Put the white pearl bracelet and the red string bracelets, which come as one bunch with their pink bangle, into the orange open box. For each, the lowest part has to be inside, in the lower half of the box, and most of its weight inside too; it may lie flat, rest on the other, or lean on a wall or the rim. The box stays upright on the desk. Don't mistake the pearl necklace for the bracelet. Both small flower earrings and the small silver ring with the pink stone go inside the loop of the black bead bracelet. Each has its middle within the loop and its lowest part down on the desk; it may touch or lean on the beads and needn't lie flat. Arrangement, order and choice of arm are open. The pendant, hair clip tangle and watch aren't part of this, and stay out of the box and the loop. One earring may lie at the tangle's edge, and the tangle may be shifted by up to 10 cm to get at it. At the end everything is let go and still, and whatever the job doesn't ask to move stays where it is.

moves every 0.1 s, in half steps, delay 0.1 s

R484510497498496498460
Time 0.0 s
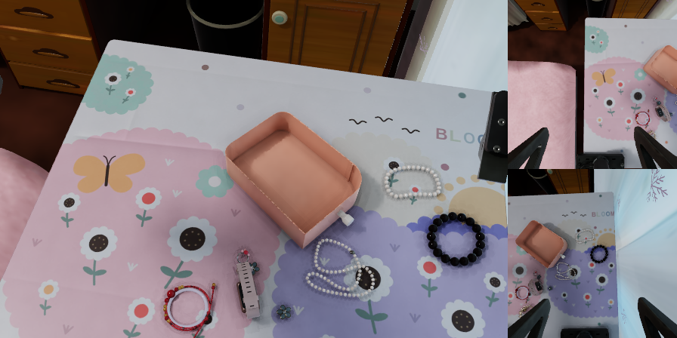C559 R566599315512585551598497482094 L430602337509589545598500481094

R466522494496494498460
R449538489496492498460
R437540484502494496476
R439534484506496494487
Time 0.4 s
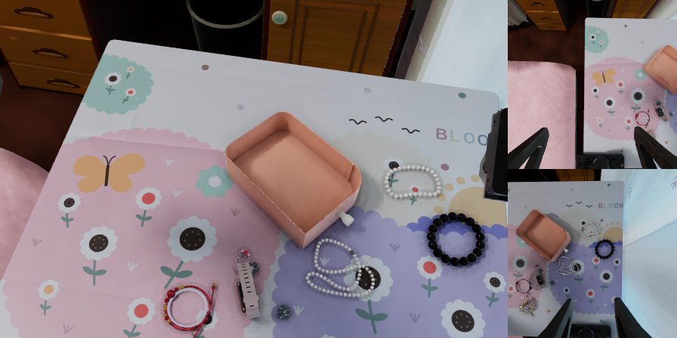C559 R560606314508588546599497487039 L430602337509589545598500481094

R445536488508500495500
R448540495508502497500
R448548497508502497500
R470526500508504497500
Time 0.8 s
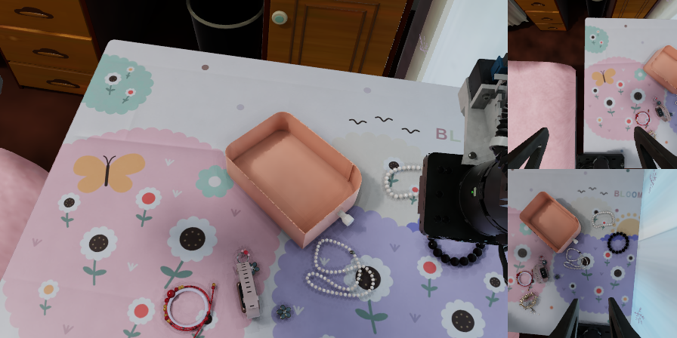C559 R549615311506589545600496493032 L430602337509589545598500481094

R470526502510504497500
R468532502512504497500
R452550495508500499500
R468530500508502499500
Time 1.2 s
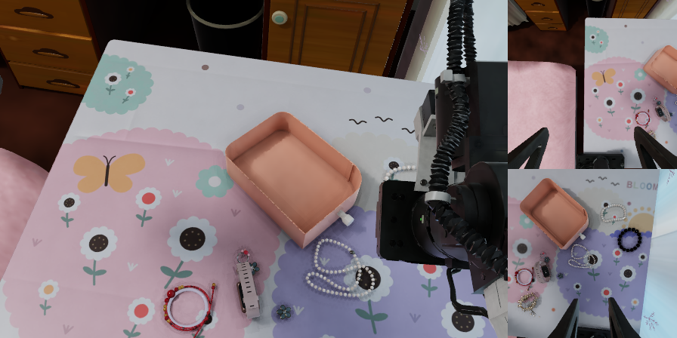C559 R541624309506589545600496496032 L430602337509589545598500481094

R472528504510504499500
R468536506512504499500
R454554497508500499500
R470534502508504499500
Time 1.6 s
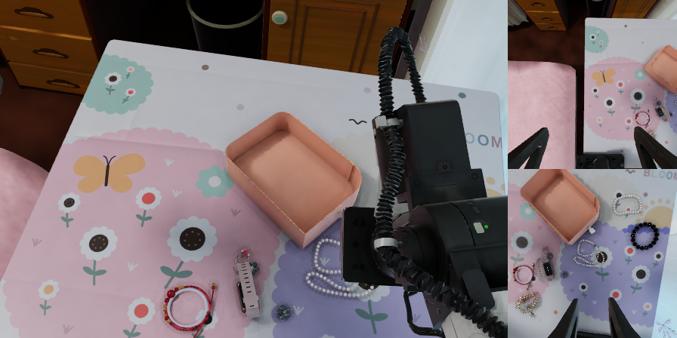C559 R534632307504590544600496499032 L430602337509589545598500481094

R472530506510504499500
R467536508512504499500
R456556499508500499500
R472536502510504501500
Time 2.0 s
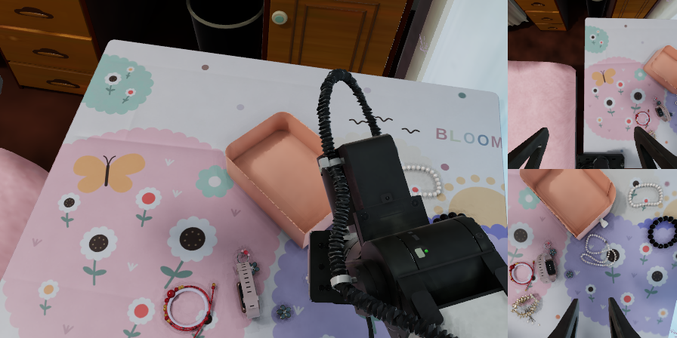C559 R528641306504590543600495502032 L430602337509589545598500481094

R473534508510504501500
R469542510510504501500
R462556506508500501500
R462560504506500498500
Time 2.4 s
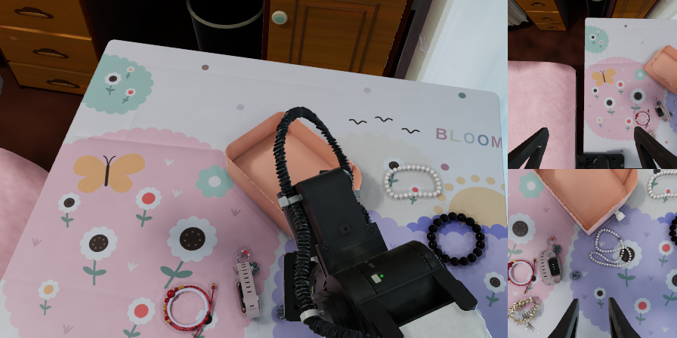C559 R522650304502590543600495504032 L430602337509589545598500481094

R467550508508500501500
R471540512508500501500
R483524513508502501500
R485520513508502501500
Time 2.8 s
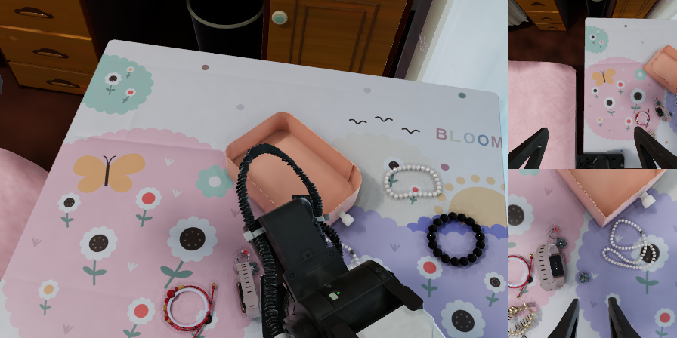C559 R517659303501591542600495507032 L430602337509589545598500481094

R487520509506500498500
R490524505
R492522503504498498500
R494516506
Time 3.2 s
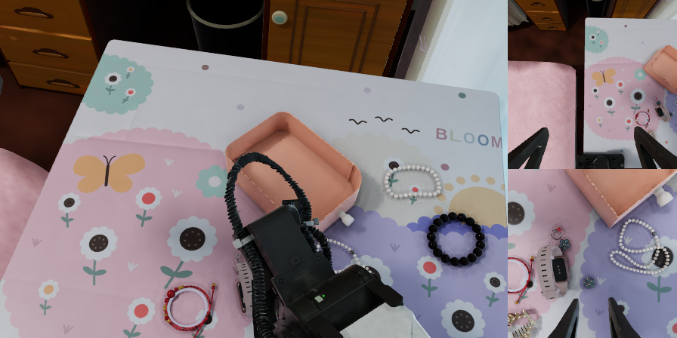C559 R515663304500590543600496508032 L430602337509589545598500481094

R496514506504498498500
R494516504502496498500
R496520502500494498500
R496514500500494498500
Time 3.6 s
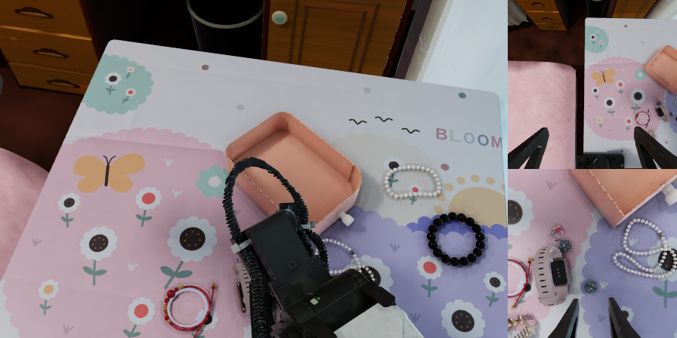C559 R514665304500590543600496509032 L430602337509589545598500481094

R496508500502494498500
R496504500
R496504498
R498504498
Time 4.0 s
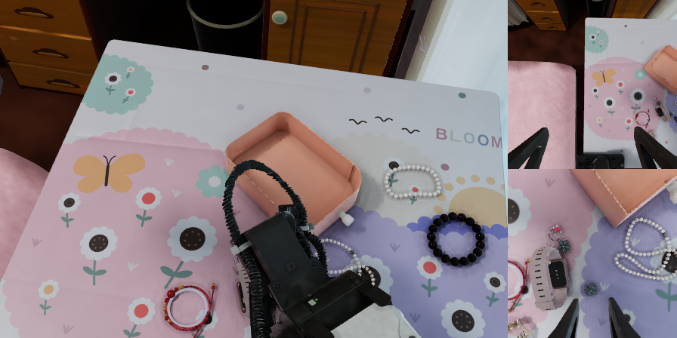C559 R514666304500590543600496509032 L430602337509589545598500481094

hold
hold
hold
hold
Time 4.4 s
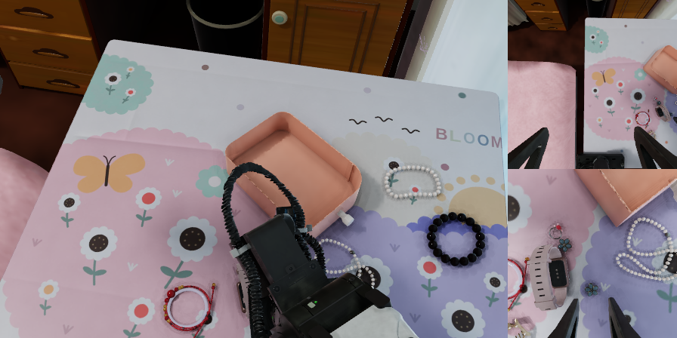C559 R514667304499590543599496511032 L430602337509589545598500481094

hold
hold
hold
R500508502
R498518504
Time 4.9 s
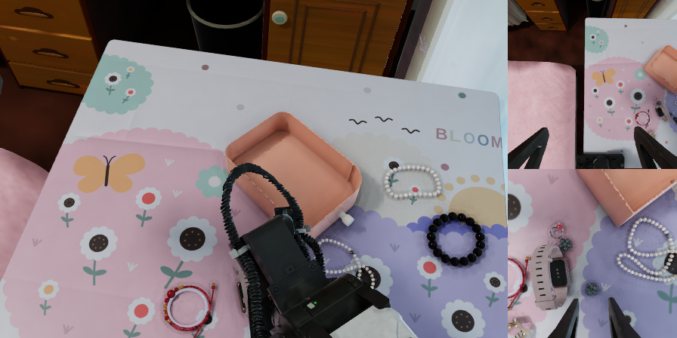C559 R513667304499590544599495511032 L430602337509589545598500481094

R498526504
R498526504
R498522506
R495514508
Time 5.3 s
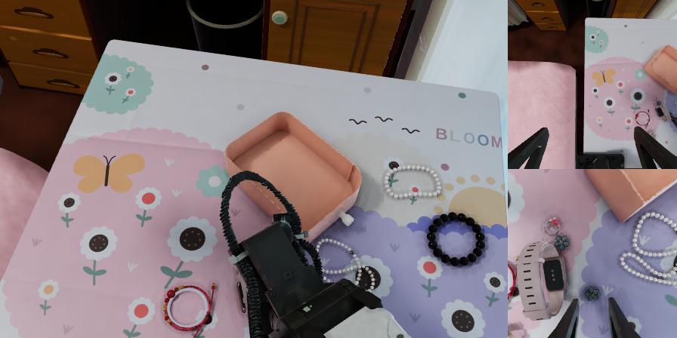C559 R513671304499590543599495512032 L430602337509589545598500481094

R498512506
R498512506
R500512504
R500510504
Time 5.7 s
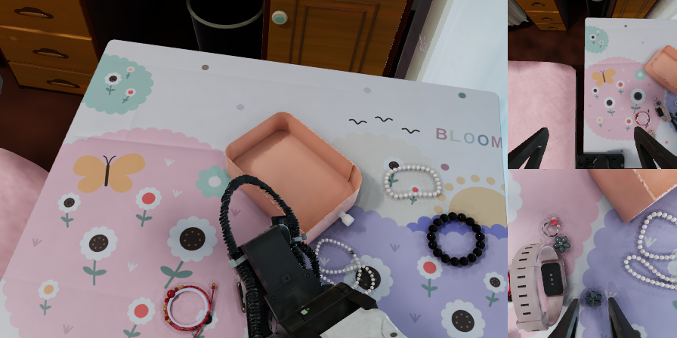C559 R513673304499590543599495512032 L430602337509589545598500481094

R500506502
R502506502
R502508502
R504508502
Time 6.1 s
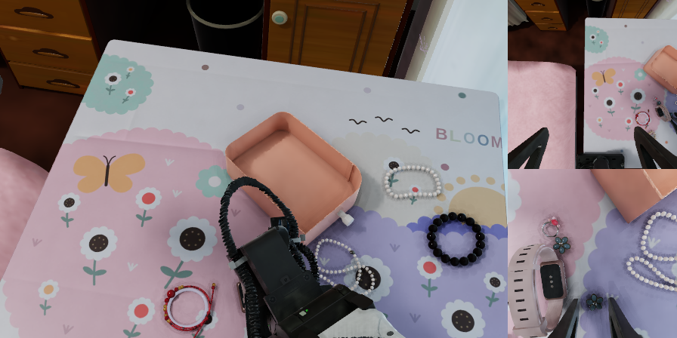C559 R513673304498590544599496512032 L430602337509589545598500481094

R502506502
R504504500
R504504500
R504504500
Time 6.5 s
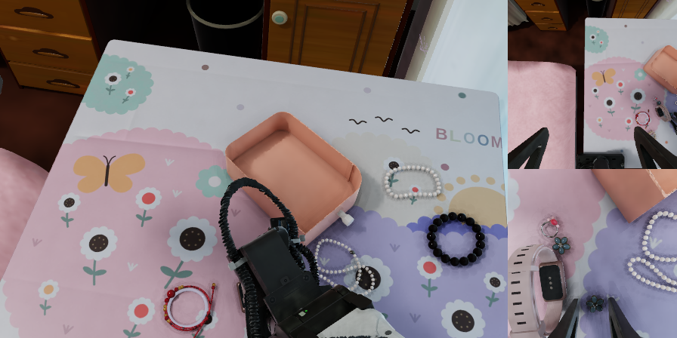C559 R513674305499590544599496512032 L430602337509589545598500481094

R504502500
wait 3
R502502500500502498478
R502500502500502500478
R500500502500502500489
R500500500500502500494
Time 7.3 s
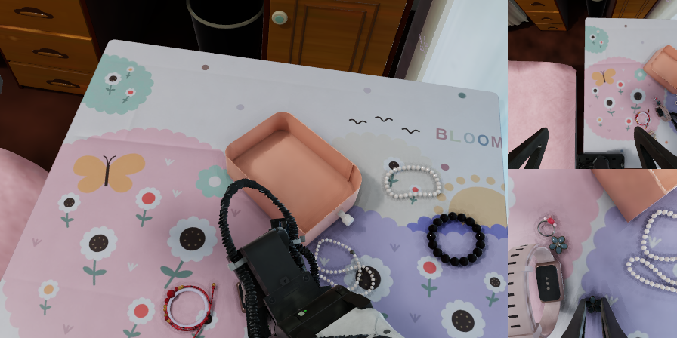C559 R513674305499590544599495512016 L430602337509589545598500481094

R500500500500502500494
R500500500500502500494
R500482500
R500462500
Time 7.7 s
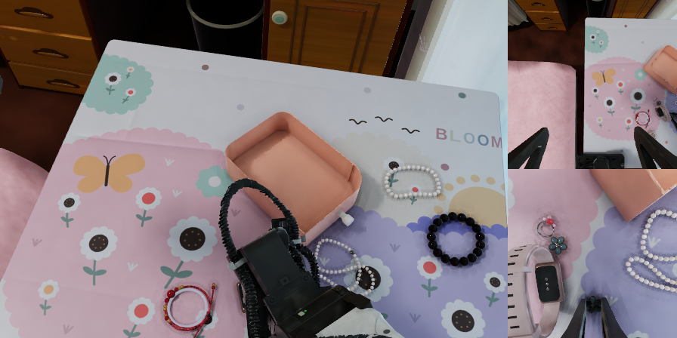C559 R513674305500590544599495511016 L430602337509589545598500481094

R504436502500504500490
R508412507500508500490
R533414516502514502490
R561432516498518500490
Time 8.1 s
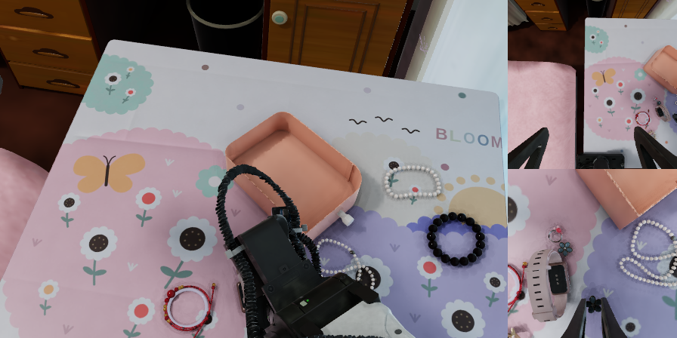C559 R513667306500589545599495510016 L430602337509589545598500481094

R573454511494516498490
R571466511494510498490
R567470518496504500490
R569470522500502504490
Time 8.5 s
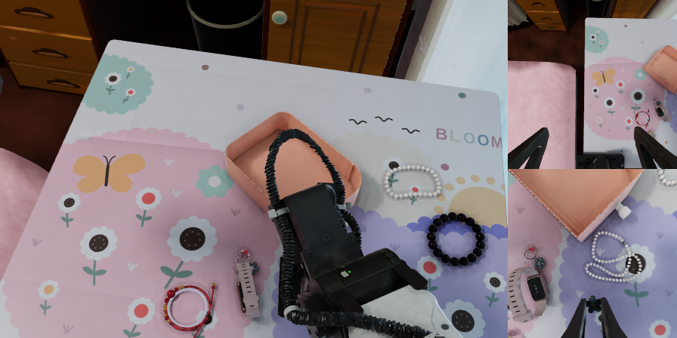C559 R526661309509590543600493495016 L430602337509589545598500481094

R568472528502502506490
R564476532502500506490
R560478536502498506490
R560486540504498506490
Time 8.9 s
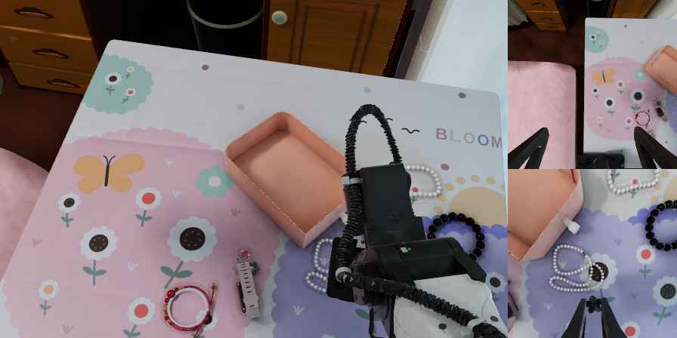C559 R540660313514590541598491485016 L430602337509589545598500481094

R561490544504498506490
R561490548508498507490
R563488554510498507490
R564490558512500507490
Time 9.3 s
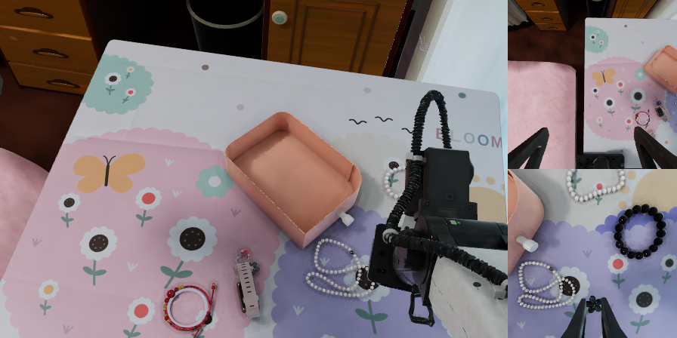C559 R553662316517592536597491477016 L430602337509589545598500481094

R557490556512500507490
R551490553514500505490
R543490549514500505490
R539490547514502505490
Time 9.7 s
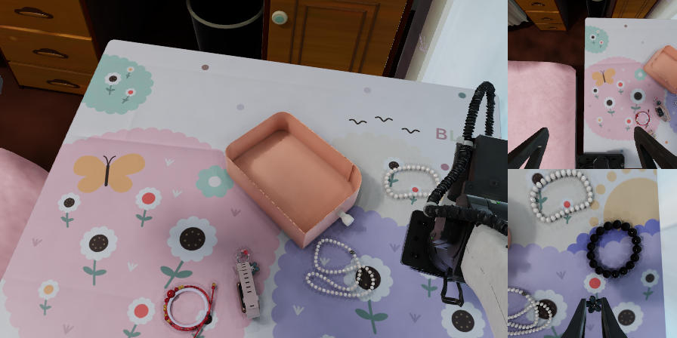C559 R564665320519592535595491471016 L430602337509589545598500481094

R525488542514498505490
R519488539514500505490
R518488535512500505490
R520488535512502505490
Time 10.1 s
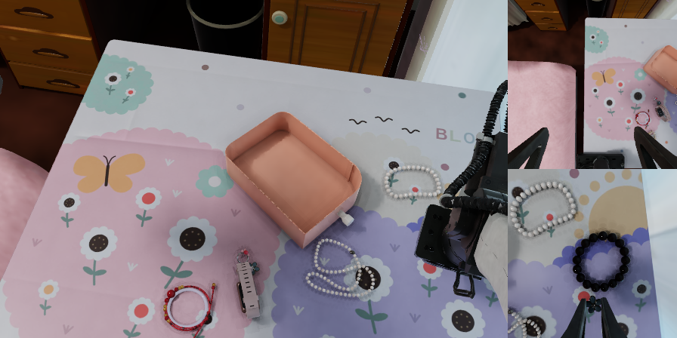C559 R569666322521591535594491467016 L430602337509589545598500481094

R520488533512502505490
R516488531512502505490
R514490531512506505490
R512492529512510505490
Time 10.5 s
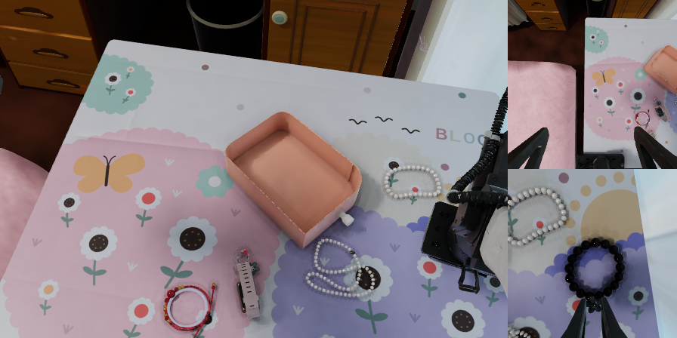C559 R572668323522591534593491465016 L430602337509589545598500481094

R512494529512512505490
R512490527512510503490
R510486525510506503490
R509484521510504503490
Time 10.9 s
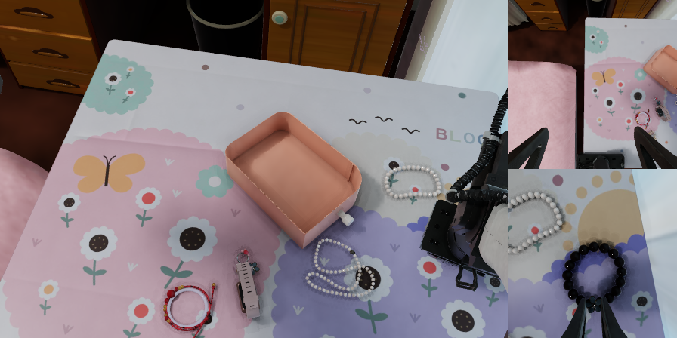C559 R572669325522591534592493461016 L430602337509589545598500481094

R509482519508502503490
R507484518508502503490
R507484518508502501490
R505486516508502503490
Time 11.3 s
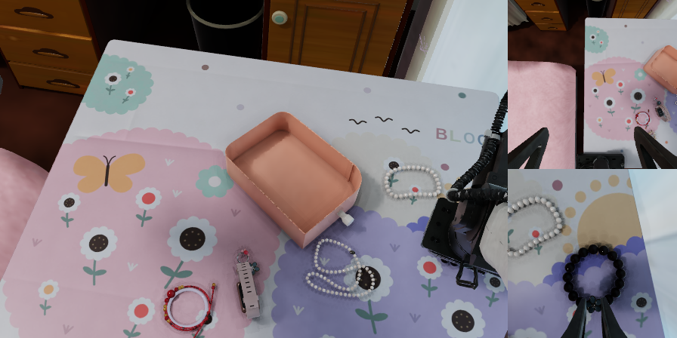C559 R573669325522591535591493460016 L430602337509589545598500481094

R503492510
R502494506
R498498506
R494498504
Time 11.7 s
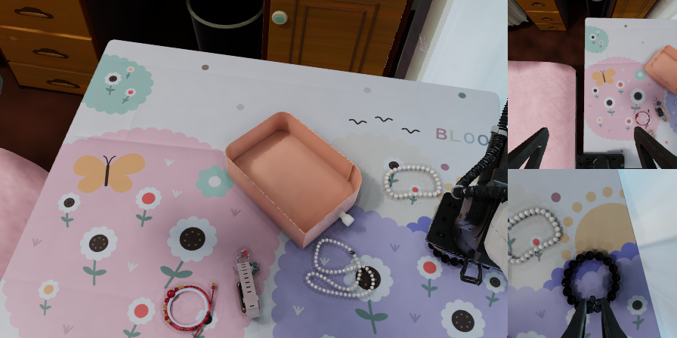C559 R574667326523590537591494458016 L430602337509589545598500481094

R496498504
R496500502
hold
hold
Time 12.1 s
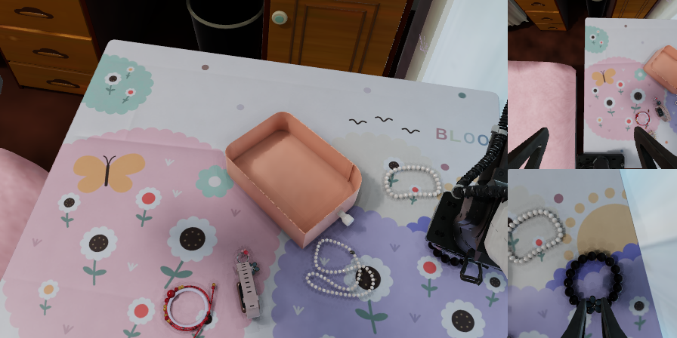C559 R574667327522590537591495458016 L430602337509589545598500481094

hold
hold
R500510500
R500516502
R500522500
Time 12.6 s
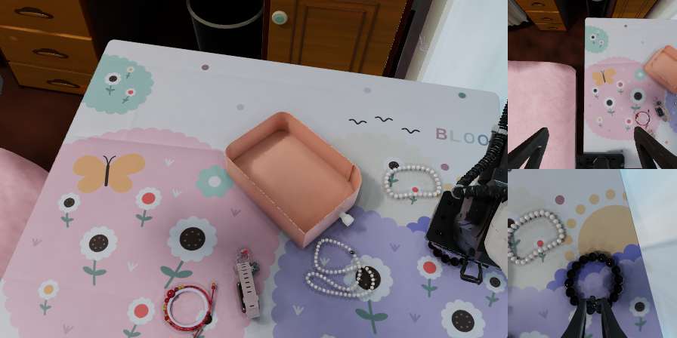C559 R574667327522590538591495458016 L430602337509589545598500481094

R498526496
R498528494
R497528490
R495530486
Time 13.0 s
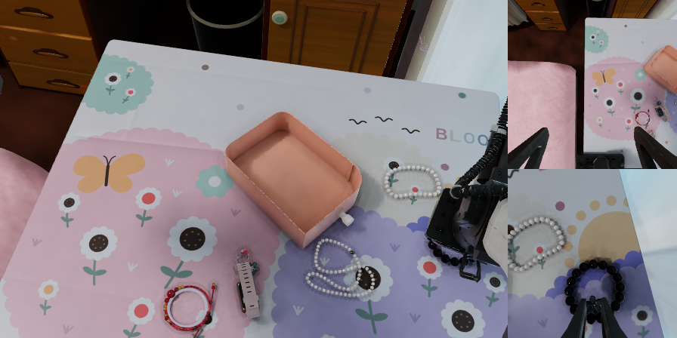C559 R575668329523589540591495458016 L430602337509589545598500481094

R493532482494500502490
R493532482494498502490
R493532480492500501490
R493526482494500502490
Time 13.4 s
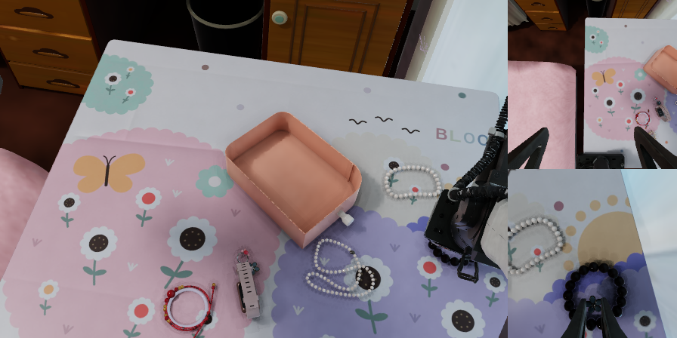C559 R575670330523589540591495458016 L430602337509589545598500481094

R493524482494500502490
R493522480494500502490
R493522480492500501490
R491522477492500501490
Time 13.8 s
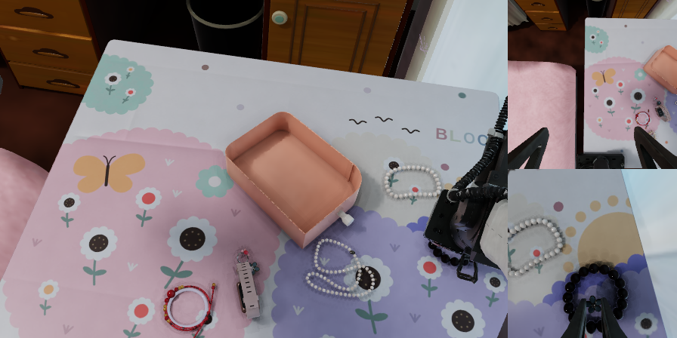C559 R575670330523589540591495458016 L430602337509589545598500481094

R493518482494500502490
R497512488
R500506494
R500502500
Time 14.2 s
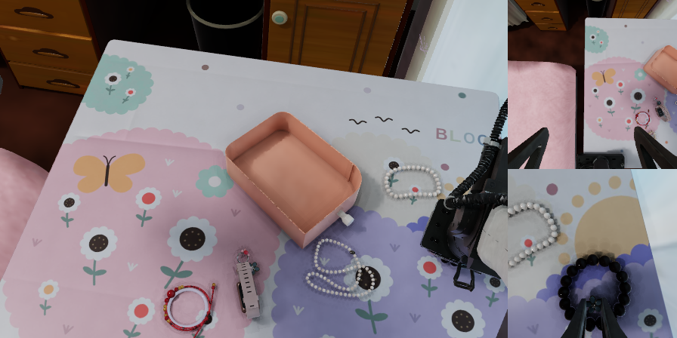C559 R574673327522590538591495458016 L430602337509589545598500481094

hold
hold
R502500500500500500514
R502500500498500500506
hold
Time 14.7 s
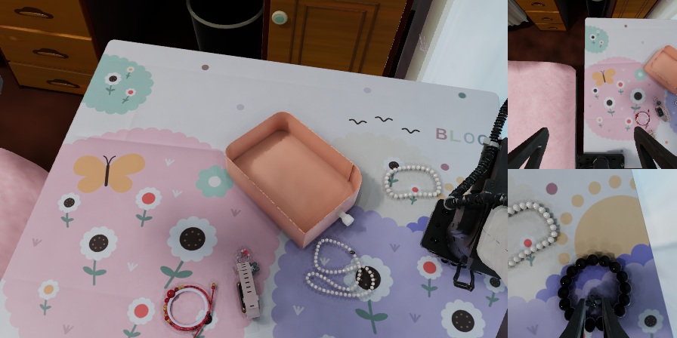C559 R574673327522590538591495458022 L430602337509589545598500481094

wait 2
R500496500
R500496500
R502478500
R502460500
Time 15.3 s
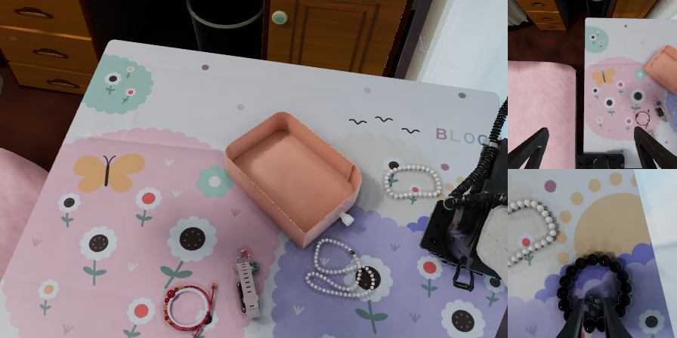C559 R574674327522590537591495458022 L430602337509589545598500481094

R502432502
R502408504
R491402513500490500500
R479412517494482502500
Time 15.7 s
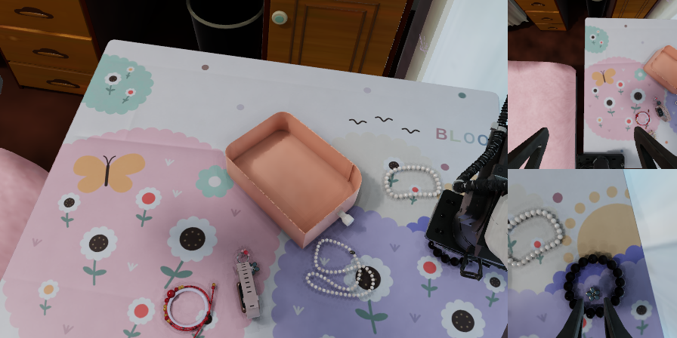C559 R574666328522591537591495458022 L430602337509589545598500481094

R460446529486476505500
R439472540482472507500
R433498542482472507500
R431518540479474509500
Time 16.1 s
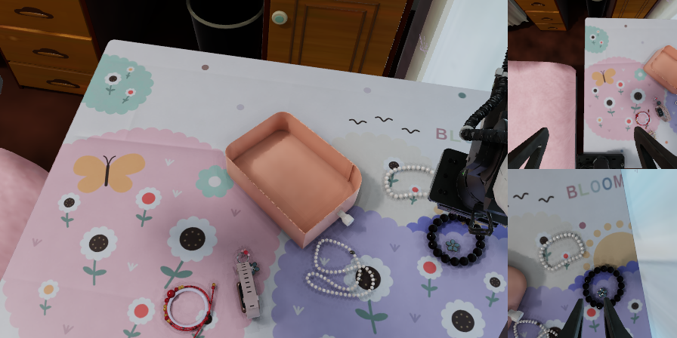C559 R571656337519591537594494466022 L430602337509589545598500481094

R435520542480474507500
R443516542484478507500
R447518539486476505500
R454518527486478505500
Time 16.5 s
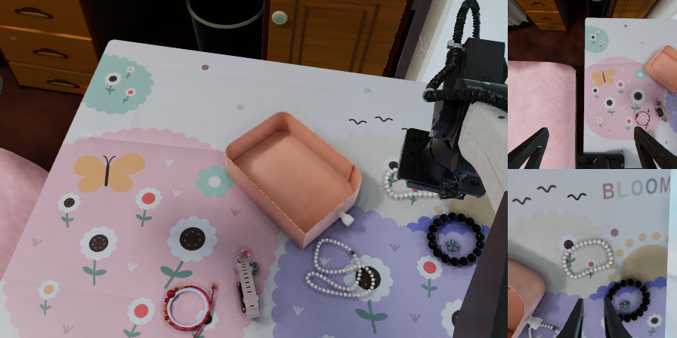C559 R562660345513594530597494476022 L430602337509589545598500481094

R458518523486478505500
R465514514490480505500
R469514510490480505500
R471514508488480503500
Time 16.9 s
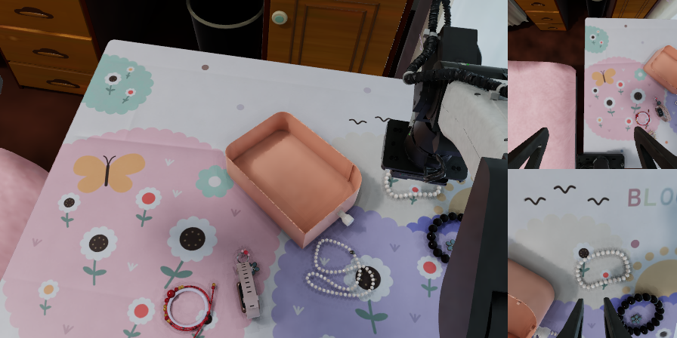C559 R558663350510596527598494483022 L430602337509589545598500481094

R473514510488480503500
R472514506490480503500
R474512500490482505500
R476512498488480505500
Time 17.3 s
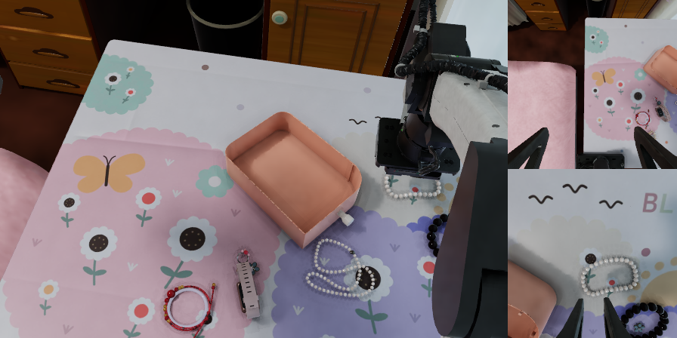C559 R556666352509597524599494489022 L430602337509589545598500481094

R478514501486476505500
R478514499484474505500
R478510493488478505500
R479506489490484503500
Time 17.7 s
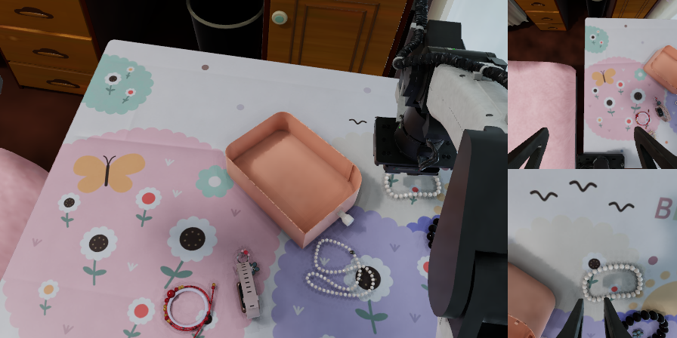C559 R556668354507598521600494496022 L430602337509589545598500481094

R481502489492488503500
R481502491494490504500
R482502493494490504500
R482502493494490504500
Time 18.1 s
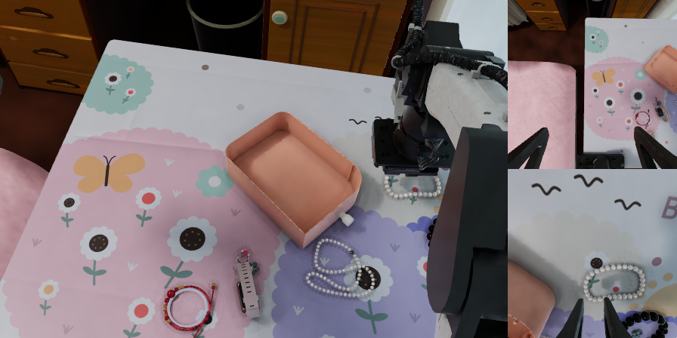C559 R555668353506598519600494499022 L430602337509589545598500481094

R484500495496492504500
R490502495498496504500
R496500496
R500500498
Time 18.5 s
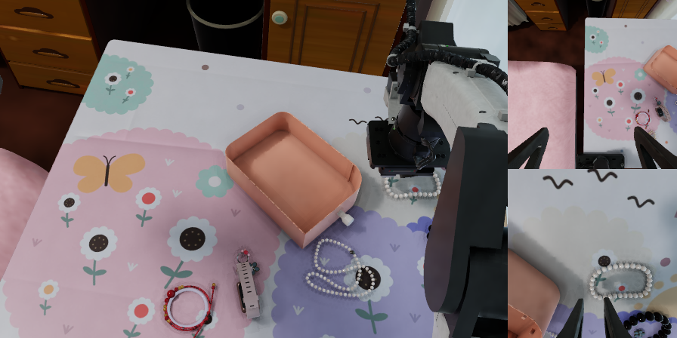C559 R553668353504598518600495503022 L430602337509589545598500481094

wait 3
R502510500
R500520500
R500520500
R500528498
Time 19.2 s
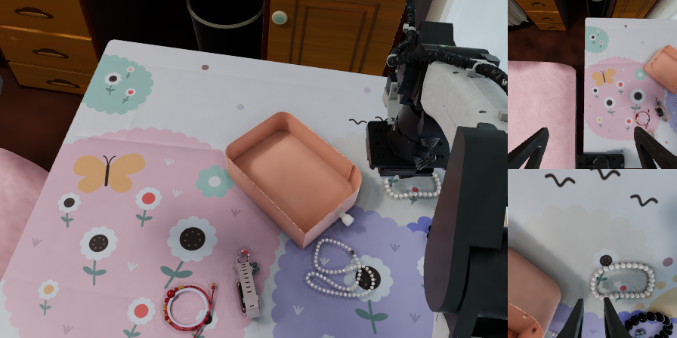C559 R553669352503598517600496503022 L430602337509589545598500481094

R500530498
R500534498
R500532498
R500530500
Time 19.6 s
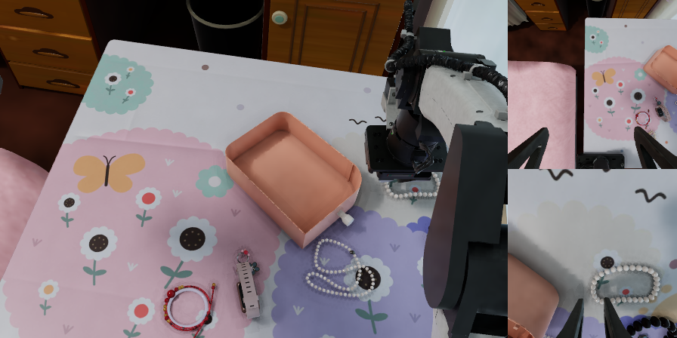C559 R553671352503599516600496503022 L430602337509589545598500481094

R500524500
R500522500
R500520500
R500520500
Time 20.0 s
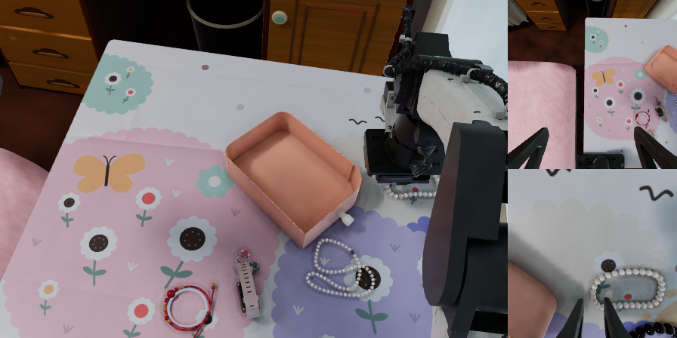C559 R553673352503599517600496503022 L430602337509589545598500481094

R500522498
R500522498
R500520496
R500516498
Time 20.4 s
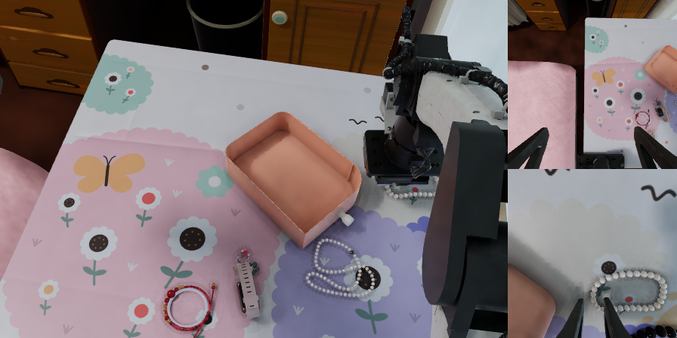C559 R553673352503599517600496503022 L430602337509589545598500481094

R500516498
R500514498
R500514498
R500512498
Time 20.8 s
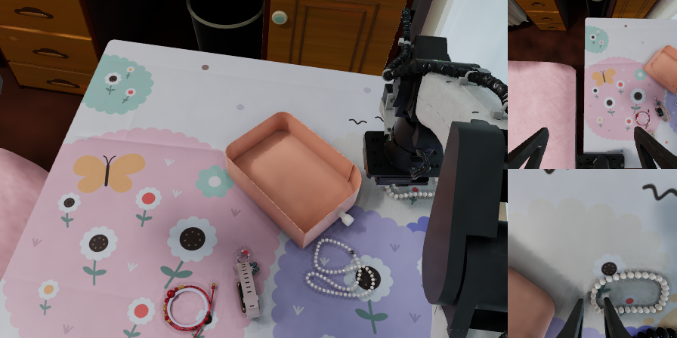C559 R553674352503599517600496503022 L430602337509589545598500481094

R500508500
hold
hold
hold
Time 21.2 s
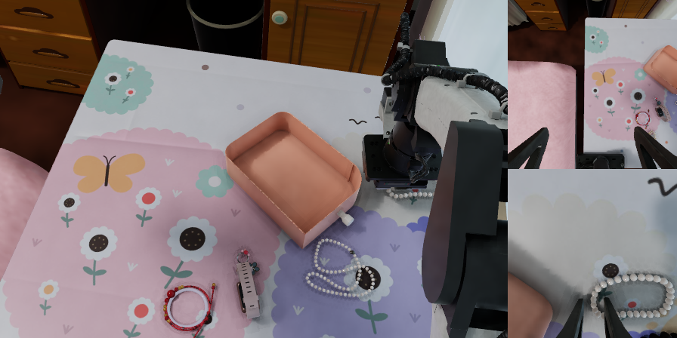C559 R553675352503599517600496503022 L430602337509589545598500481094

R502500500500500500479
R500500500500500500479
R500500498498500500494
R500500498498500500494
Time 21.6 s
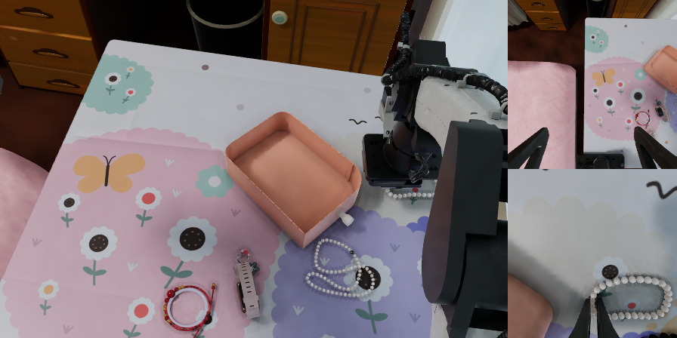C559 R553675352503598517600496503007 L430602337509589545598500481094

R500500498498500500494
R500482498
R500462498
R500426500500496500494
R498392502500492500494
R476372494502480498494
R453364481504466498494
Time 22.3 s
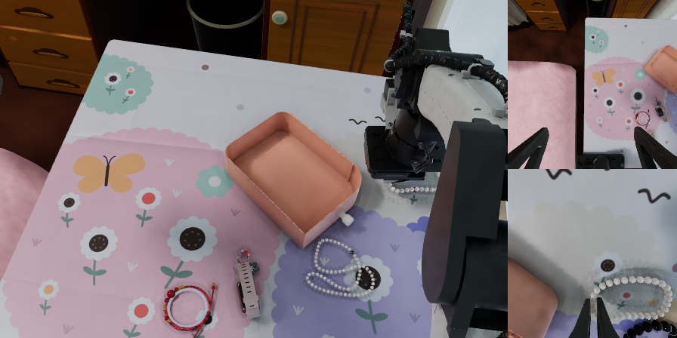C559 R553670353503599516600496504007 L430602337509589545598500481094

R426382465502460500494
R414402462504460500494
R414420462504462500494
R418446463504466500494
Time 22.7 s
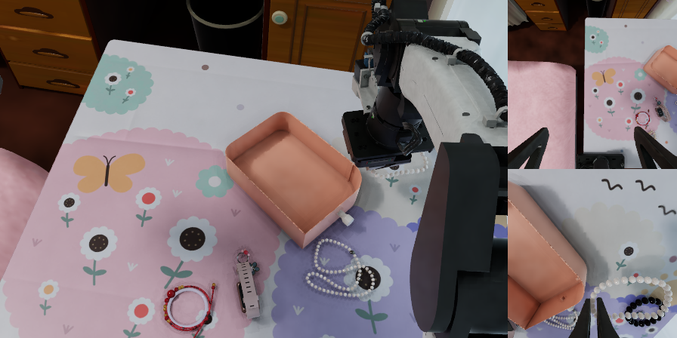C559 R541658350501599516598496521007 L430602337509589545598500481094

R419464459504466500494
R421480457502468502494
R428498463504466502494
R434510474508466503494
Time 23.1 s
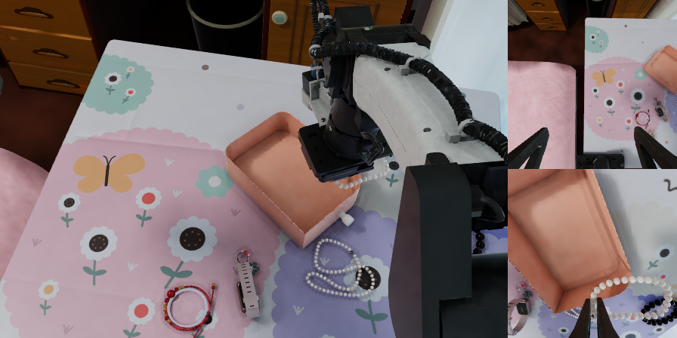C559 R528658344498599513593497538007 L430602337509589545598500481094

R447510485512468503494
R458514499514468503494
R469512510516468505494
R473522508514468507494
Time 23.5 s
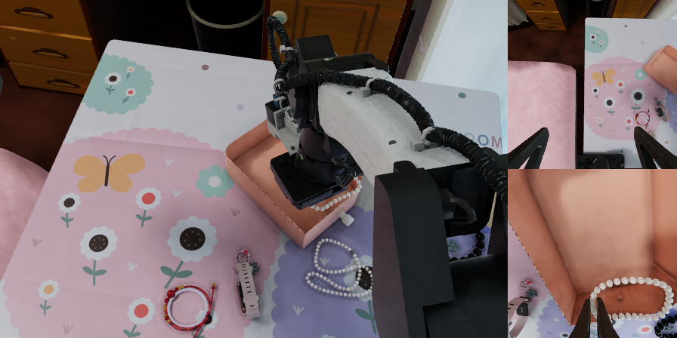C559 R520665340497599511586497551007 L430602337509589545598500481094

R478516507510474507494
R483512511510478505494
R487512513510482503494
R490518507506482502494
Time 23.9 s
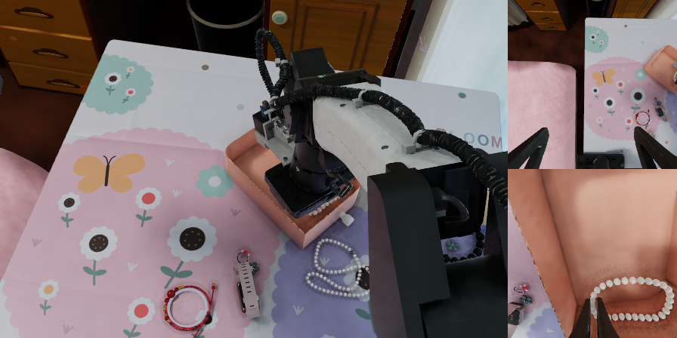C559 R518668340494599514581497559007 L430602337509589545598500481094

R492518503504484502494
R492514503504486502494
R492512503504490502494
R494512506504492502494
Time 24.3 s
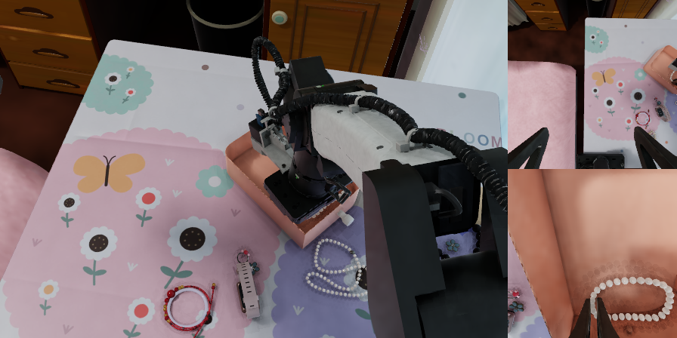C559 R518672340493599514578496563007 L430602337509589545598500481094

R494512504502494502494
R494510504502494502494
R494504502502494502494
R494500502502494502494
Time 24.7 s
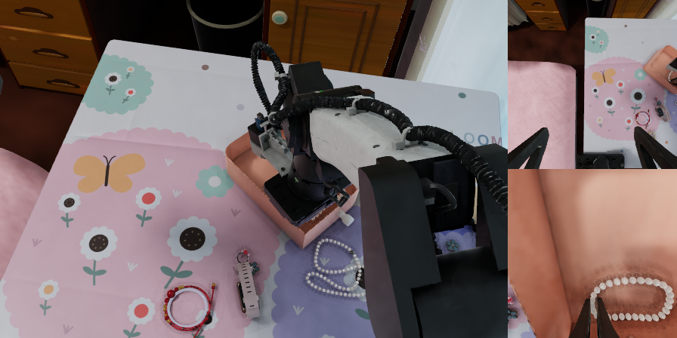C559 R517674340493599514577496564007 L430602337509589545598500481094

R494498502
R494498502
R494498502
R496498502
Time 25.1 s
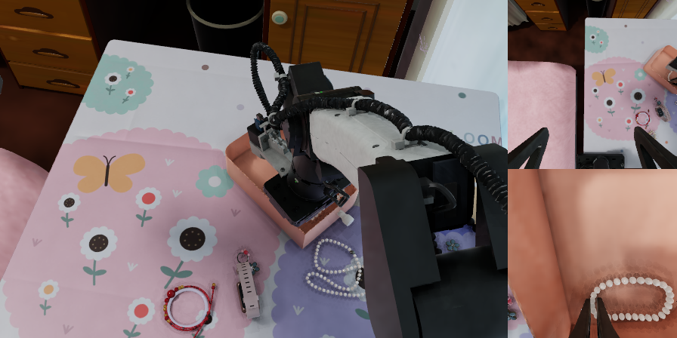C559 R517674340493599514577496564007 L430602337509589545598500481094

R496498500
hold
hold
hold
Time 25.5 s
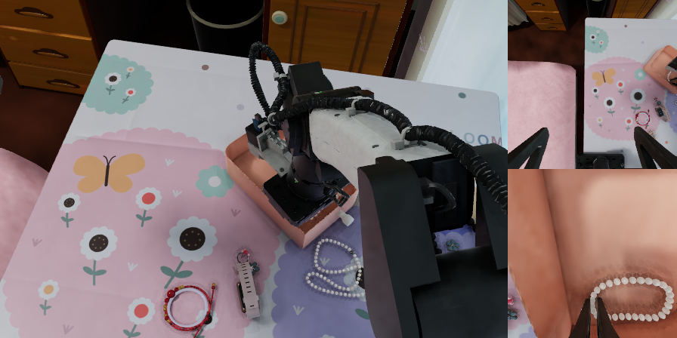C559 R517674340492599515575497566007 L430602337509589545598500481094

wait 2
R500498500500500500514
R500498500500500500510
R500498500500500500507
hold
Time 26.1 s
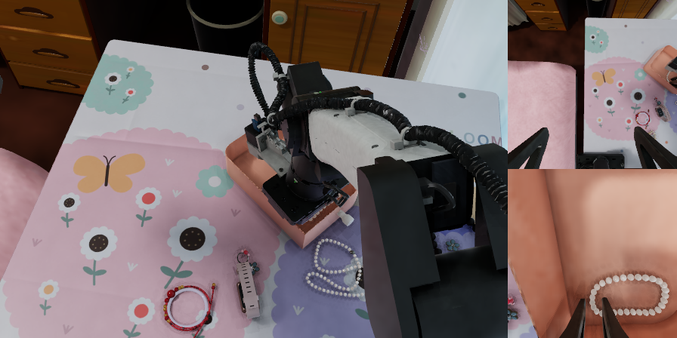C559 R517674340492599515575497566017 L430602337509589545598500481094

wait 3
R500478500
R500458500
R500422502
R500386506
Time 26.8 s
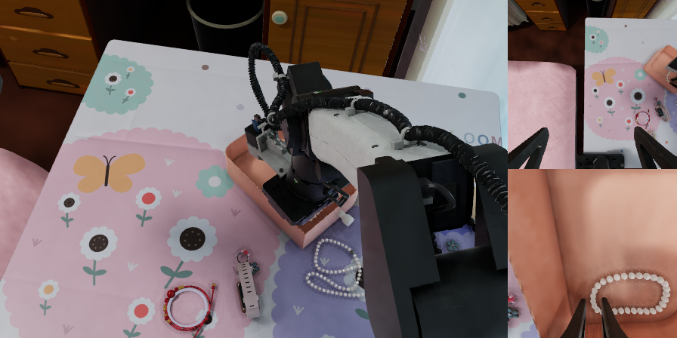C559 R517673340492599513575497566017 L430602337509589545598500481094

R492370497506508500500
R485370481504516500500
R469402450500520500500
R458434433498526500500
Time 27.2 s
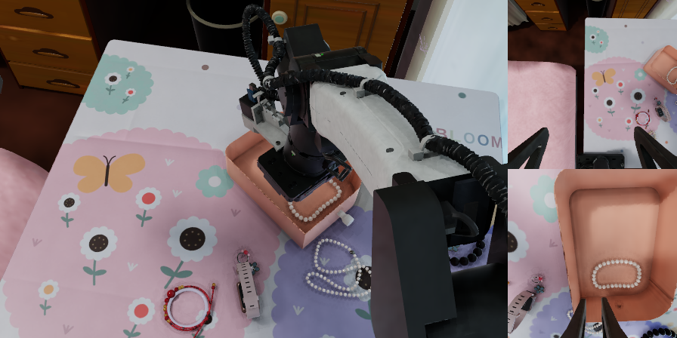C559 R514658341491598516576496565017 L430602337509589545598500481094

R459454427496526498500
R461478423496530496508
R465492426498532496508
R465500428500534494500
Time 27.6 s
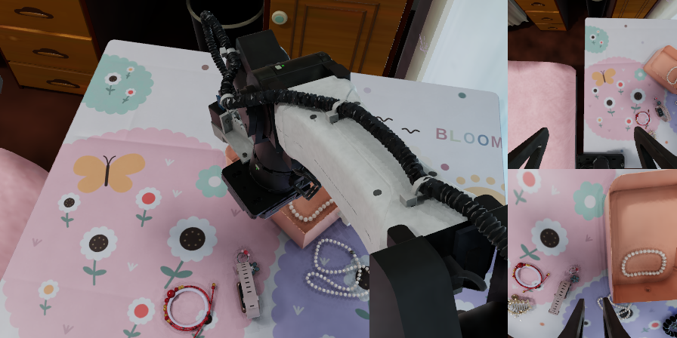C559 R504653330490598514580499560022 L430602337509589545598500481094

R481494457504528494500
R480496467508530495500
R476504468512532497500
R469512458512532495500
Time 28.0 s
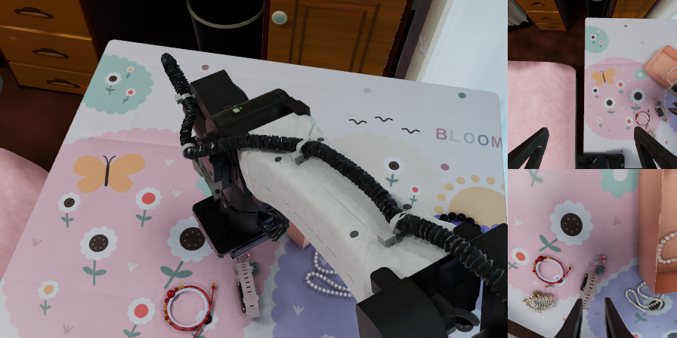C559 R497656319493599510584500554024 L430602337509589545598500481094

R464516464512532497500
R471514478514534499500
R479512491516534499500
R490504501516530499500
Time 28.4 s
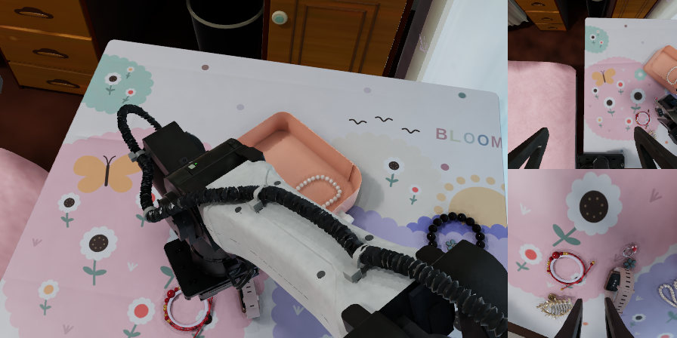C559 R490662309496599509588499547024 L430602337509589545598500481094

R493502508516528499500
R497502510516526499500
R497504508514524497500
R499504510514522497500
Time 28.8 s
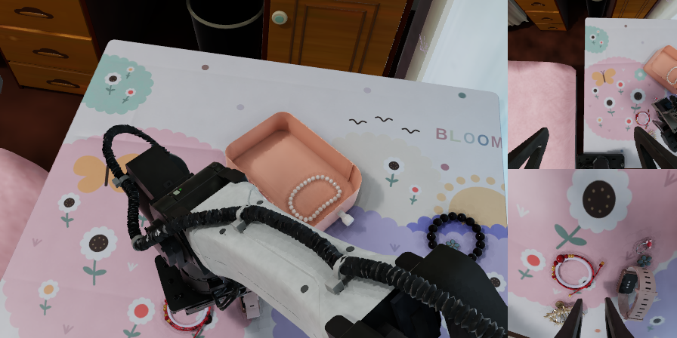C559 R488665306497599511592499539024 L430602337509589545598500481094

R501502512512520497500
R505506514512522497500
R507510514510524497500
R507514512510526495500
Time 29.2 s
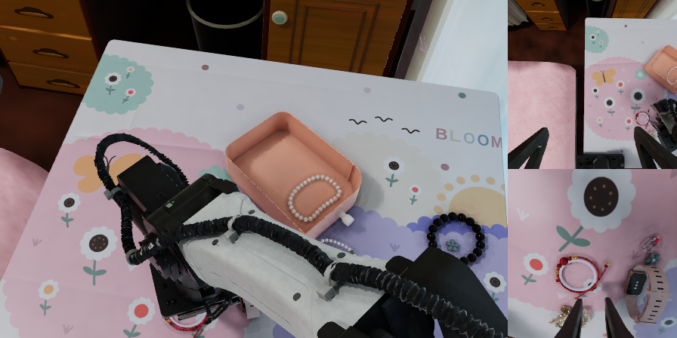C559 R487666305497599513594499533024 L430602337509589545598500481094

R509510513510522495500
R509508515508518495500
R513506515509514493500
R513504515509512493500
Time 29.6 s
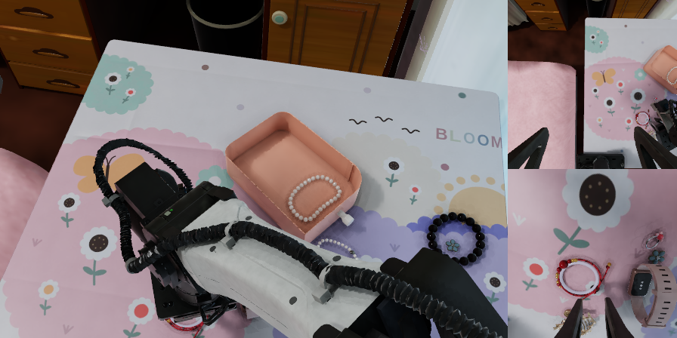C559 R486667305497599514596499527024 L430602337509589545598500481094

R513504515509510493500
R513504515507508492500
R511504511507506492500
R509502509504504494500
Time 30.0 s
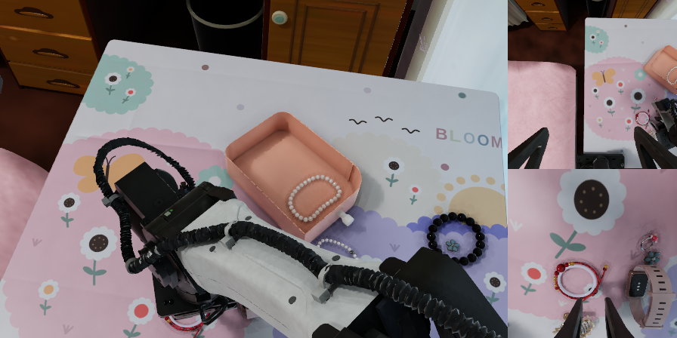C559 R487668306499599516597497524024 L430602337509589545598500481094

R506500506
hold
hold
hold
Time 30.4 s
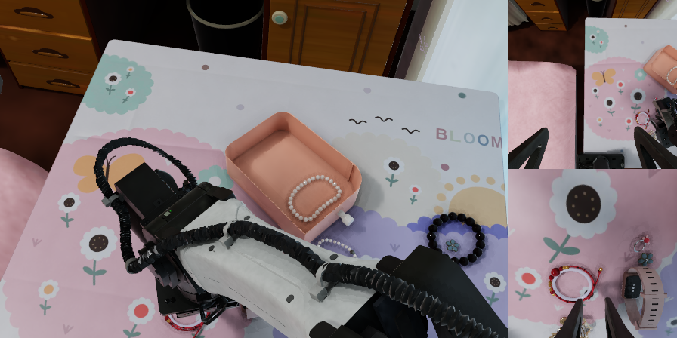C559 R488668307501598518597495523024 L430602337509589545598500481094

hold
R498510498
R496520498
R498520496
R496520498
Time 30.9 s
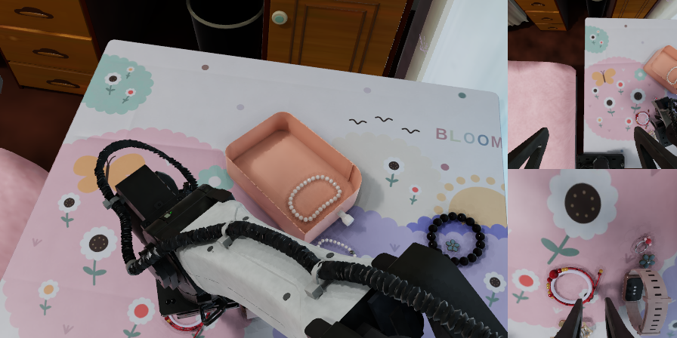C559 R488670307502598517597495523024 L430602337509589545598500481094

R494516500
R494518500
R496514498
R496512498
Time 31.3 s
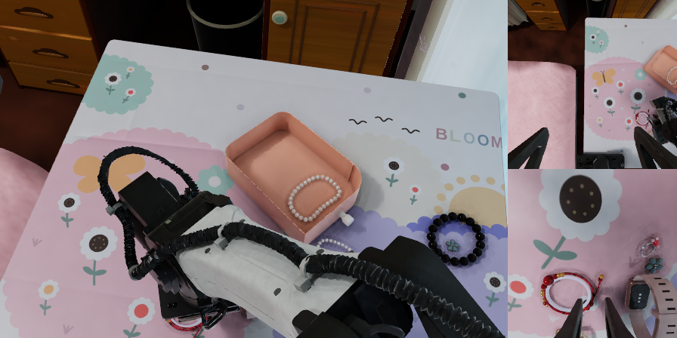C559 R488672307502598517597494523024 L430602337509589545598500481094

R494510498
R494510498
R496510498
R498508498
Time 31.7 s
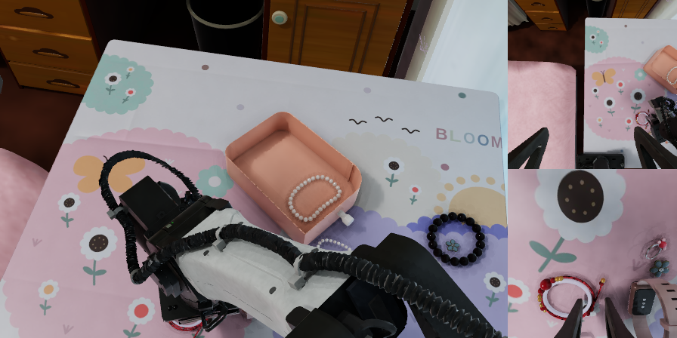C559 R488674307501598517597495523024 L430602337509589545598500481094

R498506498
R498506498
R498506498
R498506496
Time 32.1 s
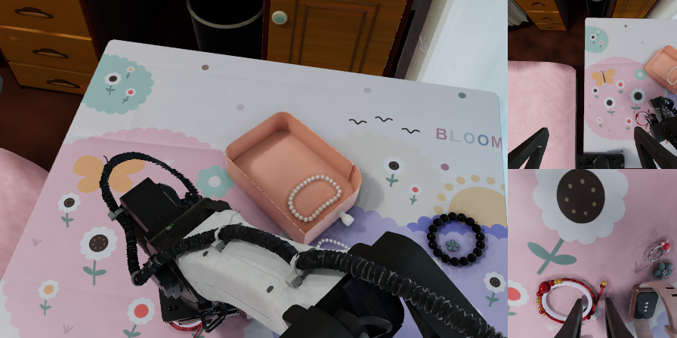C559 R488675307501598518597495523024 L430602337509589545598500481094

R498504496
R498502496
hold
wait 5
R500500500500500502476
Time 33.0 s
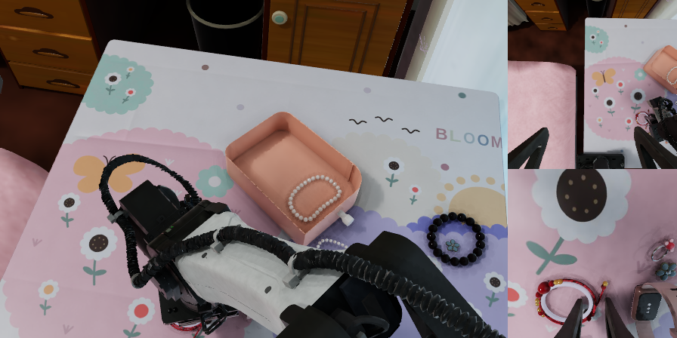C559 R488675307501598518597495523024 L430602337509589545598500481094

R500500500500500502476
R500500500500500500493
R502500498498500500495
R502500498498500500495
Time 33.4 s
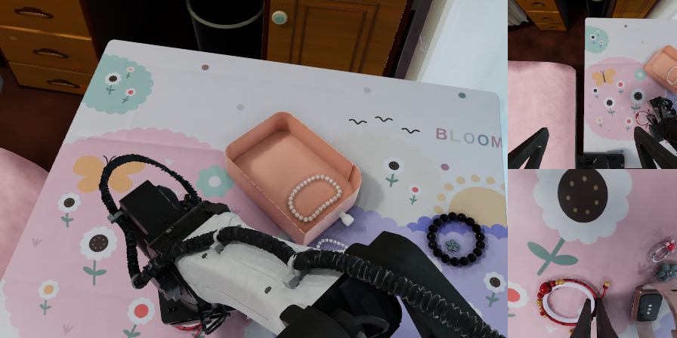C559 R488675307501598518597495523006 L430602337509589545598500481094

R500500498498500500495
R500480500
R500458500
R503424508500504500495
R507388518500510502495
R523374554504516504495
R543376577504520504495
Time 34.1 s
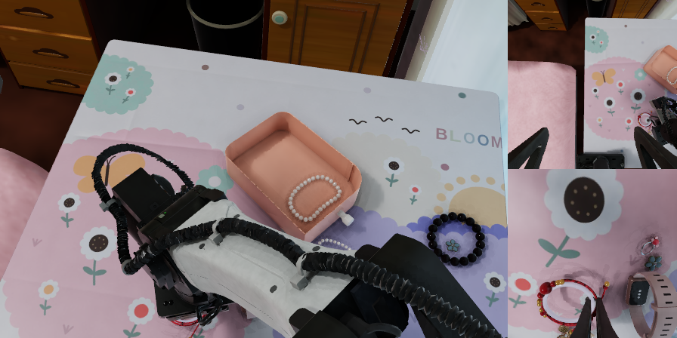C559 R487668308502599517597494522006 L430602337509589545598500481094

R561412582500520502495
R563440572496512498495
R556464564494506498495
R535480542492500497495
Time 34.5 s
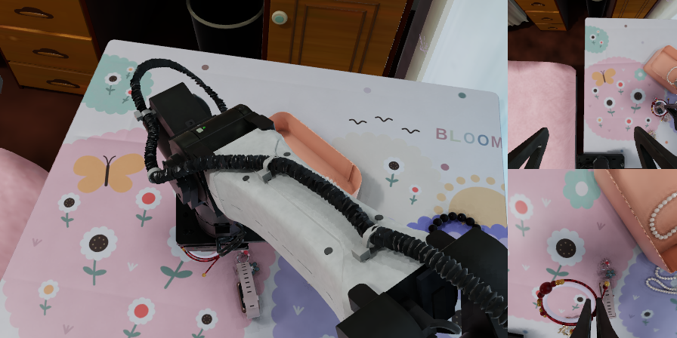C559 R495655323502598520600496508006 L430602337509589545598500481094

R533488546494500500495
R535488554496502500495
R541488573498504502495
R534486558
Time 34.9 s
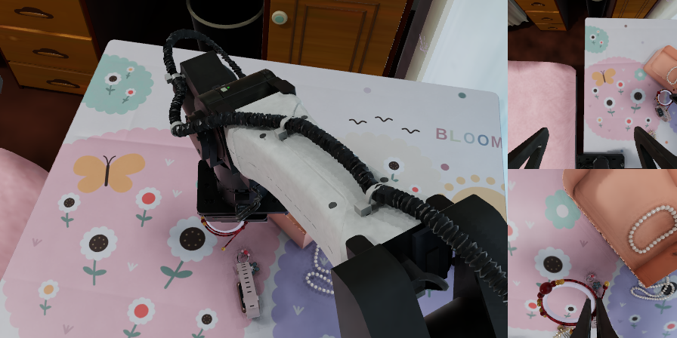C559 R501655331505598518600494504006 L430602337509589545598500481094

R532492556498502502495
R532498558498502502495
R537502573498504504495
R533500554
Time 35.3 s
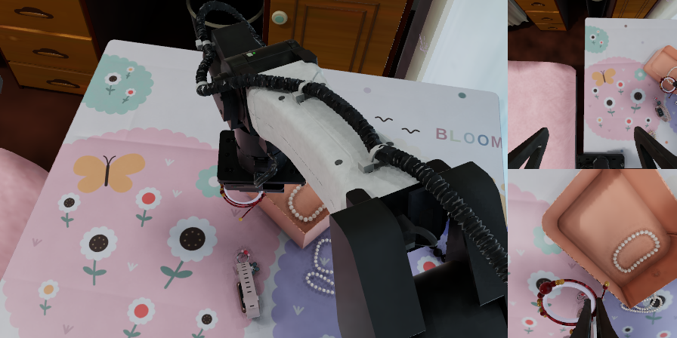C559 R507656341507598518600494499006 L430602337509589545598500481094

R533506552500504504495
R528512556500504504495
R530520566500504504495
R532530564500508504495
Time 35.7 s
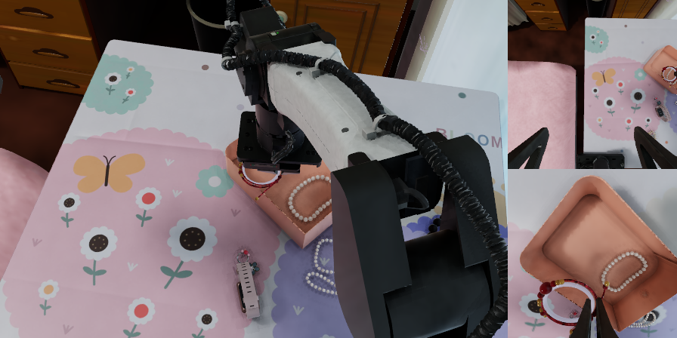C559 R513660350508598517600493494006 L430602337509589545598500481094

R529532552500508504495
R519528545504508506495
R510514539506504506495
R504510534508504507495
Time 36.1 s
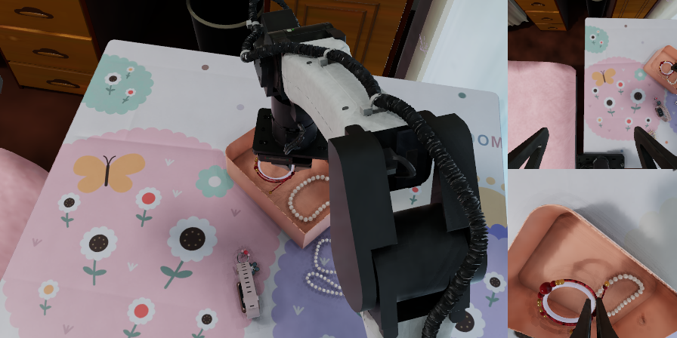C559 R518668355510599513599492489006 L430602337509589545598500481094

R500510532508504507495
R500514530508504507495
R500516526506506506495
R503514522506506506495
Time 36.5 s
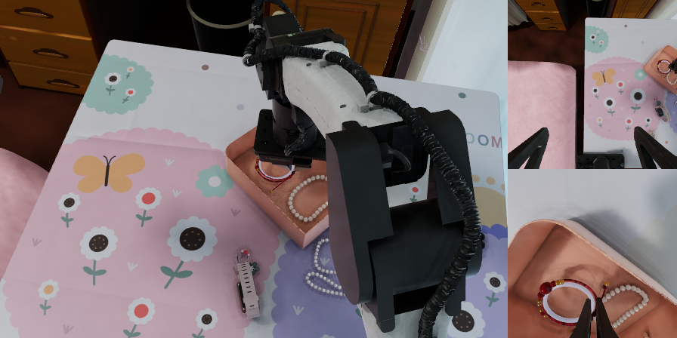C559 R518670357509599514599492488006 L430602337509589545598500481094

R503516516504506506495
R505518512504506504495
R505518508502504504495
R506518506
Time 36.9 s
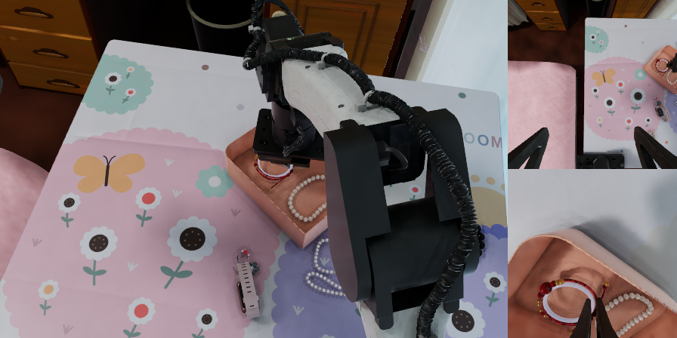C559 R518672358509598516599493487006 L430602337509589545598500481094

R505516508
R505512508
R505510508
R506508506
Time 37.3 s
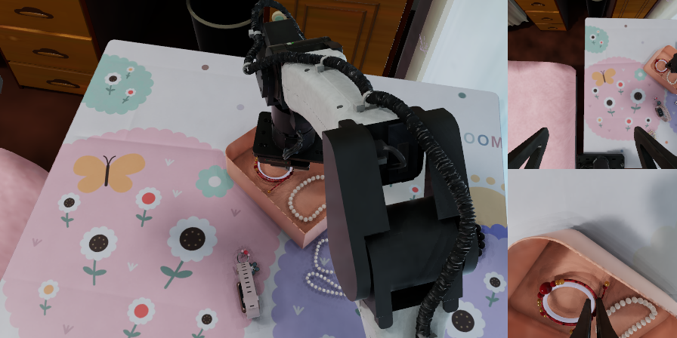C559 R518673358509598516599493487006 L430602337509589545598500481094

R506508506
R506506506
R506506506
R506506504
R502504504
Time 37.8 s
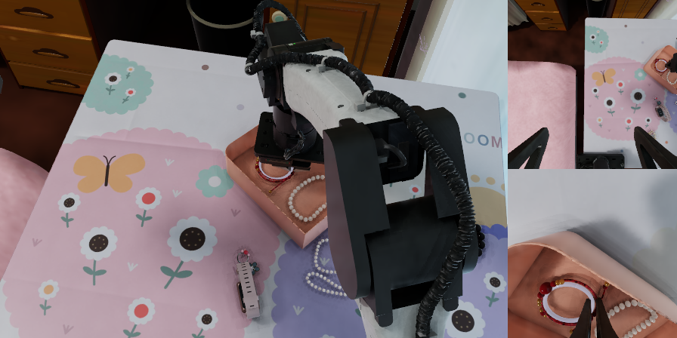C559 R518674359509598516599493486006 L430602337509589545598500481094

hold
R496498502
hold
hold
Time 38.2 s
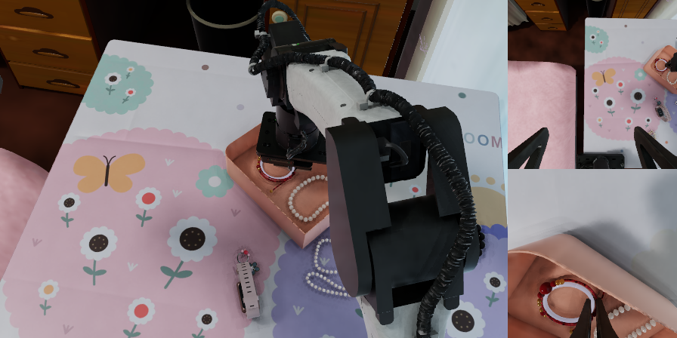C559 R519674359508598516599495485006 L430602337509589545598500481094

hold
R500498502500500500514
R500498502500500500512
R500498502500500500509
hold
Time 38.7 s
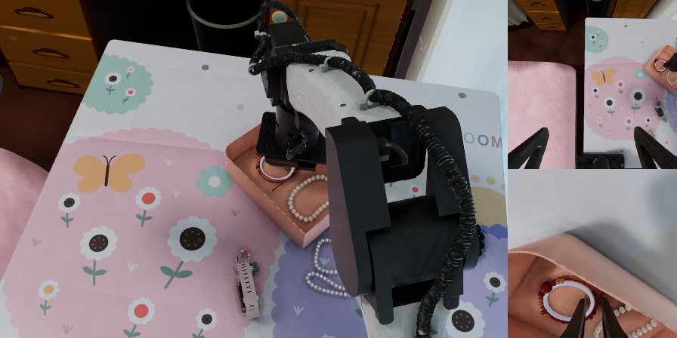C559 R519675359508599516599495485017 L430602337509589545598500481094

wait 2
R500476502
R500458502
R496428494498498500500
R493406480494496500500
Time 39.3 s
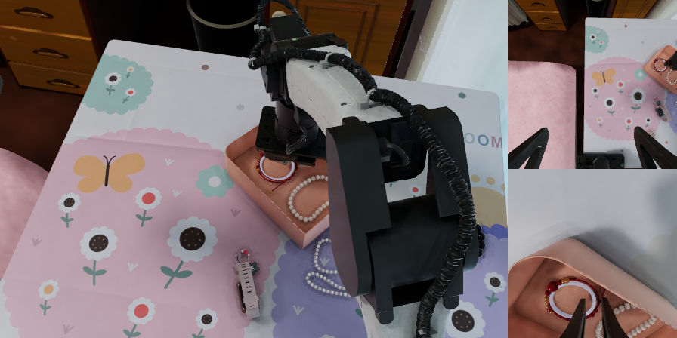C559 R518672360507598517599495485017 L430602337509589545598500481094

R478402440492494499500
R464402405490490501500
R453420385490490501500
R446438382492490501500
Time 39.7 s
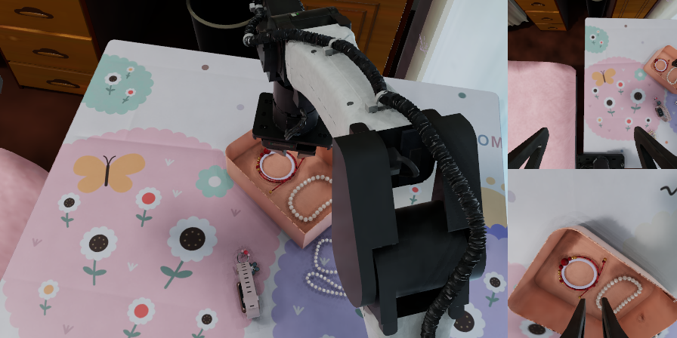C559 R516661356507599515599495487017 L430602337509589545598500481094

R449462386492492501500
R471478418492496499500
R473488422494496500515
R471492422496496500515
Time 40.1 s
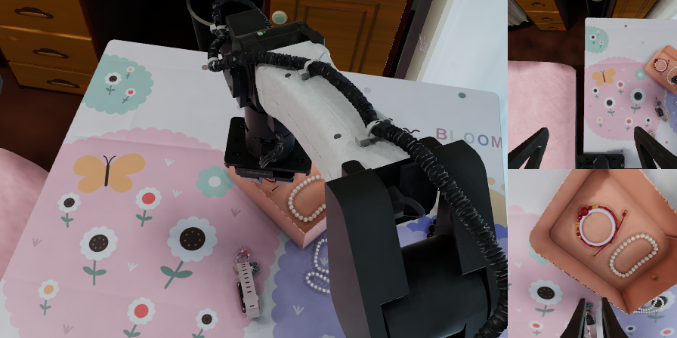C559 R508658343506599511600495492021 L430602337509589545598500481094

R466496414496494500507
R461500427500492502500
R466506442502492504500
R475512452504494504500
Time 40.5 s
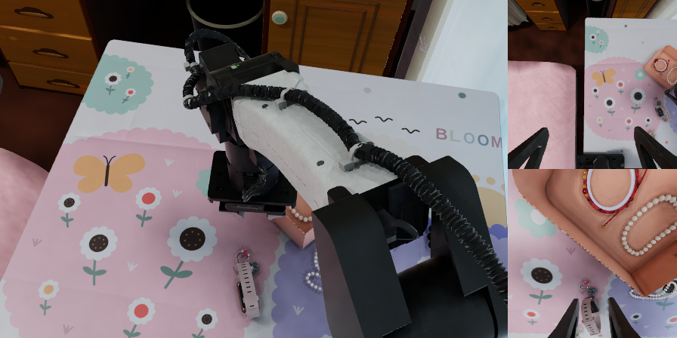C559 R504661331507600506600493495032 L430602337509589545598500481094

R482504469504496504500
R483500479506496506500
R485500485506496506500
R487504481504494504500
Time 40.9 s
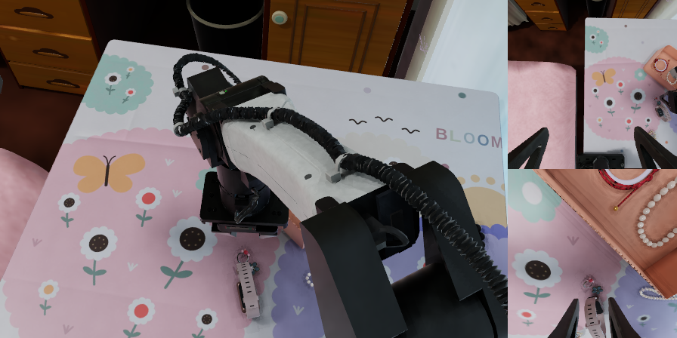C559 R501665327506600504600494497032 L430602337509589545598500481094

R487502479504494504500
R489500481504494504500
R491502483502492502500
R493502486500490502500
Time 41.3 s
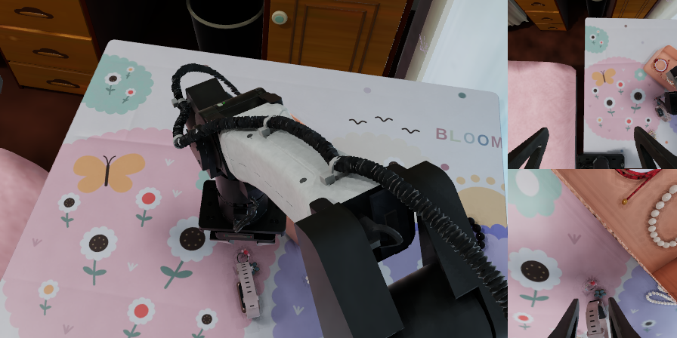C559 R501668326506600504600494498032 L430602337509589545598500481094

R493506486498488502500
R493506484498490502500
R495506484498490500500
R497506484498490500500
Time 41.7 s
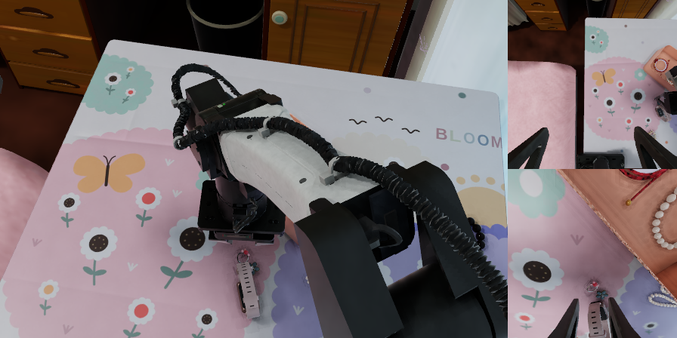C559 R500668326504600504600496498032 L430602337509589545598500481094

R497506482498490500500
R497506482498490500500
R499506482496490498500
R499502486498492500500
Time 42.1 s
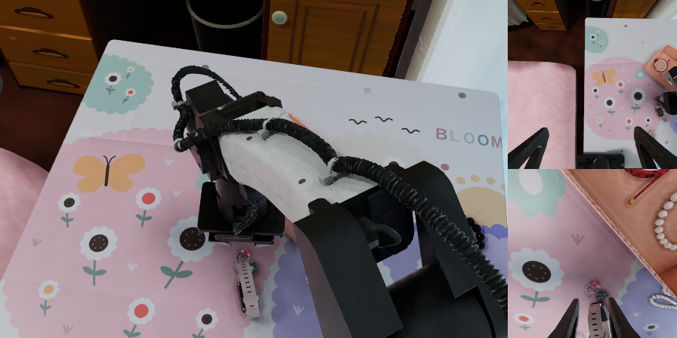C559 R500669325504600504600496499032 L430602337509589545598500481094

R499496492
R500496494
R498494498
R498492500
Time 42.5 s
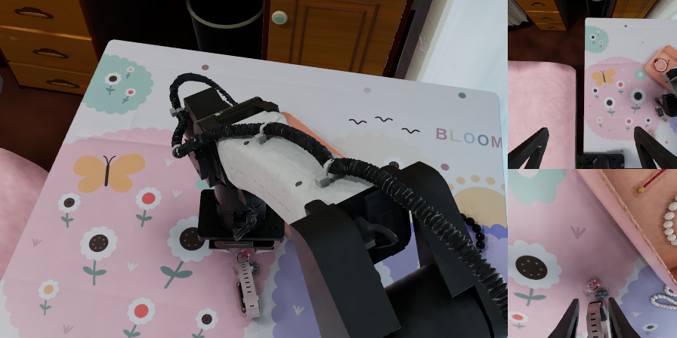C559 R500670324505600502600495502032 L430602337509589545598500481094

R498492500
R500492502
R500492502
R500494502
R500496500
hold
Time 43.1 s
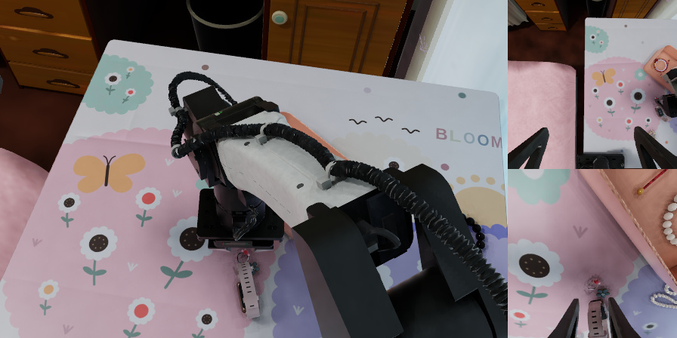C559 R499669324504600503600496502032 L430602337509589545598500481094

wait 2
R500510500
R500520500
R500518500
R498522502
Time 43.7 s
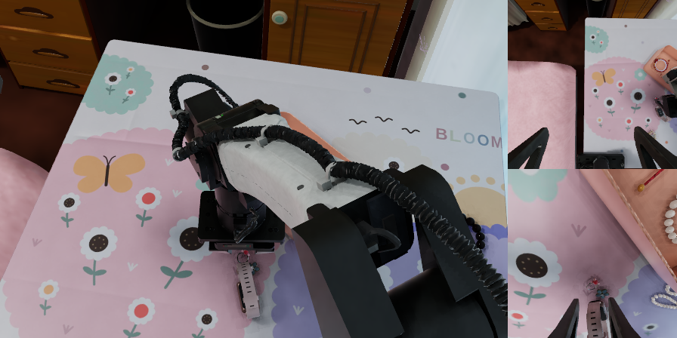C559 R500670323504600503600496502032 L430602337509589545598500481094

R498522504
R498526504
R498522504
R498524504
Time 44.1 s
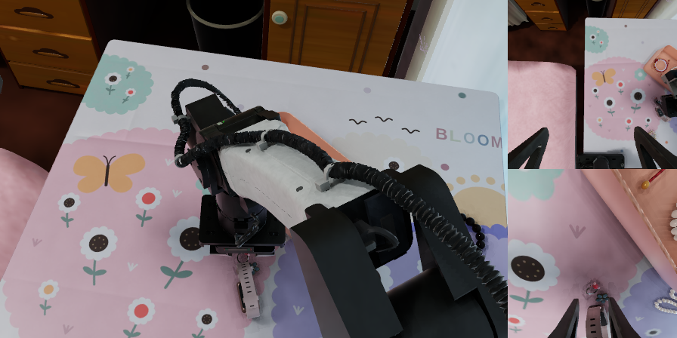C559 R500671323504600504600496502032 L430602337509589545598500481094

R498526502
R498526500
R500526500
R500526500
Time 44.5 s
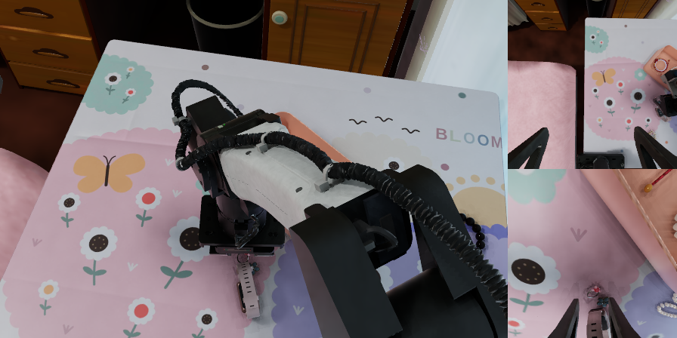C559 R499672324503600505600497502032 L430602337509589545598500481094

R500526498
R500528498494500496500
R500528496494500496500
R500528498494500496500
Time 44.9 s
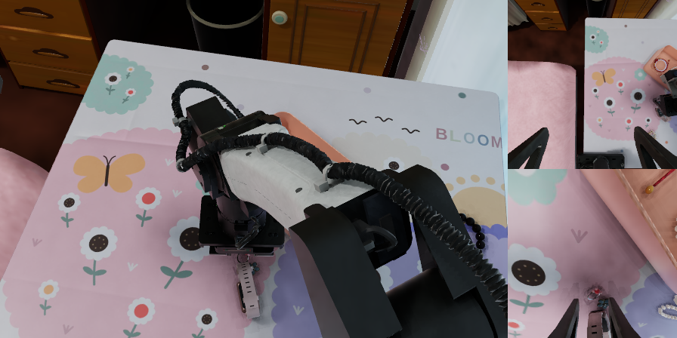C559 R499672324503600506600497502032 L430602337509589545598500481094

R500526498494500496500
R502526498494502496500
R502528498494502496500
R502526498494500496500
R502522498
R502512500
hold
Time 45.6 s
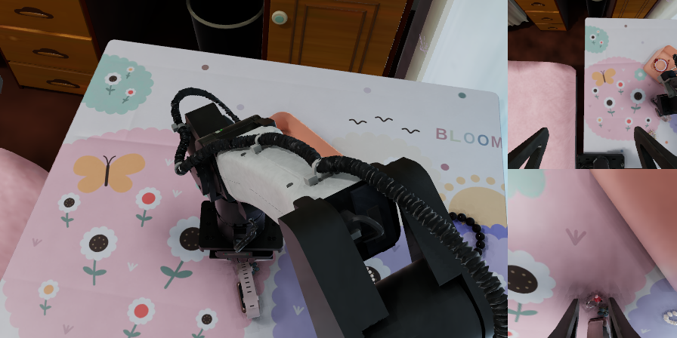C559 R499676323504600503600496503032 L430602337509589545598500481094

hold
hold
hold
R500500500500502500477
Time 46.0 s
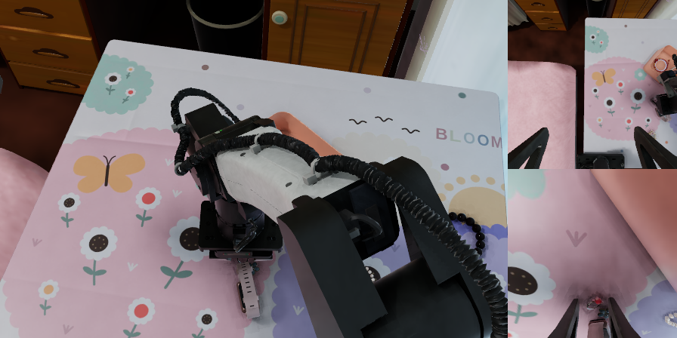C559 R499676323504600503600496503032 L430602337509589545598500481094

R500500502500502500477
R500500502500500500489
R500500502500500500495
R500500500500500500495
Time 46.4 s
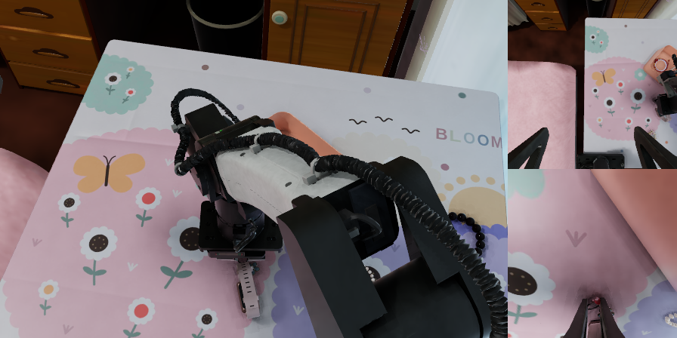C559 R499676323504600503600496503013 L430602337509589545598500481094

R500500500500500500495
R500480502
R500460502
R502426502500496500490
R504396498500492500490
R532382496500476500490
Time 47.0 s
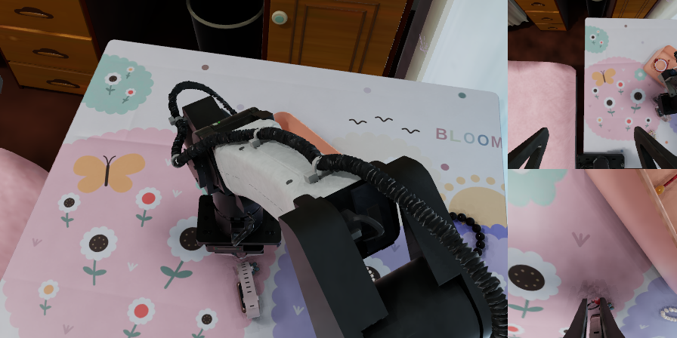C559 R499672325504600503600496503013 L430602337509589545598500481094

R559376492500462500490
R585394491500456500490
R601416494498458500490
R601436493498458498490
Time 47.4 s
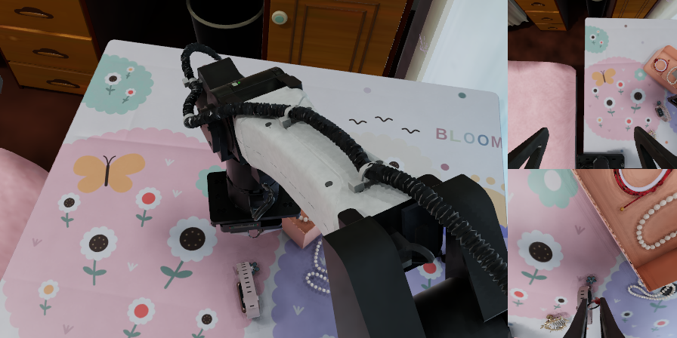C559 R505659326503600504599496517013 L430602337509589545598500481094

R597448492498456498490
R597452494502454500490
R596456496502454500490
R599462494502454500490
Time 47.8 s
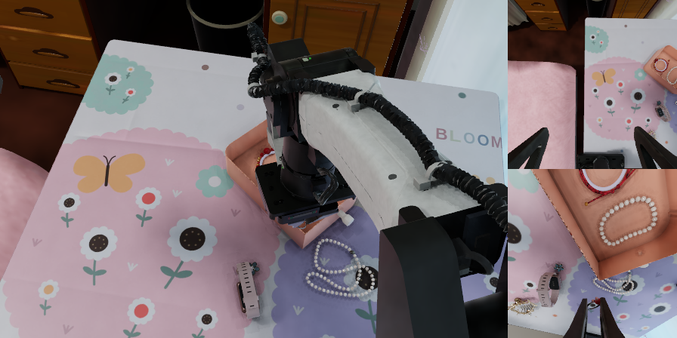C559 R519655328502600503594497533013 L430602337509589545598500481094

R599470490502452500490
R597474490502454500490
R597480488502454500490
R595484488502452500490
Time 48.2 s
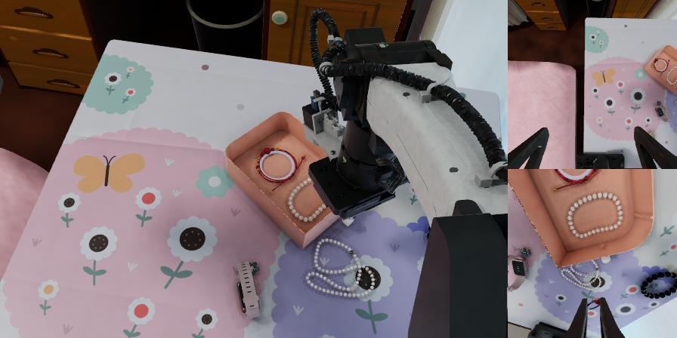C559 R534654330501600504587497549013 L430602337509589545598500481094

R591488488500452500490
R591494490500452500490
R591502492502454500490
R588506496502454500490
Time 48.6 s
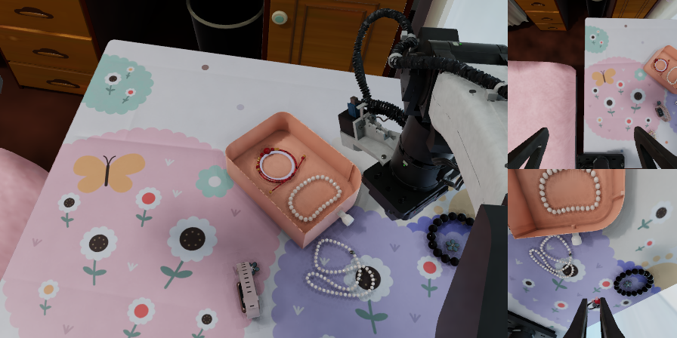C559 R548654329500600504577498564013 L430602337509589545598500481094

R588518502502452498490
R588526506500450498490
R578524507502454498490
R572524509502454498490
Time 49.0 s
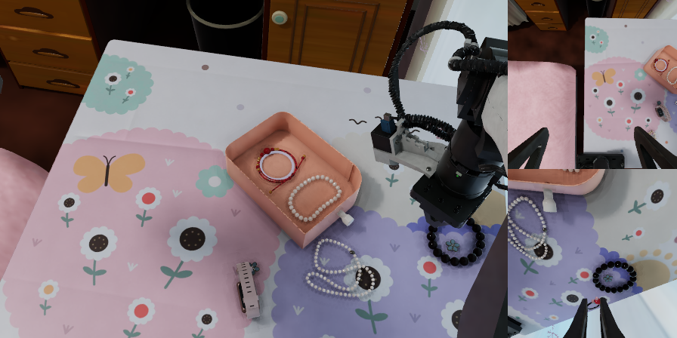C559 R561658328498600503564499577013 L430602337509589545598500481094

R563518512506456498490
R557518512506458498490
R543508511506468498490
R533508510506470498490
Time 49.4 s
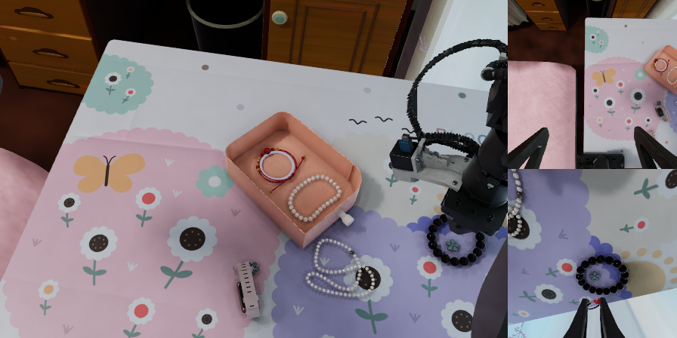C559 R568663328496600502549500587013 L430602337509589545598500481094

R527508510504470498490
R528510508504472498490
R526510504502474498490
R526506504504478498490
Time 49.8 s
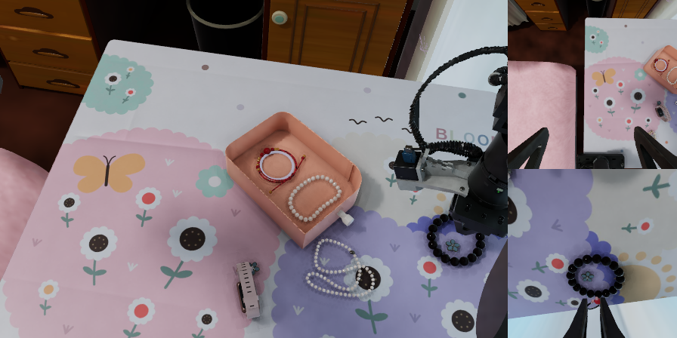C559 R571665329496600503537499593013 L430602337509589545598500481094

R522508501502474498490
R518512499502470498490
R516514495500466498490
R514510493500474500490
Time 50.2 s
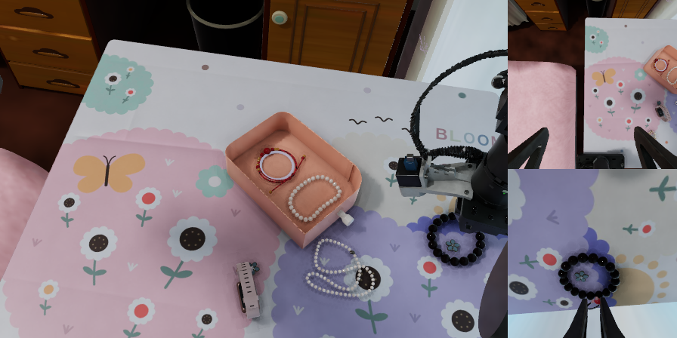C559 R572667331496600504525497597013 L430602337509589545598500481094

R513510489498484500490
R511508485496492500490
R509508485
R507506482
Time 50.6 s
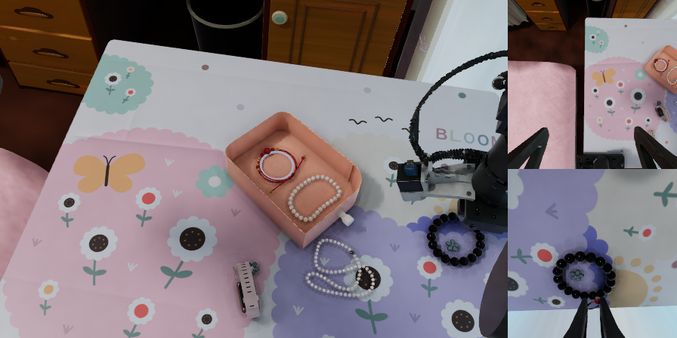C559 R573667331496600505517495598013 L430602337509589545598500481094

R507506482
R507504484
R507502490
R502500494
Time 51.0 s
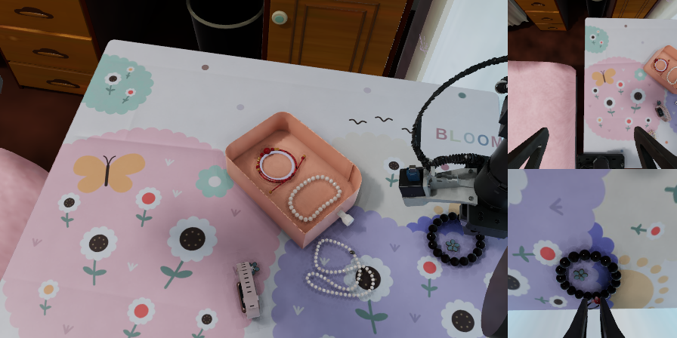C559 R573668330496600504516497599013 L430602337509589545598500481094

hold
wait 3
R498506498
R498514498
R500518500
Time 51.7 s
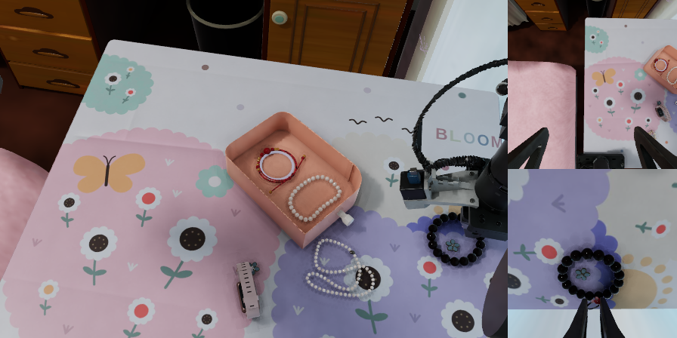C559 R574669329496600503516498599013 L430602337509589545598500481094

R502518504
R503520508
R502518506
R504518506
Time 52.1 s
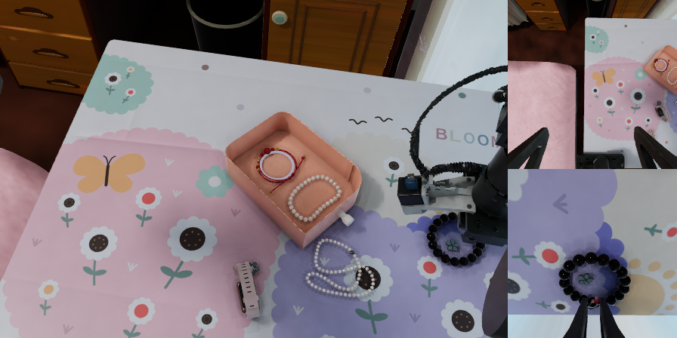C559 R573671328496600502516498599013 L430602337509589545598500481094

R504516506
R503514508
R504514506
R504510506
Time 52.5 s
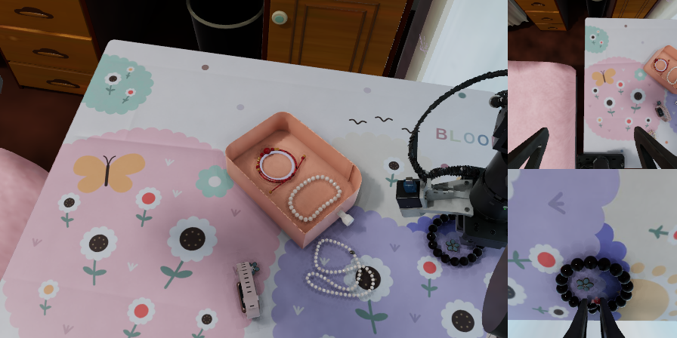C559 R573673328496600503516498599013 L430602337509589545598500481094

R502508506
R502506504
R502506504
R502506504
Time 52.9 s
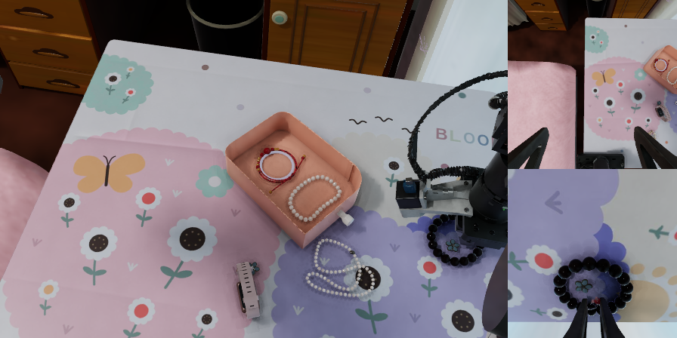C559 R573673328496600503516498599013 L430602337509589545598500481094

R502504504
R502504504
R502502504
hold
hold
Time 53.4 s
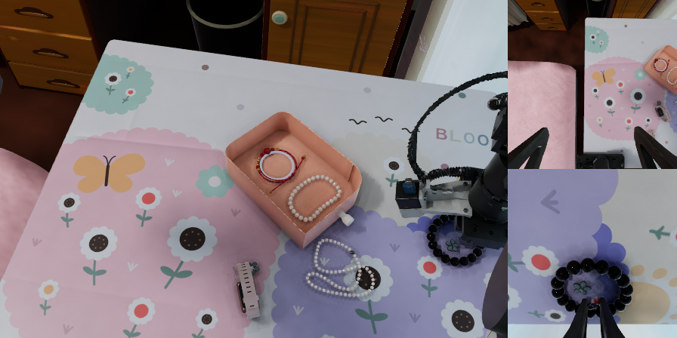C559 R574674329496600503516498599013 L430602337509589545598500481094

hold
hold
R500498502502500500514
R500498502502500500507
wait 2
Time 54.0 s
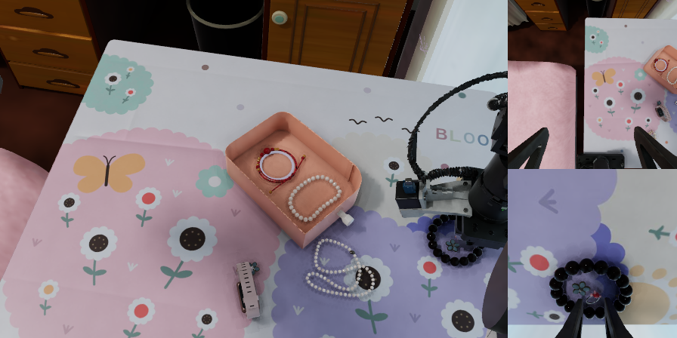C559 R574674329496600503516497599021 L430602337509589545598500481094

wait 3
R500478498
R498458498
R496424500500498502500
R494388500502496504500
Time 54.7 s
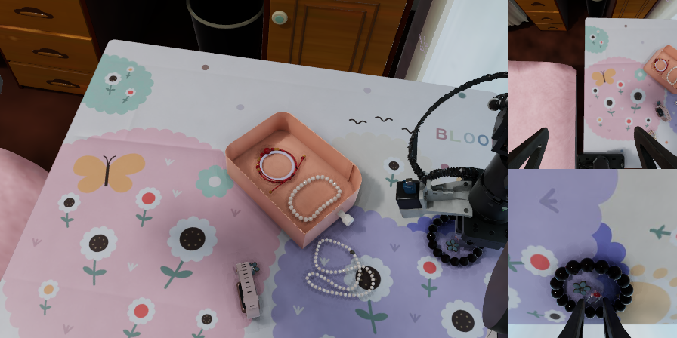C559 R574674329496600503516498599020 L430602337509589545598500481094

R470374500503488508500
R441376486503482514500
R409406476501478518500
R389432475499478520500
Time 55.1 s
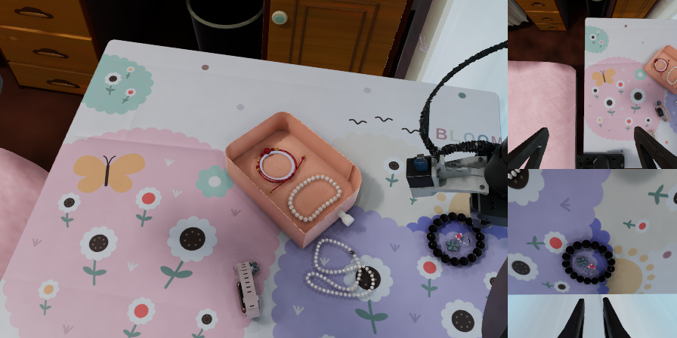C559 R573660330495600504513496599020 L430602337509589545598500481094

R379448478501478520500
R379464474499480520511
R382476470499482520511
R384480472499486520506
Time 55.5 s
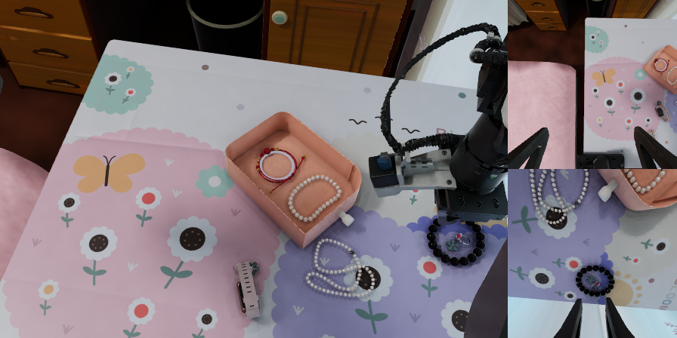C559 R558654328489599504500496600028 L430602337509589545598500481094

R413482478499492518500
R415484480499494516500
R409488478499494518500
R391492475499490518500
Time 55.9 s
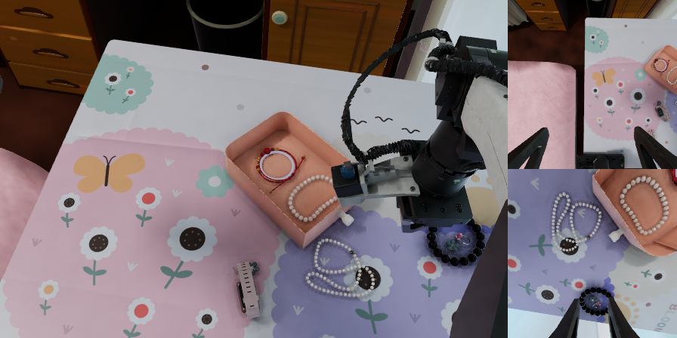C559 R546654325484599501493498600030 L430602337509589545598500481094

R413486484503494516500
R416488491505496516500
R414494492505496516500
R396500489505490518500
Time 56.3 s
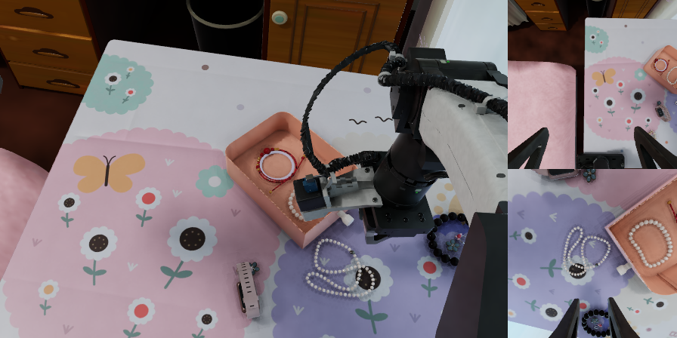C559 R535656322479598497486500599030 L430602337509589545598500481094

R416494493505494516500
R418496495505494518500
R416500497505494518500
R406506492503490518500
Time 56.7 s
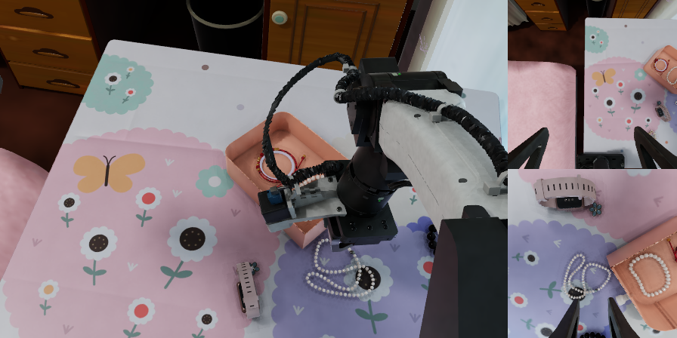C559 R524658321475597495480499598030 L430602337509589545598500481094

R404512490501488520500
R416516493501490522500
R428520491497492520500
R442516492495496518500
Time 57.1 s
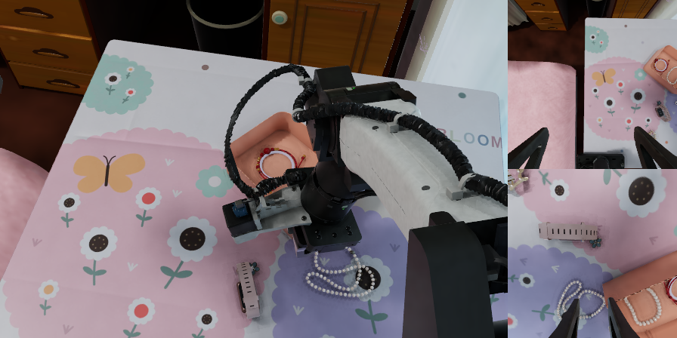C559 R513661320470595495472496596030 L430602337509589545598500481094

R448518493495494516500
R454518491495492516500
R454518491493492516500
R457516489493490516500
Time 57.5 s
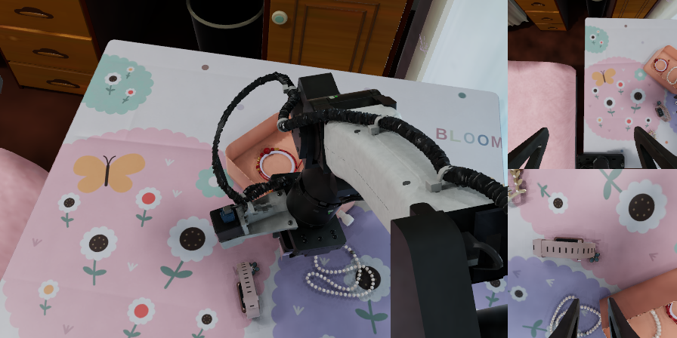C559 R509664319467594493469496595030 L430602337509589545598500481094

R461512489495490516500
R465512490495486518500
R467514490495484518500
R467518488493480520500
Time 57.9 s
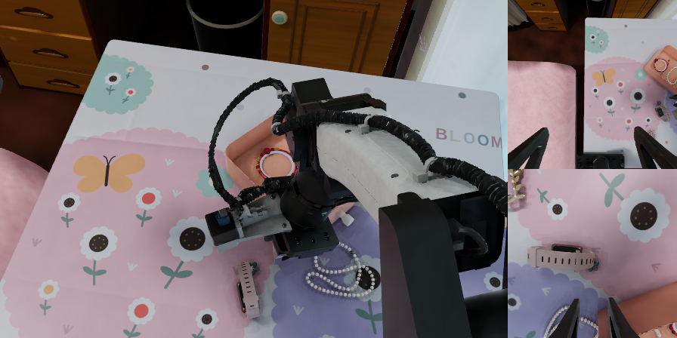C559 R506666319464593491466496594030 L430602337509589545598500481094

R471510490495484516500
R474502492495488514500
R476494494497494512500
R476494494497496512500
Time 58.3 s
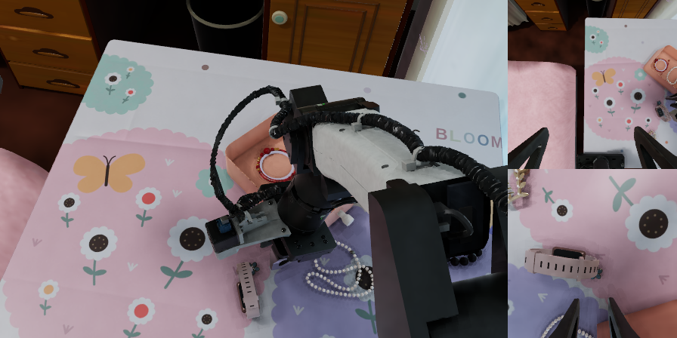C559 R505668318462592487460497592030 L430602337509589545598500481094

R478494495497496510500
R478494495497496510500
R482494497497496508500
R484496497498498506500
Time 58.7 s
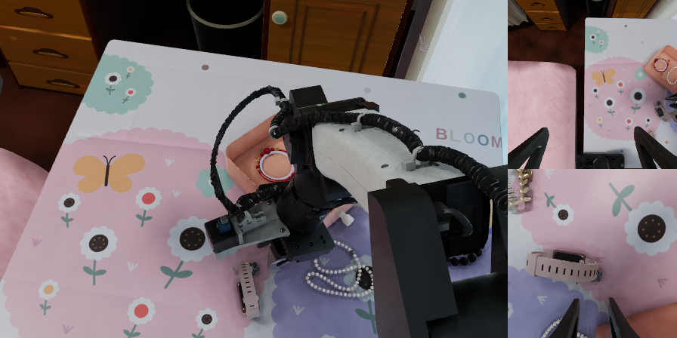C559 R504668318460590486460496591030 L430602337509589545598500481094

R490496499
R494494502
R498496502
hold
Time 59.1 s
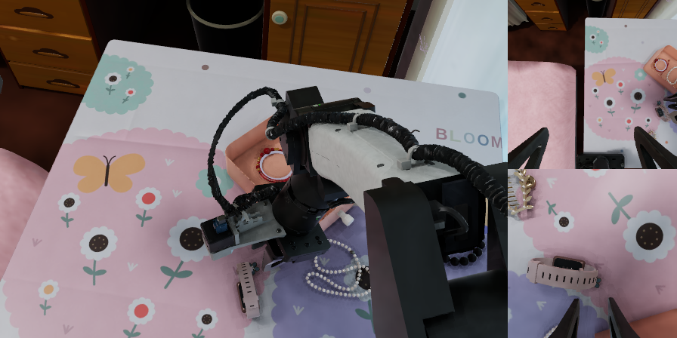C559 R502668318458589485459496591030 L430602337509589545598500481094

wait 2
R498508496
R494518496
R496518496
R496524496
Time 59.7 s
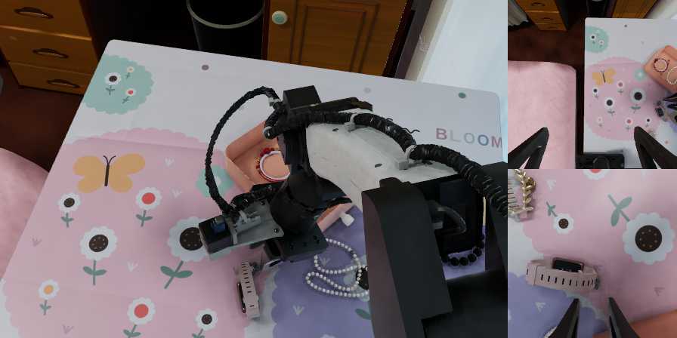C559 R501668318458589484458496591030 L430602337509589545598500481094

R496526496
R496530494
R497528492
R499526492
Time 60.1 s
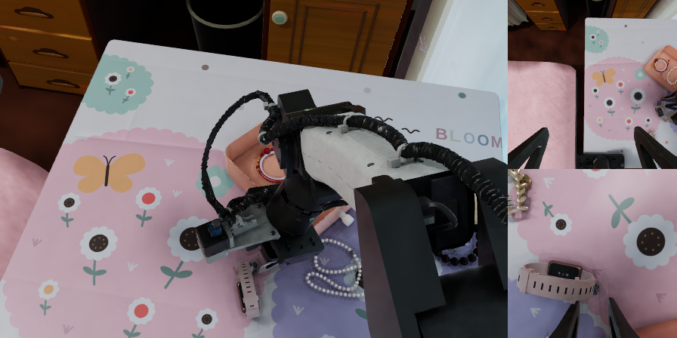C559 R500670318458589484457495590030 L430602337509589545598500481094

R498524494
R498522494
R499522492
R501520492
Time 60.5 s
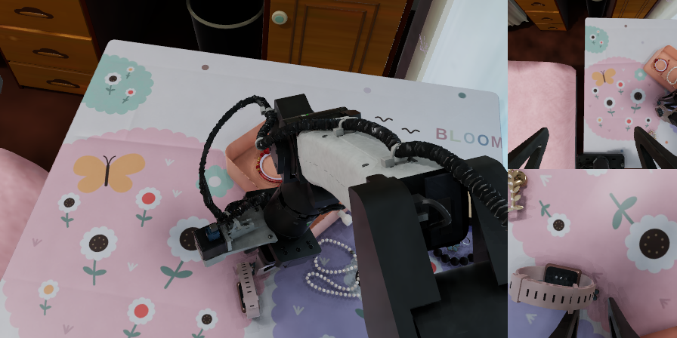C559 R500672317458589485457495590030 L430602337509589545598500481094

R501520492
R501518492
R501518492
R503518492
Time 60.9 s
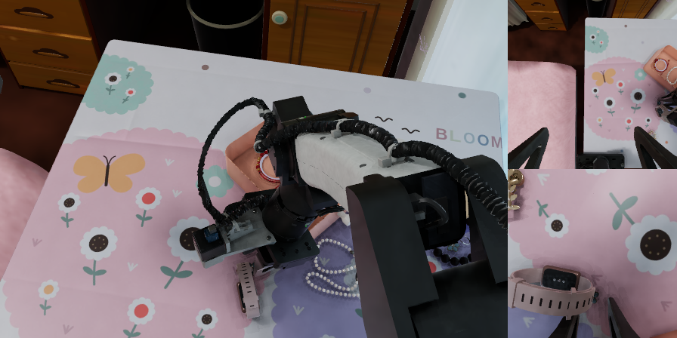C559 R499672317458589485457495590030 L430602337509589545598500481094

R503516492
R503516492
R503516492
R502512494
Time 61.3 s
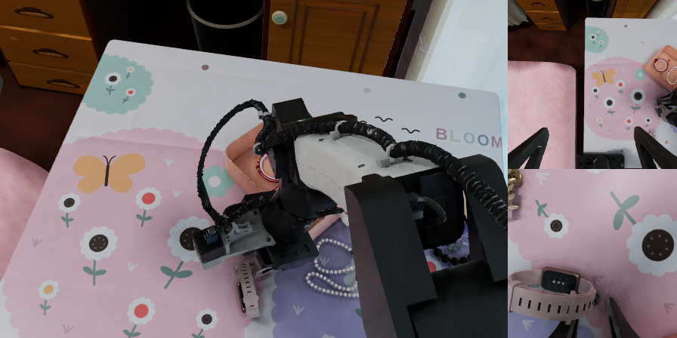C559 R499673317458589485458496590030 L430602337509589545598500481094

R502506498
R500504500
hold
R502504500500500500493
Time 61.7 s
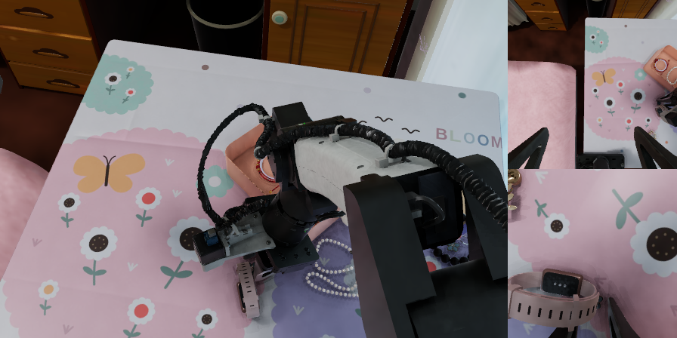C559 R500674316458589484459496591030 L430602337509589545598500481094

R502504500502500500493
R502504502
R502504504
R502504506
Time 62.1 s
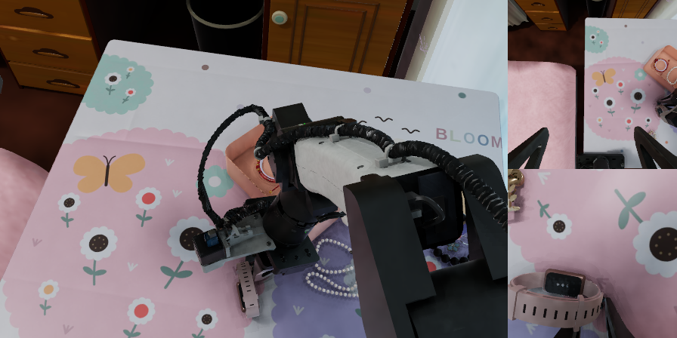C559 R500674316458589484459498591024 L430602337509589545598500481094

R502502506
R502502504
R502504506
R502502506
R502504504
R507482510504494500500
R515462515504488498500
R515464515504472498500
R511468511504456496500
R512490499502462496506
R515506487498474494506
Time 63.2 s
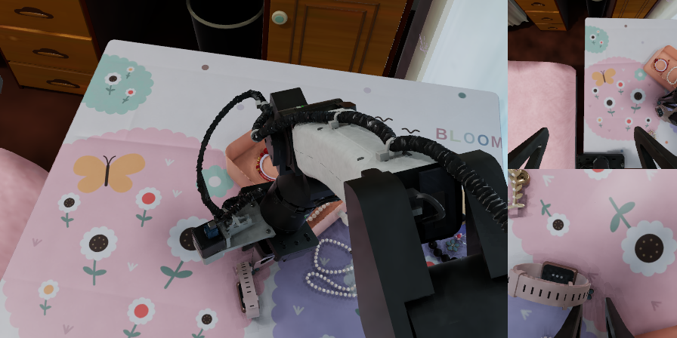C559 R499671319458589482450494586025 L430602337509589545598500481094

R515504487499484492500
R513506489499488492500
R511508487499490492500
R511512487499490492500
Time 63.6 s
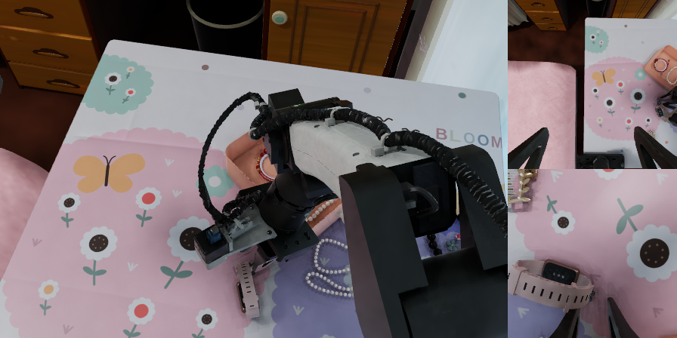C559 R499671318459589480446494584029 L430602337509589545598500481094

R511514489499492492500
R510512493501492492500
R510512497503492492500
R510510497502492494500
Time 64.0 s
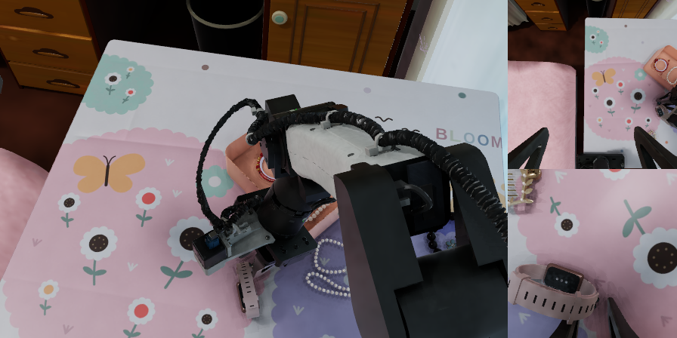C559 R499673316459589478445495583029 L430602337509589545598500481094

R512508499502494494500
R512508499502494494500
R510508499503494492500
R510506499503494492500
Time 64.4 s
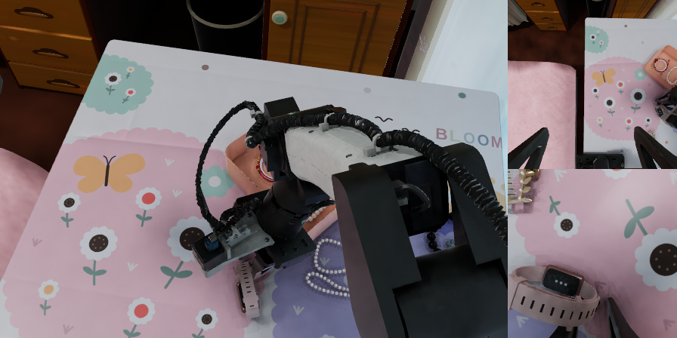C559 R498674316459589478445495583029 L430602337509589545598500481094

R510506499503494492500
R512506499500494494500
R512506499500494494500
R510506499500494494500
R510506499502494494500
R510506499500494494500
R510506499500496494500
R506500498
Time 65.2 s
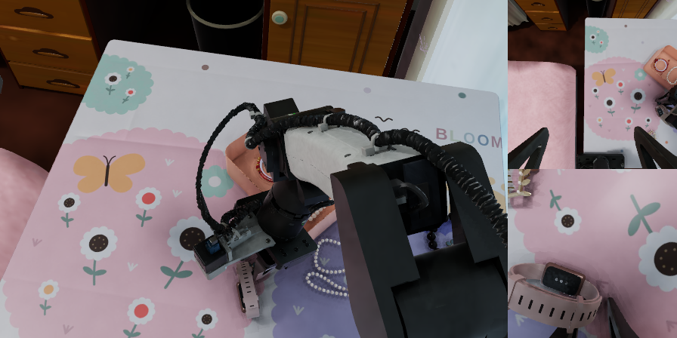C559 R499674316461589478443495582029 L430602337509589545598500481094

R506500498
R504500498500498496479
R506500498500498496479
R504500500500500498490
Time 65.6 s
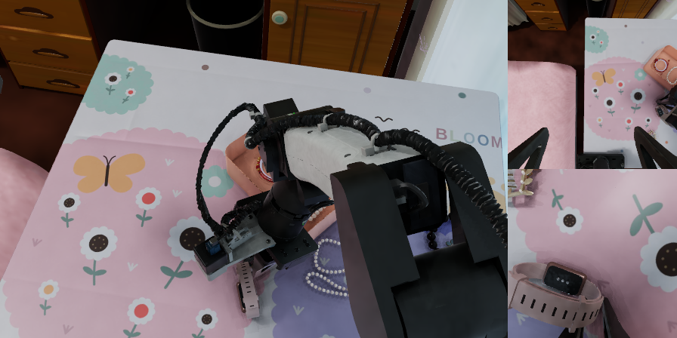C559 R499674316462590478443496582017 L430602337509589545598500481094

R502500500500500498494
R502500500500500498494
R502500500500500498494
R510480505
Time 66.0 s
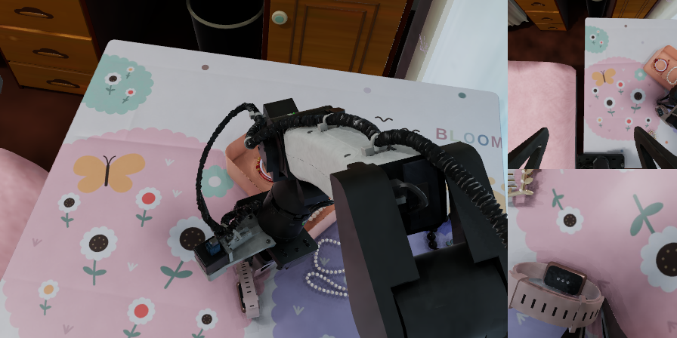C559 R499674316462590478442496582016 L430602337509589545598500481094

R515460509
R529424518500508498490
R538392527502516500490
R560376530504532500490
R579370525504542498490
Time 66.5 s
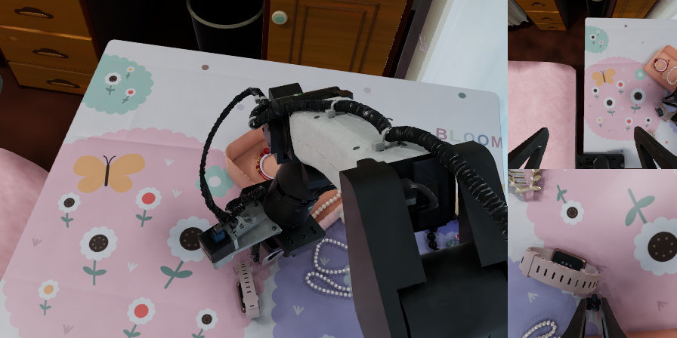C559 R503669319465591478444498582016 L430602337509589545598500481094

R585384516504548498490
R583402511502548496490
R572422507500544498490
R572430509502542498490
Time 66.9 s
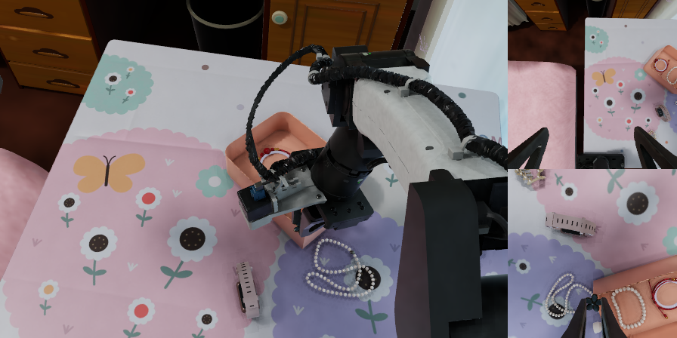C559 R516657324464593487460498592016 L430602337509589545598500481094

R577432511504544498490
R575434513506542498490
R579436515508544497490
R579442513508544497490
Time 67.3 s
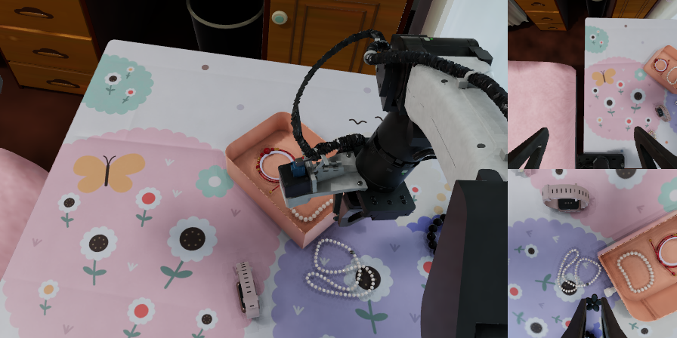C559 R529653326466594492478500597016 L430602337509589545598500481094

R575446511508542497490
R581452513508544497490
R583458515510544495490
R577462515508542497490
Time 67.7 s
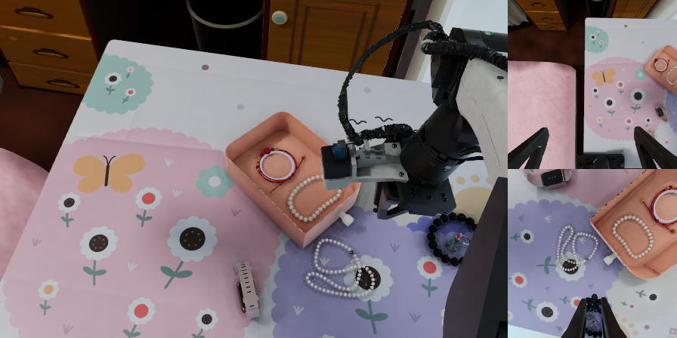C559 R541652328468595498495500600016 L430602337509589545598500481094

R579476515508544495490
R583486519508544495490
R577494521508542495490
R576514527508546495490
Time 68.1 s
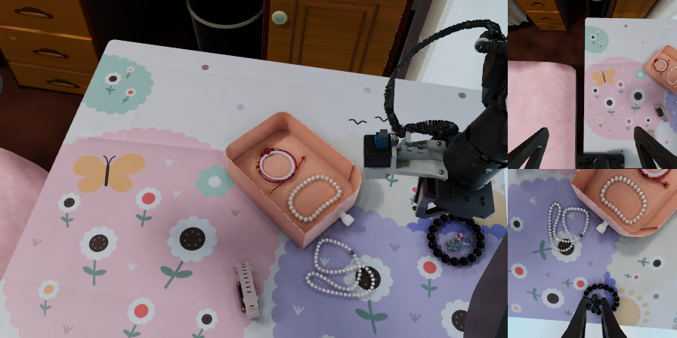C559 R554651328472596503513500599016 L430602337509589545598500481094

R570526531509548493490
R556524528508542495490
R545530521506544494490
R535532516504544496490
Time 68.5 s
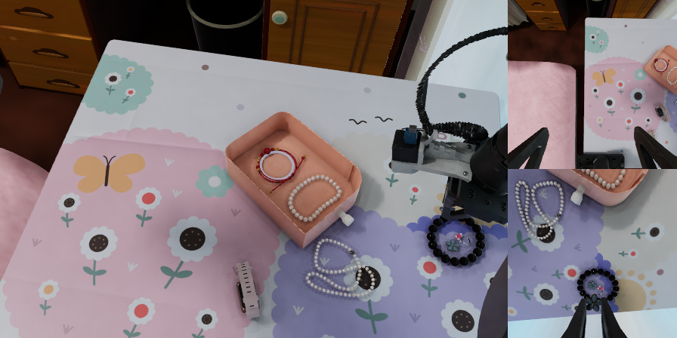C559 R563656331477597508530499595016 L430602337509589545598500481094

R531534516504544496490
R527522516506536496490
R525516516506536496490
R521512515508536497490
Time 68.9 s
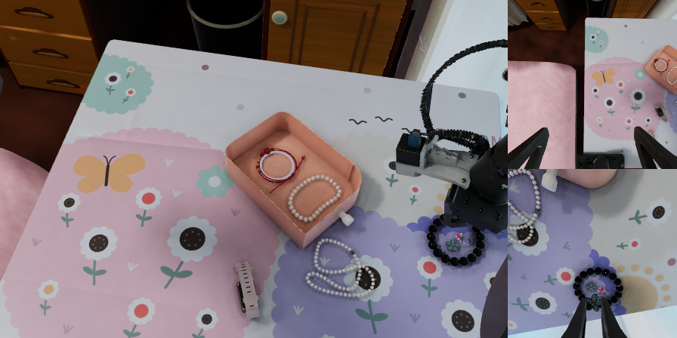C559 R566662331481598509544500590016 L430602337509589545598500481094

R519514515506538496490
R517514513506536496490
R517506515508530499490
R515506515506534498490
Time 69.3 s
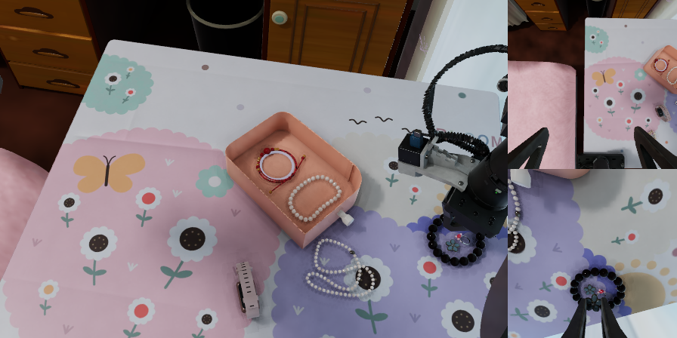C559 R567665331485598511554499584016 L430602337509589545598500481094

R513508515506540496490
R511510513504544496490
R509506511504534498490
R511496515506524498490
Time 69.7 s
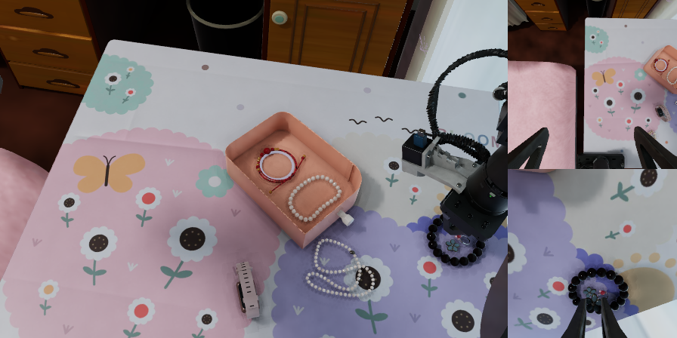C559 R569667331488599511565499576016 L430602337509589545598500481094

R507494516508516501490
R505494514508514501490
R505494514508512501490
R505494514508510501490
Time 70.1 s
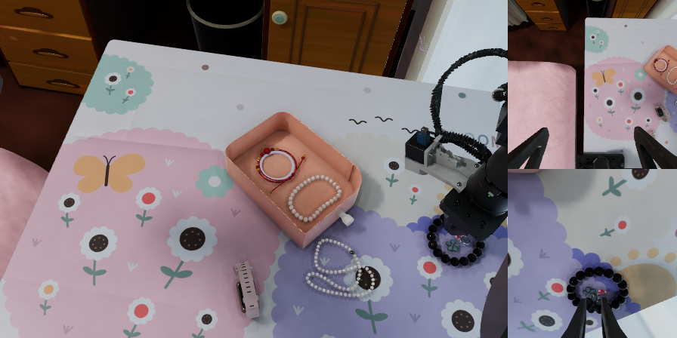C559 R569668332490599511569499572016 L430602337509589545598500481094

R503494512508508501490
R501494508506504502490
R500494504
R500494504
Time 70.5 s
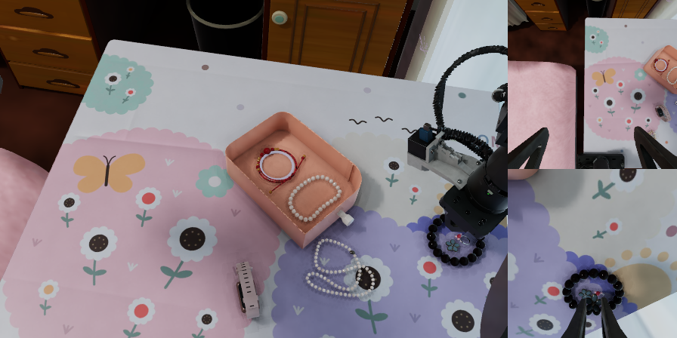C559 R570668333491599513571497570016 L430602337509589545598500481094

R496494504
R496494504
R496494502
R498494502
R500494502
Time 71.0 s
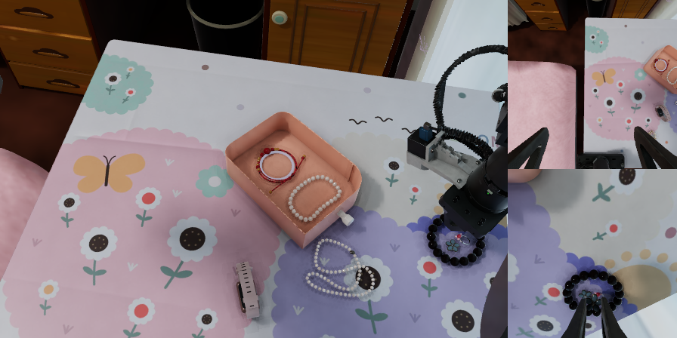C559 R570668333490599514571497570016 L430602337509589545598500481094

R500494500
R502494500
R502494500
R502494500
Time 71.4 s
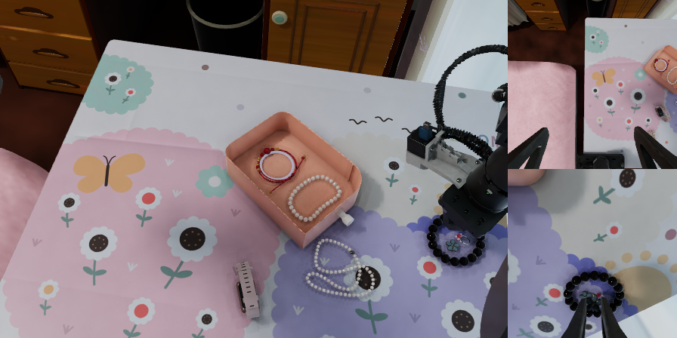C559 R569668333489598514571497570016 L430602337509589545598500481094

R502494500
R502496500
R502496500
R502496500
R500496500
R500496500
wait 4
R502510498
R502516498
R502520498
R502526498
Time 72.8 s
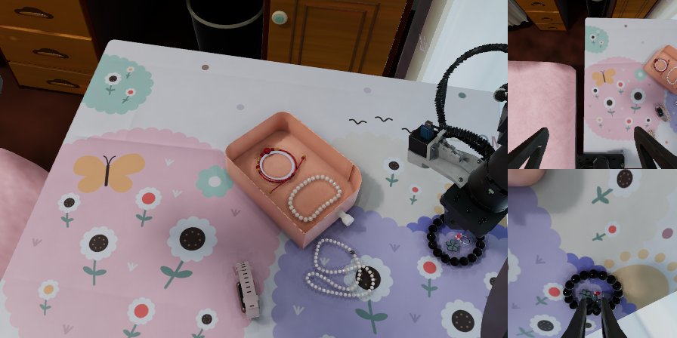C559 R570667333490598515571497570016 L430602337509589545598500481094

R502530498
R504530500
R504530500
R502532500
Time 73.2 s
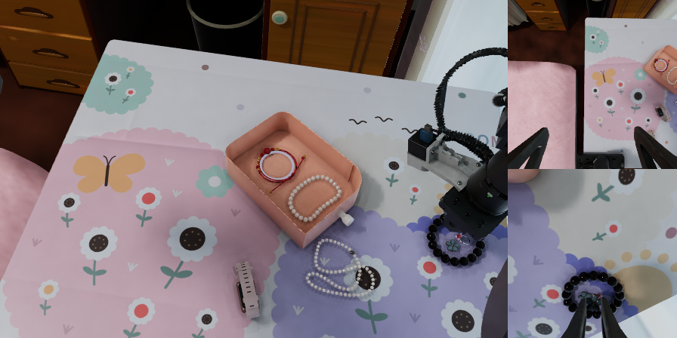C559 R570668333490598516572496570016 L430602337509589545598500481094

R500532498
R500532498
R500530498
R500530496
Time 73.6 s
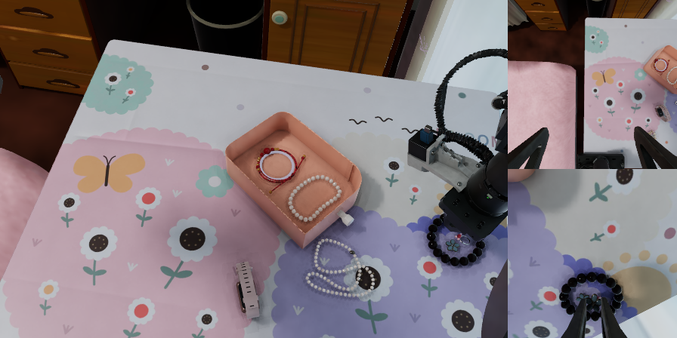C559 R570669334490598517572495570016 L430602337509589545598500481094

R498530496
R498528494
R498528496
R498528496
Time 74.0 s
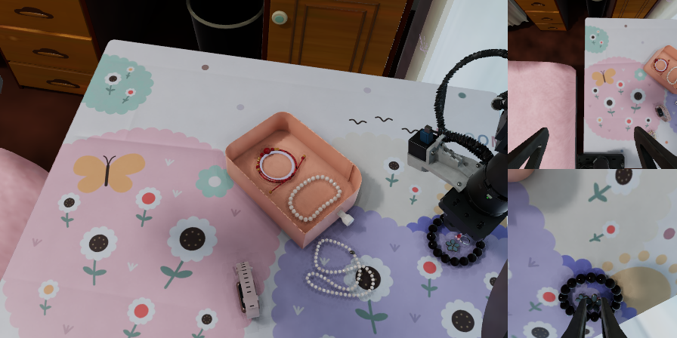C559 R570669334490598517571495570016 L430602337509589545598500481094

R500526496
R498522496
R500512498
R500504498
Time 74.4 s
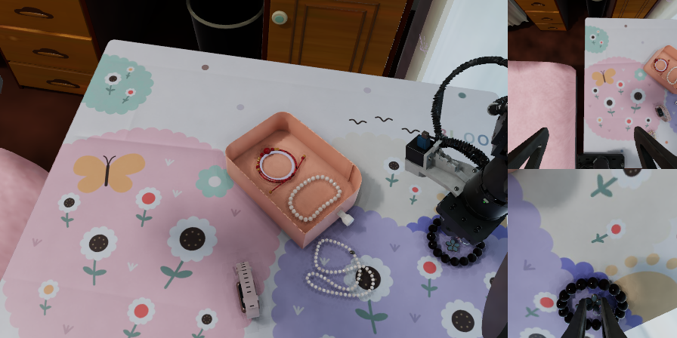C559 R570672333490598515571497570016 L430602337509589545598500481094

hold
hold
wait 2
R500500500500502500514
R500500500500502500507
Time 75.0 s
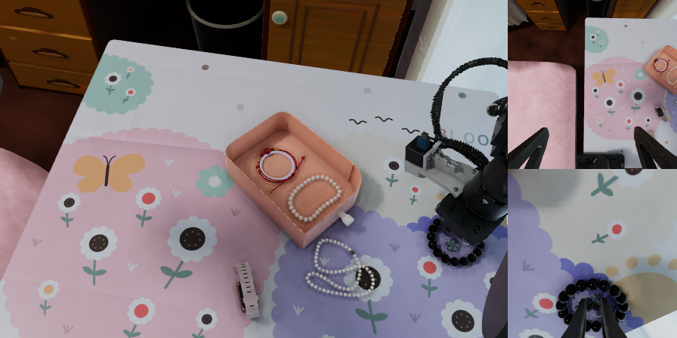C559 R570673333490598515571497570017 L430602337509589545598500481094

hold
hold
hold
hold
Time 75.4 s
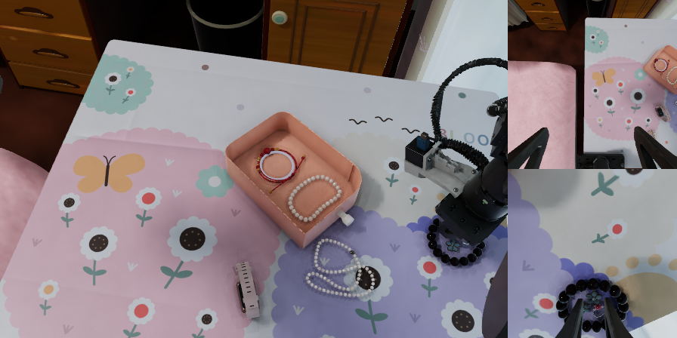C559 R570673333490598515571497570023 L430602337509589545598500481094

hold
R500478500
R500456500
R500420498
R498382498502500500500
R493364484508500503500
R486360463512500505500
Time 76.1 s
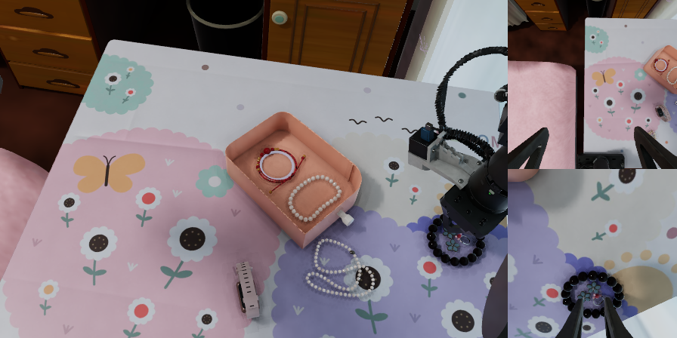C559 R570666334489598514571498570023 L430602337509589545598500481094

R477382446509500509500
R473402446509498511500
R473428456509496513540
R474444462509496515540
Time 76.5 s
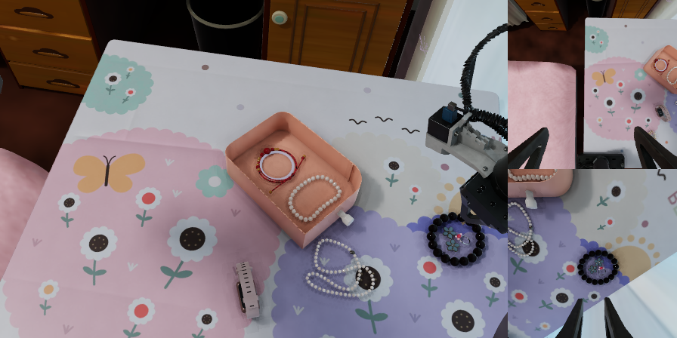C559 R569650328488597521573495568032 L430602337509589545598500481094

R478462471505494510540
R479474479503494508533
R481478485504494504522
R485478487504494504506
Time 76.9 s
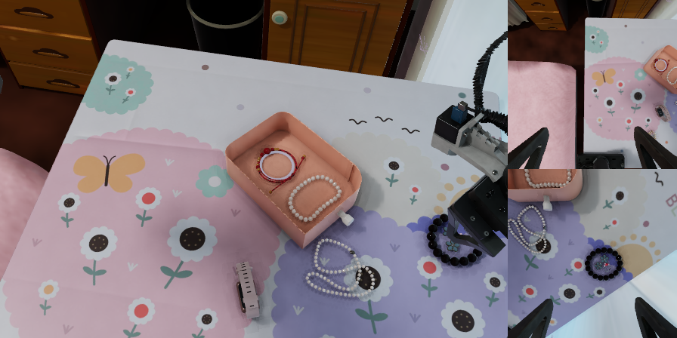C559 R568647326484596523573497568091 L430602337509589545598500481094

R487476489504496502500
R489474491504496502500
R491478491
R492486495
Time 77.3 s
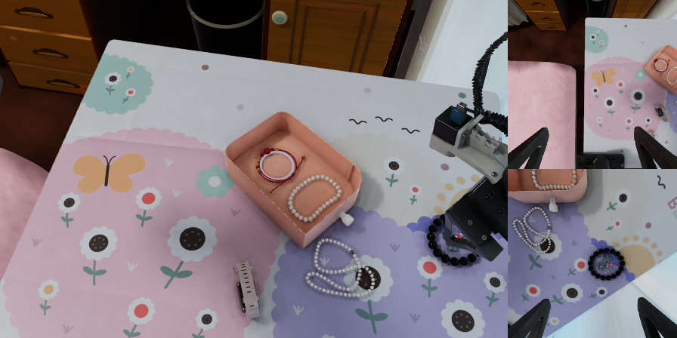C559 R567646325482596523573497569094 L430602337509589545598500481094

R496494498
R500498502
hold
R502498504
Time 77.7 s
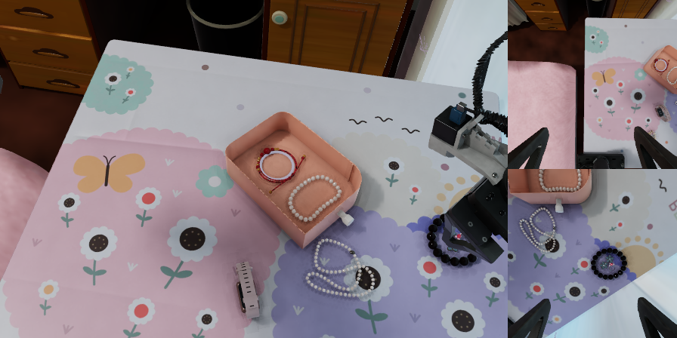C559 R566645324481595523572497569094 L430602337509589545598500481094

R502498504
R502498504
R502498504
R502498504
R502498504
R502498504
R502498504
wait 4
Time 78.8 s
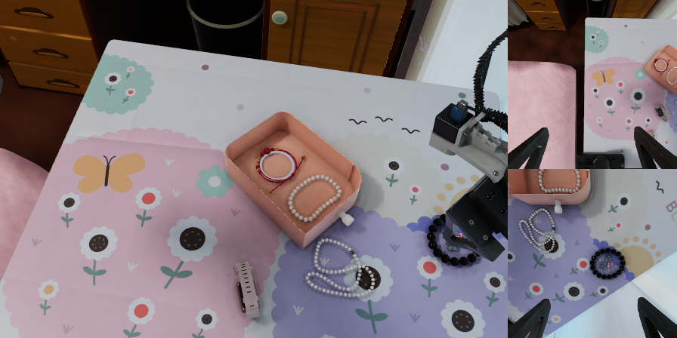C559 R566644324482595524572496569094 L430602337509589545598500481094

hold
hold
hold
hold
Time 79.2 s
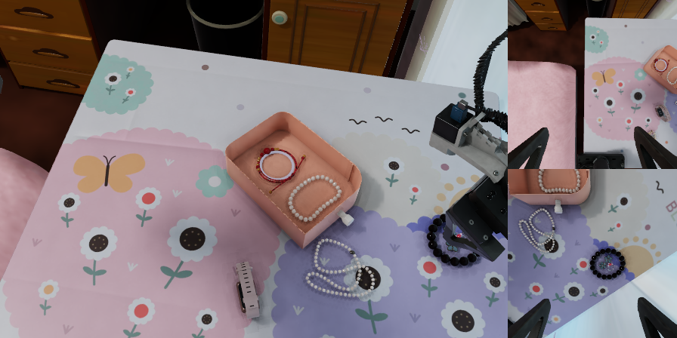C559 R566644324482595524572496569094 L430602337509589545598500481094

hold
hold
hold
hold
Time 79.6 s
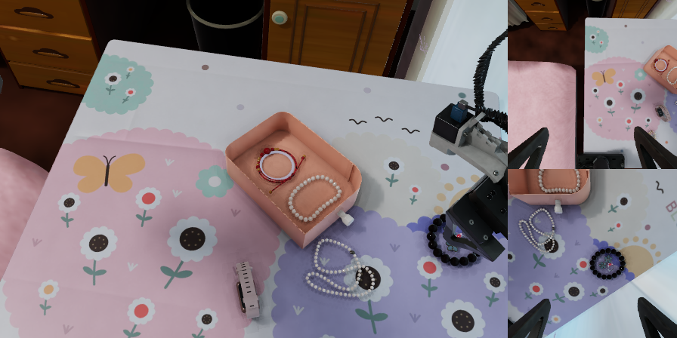C559 R566644324482595524572496569094 L430602337509589545598500481094

hold
hold
hold
hold
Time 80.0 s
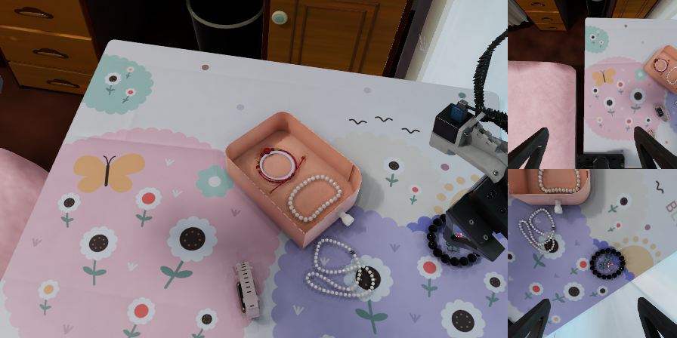C559 R566644324482595524572496569094 L430602337509589545598500481094

done
